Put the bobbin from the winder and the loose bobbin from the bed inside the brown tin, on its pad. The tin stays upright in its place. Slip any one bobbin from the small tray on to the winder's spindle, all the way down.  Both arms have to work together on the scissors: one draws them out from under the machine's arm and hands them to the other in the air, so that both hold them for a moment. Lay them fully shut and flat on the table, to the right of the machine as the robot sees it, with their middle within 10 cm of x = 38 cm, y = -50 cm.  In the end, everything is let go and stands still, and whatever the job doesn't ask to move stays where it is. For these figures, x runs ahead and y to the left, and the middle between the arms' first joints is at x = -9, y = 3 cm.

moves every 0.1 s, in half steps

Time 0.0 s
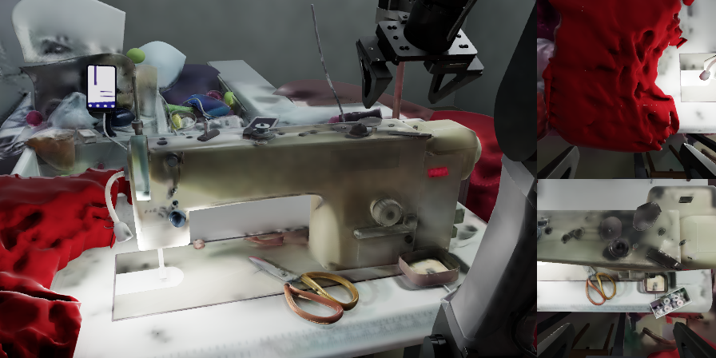C524 R543544405487588546597501524092 L402543370487588546597501524092

R489500503504498501460 L525516501500498500460
R479502506506496502460 L551530503502498501460
R472504509510496503460 L572540505504496501467
R477498508510498503480 L547518503510492503487
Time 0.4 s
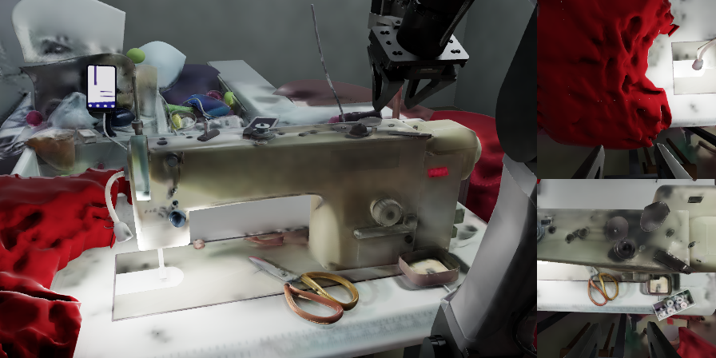C524 R540546406486588545596502527039 L411550370491590543598500520044

R476492510513498504490 L539512508513486504493
R474488511515498505500 L541518510513484504500
R470490510517496505500 L562530510512486503500
R479490508513498504500 L539516509512486503500
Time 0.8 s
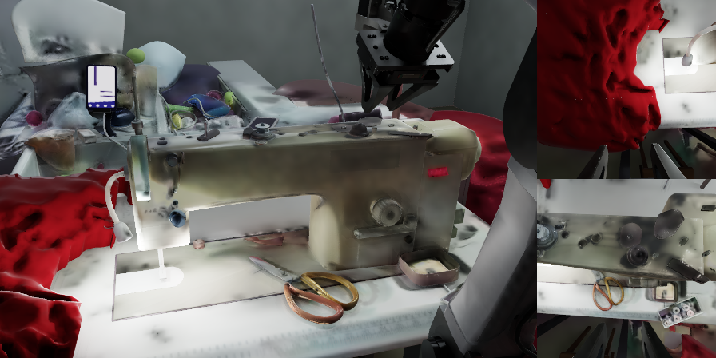C524 R536546407483586548596503529034 L421555370490589544598501521040

R478488510515500505500 L535514510513482504500
R475488513515498505500 L540518512513482504500
R469490512517496505500 L560530509512486503500
R480488511515500505500 L539516509512486501500
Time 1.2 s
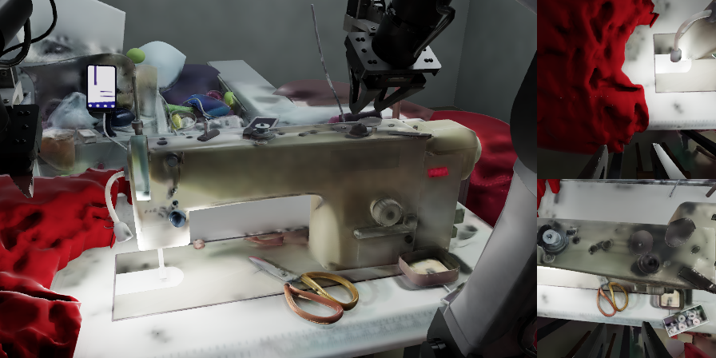C524 R532547408480584550595504532034 L431561370488589544598502522040

R478486512516500503500 L534516512514482502500
R475484513518500503500 L540518512516480503500
R469488514517498505500 L561532512514484502500
R482488511515500505500 L539520509512486501500
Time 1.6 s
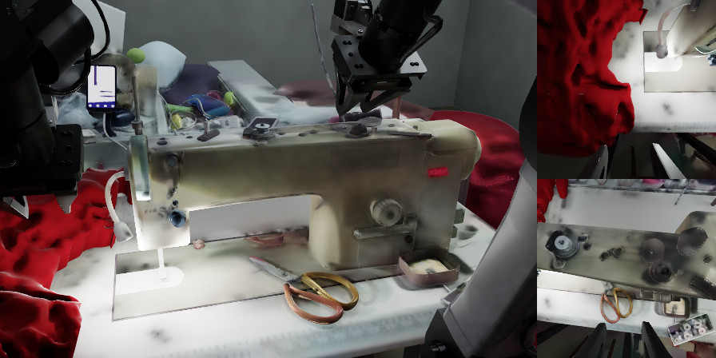C524 R528547409478582552594503534034 L440566371486588546597502524040

R481486513517500505500 L535522515512482501500
R477484514517498505500 L543528517510482503500
R469486514519496506500 L562540514510486503500
R478484512517498505500 L542530513508486502500
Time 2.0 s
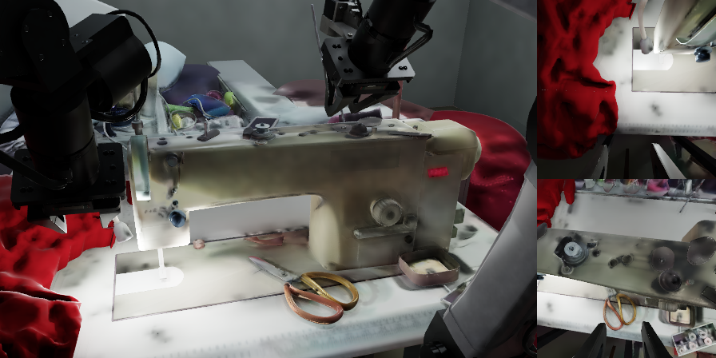C524 R524548410475580555593503537034 L449571371485587547596503526040

R478484512517500505500 L538526513510484501500
R476482516517500505500 L545526516512484501500
R468482516519498506500 L562538514512486503500
R480484513517500505500 L545530511507488504500
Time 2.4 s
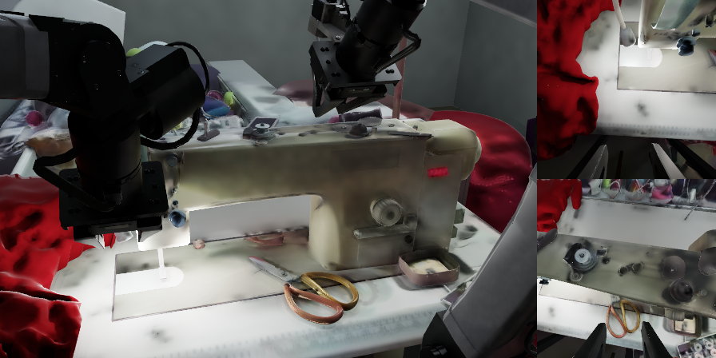C524 R520549411473578557592503539034 L459577373483586548596502529040

R479484515517500505500 L540528514510486503500
R477482514519500506500 L545524517512486501500
R468480516521498508500 L563530519512486501500
R466480515521496508500 L574532524512488501500
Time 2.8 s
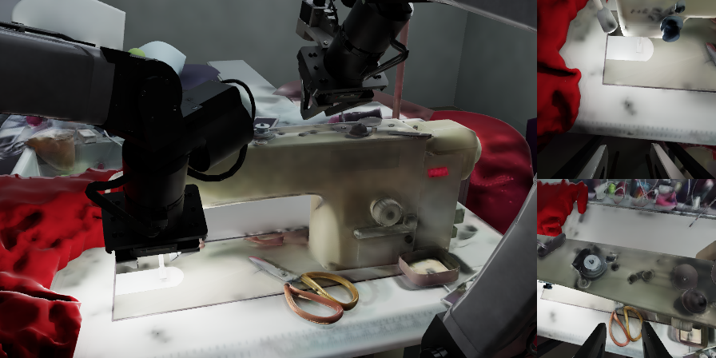C524 R516550412471575559591503542034 L468584373480586547595504532040

R468478518521498508500 L576522531515486498500
R468478518521498508500 L578510538518486495500
R468480518521498508500 L580506540521486494500
R468480518521498508500 L580508540518486495500
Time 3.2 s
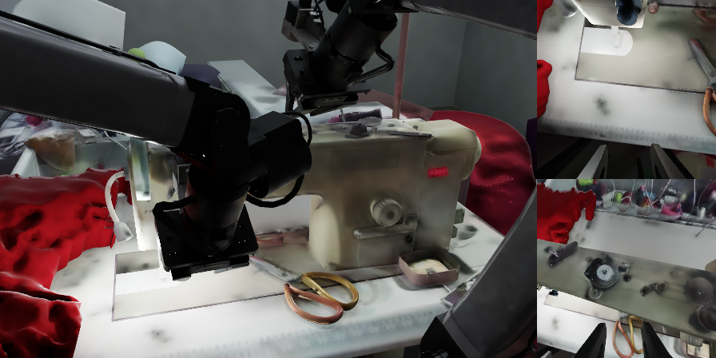C524 R511550413467572562589502545034 L480590377479585549593502536040

R467480519522498509500 L580510540518486497500
R467478519522498509500 L579508542518486497500
R467478519521498508500 L579508542518486497500
R467476519520498510500 L577508544518486497500
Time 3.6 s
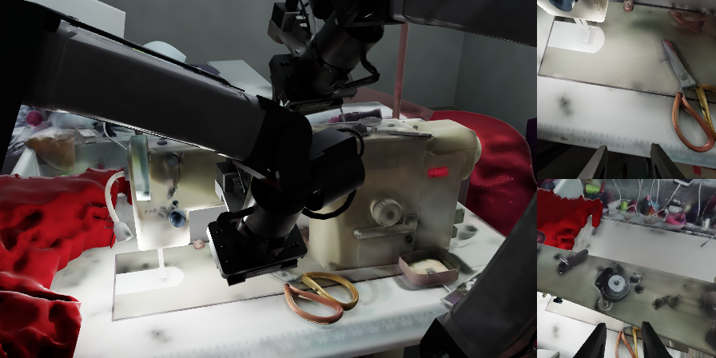C524 R506550414464567565588501548034 L494595382479583552592498540040

R476478518516500509500 L549500531515490498500
R479486521513502506500 L547502531515490500500
R481490523510502503500 L553502532514490502500
R478496525508500502500 L573508541515490500500
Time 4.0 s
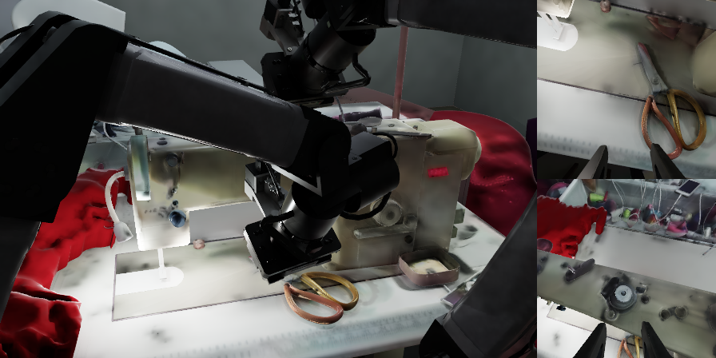C524 R503550416463565566587501549034 L505596388481581556590490543040

R483496522506500502500 L545508524509492505500
R484492525506502502500 L536510519508492509500
R484488525506502502500 L532506520507490511500
R484486526 L539508524508490509500
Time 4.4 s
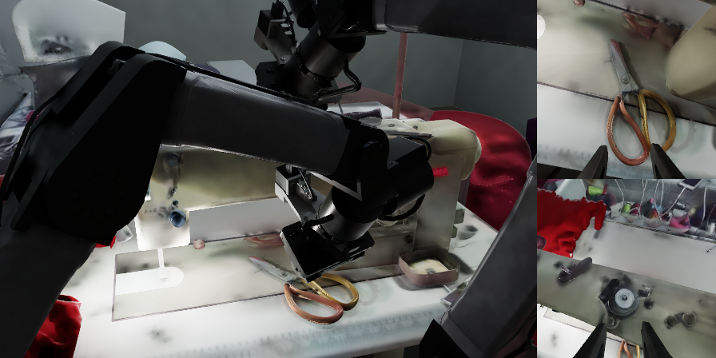C524 R501554418464568564587501549034 L516599393483579559588485546040

R486480525505502504500 L529512515505492512500
R487470523509502505500 L509510505504494516500
R487468523509502505500 L498514501501494517500
R487474521507502504500 L488518497501496519500
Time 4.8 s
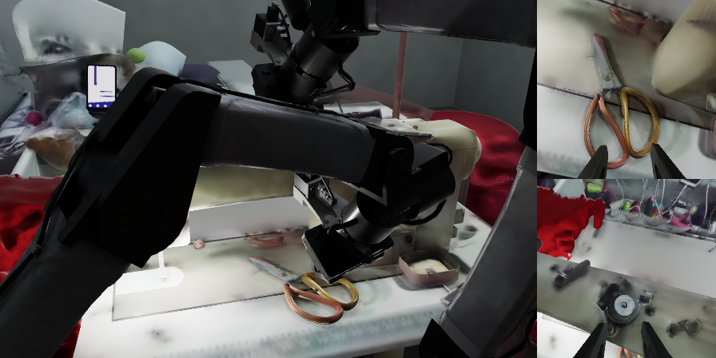C524 R500554419464569563587501549034 L522601396482578559587484547040

R487476521505502504500 L486522498499496518500
R490478520505502504500 L487522496499496518500
R490478518505502504500 L488518497499496518500
R491480516 L488516497501498519500
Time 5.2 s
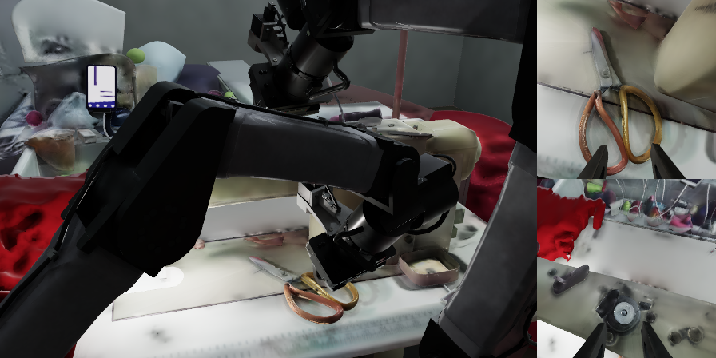C524 R500555421464569563587501549034 L523604396480579558586486548040

R491480516504502501500 L488516497501498519500
R491480516 L487514494501498519500
R494478513 L485508494499498516500
R496482507 L483504493499498516500
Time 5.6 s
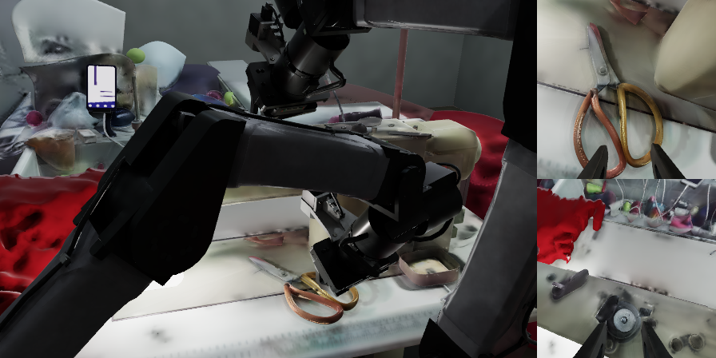C524 R499554422464569563587501549034 L523606396479579558587488549040

R498482506 L481500494502498515500
R498482506 L483500495502498515500
R498484506 L481502494502498515500
R497492503 L481502494500500515500
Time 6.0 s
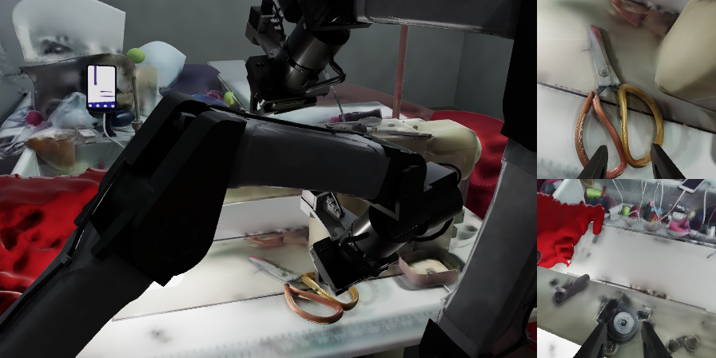C524 R499552423464568565588500548034 L523606396477578558586488549040

L483502493500500513500
L487502494499500510500
L493500496500500508500
L496502499
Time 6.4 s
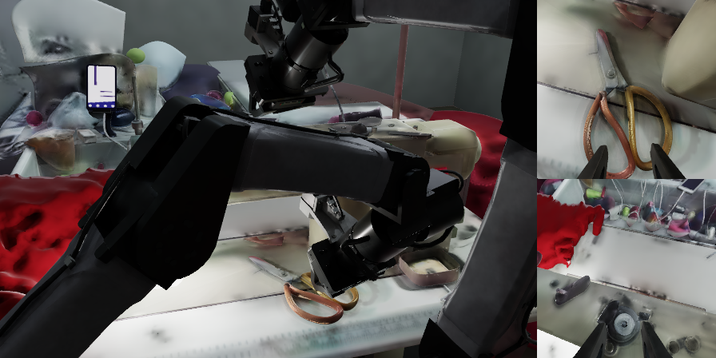C524 R498552423465568565588500548034 L521607396474577558587493549040

hold
hold
hold
hold
R497510503498500499500 L498514508496500505500
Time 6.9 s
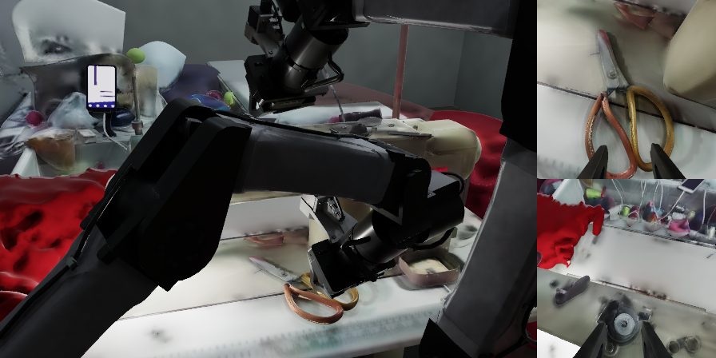C524 R498552423465568565588500548034 L521607396473577558587494549040

R494516507496500499500 L496526513493498510500
R493520508494500498500 L494530515492498512500
R494520507494500498500 L489532507492500512500
R496514505 L482526503493500510500
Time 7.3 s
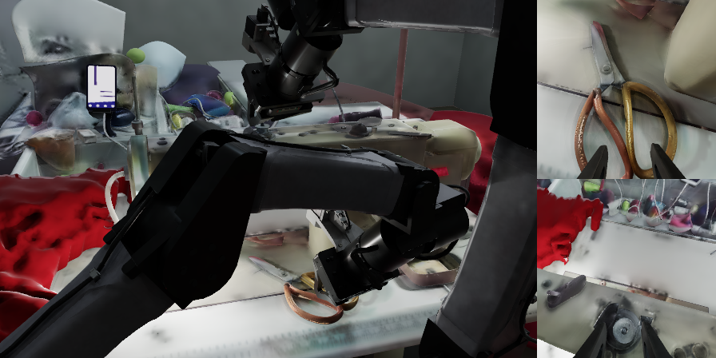C524 R498556424466570562588500548034 L522611396470577556587499549040

R497510503498498499500 L486520504496500505500
R498506501 L489514507
R498510501498498499500 L489518507
R498512501496498499500 L489524507
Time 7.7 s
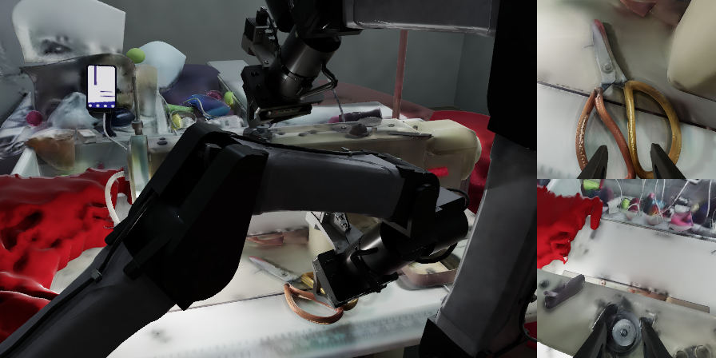C524 R497556425466571562588500548034 L522612396469577556587500549040

R497516503 L489530507
R498516501 L491534508
R498512501 L493530508
R498508499 L495526511
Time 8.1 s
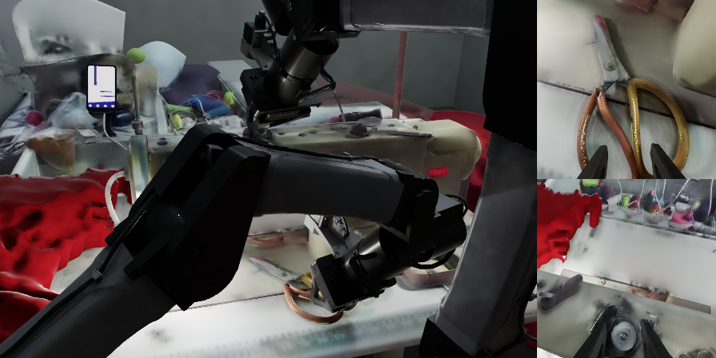C524 R497558425467572561588500548034 L521614396468577555587501549040

R498508499 L495522511
R498508499 L497520512
R500508500 L497518512
R498508499 L495518511
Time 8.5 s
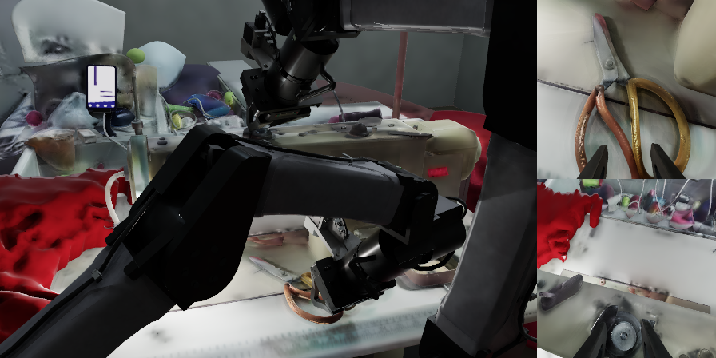C524 R497558425467572561588500548034 L521614396468577555587501549040

R498508499 L495516509
R500508500 L498510508
R500508500 L501504504
R500506500
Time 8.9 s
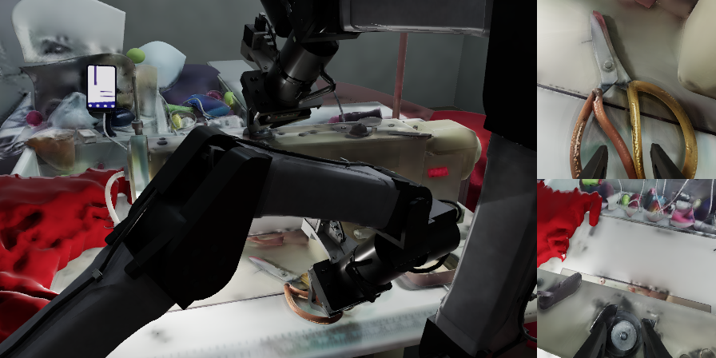C524 R497559425467572561588500548034 L521616397468577555587501549040

hold
hold
R498498501
hold
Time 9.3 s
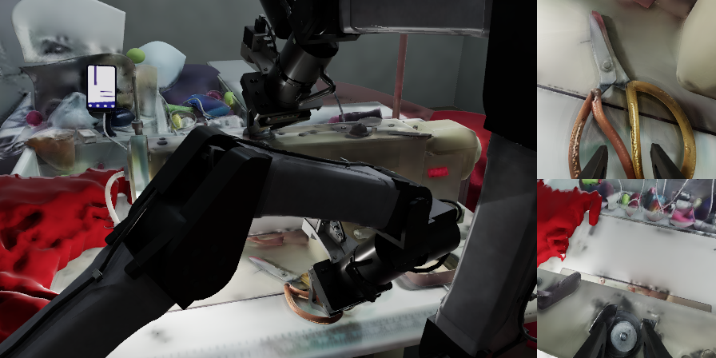C524 R497559425467572561588500548034 L521616397468577555587501549040

hold
hold
hold
R498498499501500498467 L501500498500500500460
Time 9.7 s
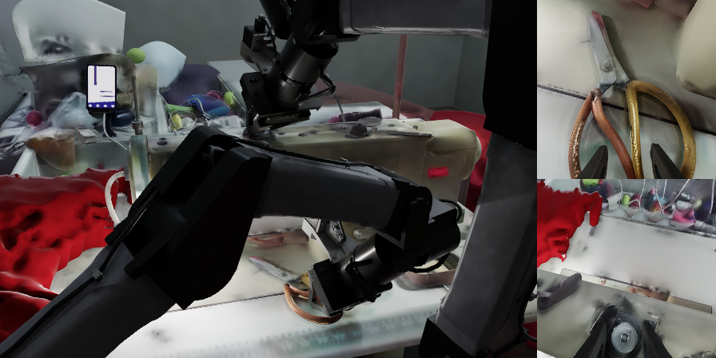C524 R497559425466572561588500548027 L521616397468577556587501549031

R498498499501500498467 L501500498500500500460
R502500501499500498483 L501500498498500499478
R502498501499500498483 L501500496498498499478
R502498501499500498483 L501500496498500499478
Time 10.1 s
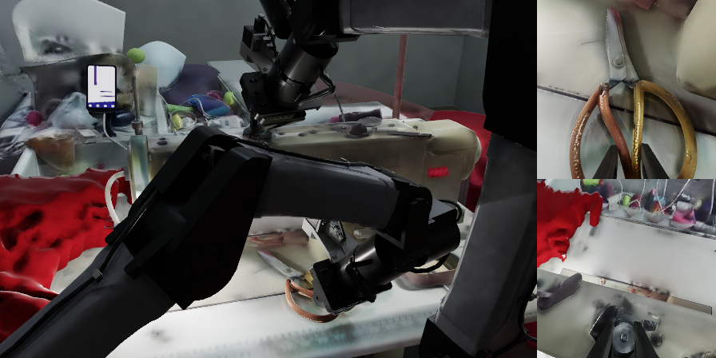C524 R497559425466572561588500548019 L521616397468577556587501549022

R500488500 L503482490
R502476501 L505462483
R502464501 L505444475
R502456501 L503426470
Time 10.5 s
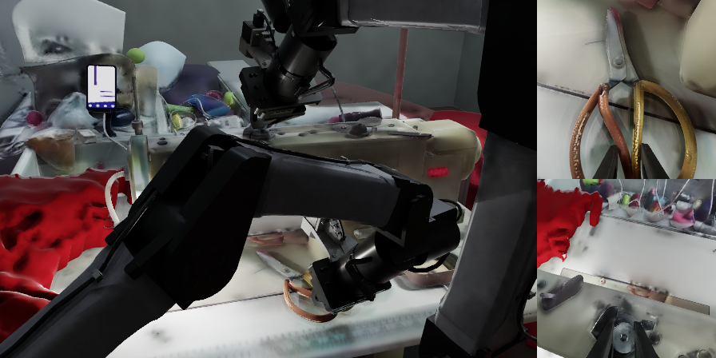C524 R497556425467572561588500548019 L520615396467577554587503549022

R514460494502506501490 L488424455501514496490
R528472483500510500490 L469424443502528494490
R554488466498518499490 L456418439505538491490
R576488454500524500490 L477410458510544480490
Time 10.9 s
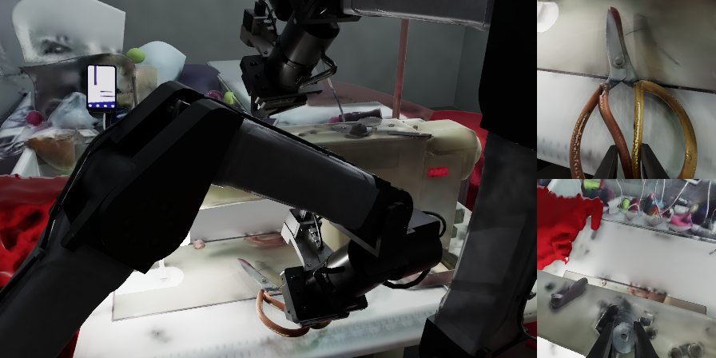C524 R498553424467572562588500547019 L508612385466578553591513539022

R576488454502526501490 L506422481514538475490
R586494455502530501490 L509438484513542477490
R590504456500534500490 L505448483511544478490
R580512461499530498490 L503452484510540482490
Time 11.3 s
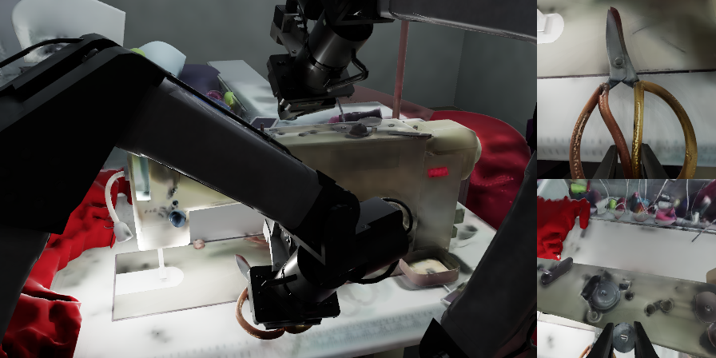C524 R509552417473570566593500538019 L501609379478579557597511522022

R585508460501532498490 L507442492510542480490
R589510460502532499490 L509440497511546478490
R579512465500530500490 L507446498510538480490
R583516466500530500490 L504444501510540480490
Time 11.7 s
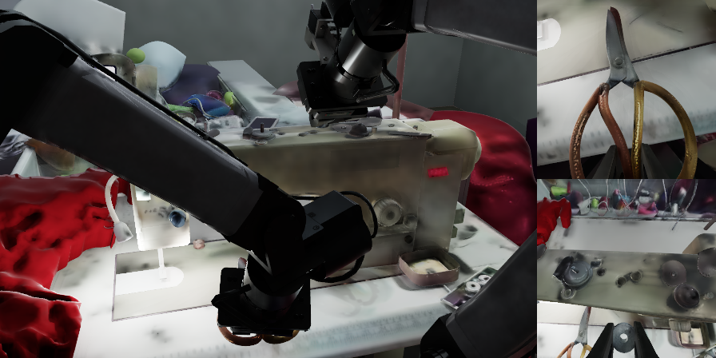C524 R519552413480568570596500527019 L497607374491580559599510502022

R585522467502530501490 L502446509511544478490
R573526472501526498490 L503450511510536480490
R573526474504526499490 L503446511511540478490
R573528478506526500490 L508444509511546476490
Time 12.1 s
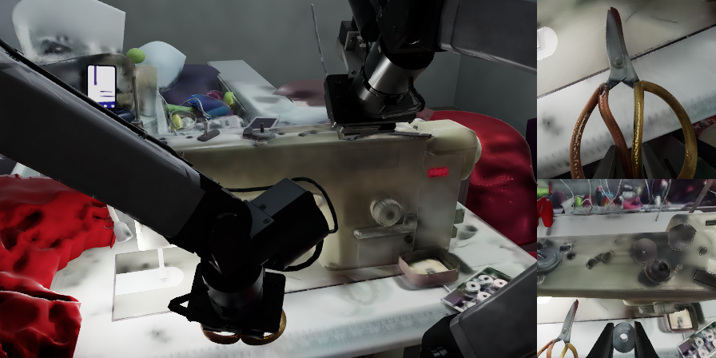C524 R529557408488569571599500517019 L491606373501582558599509485022

R563526483504522499490 L508448507511538478490
R564524490510520501490 L510442509513542479490
R562528495514518502490 L514438510513546477490
R554528495512514501490 L514444510513540477490
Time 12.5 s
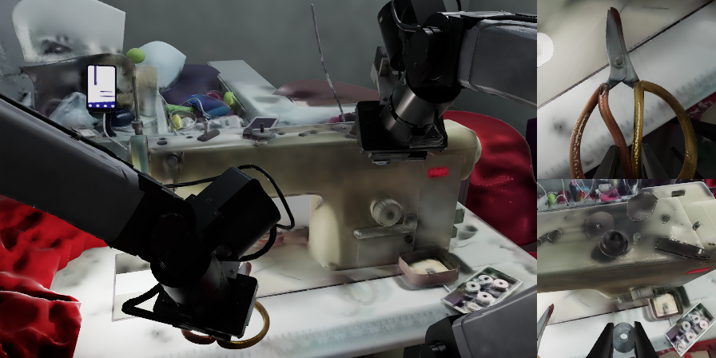C524 R541564405498569572600499504019 L485605371512583554595507469022

R546528499512510501490 L511438512513542477490
R544528507516508501490 L515436513513548477490
R538530507514506502490 L516438511515542477490
R540532506516506501490 L516434511515546477490
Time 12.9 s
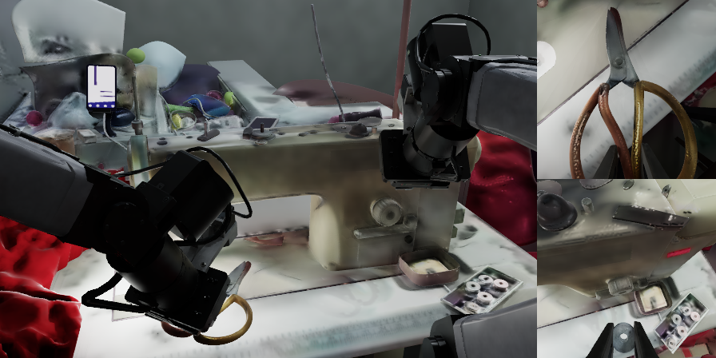C524 R549572404503568573600499497019 L480603371521584550589505454022

R543530511520506502490 L516432509515550477490
R537526509518504501490 L517436511514546479490
R538528511518504501490 L512432508514548479490
R540528514521504500490 L512434501511554483490
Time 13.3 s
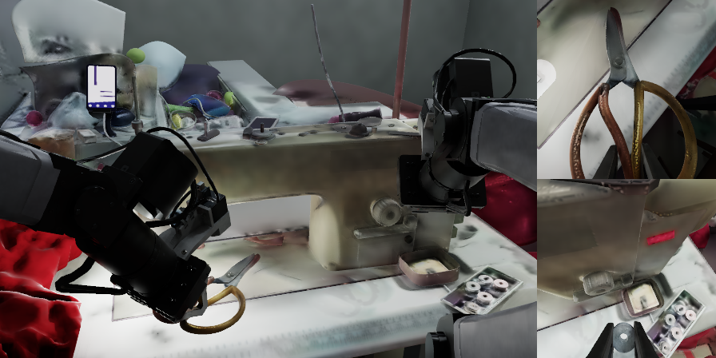C524 R556581404507566575600499491019 L477599372532583546580502440022

R536524513519504499490 L510438501510548482490
R537528515519502499490 L512428503511550483490
R539528522521502498490 L517416507514556481490
R534524520519502499490 L521410513517548478490
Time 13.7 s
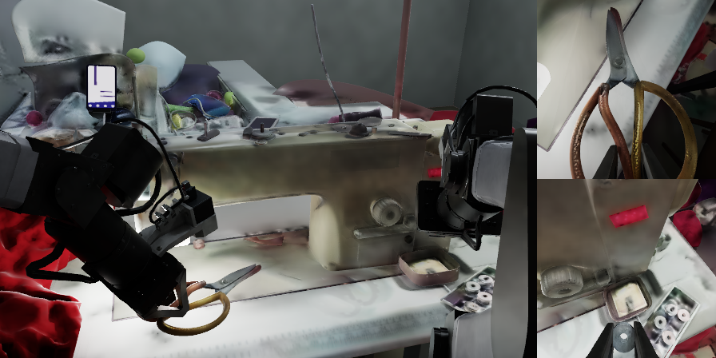C524 R564589404511563577599500485019 L472598371539585536569499427022

R523532530520500497490 L520404516517552478490
R517534542523498494490 L517406511514558479490
R514526538520498496490 L518414510514548479490
R514520544521498494490 L519422508514550481490
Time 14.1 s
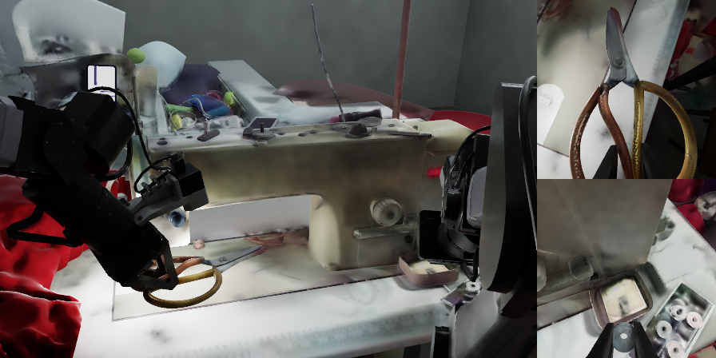C524 R566601407511564576599500485019 L470591374547583530555499416022

R512508550525498493490 L517430499510550482490
R510514551523498492490 L514428502510548482490
R506514542514498496490 L511422505512550481490
R508502538509500497490 L510424501510550480490
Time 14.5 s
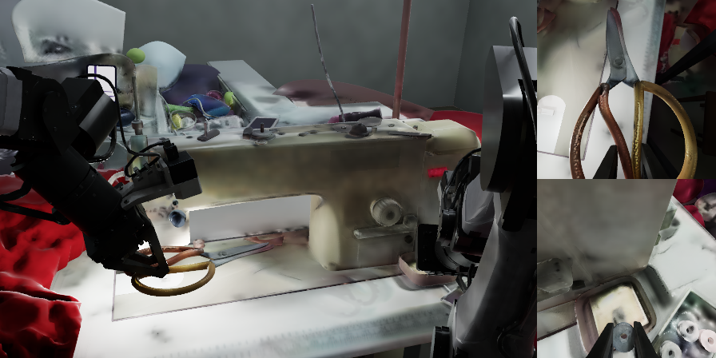C524 R568608411512563577599500485019 L468587375552583520539498408022

R505494531507500498490 L511428499508548479490
R505486526507500498490 L516438494508538479490
R507482527507500498490 L517440491508534479490
R508482529507500498490 L518442489508530479490
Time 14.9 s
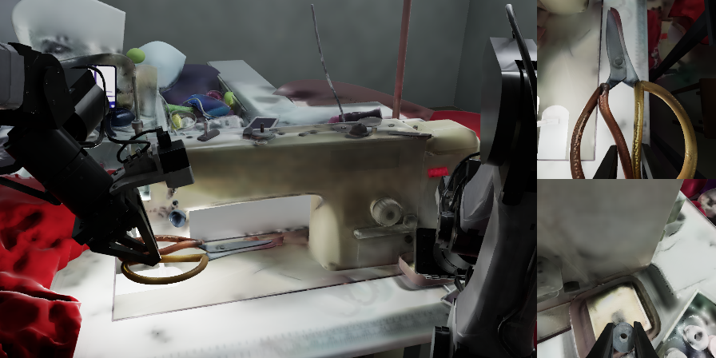C524 R568611412511565575599500485019 L466583375555583512524498403022

R507488527502502499490 L516440496508528479490
R505490525502500501490 L515440500508528479490
R505490525500500500490 L513440500506528479490
R504494520 L513442498506524479490
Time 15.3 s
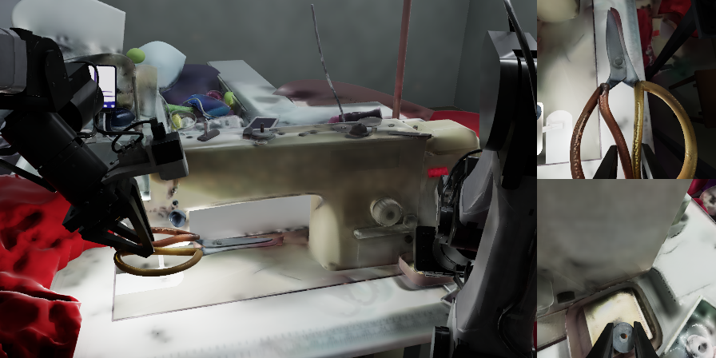C524 R568611415510566574599501486019 L465581377556583506514498401022

R504494516 L519446493506518479490
R502494509 L522452490506514479490
R503488511 L523454492504510480490
R503488511 L524454497506506479490
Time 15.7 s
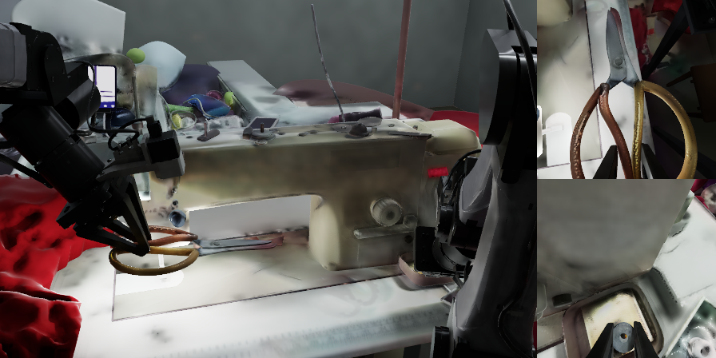C524 R568612415510567574599501486019 L464580376556583503509498400022

R503488511 L523454499506506479490
R503488511 L523460499506504481490
R501488511 L518466497505502485490
R502490507 L513474498501502488490
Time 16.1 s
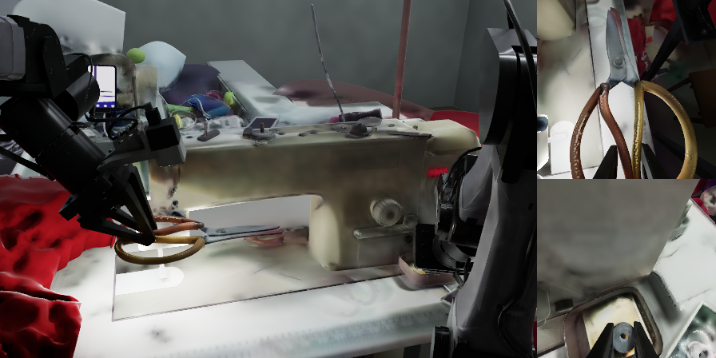C524 R568611416510566574599501486019 L466577376561579503507498400022

R501496504 L509482497502500492490
L505486497
L501494498
hold
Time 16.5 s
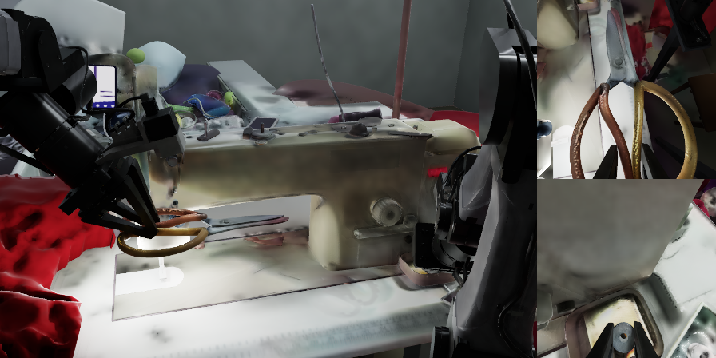C524 R568611416510566574599501486019 L467574375564577504507500400022

L500504500
L499506502
L499506502
L499506502
L499506502
L498506501
L498506501
L500506500
L500506500
L498506501
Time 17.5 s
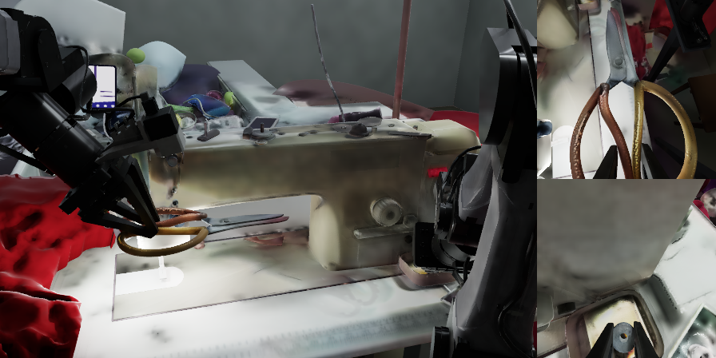C524 R568611416510566575599501486019 L467574375564577504508499400022

L498506501
L500506500
L500504500
L498504499
hold
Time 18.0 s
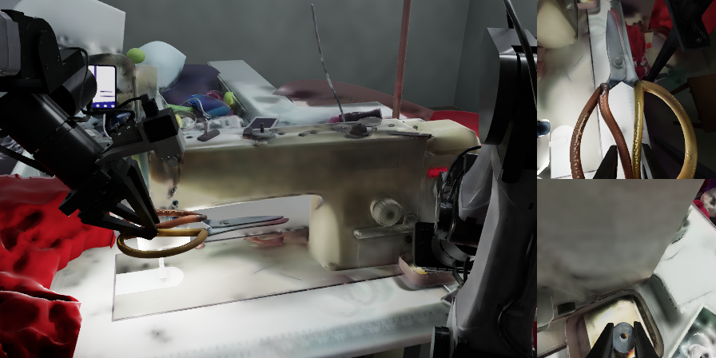C524 R568611416510566575599501486019 L467574375564577504508499400022

hold
R501502498498502501490
R501506498
R501506498498500501514
R501508496496500501510
R501504496498500499508
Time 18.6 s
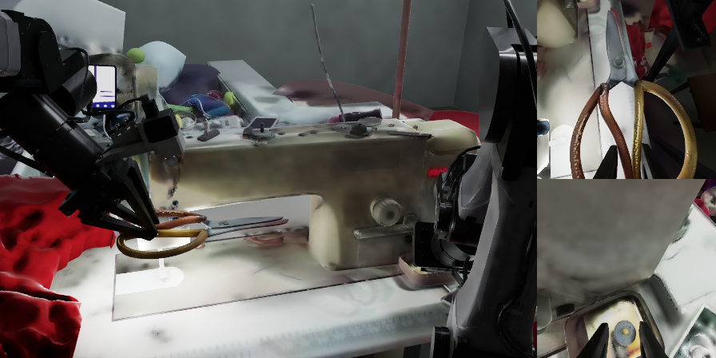C524 R568611417510566575599501486029 L467575375563577504508499400022

R501502498
R499504496
R499504496
R498486485
R497466474
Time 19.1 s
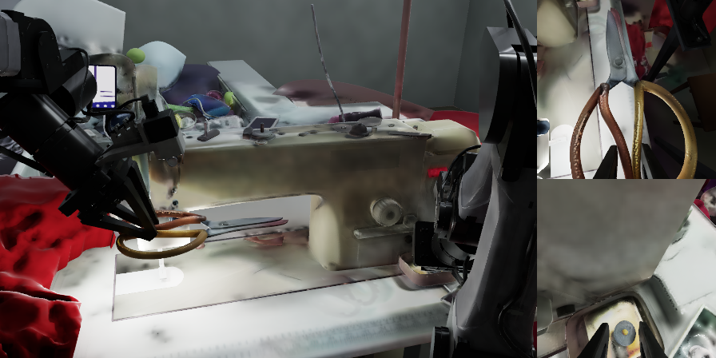C524 R568610416510565575599501486029 L467575375563577504508499400022

R487442459498492499518
R479430446496484501518
R460432432491468502510
R443440418486454504500
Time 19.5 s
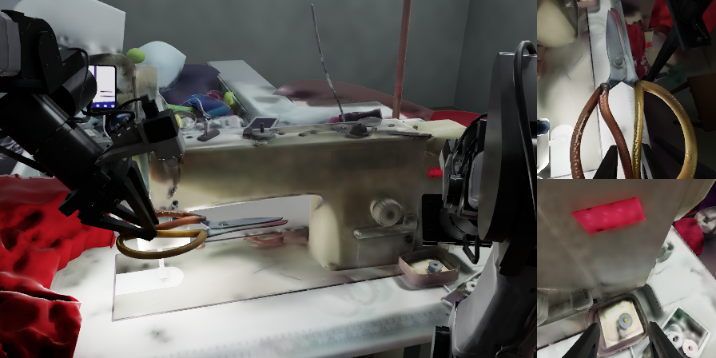C524 R567594412508559580600498491046 L467575375563577504508499400022

R422456418482442505500
R408468425479436506500
R396484436479432506500
R394490443481434507500
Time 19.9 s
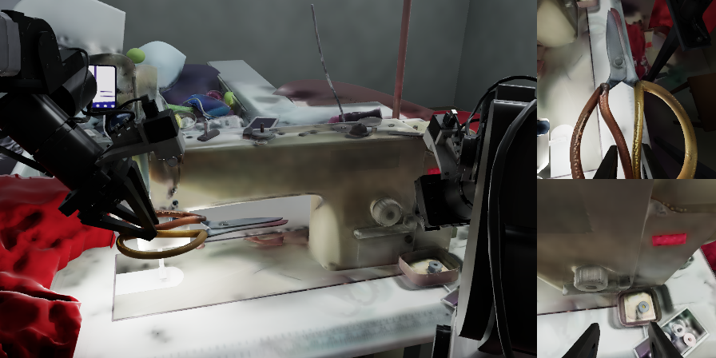C524 R558584405489562577599497516046 L467575375563577504508499400022

R393486447485434508500
R391478451489434507500
R393470452494434507500
R395470452494434507500
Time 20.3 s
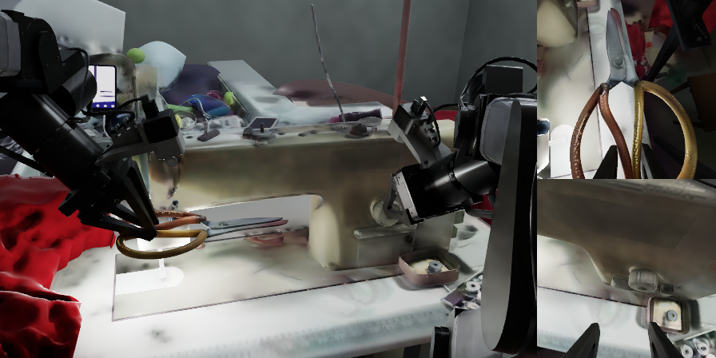C524 R545579401468564570590497544046 L467575375563577504508499400022

R399472453493436508500
R402472452491436508500
R404472451491438508500
R405470449491438508500
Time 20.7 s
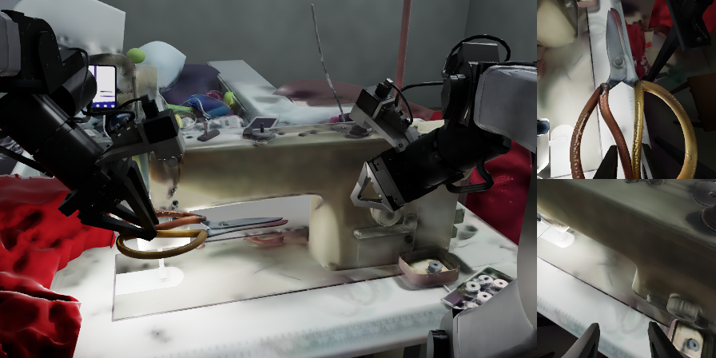C524 R532573399450564557573497568046 L467575375563577504508499400022

R405468447491438508500
R407468447491438508500
R412470447489440507500
R416472446489440507500
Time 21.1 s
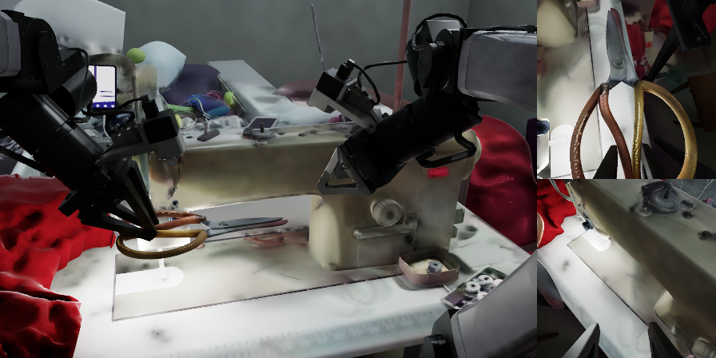C524 R518567396435565541551496586046 L467575375563577504508499400022

R422476446488440507500
R429482444488440505500
R435488443488440505500
R442492441486440504500
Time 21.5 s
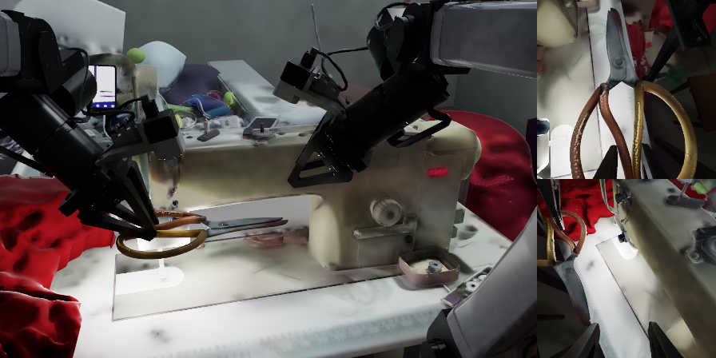C524 R508564393428566521525497597046 L467575375563577504508499400022

R449498441486440504500
R453502440484440504500
R468502445486454506500
R475502445484456506500
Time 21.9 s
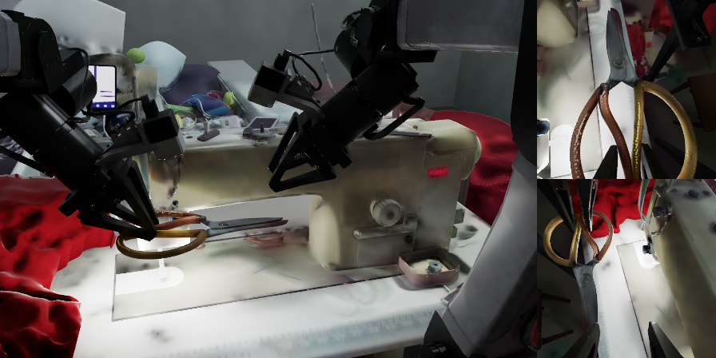C524 R501565391427568503501497600046 L467575375563577504508499400022

R477500445484460506500
R474498446483460508500
R482498449483470508500
R488496450481474507500
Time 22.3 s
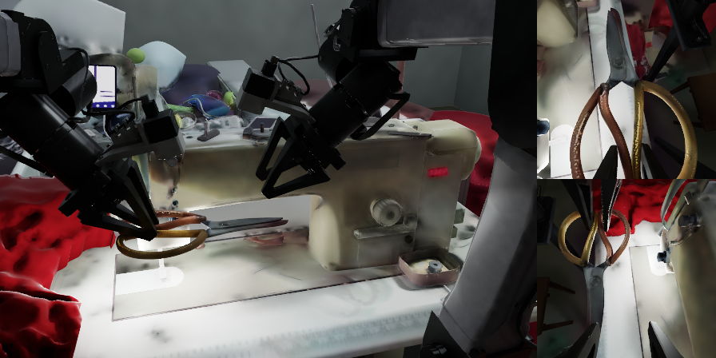C524 R498567390428569492485497599046 L467575375563577504508499400022

R485492452481474507500
R483492453479470506500
R481496451480470504500
R488494450480474504500
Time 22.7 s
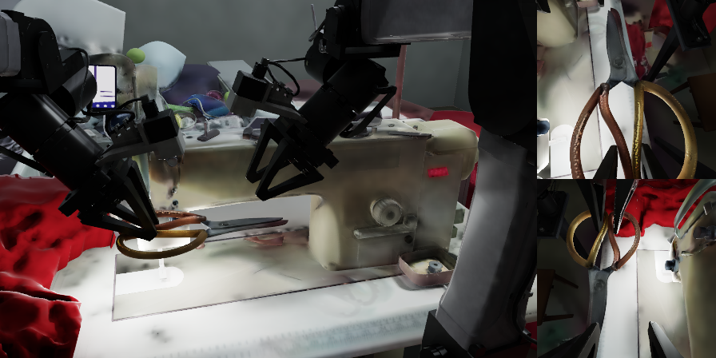C524 R495567389430569483473497596046 L467575375563577504508499400022

R494492450479482506500
R499490456479490506500
R500490458477494506500
R499490460477494506500
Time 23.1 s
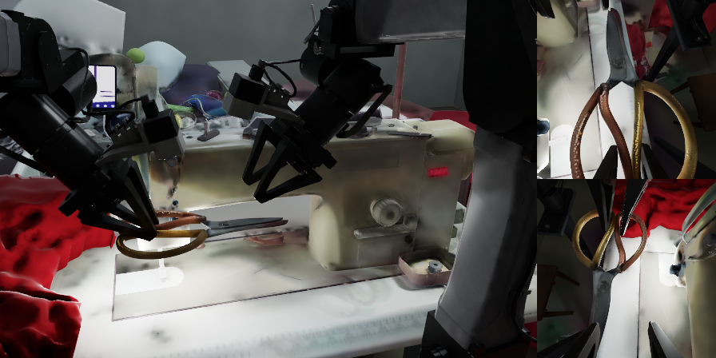C524 R495567388431569480469496595046 L467575375563577504508499400022

R499490460477494506500
R500490465480496504500
R500492471482498503500
R502494478487500500500
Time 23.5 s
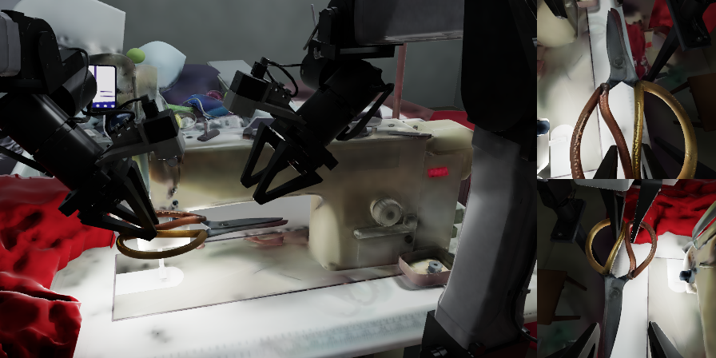C524 R495566384429566474467502595046 L467575375563577504508499400022

R502496486492500500500
R502500492
hold
hold
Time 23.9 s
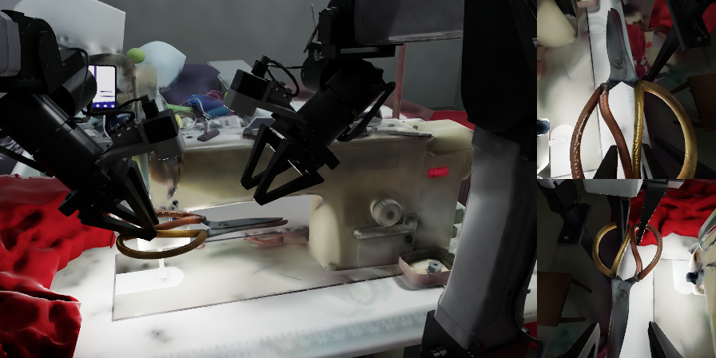C524 R495566383429565472467505594046 L467575375563577504508499400022

hold
hold
R487512494
R473524486501500502500
R466534482501500504500
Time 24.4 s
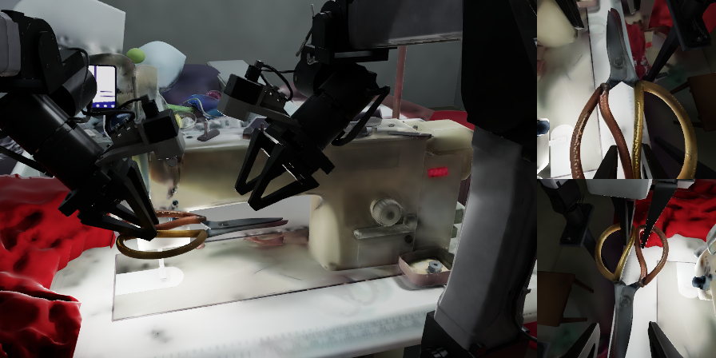C524 R493568380430565469465507593046 L467575375563577504508499400022

R467534486504502507500
R471520498508506509500
R474514503510506509500
R477512506508506509500
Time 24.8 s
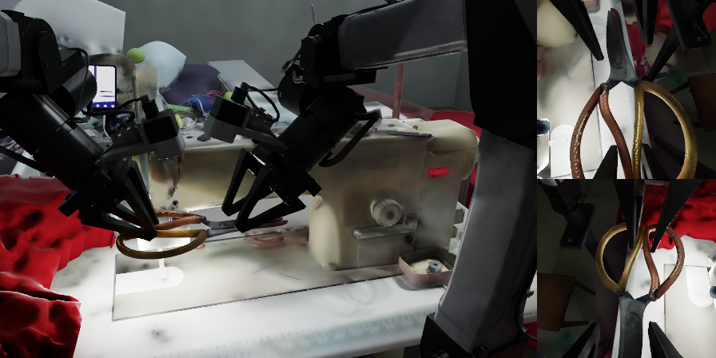C524 R489573377430564468465508593046 L467575375563577504508499400022

R481512507508506509500
R485508508507504506500
R488508507507504506500
R486508506507504506500
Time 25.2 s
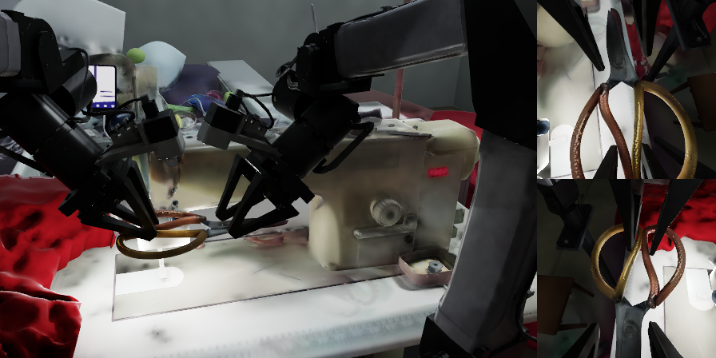C524 R487574377429563469465507593046 L467575375563577504508499400022

R486514504507504504500
R488510505507504504500
R491506508507504504500
R495502509507504504500
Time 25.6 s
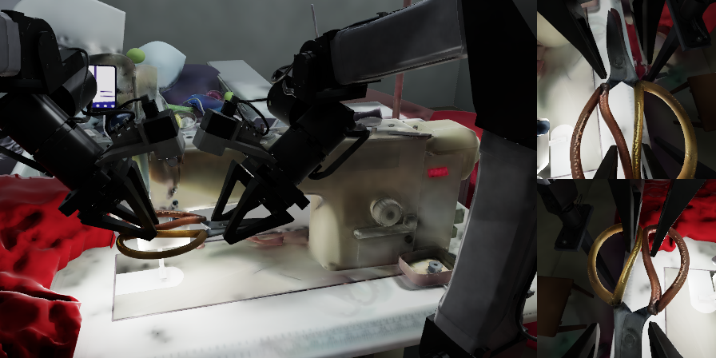C524 R486576377429563469465507593046 L467575375563577504508499400022

R496500507507504504500
R496502507507504504500
R498502506507504504500
R498500506507502504500
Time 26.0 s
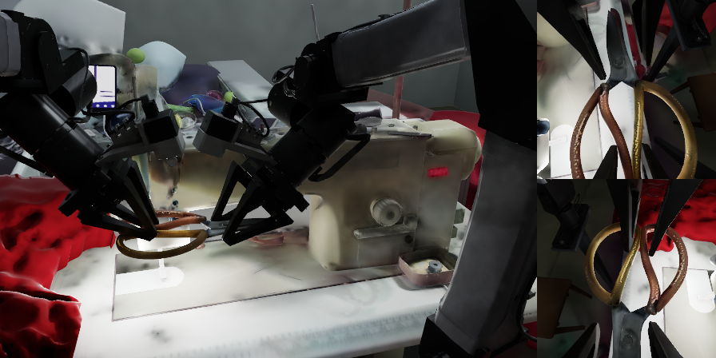C524 R486576377428563470466506594046 L467575375563577504508499400022

R498498506
R498498506
hold
hold
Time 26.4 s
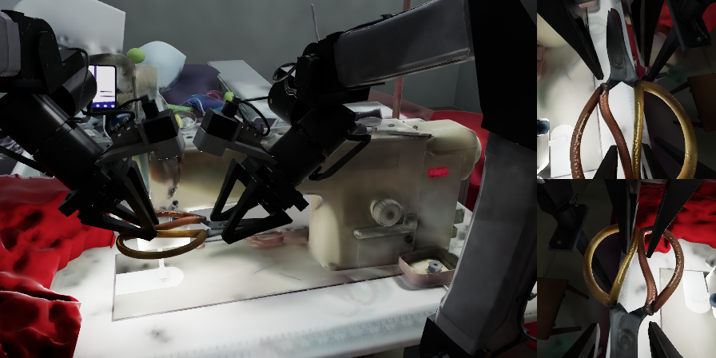C524 R485576378427563472466504594046 L467575375563577504508499400022

hold
hold
R501500498498500499460
R501500498498500499460
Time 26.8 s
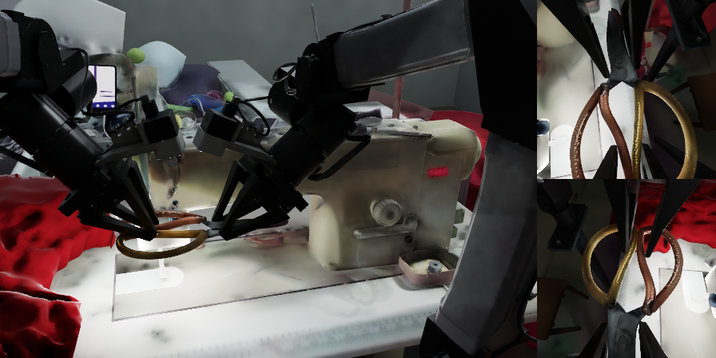C524 R485576378427563472466503594029 L467575375563577504507499400022

R501500498498500499473
R500500500500500500473
R500500500500500500473
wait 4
L501500502500500500521
L501500502500500500521
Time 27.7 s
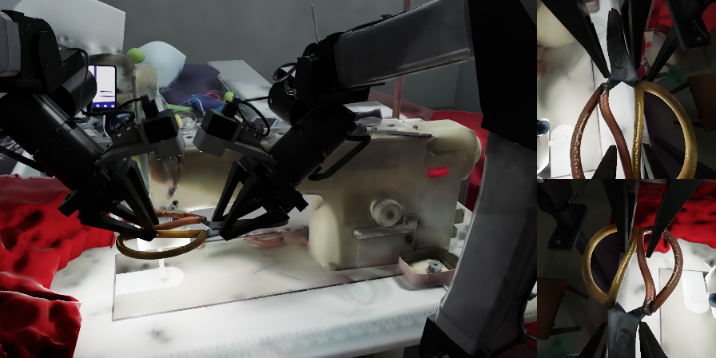C524 R485576378427563472466503594029 L467575375563577504507499400033

L501500502500500500518
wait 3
L490484499
L482468499
L473452500
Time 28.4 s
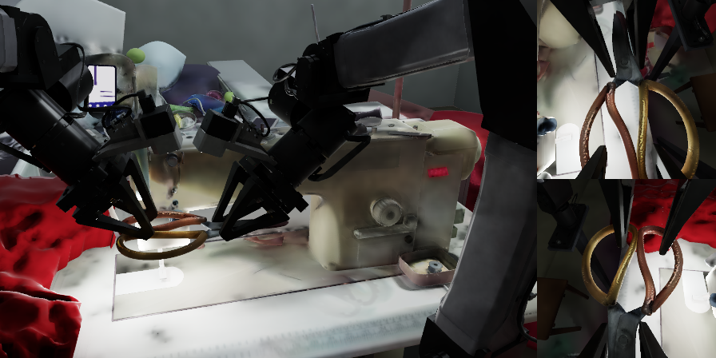C524 R485576378427563472466503594029 L466572377563577507508502400042

L469446493
R524484509501514498490 L464458487492500498500
R549470517499528496490 L461470484488500497500
R554466516499530496490 L469484485487500496500
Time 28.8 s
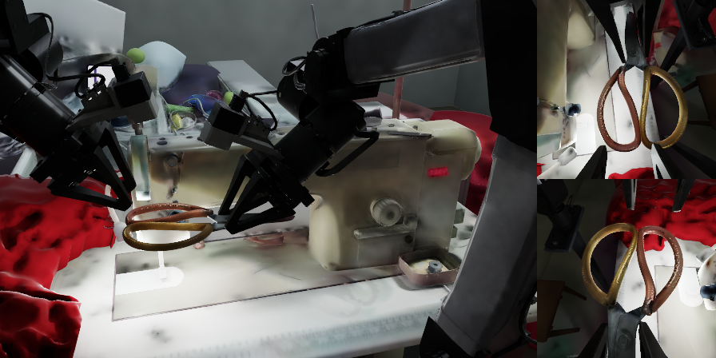C524 R488573380425563478473501596029 L459565379563577511511506401042

R564464515498534493490 L459496496486494492500
R570468510492536491490 L450504506489490488500
R562476508490532491490 L451506510489488488500
R566472511492534491490 L451506517491488487500
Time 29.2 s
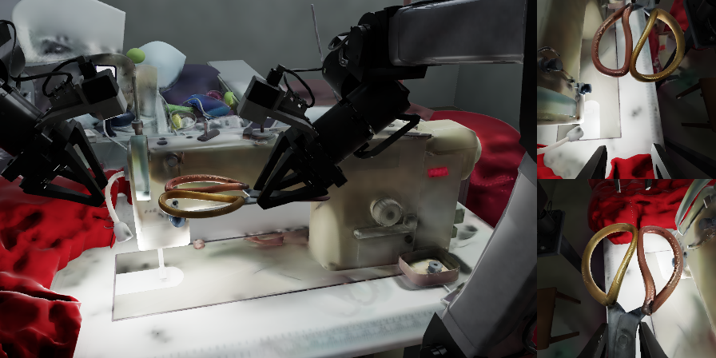C524 R498567383423564492490501600029 L451565381564575515518504402042

R567466512492536491490 L454506522492490483500
R561466514494532492490 L459504519494490486500
R563458519498534493490 L463506527494490486500
R567456522498536493490 L468506532496492486500
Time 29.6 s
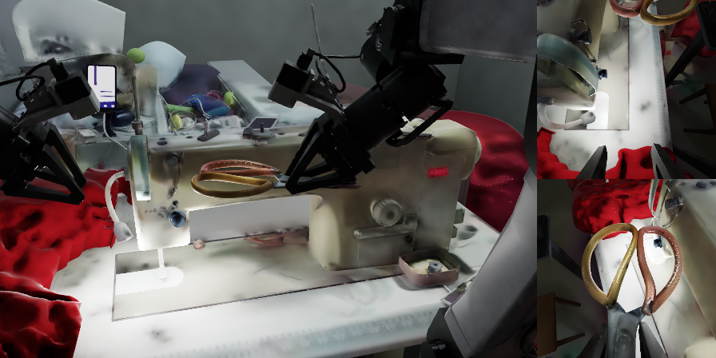C524 R508563386425565504509503600029 L443567386567572520526502403042

R563462521497532495490 L471506533496492486500
R566462524497532495490 L473510542498492487500
R570466525497532495490 L474512551500494487500
R567468526497532495490 L477510556501494490500
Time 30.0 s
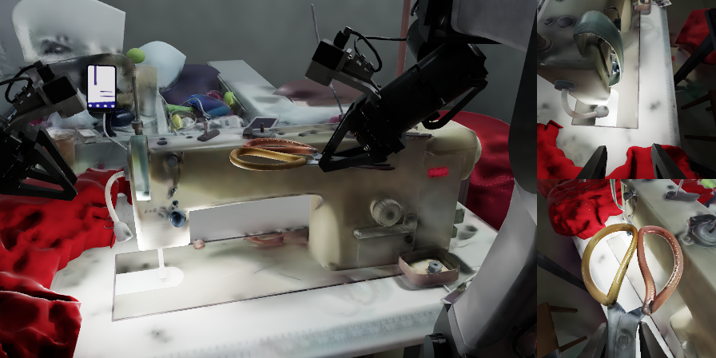C524 R519558391428566519528504596029 L438569393569569522530500405042

R570472531499530496490 L477512562501494490500
R571476534499530496490 L479514563501494490500
R574480539499530498490 L481514565501492490500
R575482543497528497490 L479516565501492490500
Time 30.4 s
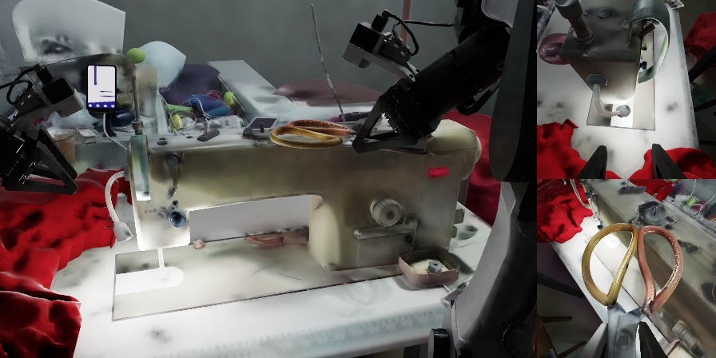C524 R530555396433567532546504589029 L435571402570567525532501405042

R576484546497528497490 L479516565501490490500
R578484548499528498490 L476516566501490490500
R579484549499530498490 L478518567499490489500
R579484549499532498490 L480520567498490491500
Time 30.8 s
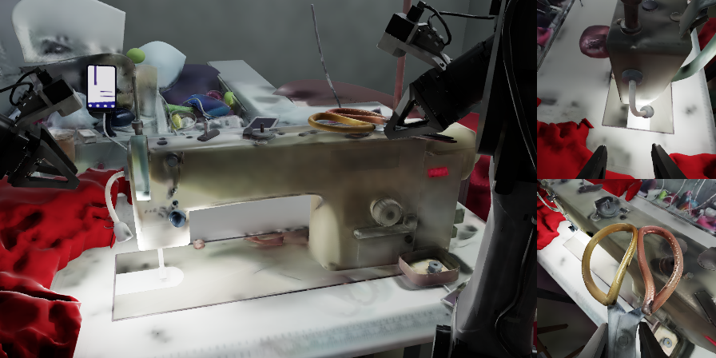C524 R542553403439567542560504580029 L431573411570565528536502407042

R581482551499532498490 L481520565498492491500
R582484556499534498490 L486522561497492491500
R587486559499534498490 L491524560497494489500
R586488561501534496490 L496528555497494489500
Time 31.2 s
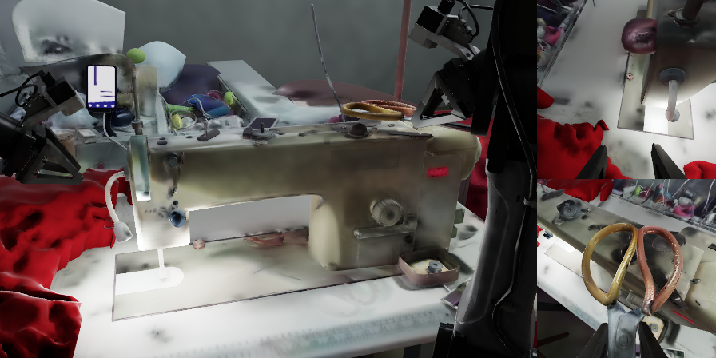C524 R553551409446568549572507569029 L429576420571564531539502408042

R590490569504534495490 L503530553497496489500
R591490573504532493490 L510530551498498491500
R590492575506532493490 L514530550498498491500
R594496578506530493490 L524532547498500491500
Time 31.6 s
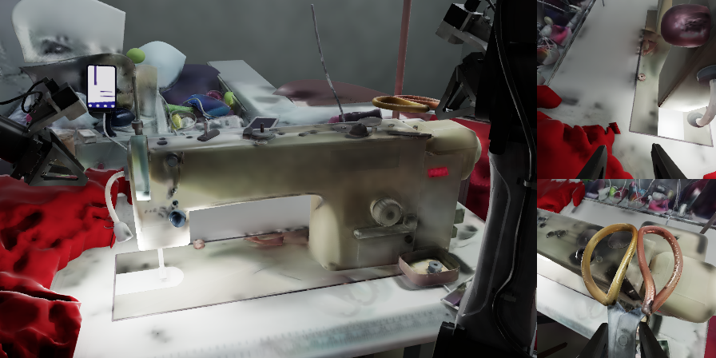C524 R564551418453569556581509557029 L428580427571562533541501409042

R594500578506530493490 L534536546498502491500
R595500580507528492490 L539536545498504491500
R593506582507526492490 L542538542498504493500
R592508584507526492490 L542538542498504493500
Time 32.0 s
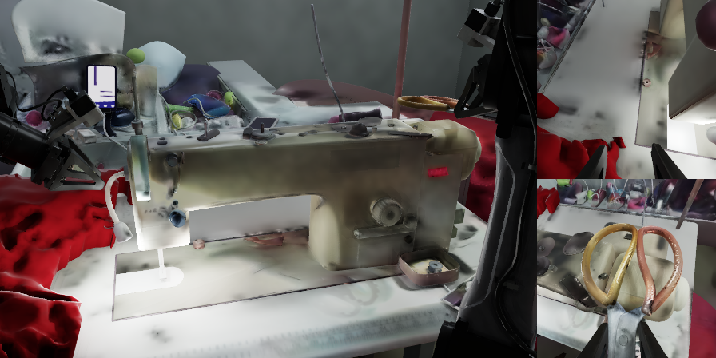C524 R574554427460569560588510547029 L433584433573561531539500408042

R593510586507526490490 L543538538498504493500
R574504566509520490490 L531530530498504493500
R574504566510518488490 L532530526498504493500
R577506571510518488490 L534532525500504494500
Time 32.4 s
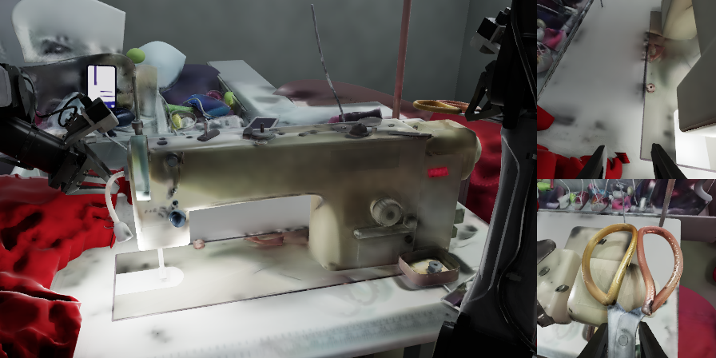C524 R582557435465570563591510540029 L437588436574560530538500407042

R588512584510520488490 L540536527500506494500
R576512568509516490490 L536534521498504493500
R572520565510514488490 L538538520498506493500
R572524567512512487490 L539538518497506495500
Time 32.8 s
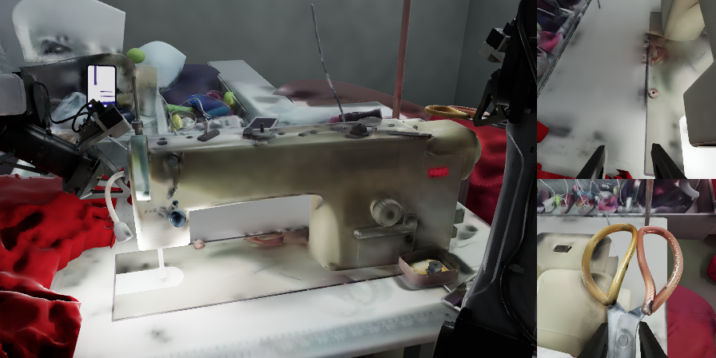C524 R589562442468570564593511535029 L441591439575559529536501407042

R572526574513510485490 L540540518497506495500
R570542575513508485490 L547542516497506495500
R564554571513504483490 L549542517498506493500
R558552565515500484490 L546540514498506493500
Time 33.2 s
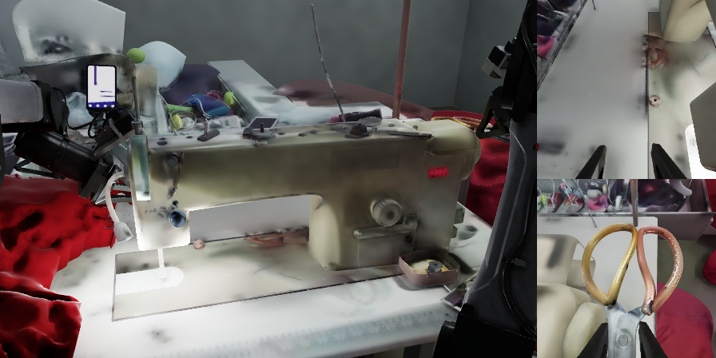C524 R595571450470570565594509534029 L447594441576559528533501406042

R547562560516496482490 L543548511495506494500
R538574553516490482490 L544554507493506494500
R531586549516486482490 L544554507493506494500
R525566541515488486490 L536546504495506494500
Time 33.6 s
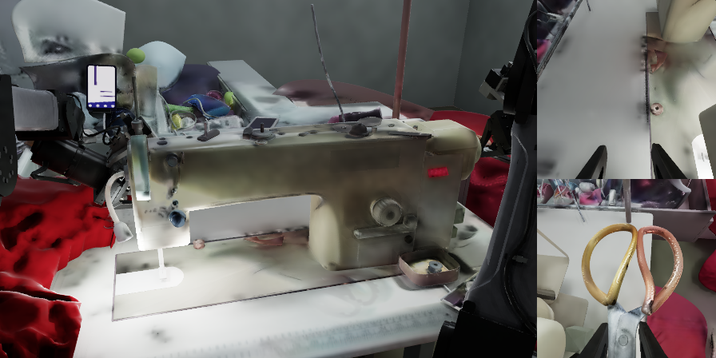C524 R598582455470569566593505537029 L452597442577558526531502405042

R517566541515486486490 L535546502493506496500
R513566541517482486490 L535546500493506496500
R510578545519478485490 L538548499493508496500
R498590541513478491490 L542544500493510496500
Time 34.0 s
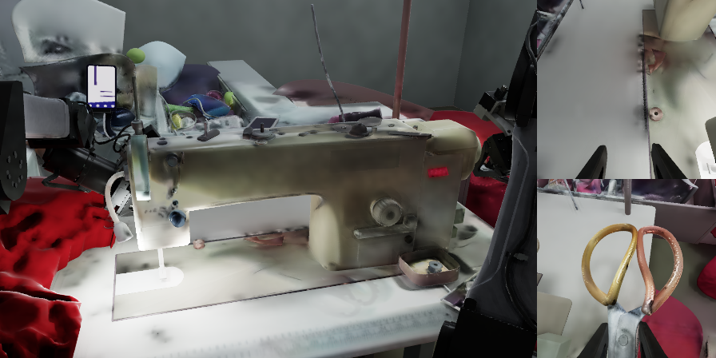C524 R599593458469569566591501542029 L456601442578558523528500404042

R488588534510478495490 L540540497495510494500
R480570532509478497490 L536532498495510494500
R481544528509482497490 L528526496495508494500
R478534525509484498490 L524526497495508496500
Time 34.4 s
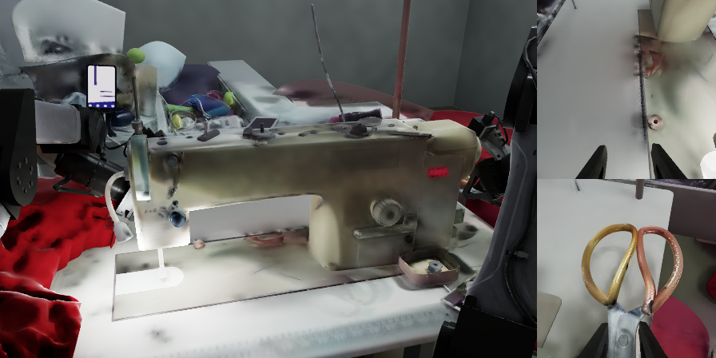C524 R597603459464570562587502549029 L459603443579558521526500403042

R481530523506486500490 L525528495495508496500
R481530522506486502490 L525526493495508496500
R482530520503488503490 L524528488493508496500
R484524520503488503490 L524528488493508496500
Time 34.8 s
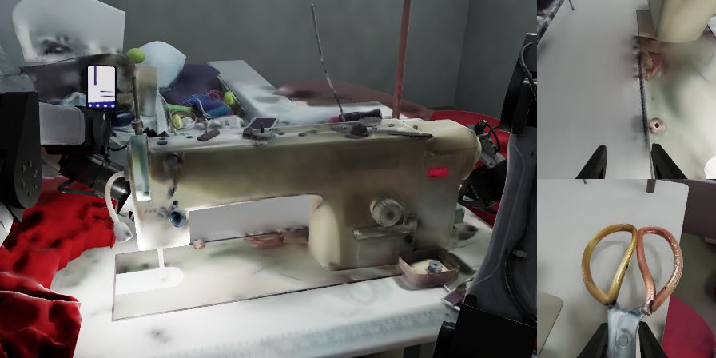C524 R594607460461570560585504552029 L461604443579557520524501403042

R486516521506490502490 L522528490492508498500
R486514519506490502490 L522526490492508498500
R485514516503490503490 L520526487492508498500
R487516517503490503490 L520528483490508497500
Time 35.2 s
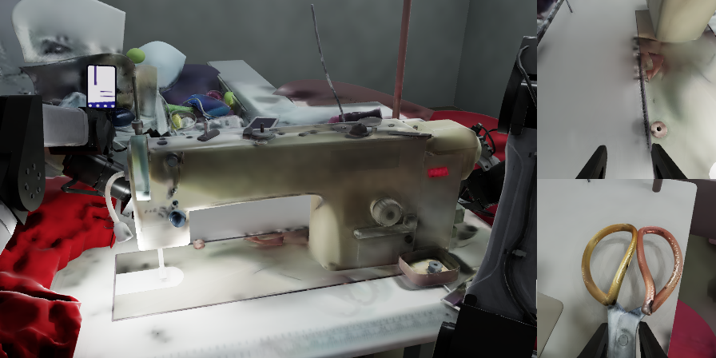C524 R592609460459570559584505554029 L462604444580557520522502403042

R491514516503492503490 L517528484488506497500
R492510514503492503490 L515528484488506497500
R494504513504494501490 L515526484488506497500
R494504513504494501490 L515524484488506497500
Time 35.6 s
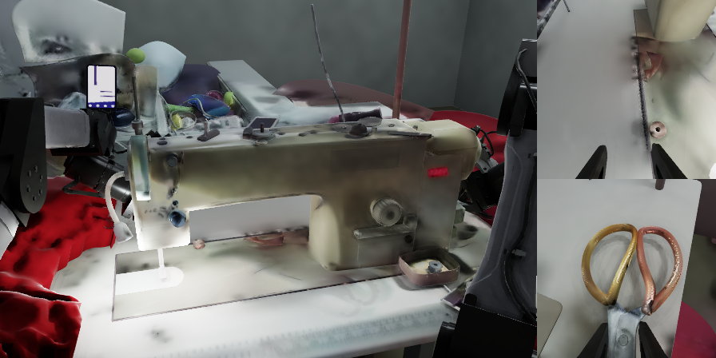C524 R592610461458570558584505554029 L462605443580557518521501402042

R494504513504494501490 L513522485490504497500
R494504513504494501490 L510514488492502498500
R495504509504494501490 L504504495
R496504505 L499502498
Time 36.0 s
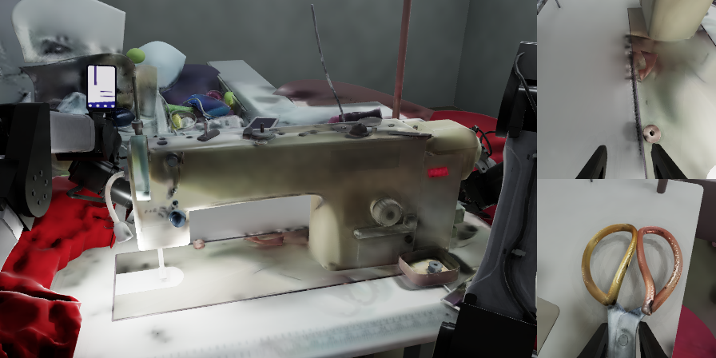C524 R591610462457569558583505556029 L464607442581557515520498402042

L498504499
hold
hold
hold
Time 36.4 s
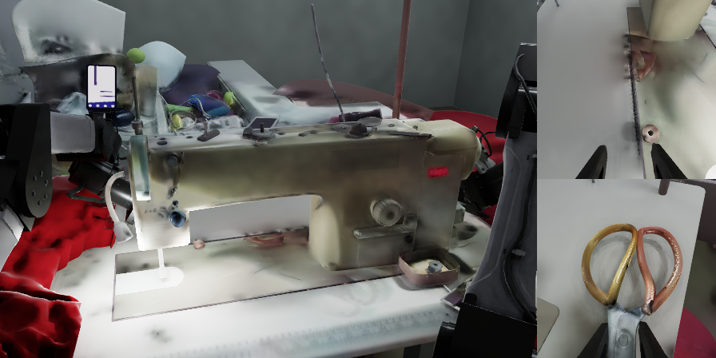C524 R591610462456568558582505557029 L464607441581557514520497402042

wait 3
R500512500 L505504497499502502500
R500524500 L511508493498504501500
R500532500 L517510491498506501500
R502536501 L522510488497508503500
R502532501 L525508487497510503500
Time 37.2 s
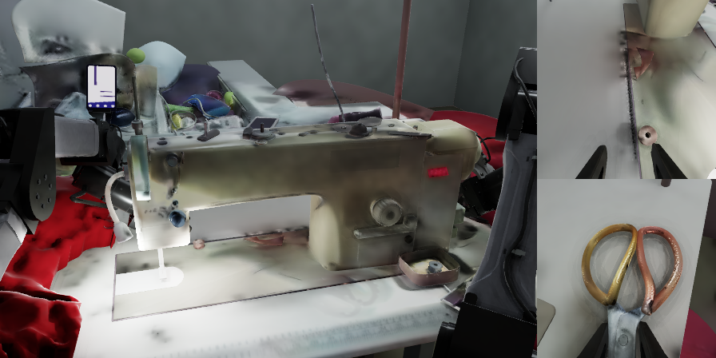C524 R591613462455569557582506557029 L466610440581557511518495402042

R502528501 L525508487497510503500
R500522500 L520508487497508503500
R501518498 L516510488497508503500
R501518498 L514510489497508503500
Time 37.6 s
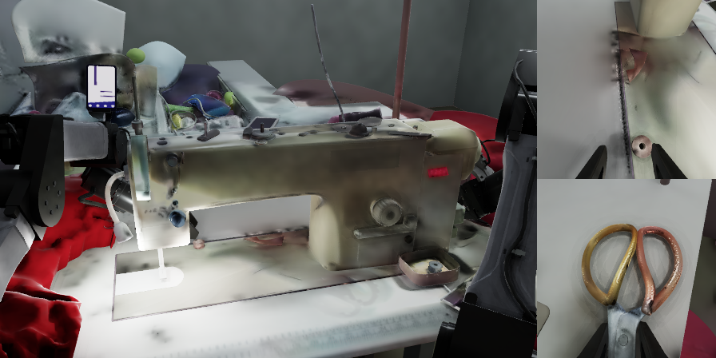C524 R591614463456569557582505557029 L469611439581557508514493401042

R499518498 L513508491497508503500
R499518498500502500519 L509506490497506503500
R499518496500502500519 L507502492
R499514498500502500516 L505500491
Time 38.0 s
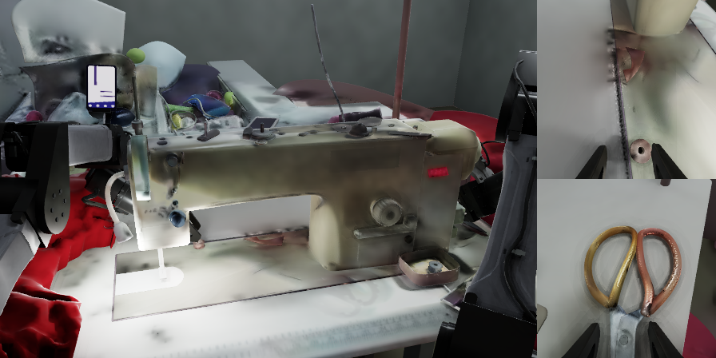C524 R591615463455568559582504557046 L470612439581558505512492401042

R502514494 L504498495
R502510494 L504498495
R501506496 L504500495
R501506496 L503498497
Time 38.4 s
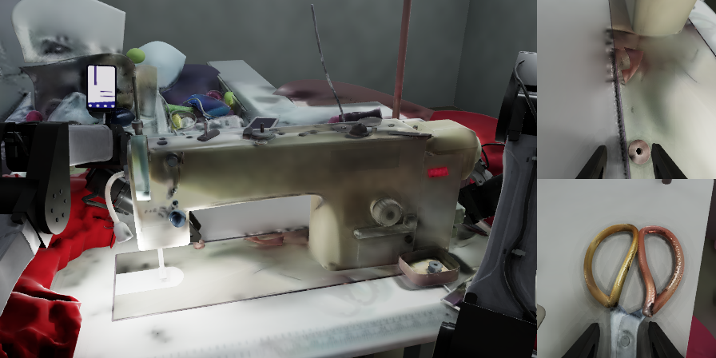C524 R590616463455567559582504557046 L470612438581558504511492401042

R503504497
R506488493
R507470490
R514456479
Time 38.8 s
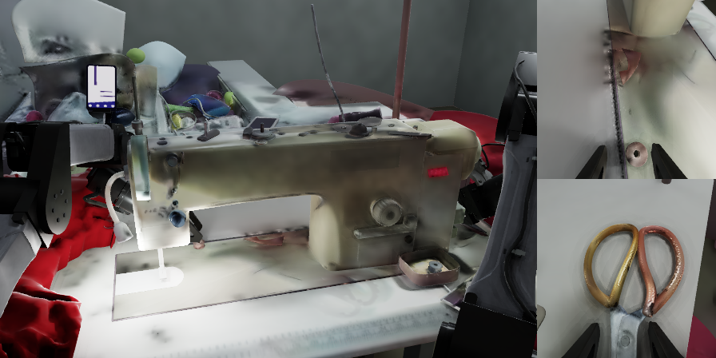C524 R590616462455568558582505557046 L471612438581558504510492401042

R519440470
R527430450501500498488
R539420430503500497488
R546420416504498495494
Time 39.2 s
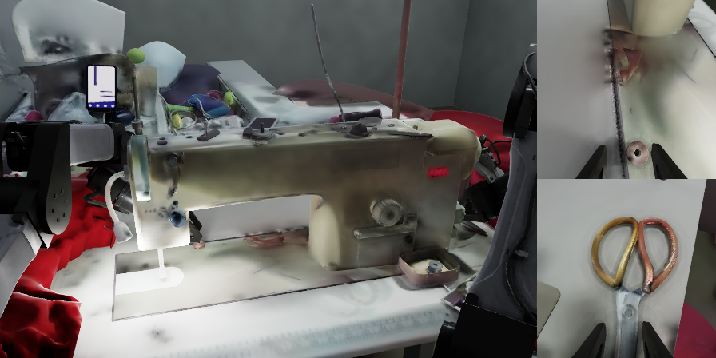C524 R595612456456569558583506556035 L471612438581559504511492401042

R528436435
R516444434502494499500
R510448424502494499500
R509444413504494499500
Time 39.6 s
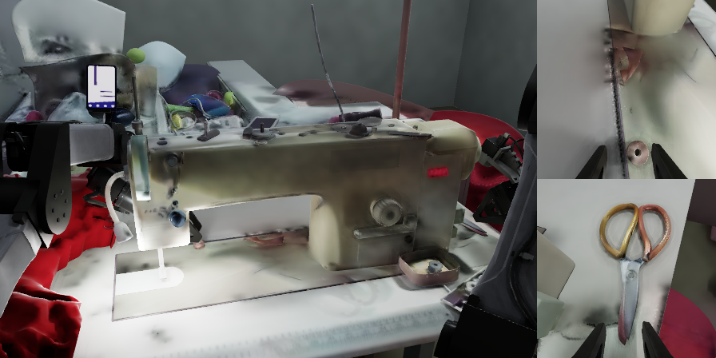C524 R599609446457570558583505556035 L470612438581559504511492401042

R511440405508494494500
R508440402511492491500
R496448409510492488500
R481458411511490484500
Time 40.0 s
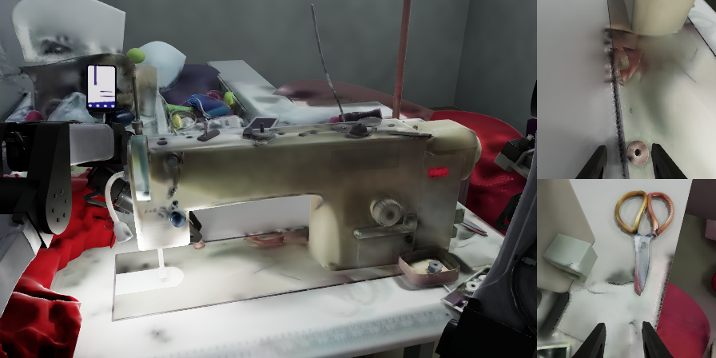C524 R601605432460570559583500556035 L470612438581559504511492401042

R472466412512490481500
R472470412515490477500
R480470419519490472500
R483474422520490466500
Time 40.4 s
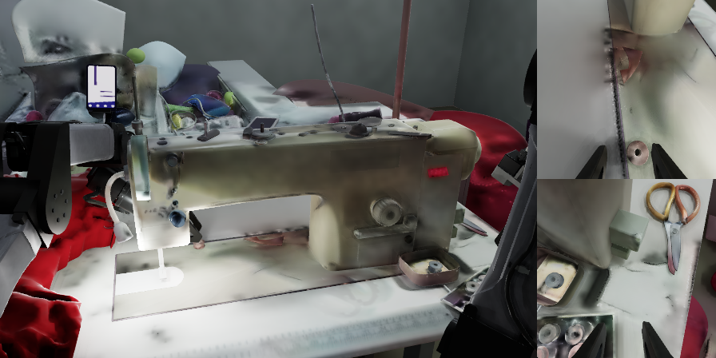C524 R595604417462570560581494558035 L470612438581559504511492401042

R482478426520490466500
R490480449517492472500
R495488459511492476500
R496496463508494481500
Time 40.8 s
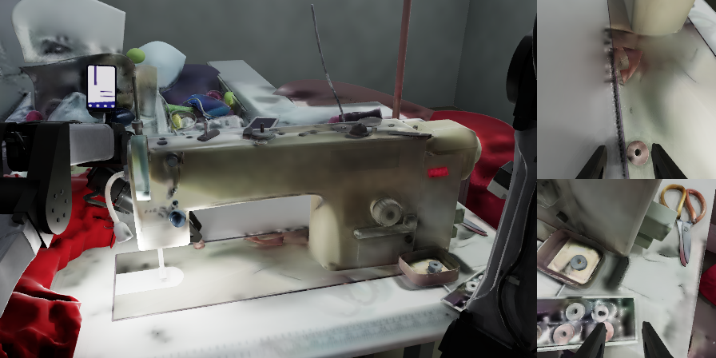C524 R591604408467570563578483560035 L470612438581559504511492401042

R491502460504494487500
R495498467503496488500
R501500482500496494500
R503504490498496499500
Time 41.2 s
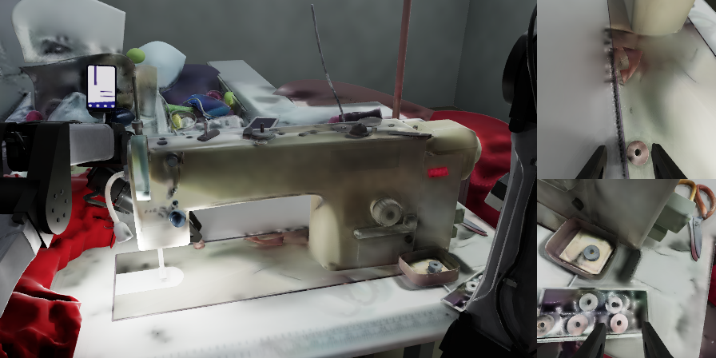C524 R589606404467570563577482561035 L470612438581559504511492401042

R502508494495498503500
R501512496494498507500
R503512497491500508500
R504510499491500508500
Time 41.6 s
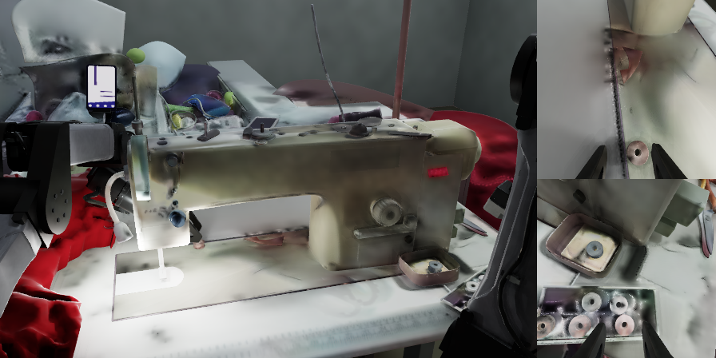C524 R589609404464571561577486562035 L470612438581559504511492401042

R506506502493500508500
R506500502494500507500
R504494499494500505500
R502490499
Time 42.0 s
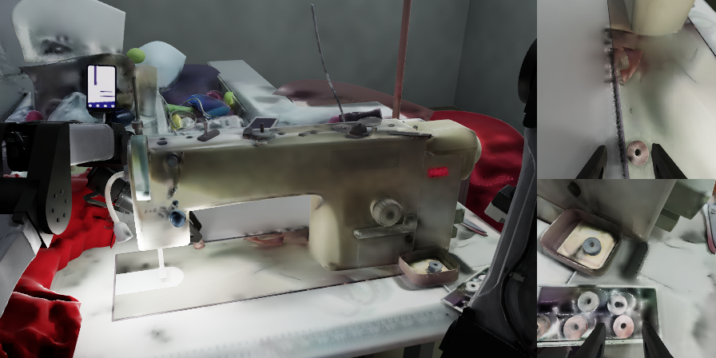C524 R589611404462571560578489562035 L470612438581559504511492401042

R503488497
R503490497
R503490497
R499492496
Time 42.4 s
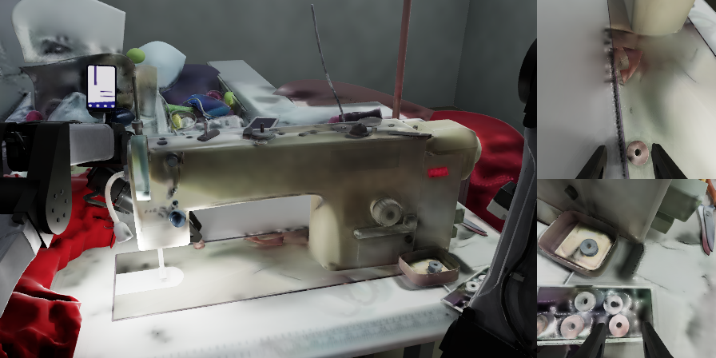C524 R590610405463571560577488562035 L470612438581559504511492401042

R496498493
R496500493
R497500495
hold
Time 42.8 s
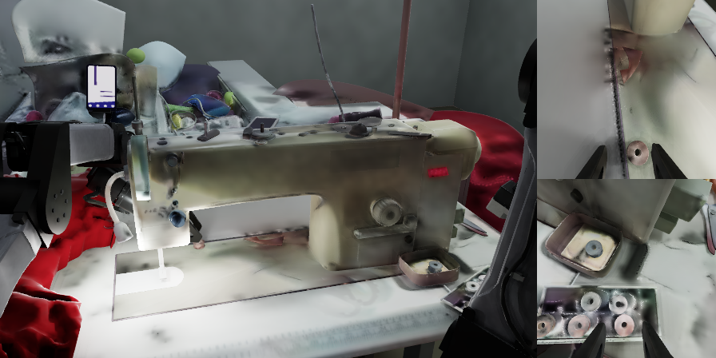C524 R589610404461571558578492562035 L470612438581559504511492401042

hold
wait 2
R501508504499500504500 L502504501
R500518508496500507500 L502508499498500501500
R498518508496500507500 L502508499
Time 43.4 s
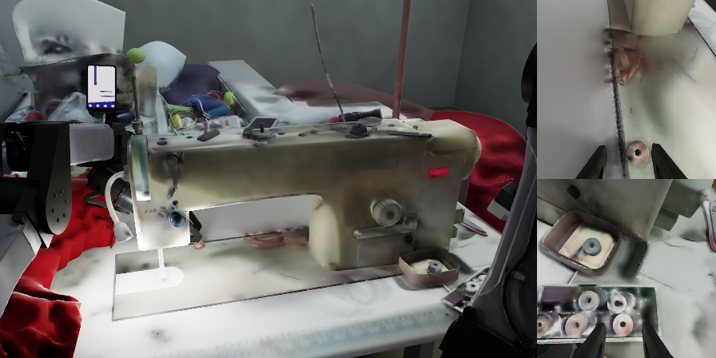C524 R590611404460572557578493562035 L470612438581559504511493401042

R496520505495500509500 L504510499
R496516505496500507500 L505516497
R496514505496500507500 L506518495
R494516505496500507500 L506522495494500500500
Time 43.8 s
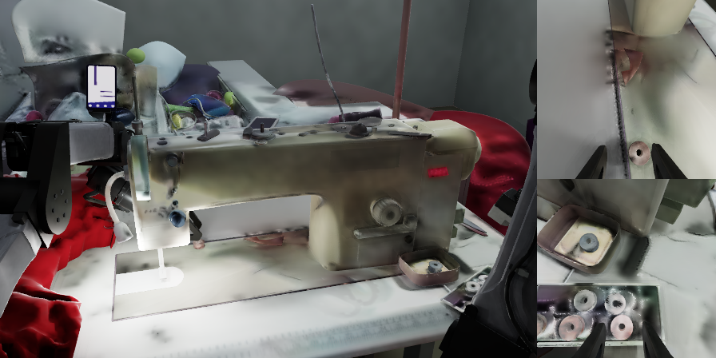C524 R590614405458572556578497563035 L470612438581559505511493401042

R493516504495500509500 L507524496494500500500
R493516504495500509500 L507526496494500500500
R493510504496500507500 L508530494491500502500
R493504502 L511534493491500502500
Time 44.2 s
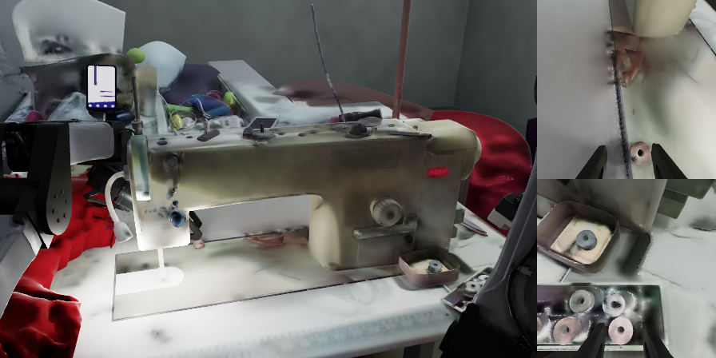C524 R590615405456572555578499563035 L471612439581559505511494401042

R493502502 L509534492491500502500
R493502502 L509532490491500502500
R491504502 L507530492491500502500
R494502500 L507532492491500502500
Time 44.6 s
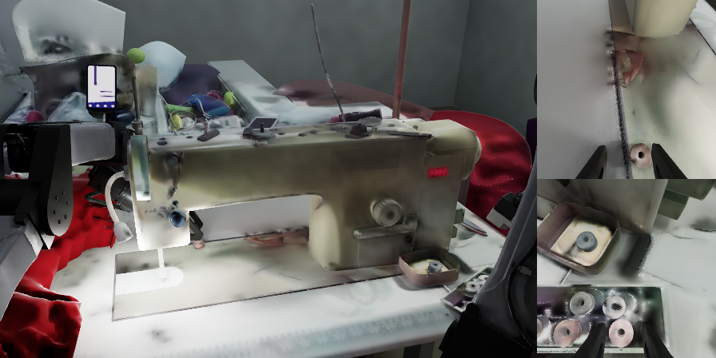C524 R589616405456572554578500563035 L471612439581559505511493401042

R496502501 L507532492491500502500
L507530492491500502500
L507526492491500502500
L504516495
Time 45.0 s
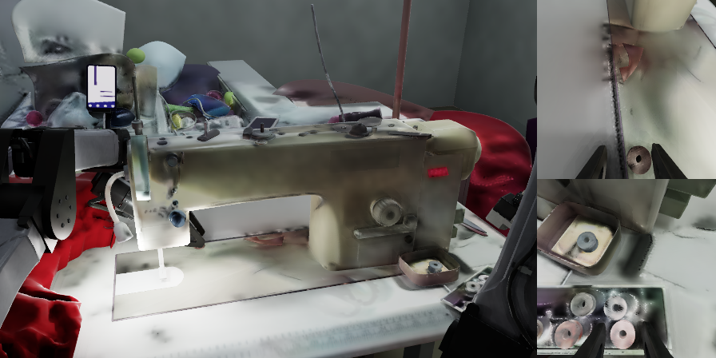C524 R589616405455572554578501563035 L472615438581559503510490401042

L501504498
hold
hold
hold
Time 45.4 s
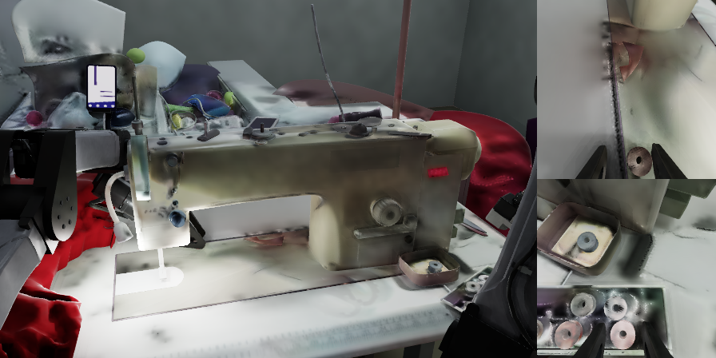C524 R589616405455572554578502563035 L472616438580559503511490401042

hold
hold
R500498500502500501466 L498500499500500500460
R500498500502500501466 L498500499500500500460
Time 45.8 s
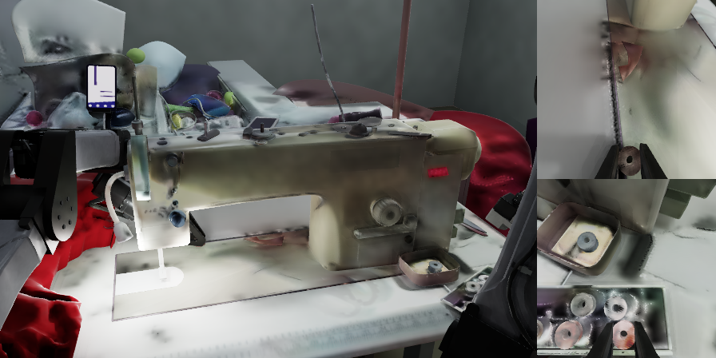C524 R589616405455572554578502563020 L472616438580559502511489401020

R500498500502500501482 L500500500502500501480
R500498500502500501482 L500500500502500501481
R500498500502500501482 L500500500500500500481
hold
R500482500 L495490503504500499490
R500464500 L493480504506500500490
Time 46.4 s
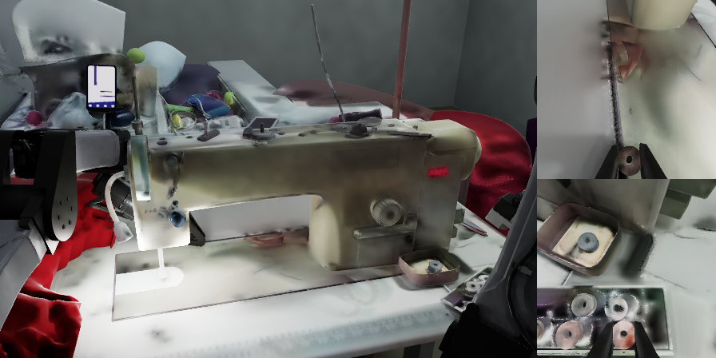C524 R589616405455571554578502563020 L472616438580560502511489401020

R490436497 L483470508509496498490
R484412497 L471458512511492497490
R471396493 L466452517514488496490
R461394492 L456442529518484497490
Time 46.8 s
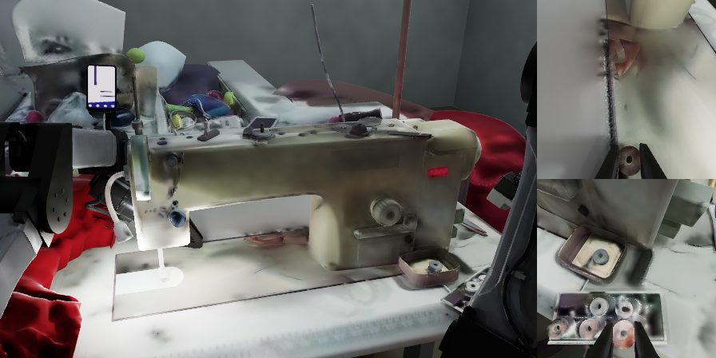C524 R587605404455571554578501563020 L470616436580559503513487402020

R453400490 L452434536522482496490
R463426491 L462434537522486496490
R463428491 L460426536524484497490
R459424490 L454422534523484499490
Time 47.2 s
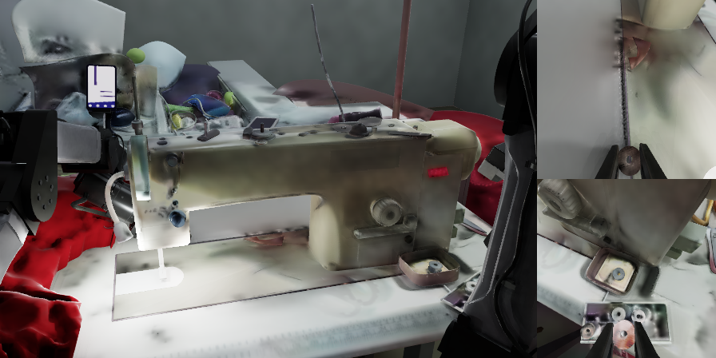C524 R581595403455571554577502563020 L465613438580559510520489403020

R451410490500504500490 L445418532523480499490
R464424494 L452424534523484499490
R461426492502506501490 L446420528521484500490
R454430493501508502490 L441418522520486502490
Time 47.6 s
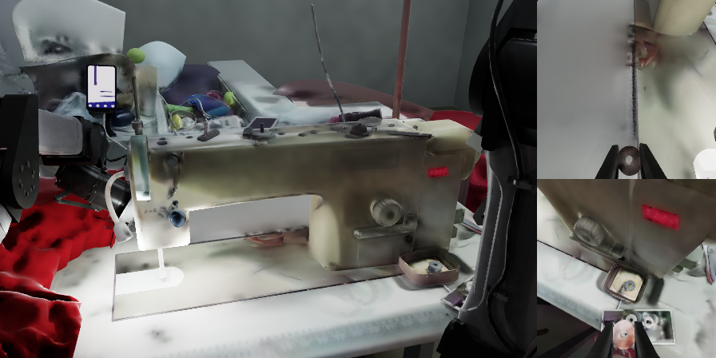C524 R575584402455571554578502563020 L458608439580558517527491404020

R445420494503508503490 L433414514516486503490
R459430496504508499490 L442420514516488503490
R446420499508512502490 L429410502516486503490
R429410500507516504490 L416400488512486503490
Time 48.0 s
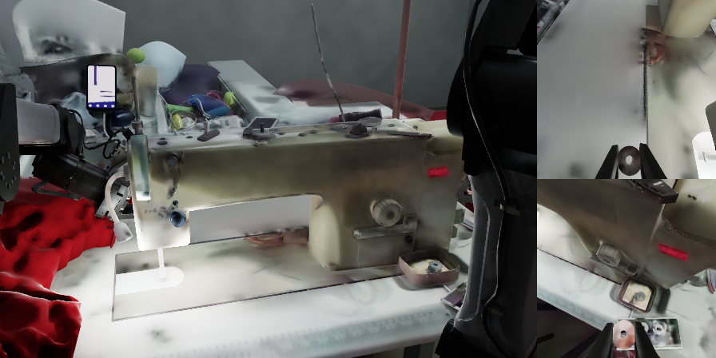C524 R566574402456570556579502561020 L450602441578558524533494406020

R418404501509518505490 L414396472509486505490
R425408501511520505490 L417398463509488505490
R440420505509524505490 L431410452507492504490
R468446509506522502490 L456434458505496504490
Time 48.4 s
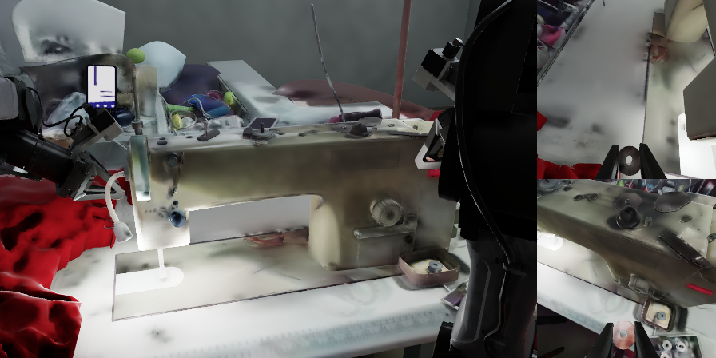C524 R550562400453566559581505558020 L437591437575559531540496409020

R473446515509524498490 L462442451505498504490
R472438523512524495490 L463442441505496504490
R459426527519524493490 L455434433507494504490
R481432530519524491490 L460434451509496505490
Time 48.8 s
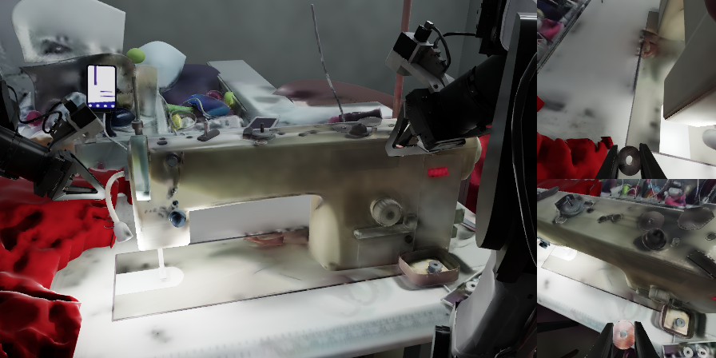C524 R540557399453566558582509556020 L433587429574559531543494410020

R482436539521526492490 L472438448512496503490
R476436547523526492490 L486450435510496503490
R458430550525524493490 L490456420508496502490
R456426558529526494490 L496450422513494504490
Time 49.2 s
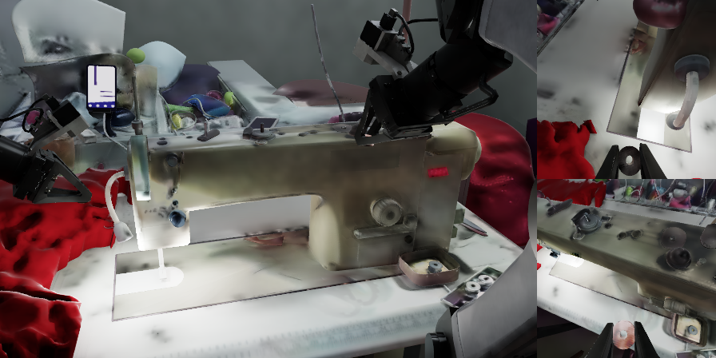C524 R530554401454568558583509555020 L431583417574560531545490411020

R459424567530528496490 L501452425519494506490
R459430575530528496490 L508460425519494506490
R455438583530526498490 L510466432519492506490
R452440586531524501490 L509468436519490506490
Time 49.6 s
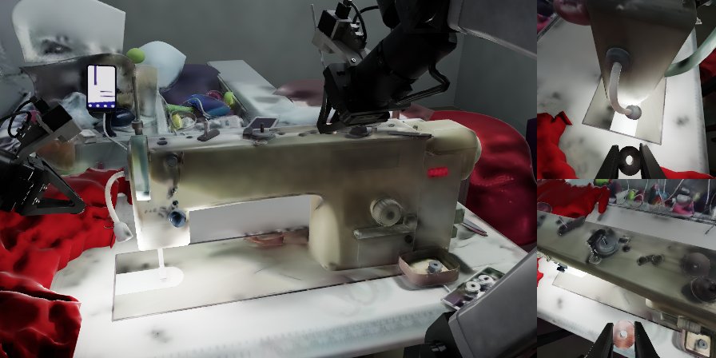C524 R518552405457569558584507554020 L435581402573560533547491412020

R449436589532522503490 L509472436517490505490
R468434578532522503490 L502472459517492505490
R464430579534520506490 L504476464517492505490
R456432579534518506490 L510482459516490503490
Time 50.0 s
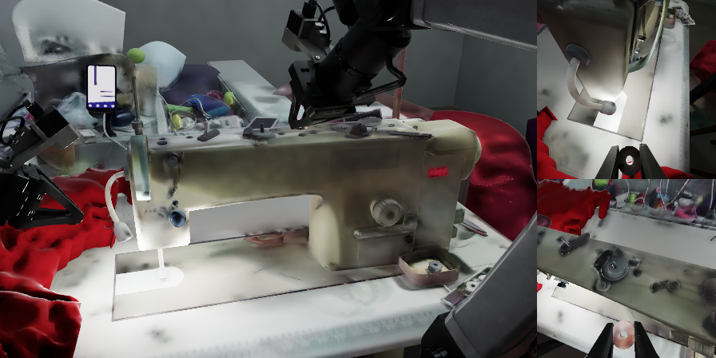C524 R509552411459570559585506553020 L438580392572560536549493413020

R438432584534516506490 L520484446514488502490
R453436574531516507490 L515478463516490503490
R467444568529516507490 L530480476518488503490
R477450562527516506490 L547488481516486503490
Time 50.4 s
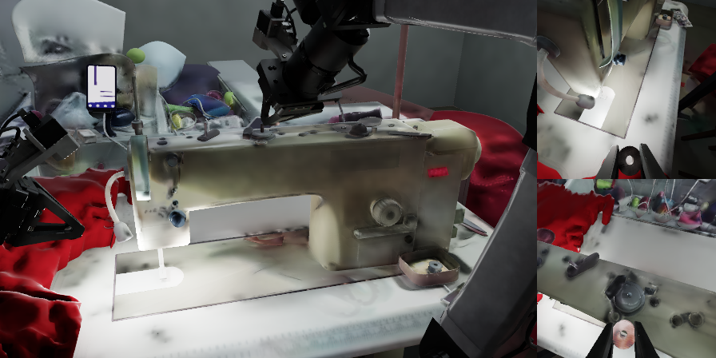C524 R501553417460570559585504553020 L443580383570559540554493416020

R474454559525514505490 L559494476514486502490
R482460553522514504490 L550488492516482503490
R493462546522514504490 L537484509518480501490
R501458540524514505490 L528486517516482501490
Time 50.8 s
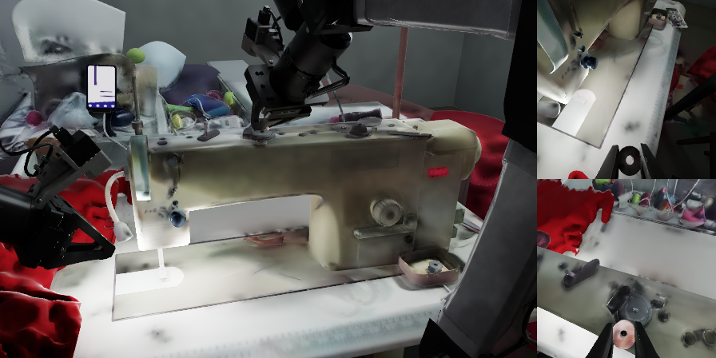C524 R497556419461572557585504552020 L453582377568560542557492418020

R503458538524512503490 L521484521518482501490
R502460536522512502490 L514480523518484501490
R502464536522512502490 L513478520520488502490
R502464536520512502490 L510476522521488500490
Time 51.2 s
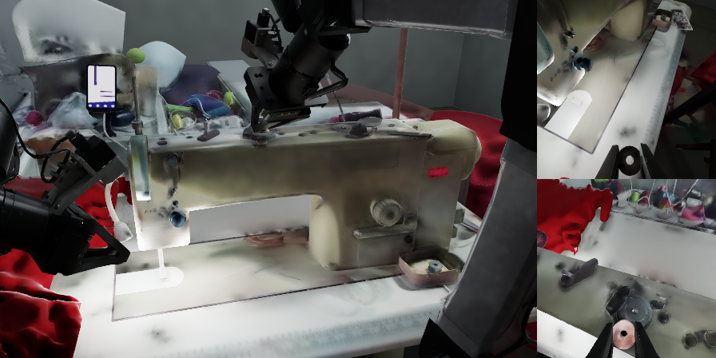C524 R497557419462573557585504552020 L457583377566560545561492421020

R504464535520512502490 L511476520521490500490
R504466535520512502490 L509476517521490500490
R505464533520512502490 L511474518520492502490
R505462533520512502490 L505474518520494502490
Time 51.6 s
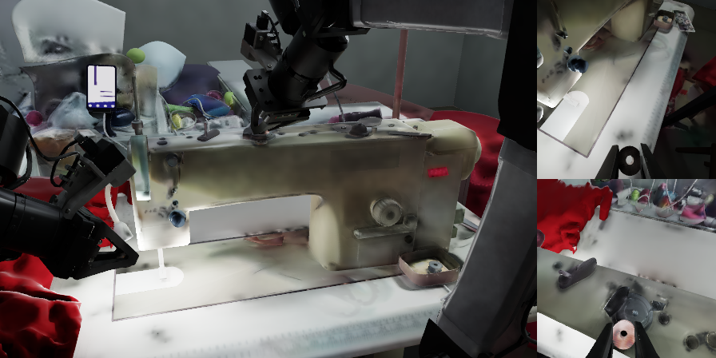C524 R497557420462573556585504552020 L459584376565560547563492423020

R505462533520512502490 L501472519520494502490
R503462532522510504490 L496474520521494500490
R503460532522510504490 L497474518521496500490
R504460530522510504490 L497472518521498500490
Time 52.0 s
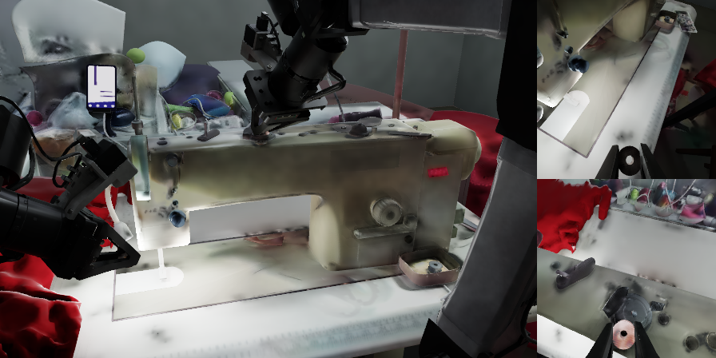C524 R498558420463574557586503551020 L459584377564560548564492424020

R504460530522510504490 L499472518520498502490
R500462527520508504490 L499474516518498501490
R498466520515506505490 L498482514515498500490
R497470516513504506490 L499490510508500500490
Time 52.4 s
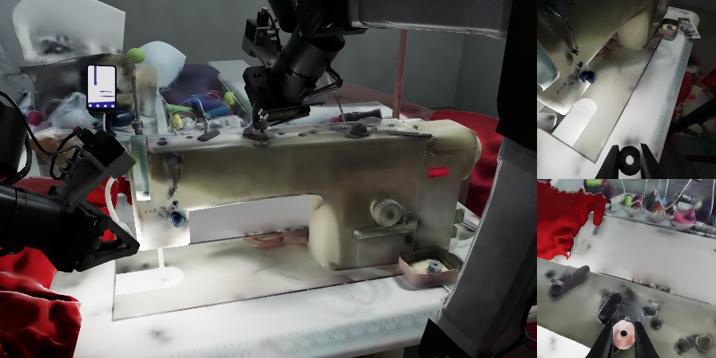C524 R498556422465571561587501549020 L459581378564556553565498424020

R498474514511502505490 L498496506
R500482508507502504490
R502492499
R504500495
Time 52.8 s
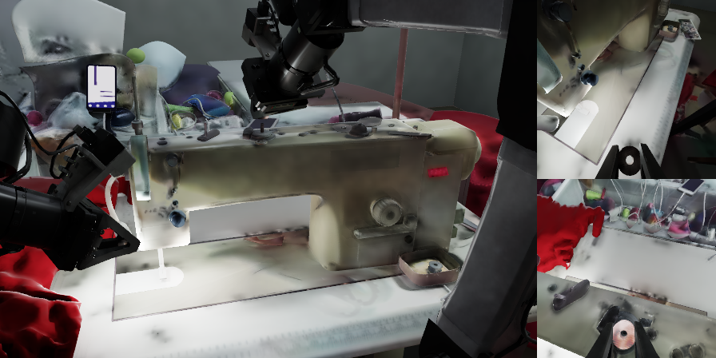C524 R497553424465567565588500548020 L459580379564556554565499424020

R504502493
R502502492
R500504492
R500506494
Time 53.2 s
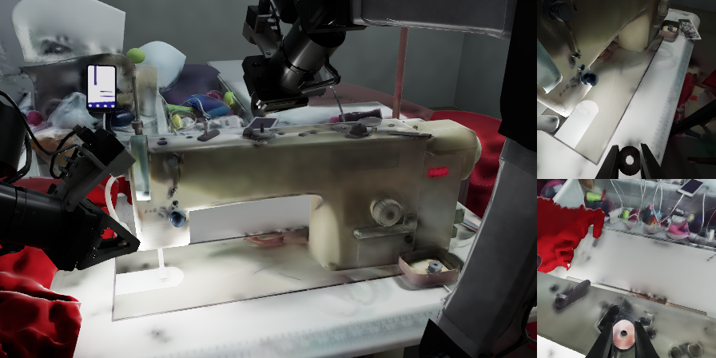C524 R497552424464566566588500548020 L459580379564556554565499424020

R502508494
R501508496
R499508496
R499508496
R501508496
R501508496
R501506496
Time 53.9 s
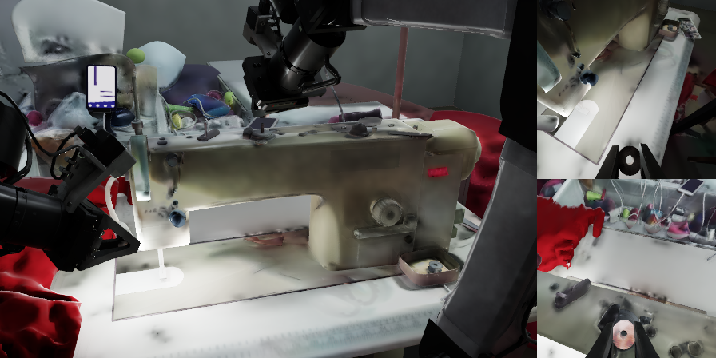C524 R498552424464567565588500548020 L459581379564556553564499424020

R501506498
R501504498
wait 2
R500506500
R499510502
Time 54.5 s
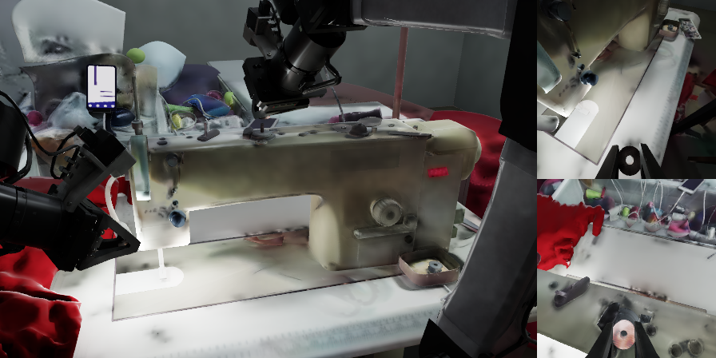C524 R498553424465567565588500548020 L459581379564556553564500424020

R499514502
R500520500
R500524500
R499524502
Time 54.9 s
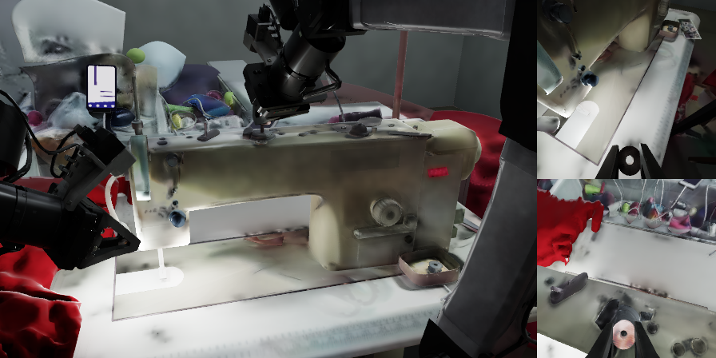C524 R498555423466569564588500548020 L459580379564556554564500424020

R496516505
R496512507505498504490
R496514507
R494518507
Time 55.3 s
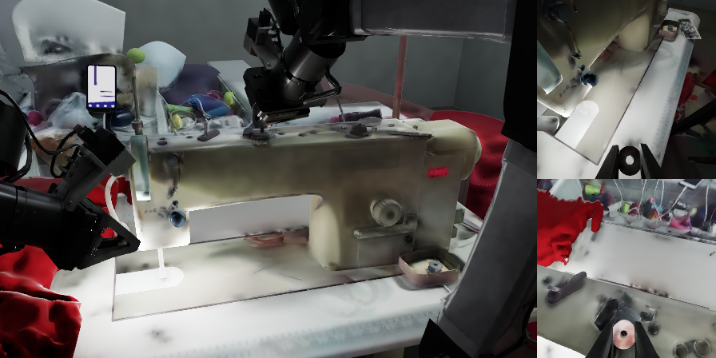C524 R498556423465568565588500548020 L459580379564556553564500424020

R494522507
R494526505
R497526503
R498522501
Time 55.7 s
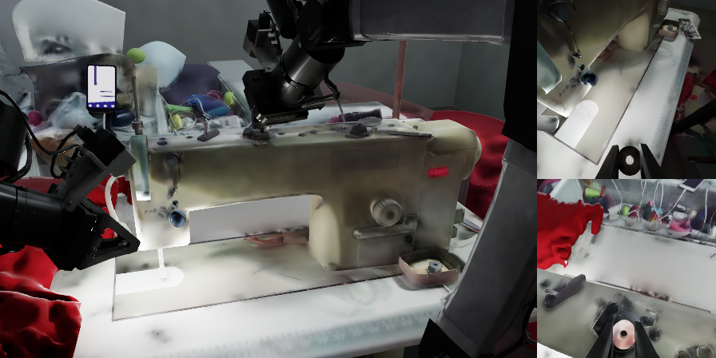C524 R498557424465567566588500548020 L459581379564556553564499424020

R498520499
R498520499
R498520499
R498516499
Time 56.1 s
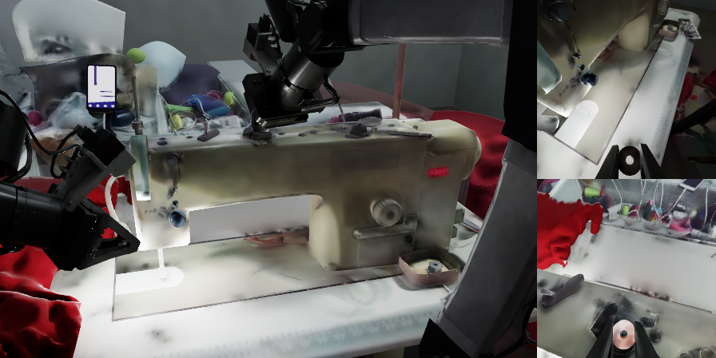C524 R498558424465567566588500547020 L459581379564556553564499424020

R498510499
R499508498
R499506498
R499506498
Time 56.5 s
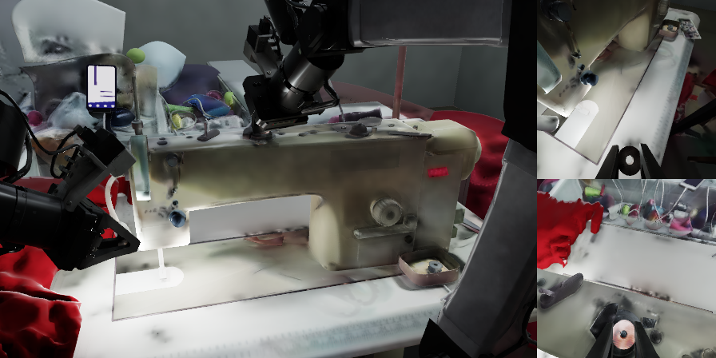C524 R497559424464567565588500548020 L459581379564556553564499424020

R499504498
R499504498
R499504498
R499504498
R499504498
R499504498
R499504498
R499504498
R499504498
R499504498
R501504498
R500504500
hold
R499504498
hold
R500504500498500499514
R502504501498500499513
R500504500498500499511
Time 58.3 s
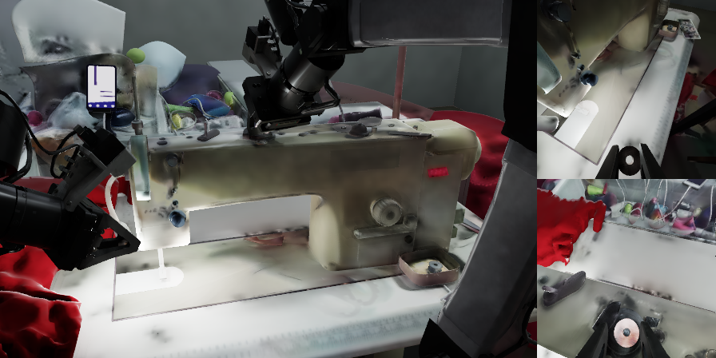C524 R497559424463567564587501549031 L459580379564556553564499423020

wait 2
R503500503
R503490503 L529506507500496500490
R504482501 L559512513500492500490
R504472499 L579516521502488501490
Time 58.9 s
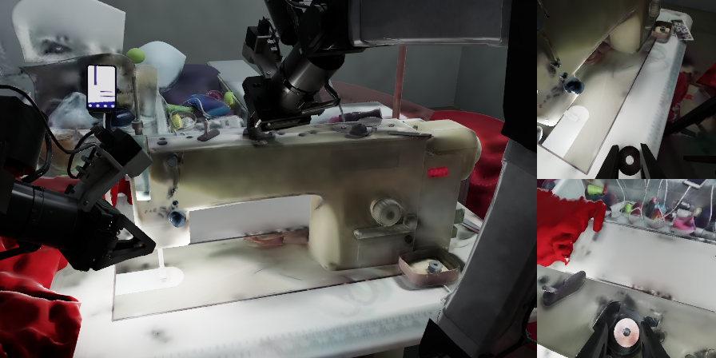C524 R497559424463568564587501549031 L466581378566556550561498421020

R504472499 L546516526504482501490
R504462501 L536520534504476501490
R504452501506502502500 L541522537504472501490
R503444503508504502500 L562526537506474502490
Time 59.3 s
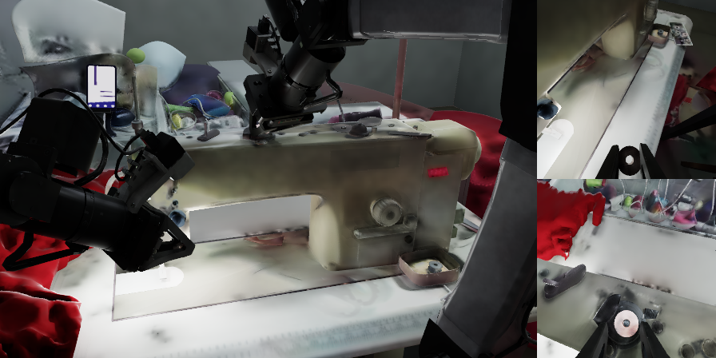C524 R498558422465571561587501549031 L477583379565557550563497423020

R502446507510504503500 L540518533506476502490
R505442504512504503519 L536510540510472501490
R509440498512504503519 L545504545511472499490
R512432493512504503510 L568504545513474500490
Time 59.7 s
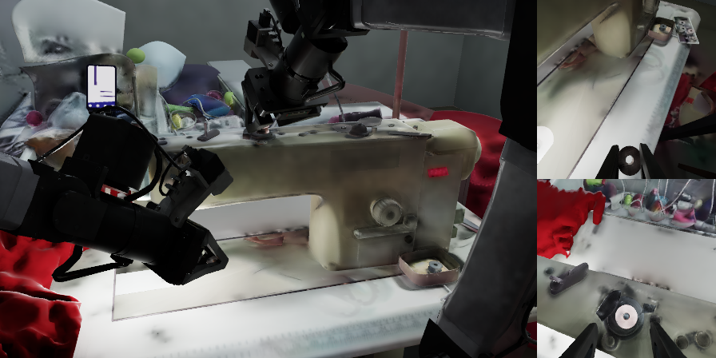C524 R499556421465572560587501549050 L487589380561561551567496425020

R509434497513504506500 L548490543514476496490
R513428491515504506500 L547476553519474493490
R515424486515504506500 L554474558519472493490
R518414482517504507500 L573482557516472494490
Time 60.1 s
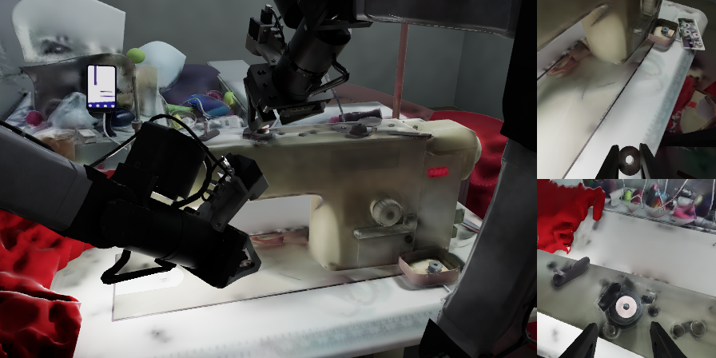C524 R500555419466573559587501549050 L497591383558562554570497429020

R514414488519504508500 L553482545514476494490
R511426493517504507500 L548480548514474494490
R507440498515504506500 L552482551514472494490
R506446502515504506500 L571486555514472494490
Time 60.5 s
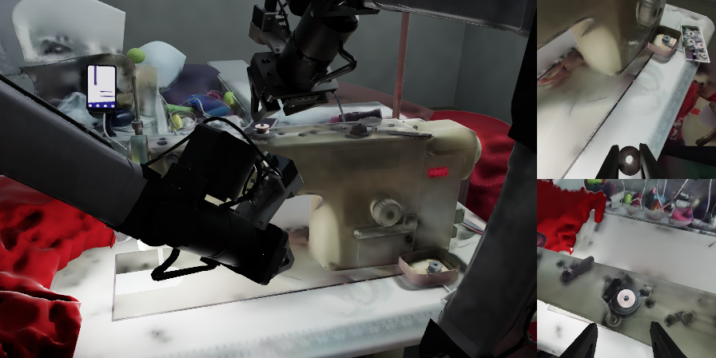C524 R501552417466573559587501549050 L508593387554562557574498432020

R503446503517504507500 L553486541514476494490
R503444505517504507500 L550486544514474494490
R503448505515504506500 L552486549514472494490
R503460505513504506500 L572488553514472494490
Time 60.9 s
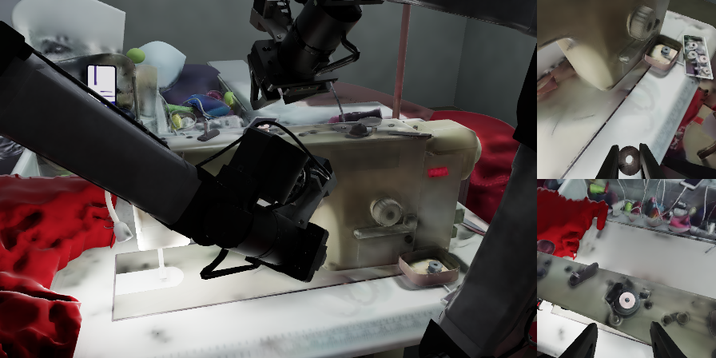C524 R501546417464569563587501549050 L519594391551561561577499436020

R503482503508504502500 L549490540512476495490
R501496504 L544494540512474495490
R500502506 L546498543509472497490
R500504506 L565504547509472498490
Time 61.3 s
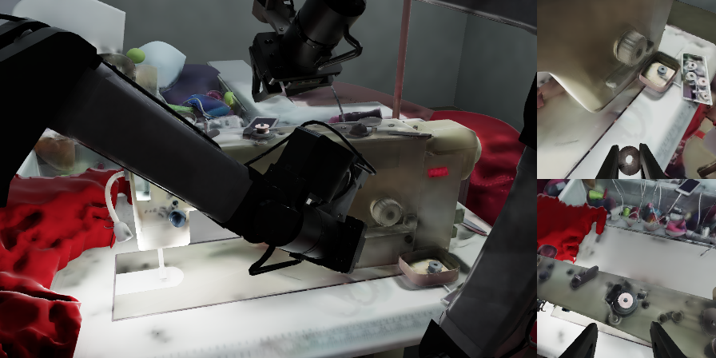C524 R501544417465568564588500548050 L530593396549557566581498441020

R498504506 L541506531506476502490
R498504506 L535512529505474504490
R498504506 L536516534503472505490
R499506504 L557518540505470506490
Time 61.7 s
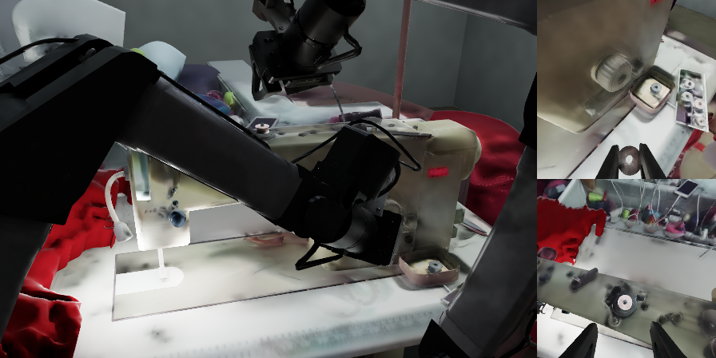C524 R501544418464567565588500548050 L542593400546556569584498446020

R499508502 L536520527503476505490
R499508502 L530526526502474507490
R500508500 L532528532502472507490
R500510500 L550528544502472507490
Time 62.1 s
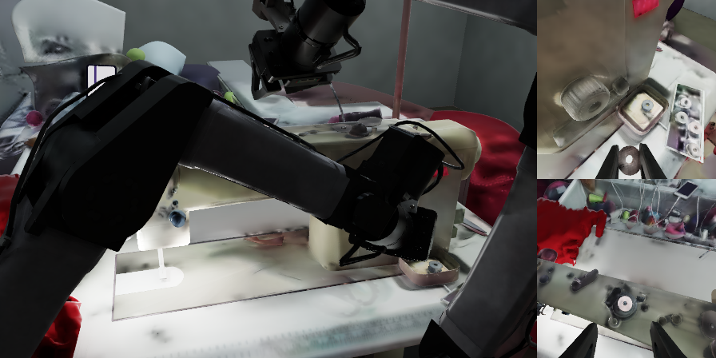C524 R501544418464567566588500548050 L552594405542556572587497451020

R500510500 L544542542500474506490
R500508500 L528550540500474508490
L511554539497476510490
L504550537497476510490
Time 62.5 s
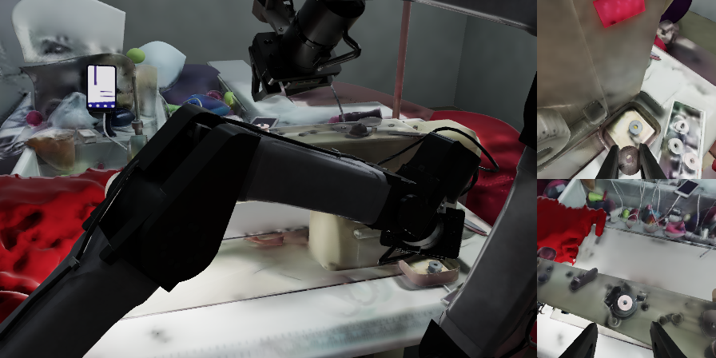C524 R501544418465567565588500548050 L562598410539556573590495456020

L495542530499480510490
L486540525501482511490
L481542522501482511490
L481542522501484511490
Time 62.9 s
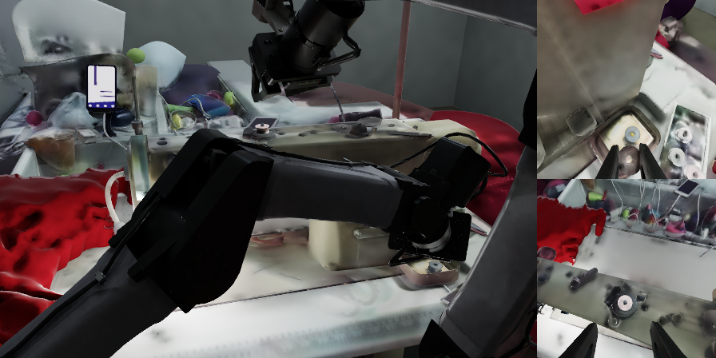C524 R501544418465567565588500548050 L565601412537558572591495458020

L481540522501484511490
L479538521503486511490
L479536521503486509490
L479536523503486509490
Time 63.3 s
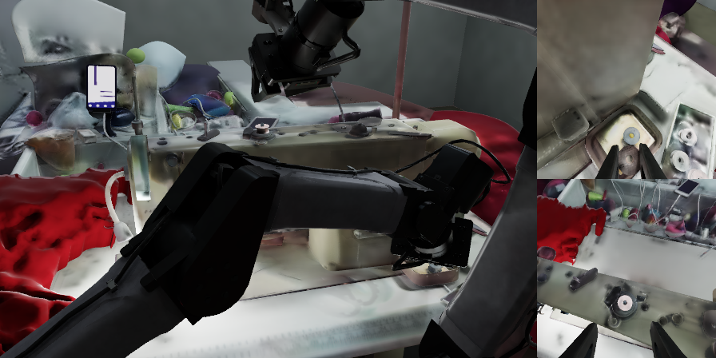C524 R501545418465567565588500548050 L566604413536560572591496458020

L477530522503486509490
L475524520504486507490
L473522519504486507490
L473520519506486508490
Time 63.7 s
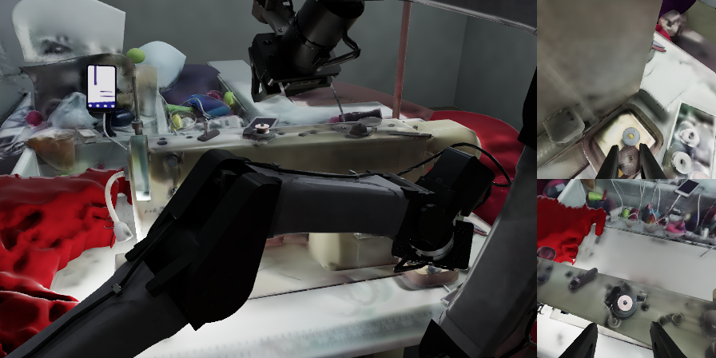C524 R501545418465567565588500548050 L566605413535560571591497458020

L473518519507486506490
L473518519507486506490
L476520518505486506490
L481520515503490505490
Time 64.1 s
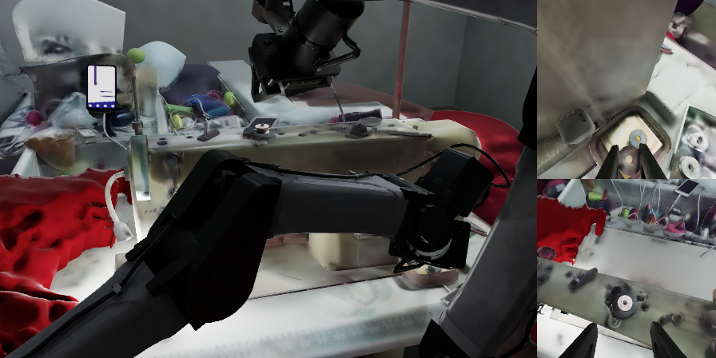C524 R501545418465567565588500548050 L564606414531560574592499462020

L486520511501492504490
L494508505
L500496500
L504486499
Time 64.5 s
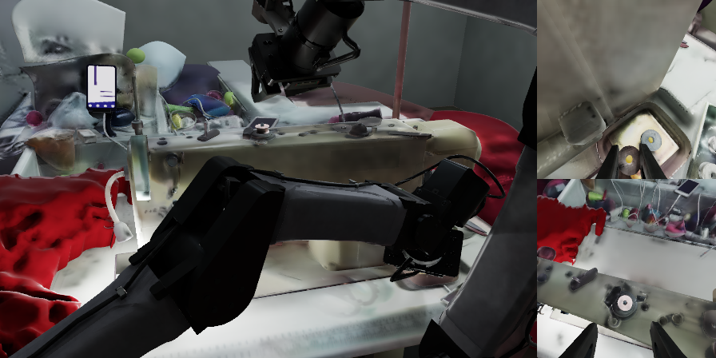C524 R501545418465567565588500548050 L562609416528560575594501465020

L505486497
L505486497
L505490497
L505490497
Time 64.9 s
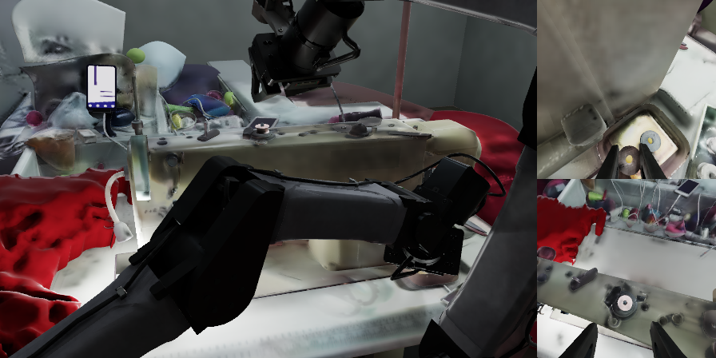C524 R501545418465567565588500548050 L562608416528560575594501465020

L503492497
L503498497
L501500496
L501500496
L501500496
hold
L502508499
L502514499
L504522499
L506530500
L506528502
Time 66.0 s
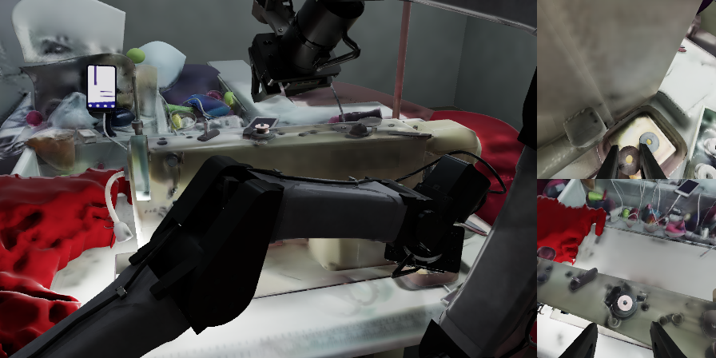C524 R501545418465567565588500548050 L562608416528560575594501465019

L504528501
L506524502500502500514
L506518502500502500509
L506518502500502500507
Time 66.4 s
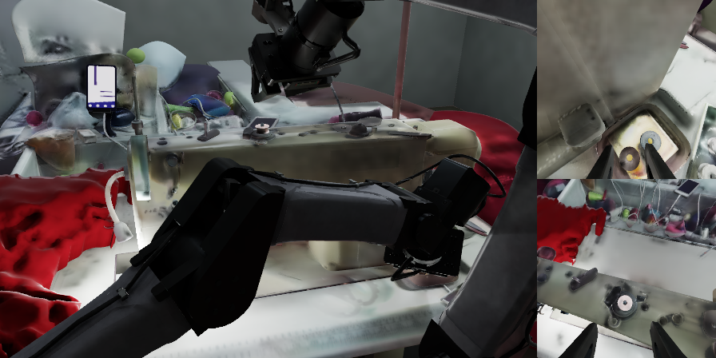C524 R501545418465567565588500548050 L562609416528560575594501465029

L506518502
L506514502
L508506502
L508498502
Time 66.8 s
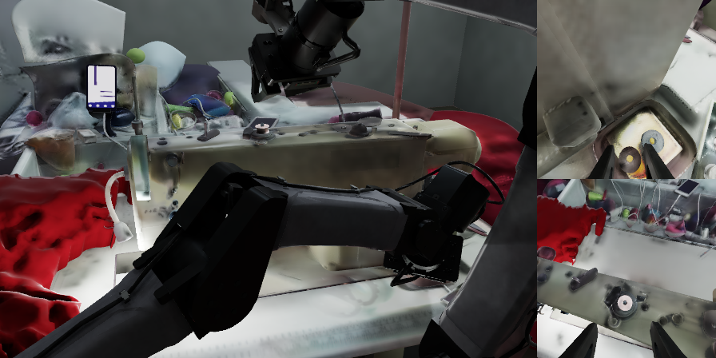C524 R501545418465567565588500548050 L562612416527561575594501465028

L500478492
L493460481
L477432464501500498532
L463404449500500500532
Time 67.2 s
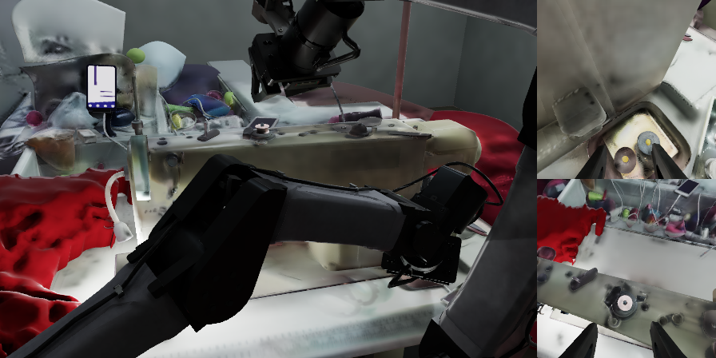C524 R501545418465567565588500548050 L560611414527562574593502464051

L455368434501500498517
L452338431504500493500
L464362452505498491500
L475402472504496493500
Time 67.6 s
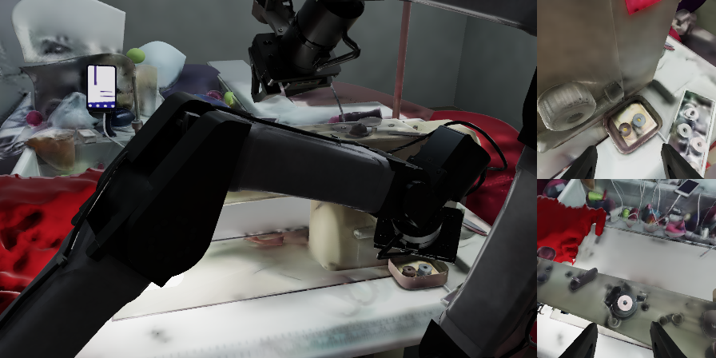C524 R501545418465567565588500548050 L556593405530560574593500462059

L481454486
L478490489499496504500
L478492489498496506500
L478492489498496506500
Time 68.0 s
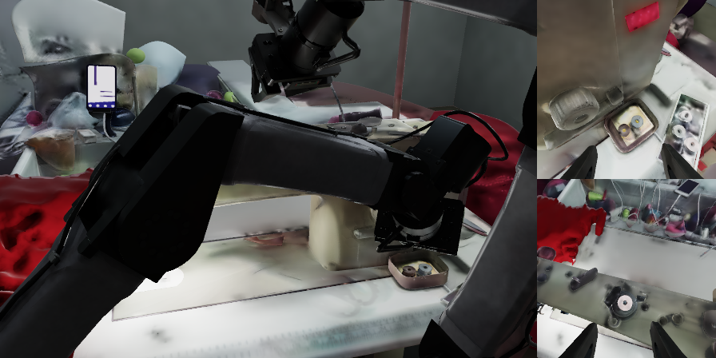C524 R501545418465567565588500548050 L555593405530560574593500463059

L482484490
L487476494
L493472496
L497478497
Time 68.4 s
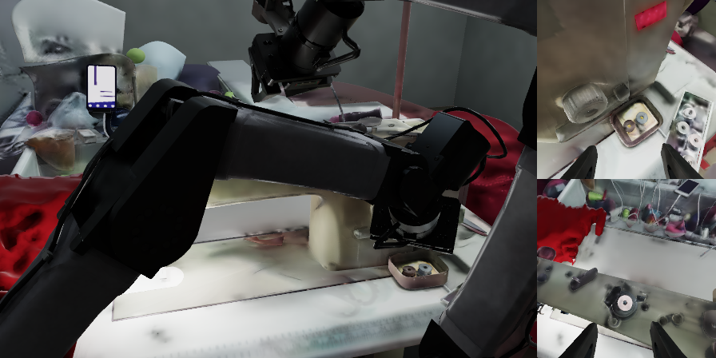C524 R501545418465567565588500548050 L554590404528561575593501464059

L499492498
L501504498
L500510500
L500508500
L502508501
L502508501
L502508501
L500508500
L502508501
L502508501
L500508500
L502506501
L500508500
L502506501
L502506501
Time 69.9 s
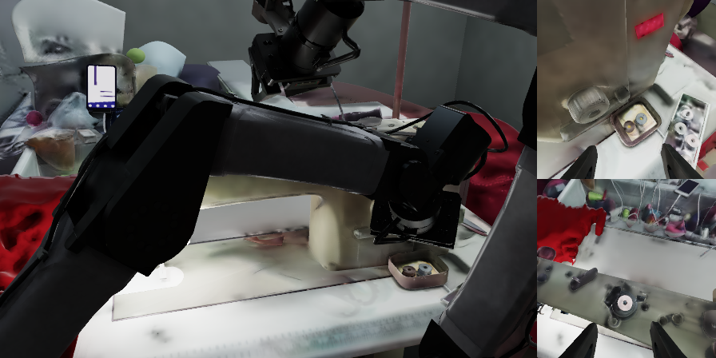C524 R501545418465567565588500548050 L553589404528560575593501464059

L492526506507510506460
L484548512513520512460
L478560518520528518460
L490526528526536512480
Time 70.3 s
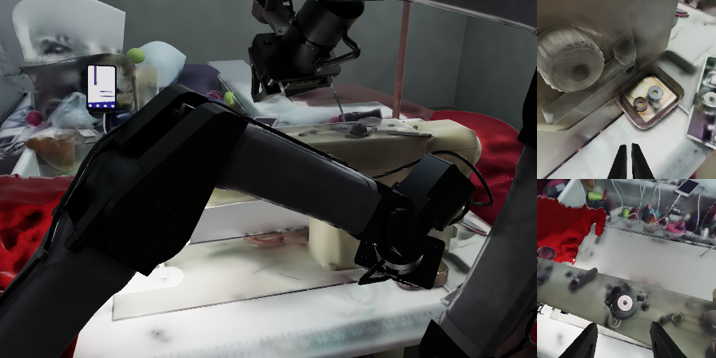C524 R501545418465567565588500548050 L548606401525564572589515457003

L502490542533538501494
L505480547536540498500
L510474545531536495500
L519470543527532493500
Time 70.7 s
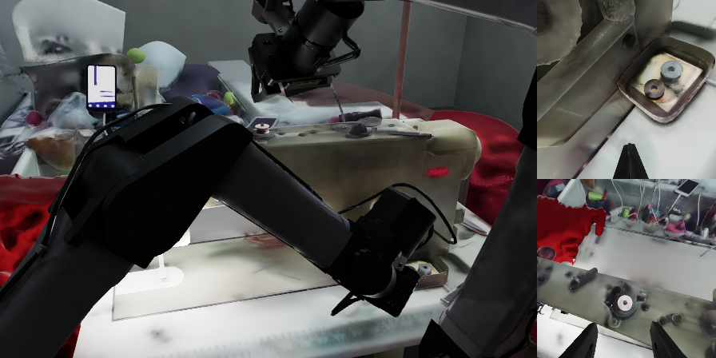C524 R501545418465567565588500548050 L544614405530561573579526445000

L527468541520522489500
L528482538513516491500
L523504534508512494500
L523518536503510497500
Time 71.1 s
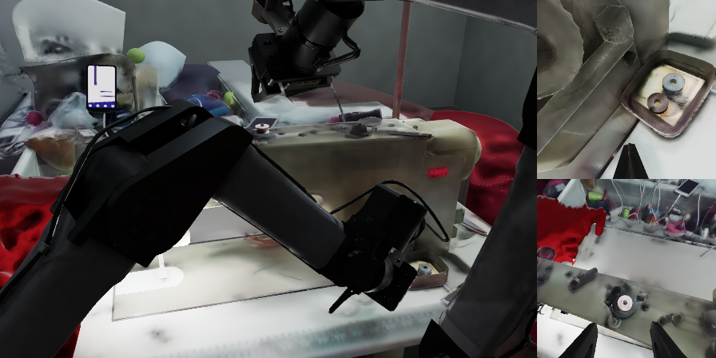C524 R501545418465567565588500548050 L545615409534558574576530442000

L519510533504508495500
L519492528505506491500
L522484523505506491500
L529486523505506489500
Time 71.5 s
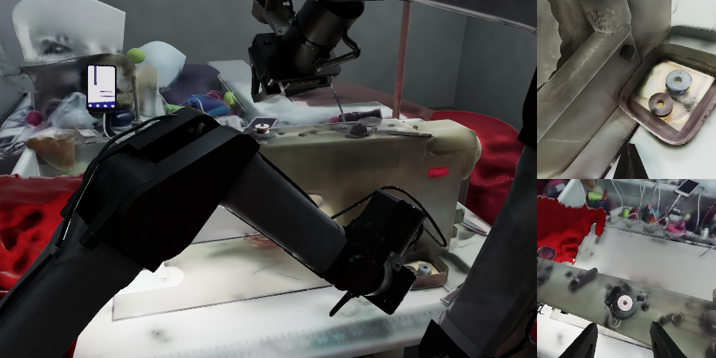C524 R501545418465567565588500548050 L546616410534558574576530442000

L532484524505506489500
L533486522505504489500
L534486520505504489500
L534488518503506488500
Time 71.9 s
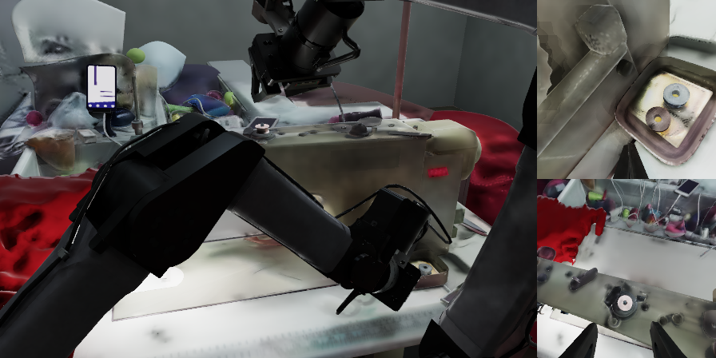C524 R501545418465567565588500548050 L548616412535556575576530442000

L533490514503506490500
L533490514503506490500
L536490513503506490500
L533492514503504490500
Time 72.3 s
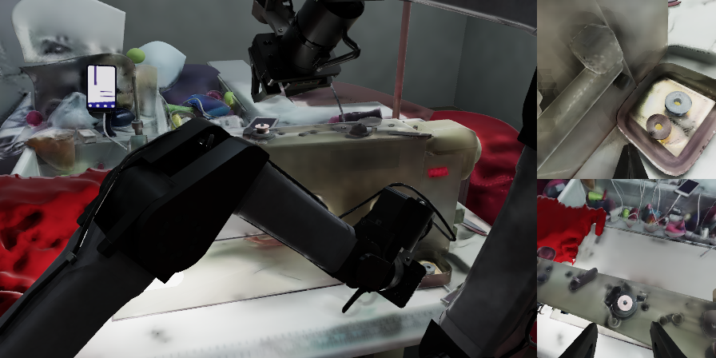C524 R501545418465567565588500548050 L551615414536555576577529443000

L528494510502504492500
L523496507500506494500
L510494501500506494500
L503490497500504494500
L500476487500504494500
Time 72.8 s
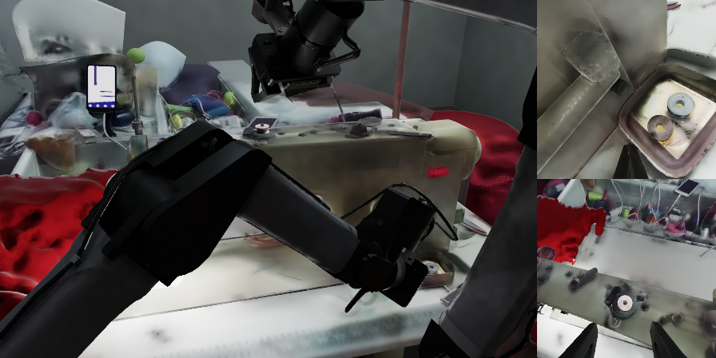C524 R501545418465567565588500548050 L551616414536554576577529443000

L497458480500504494500
L499436475500504492500
L502418471501502490500
L506402466496496484500
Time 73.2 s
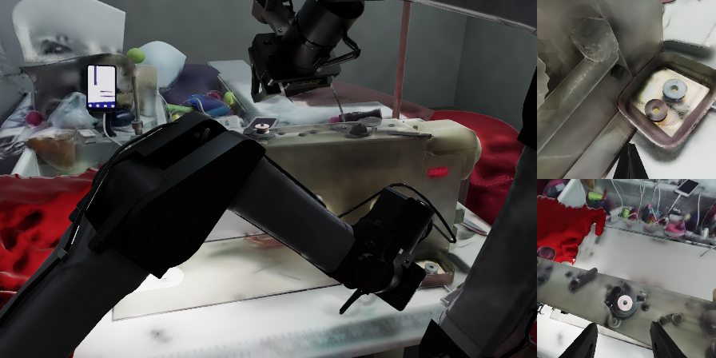C524 R501545418465567565588500548050 L549614410536556575576529442000

L506392464492488479500
L503392463483480474500
L496398463477472472500
L494396471477468472540
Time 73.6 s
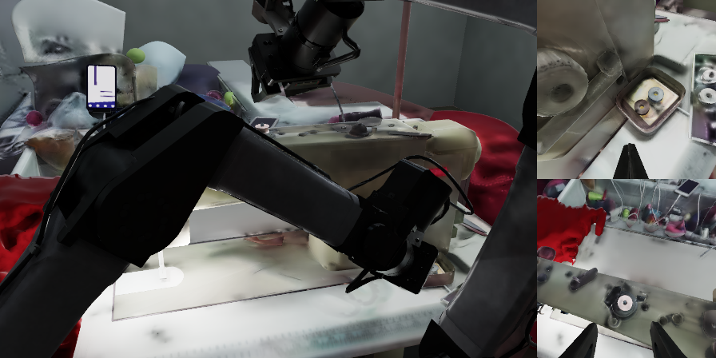C524 R501545418465567565588500548050 L550604404535560572582517446007

L494384477481468472540
L496398486490476476540
L495420494497484482521
L496442501500490487513
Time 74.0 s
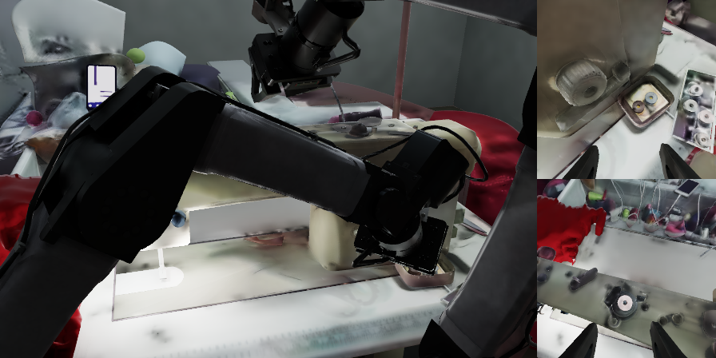C524 R501545418465567565588500548050 L549597401532563571589507454058

L499452504501494490500
L503448505503496490500
L504444507505498491500
L506446508507498490500
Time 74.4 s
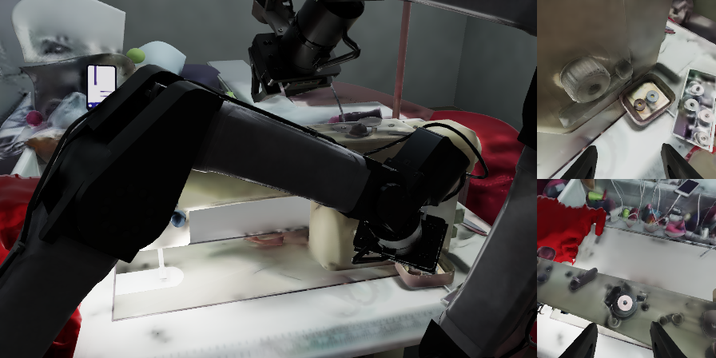C524 R501545418465567565588500548050 L549595401531563571589506456059

L505454506507498492500
L503472505504498495500
L503490503
L500504500
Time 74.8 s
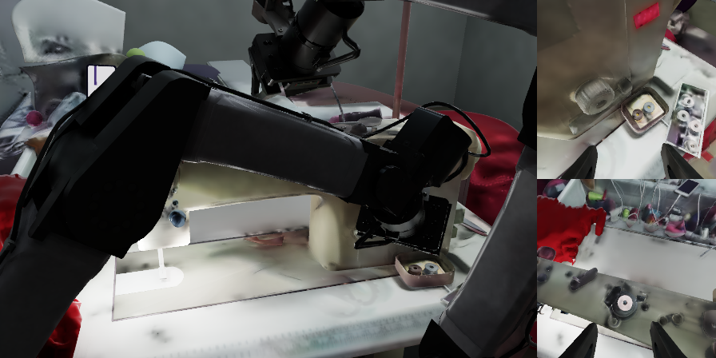C524 R501545418465567565588500548050 L550589401533560573590504457059

L498510499
L498510499
L498510499
L498510499
L498510499
L498510499
L498510499
L498510499
L498510499
L498510499
L498508499
L498510499
L498508499
L498508499
L498508499
L498508499
L501508498
L501508498
L501508498
L498508499
L498508499
L498508499
L500506500
L500504500
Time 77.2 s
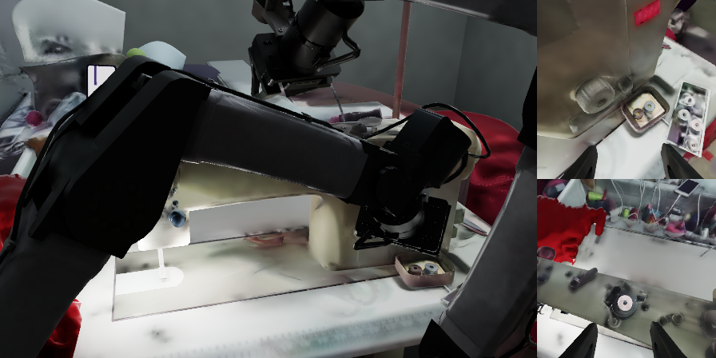C524 R501545418465567565588500548050 L550589401532560573590504457059

done
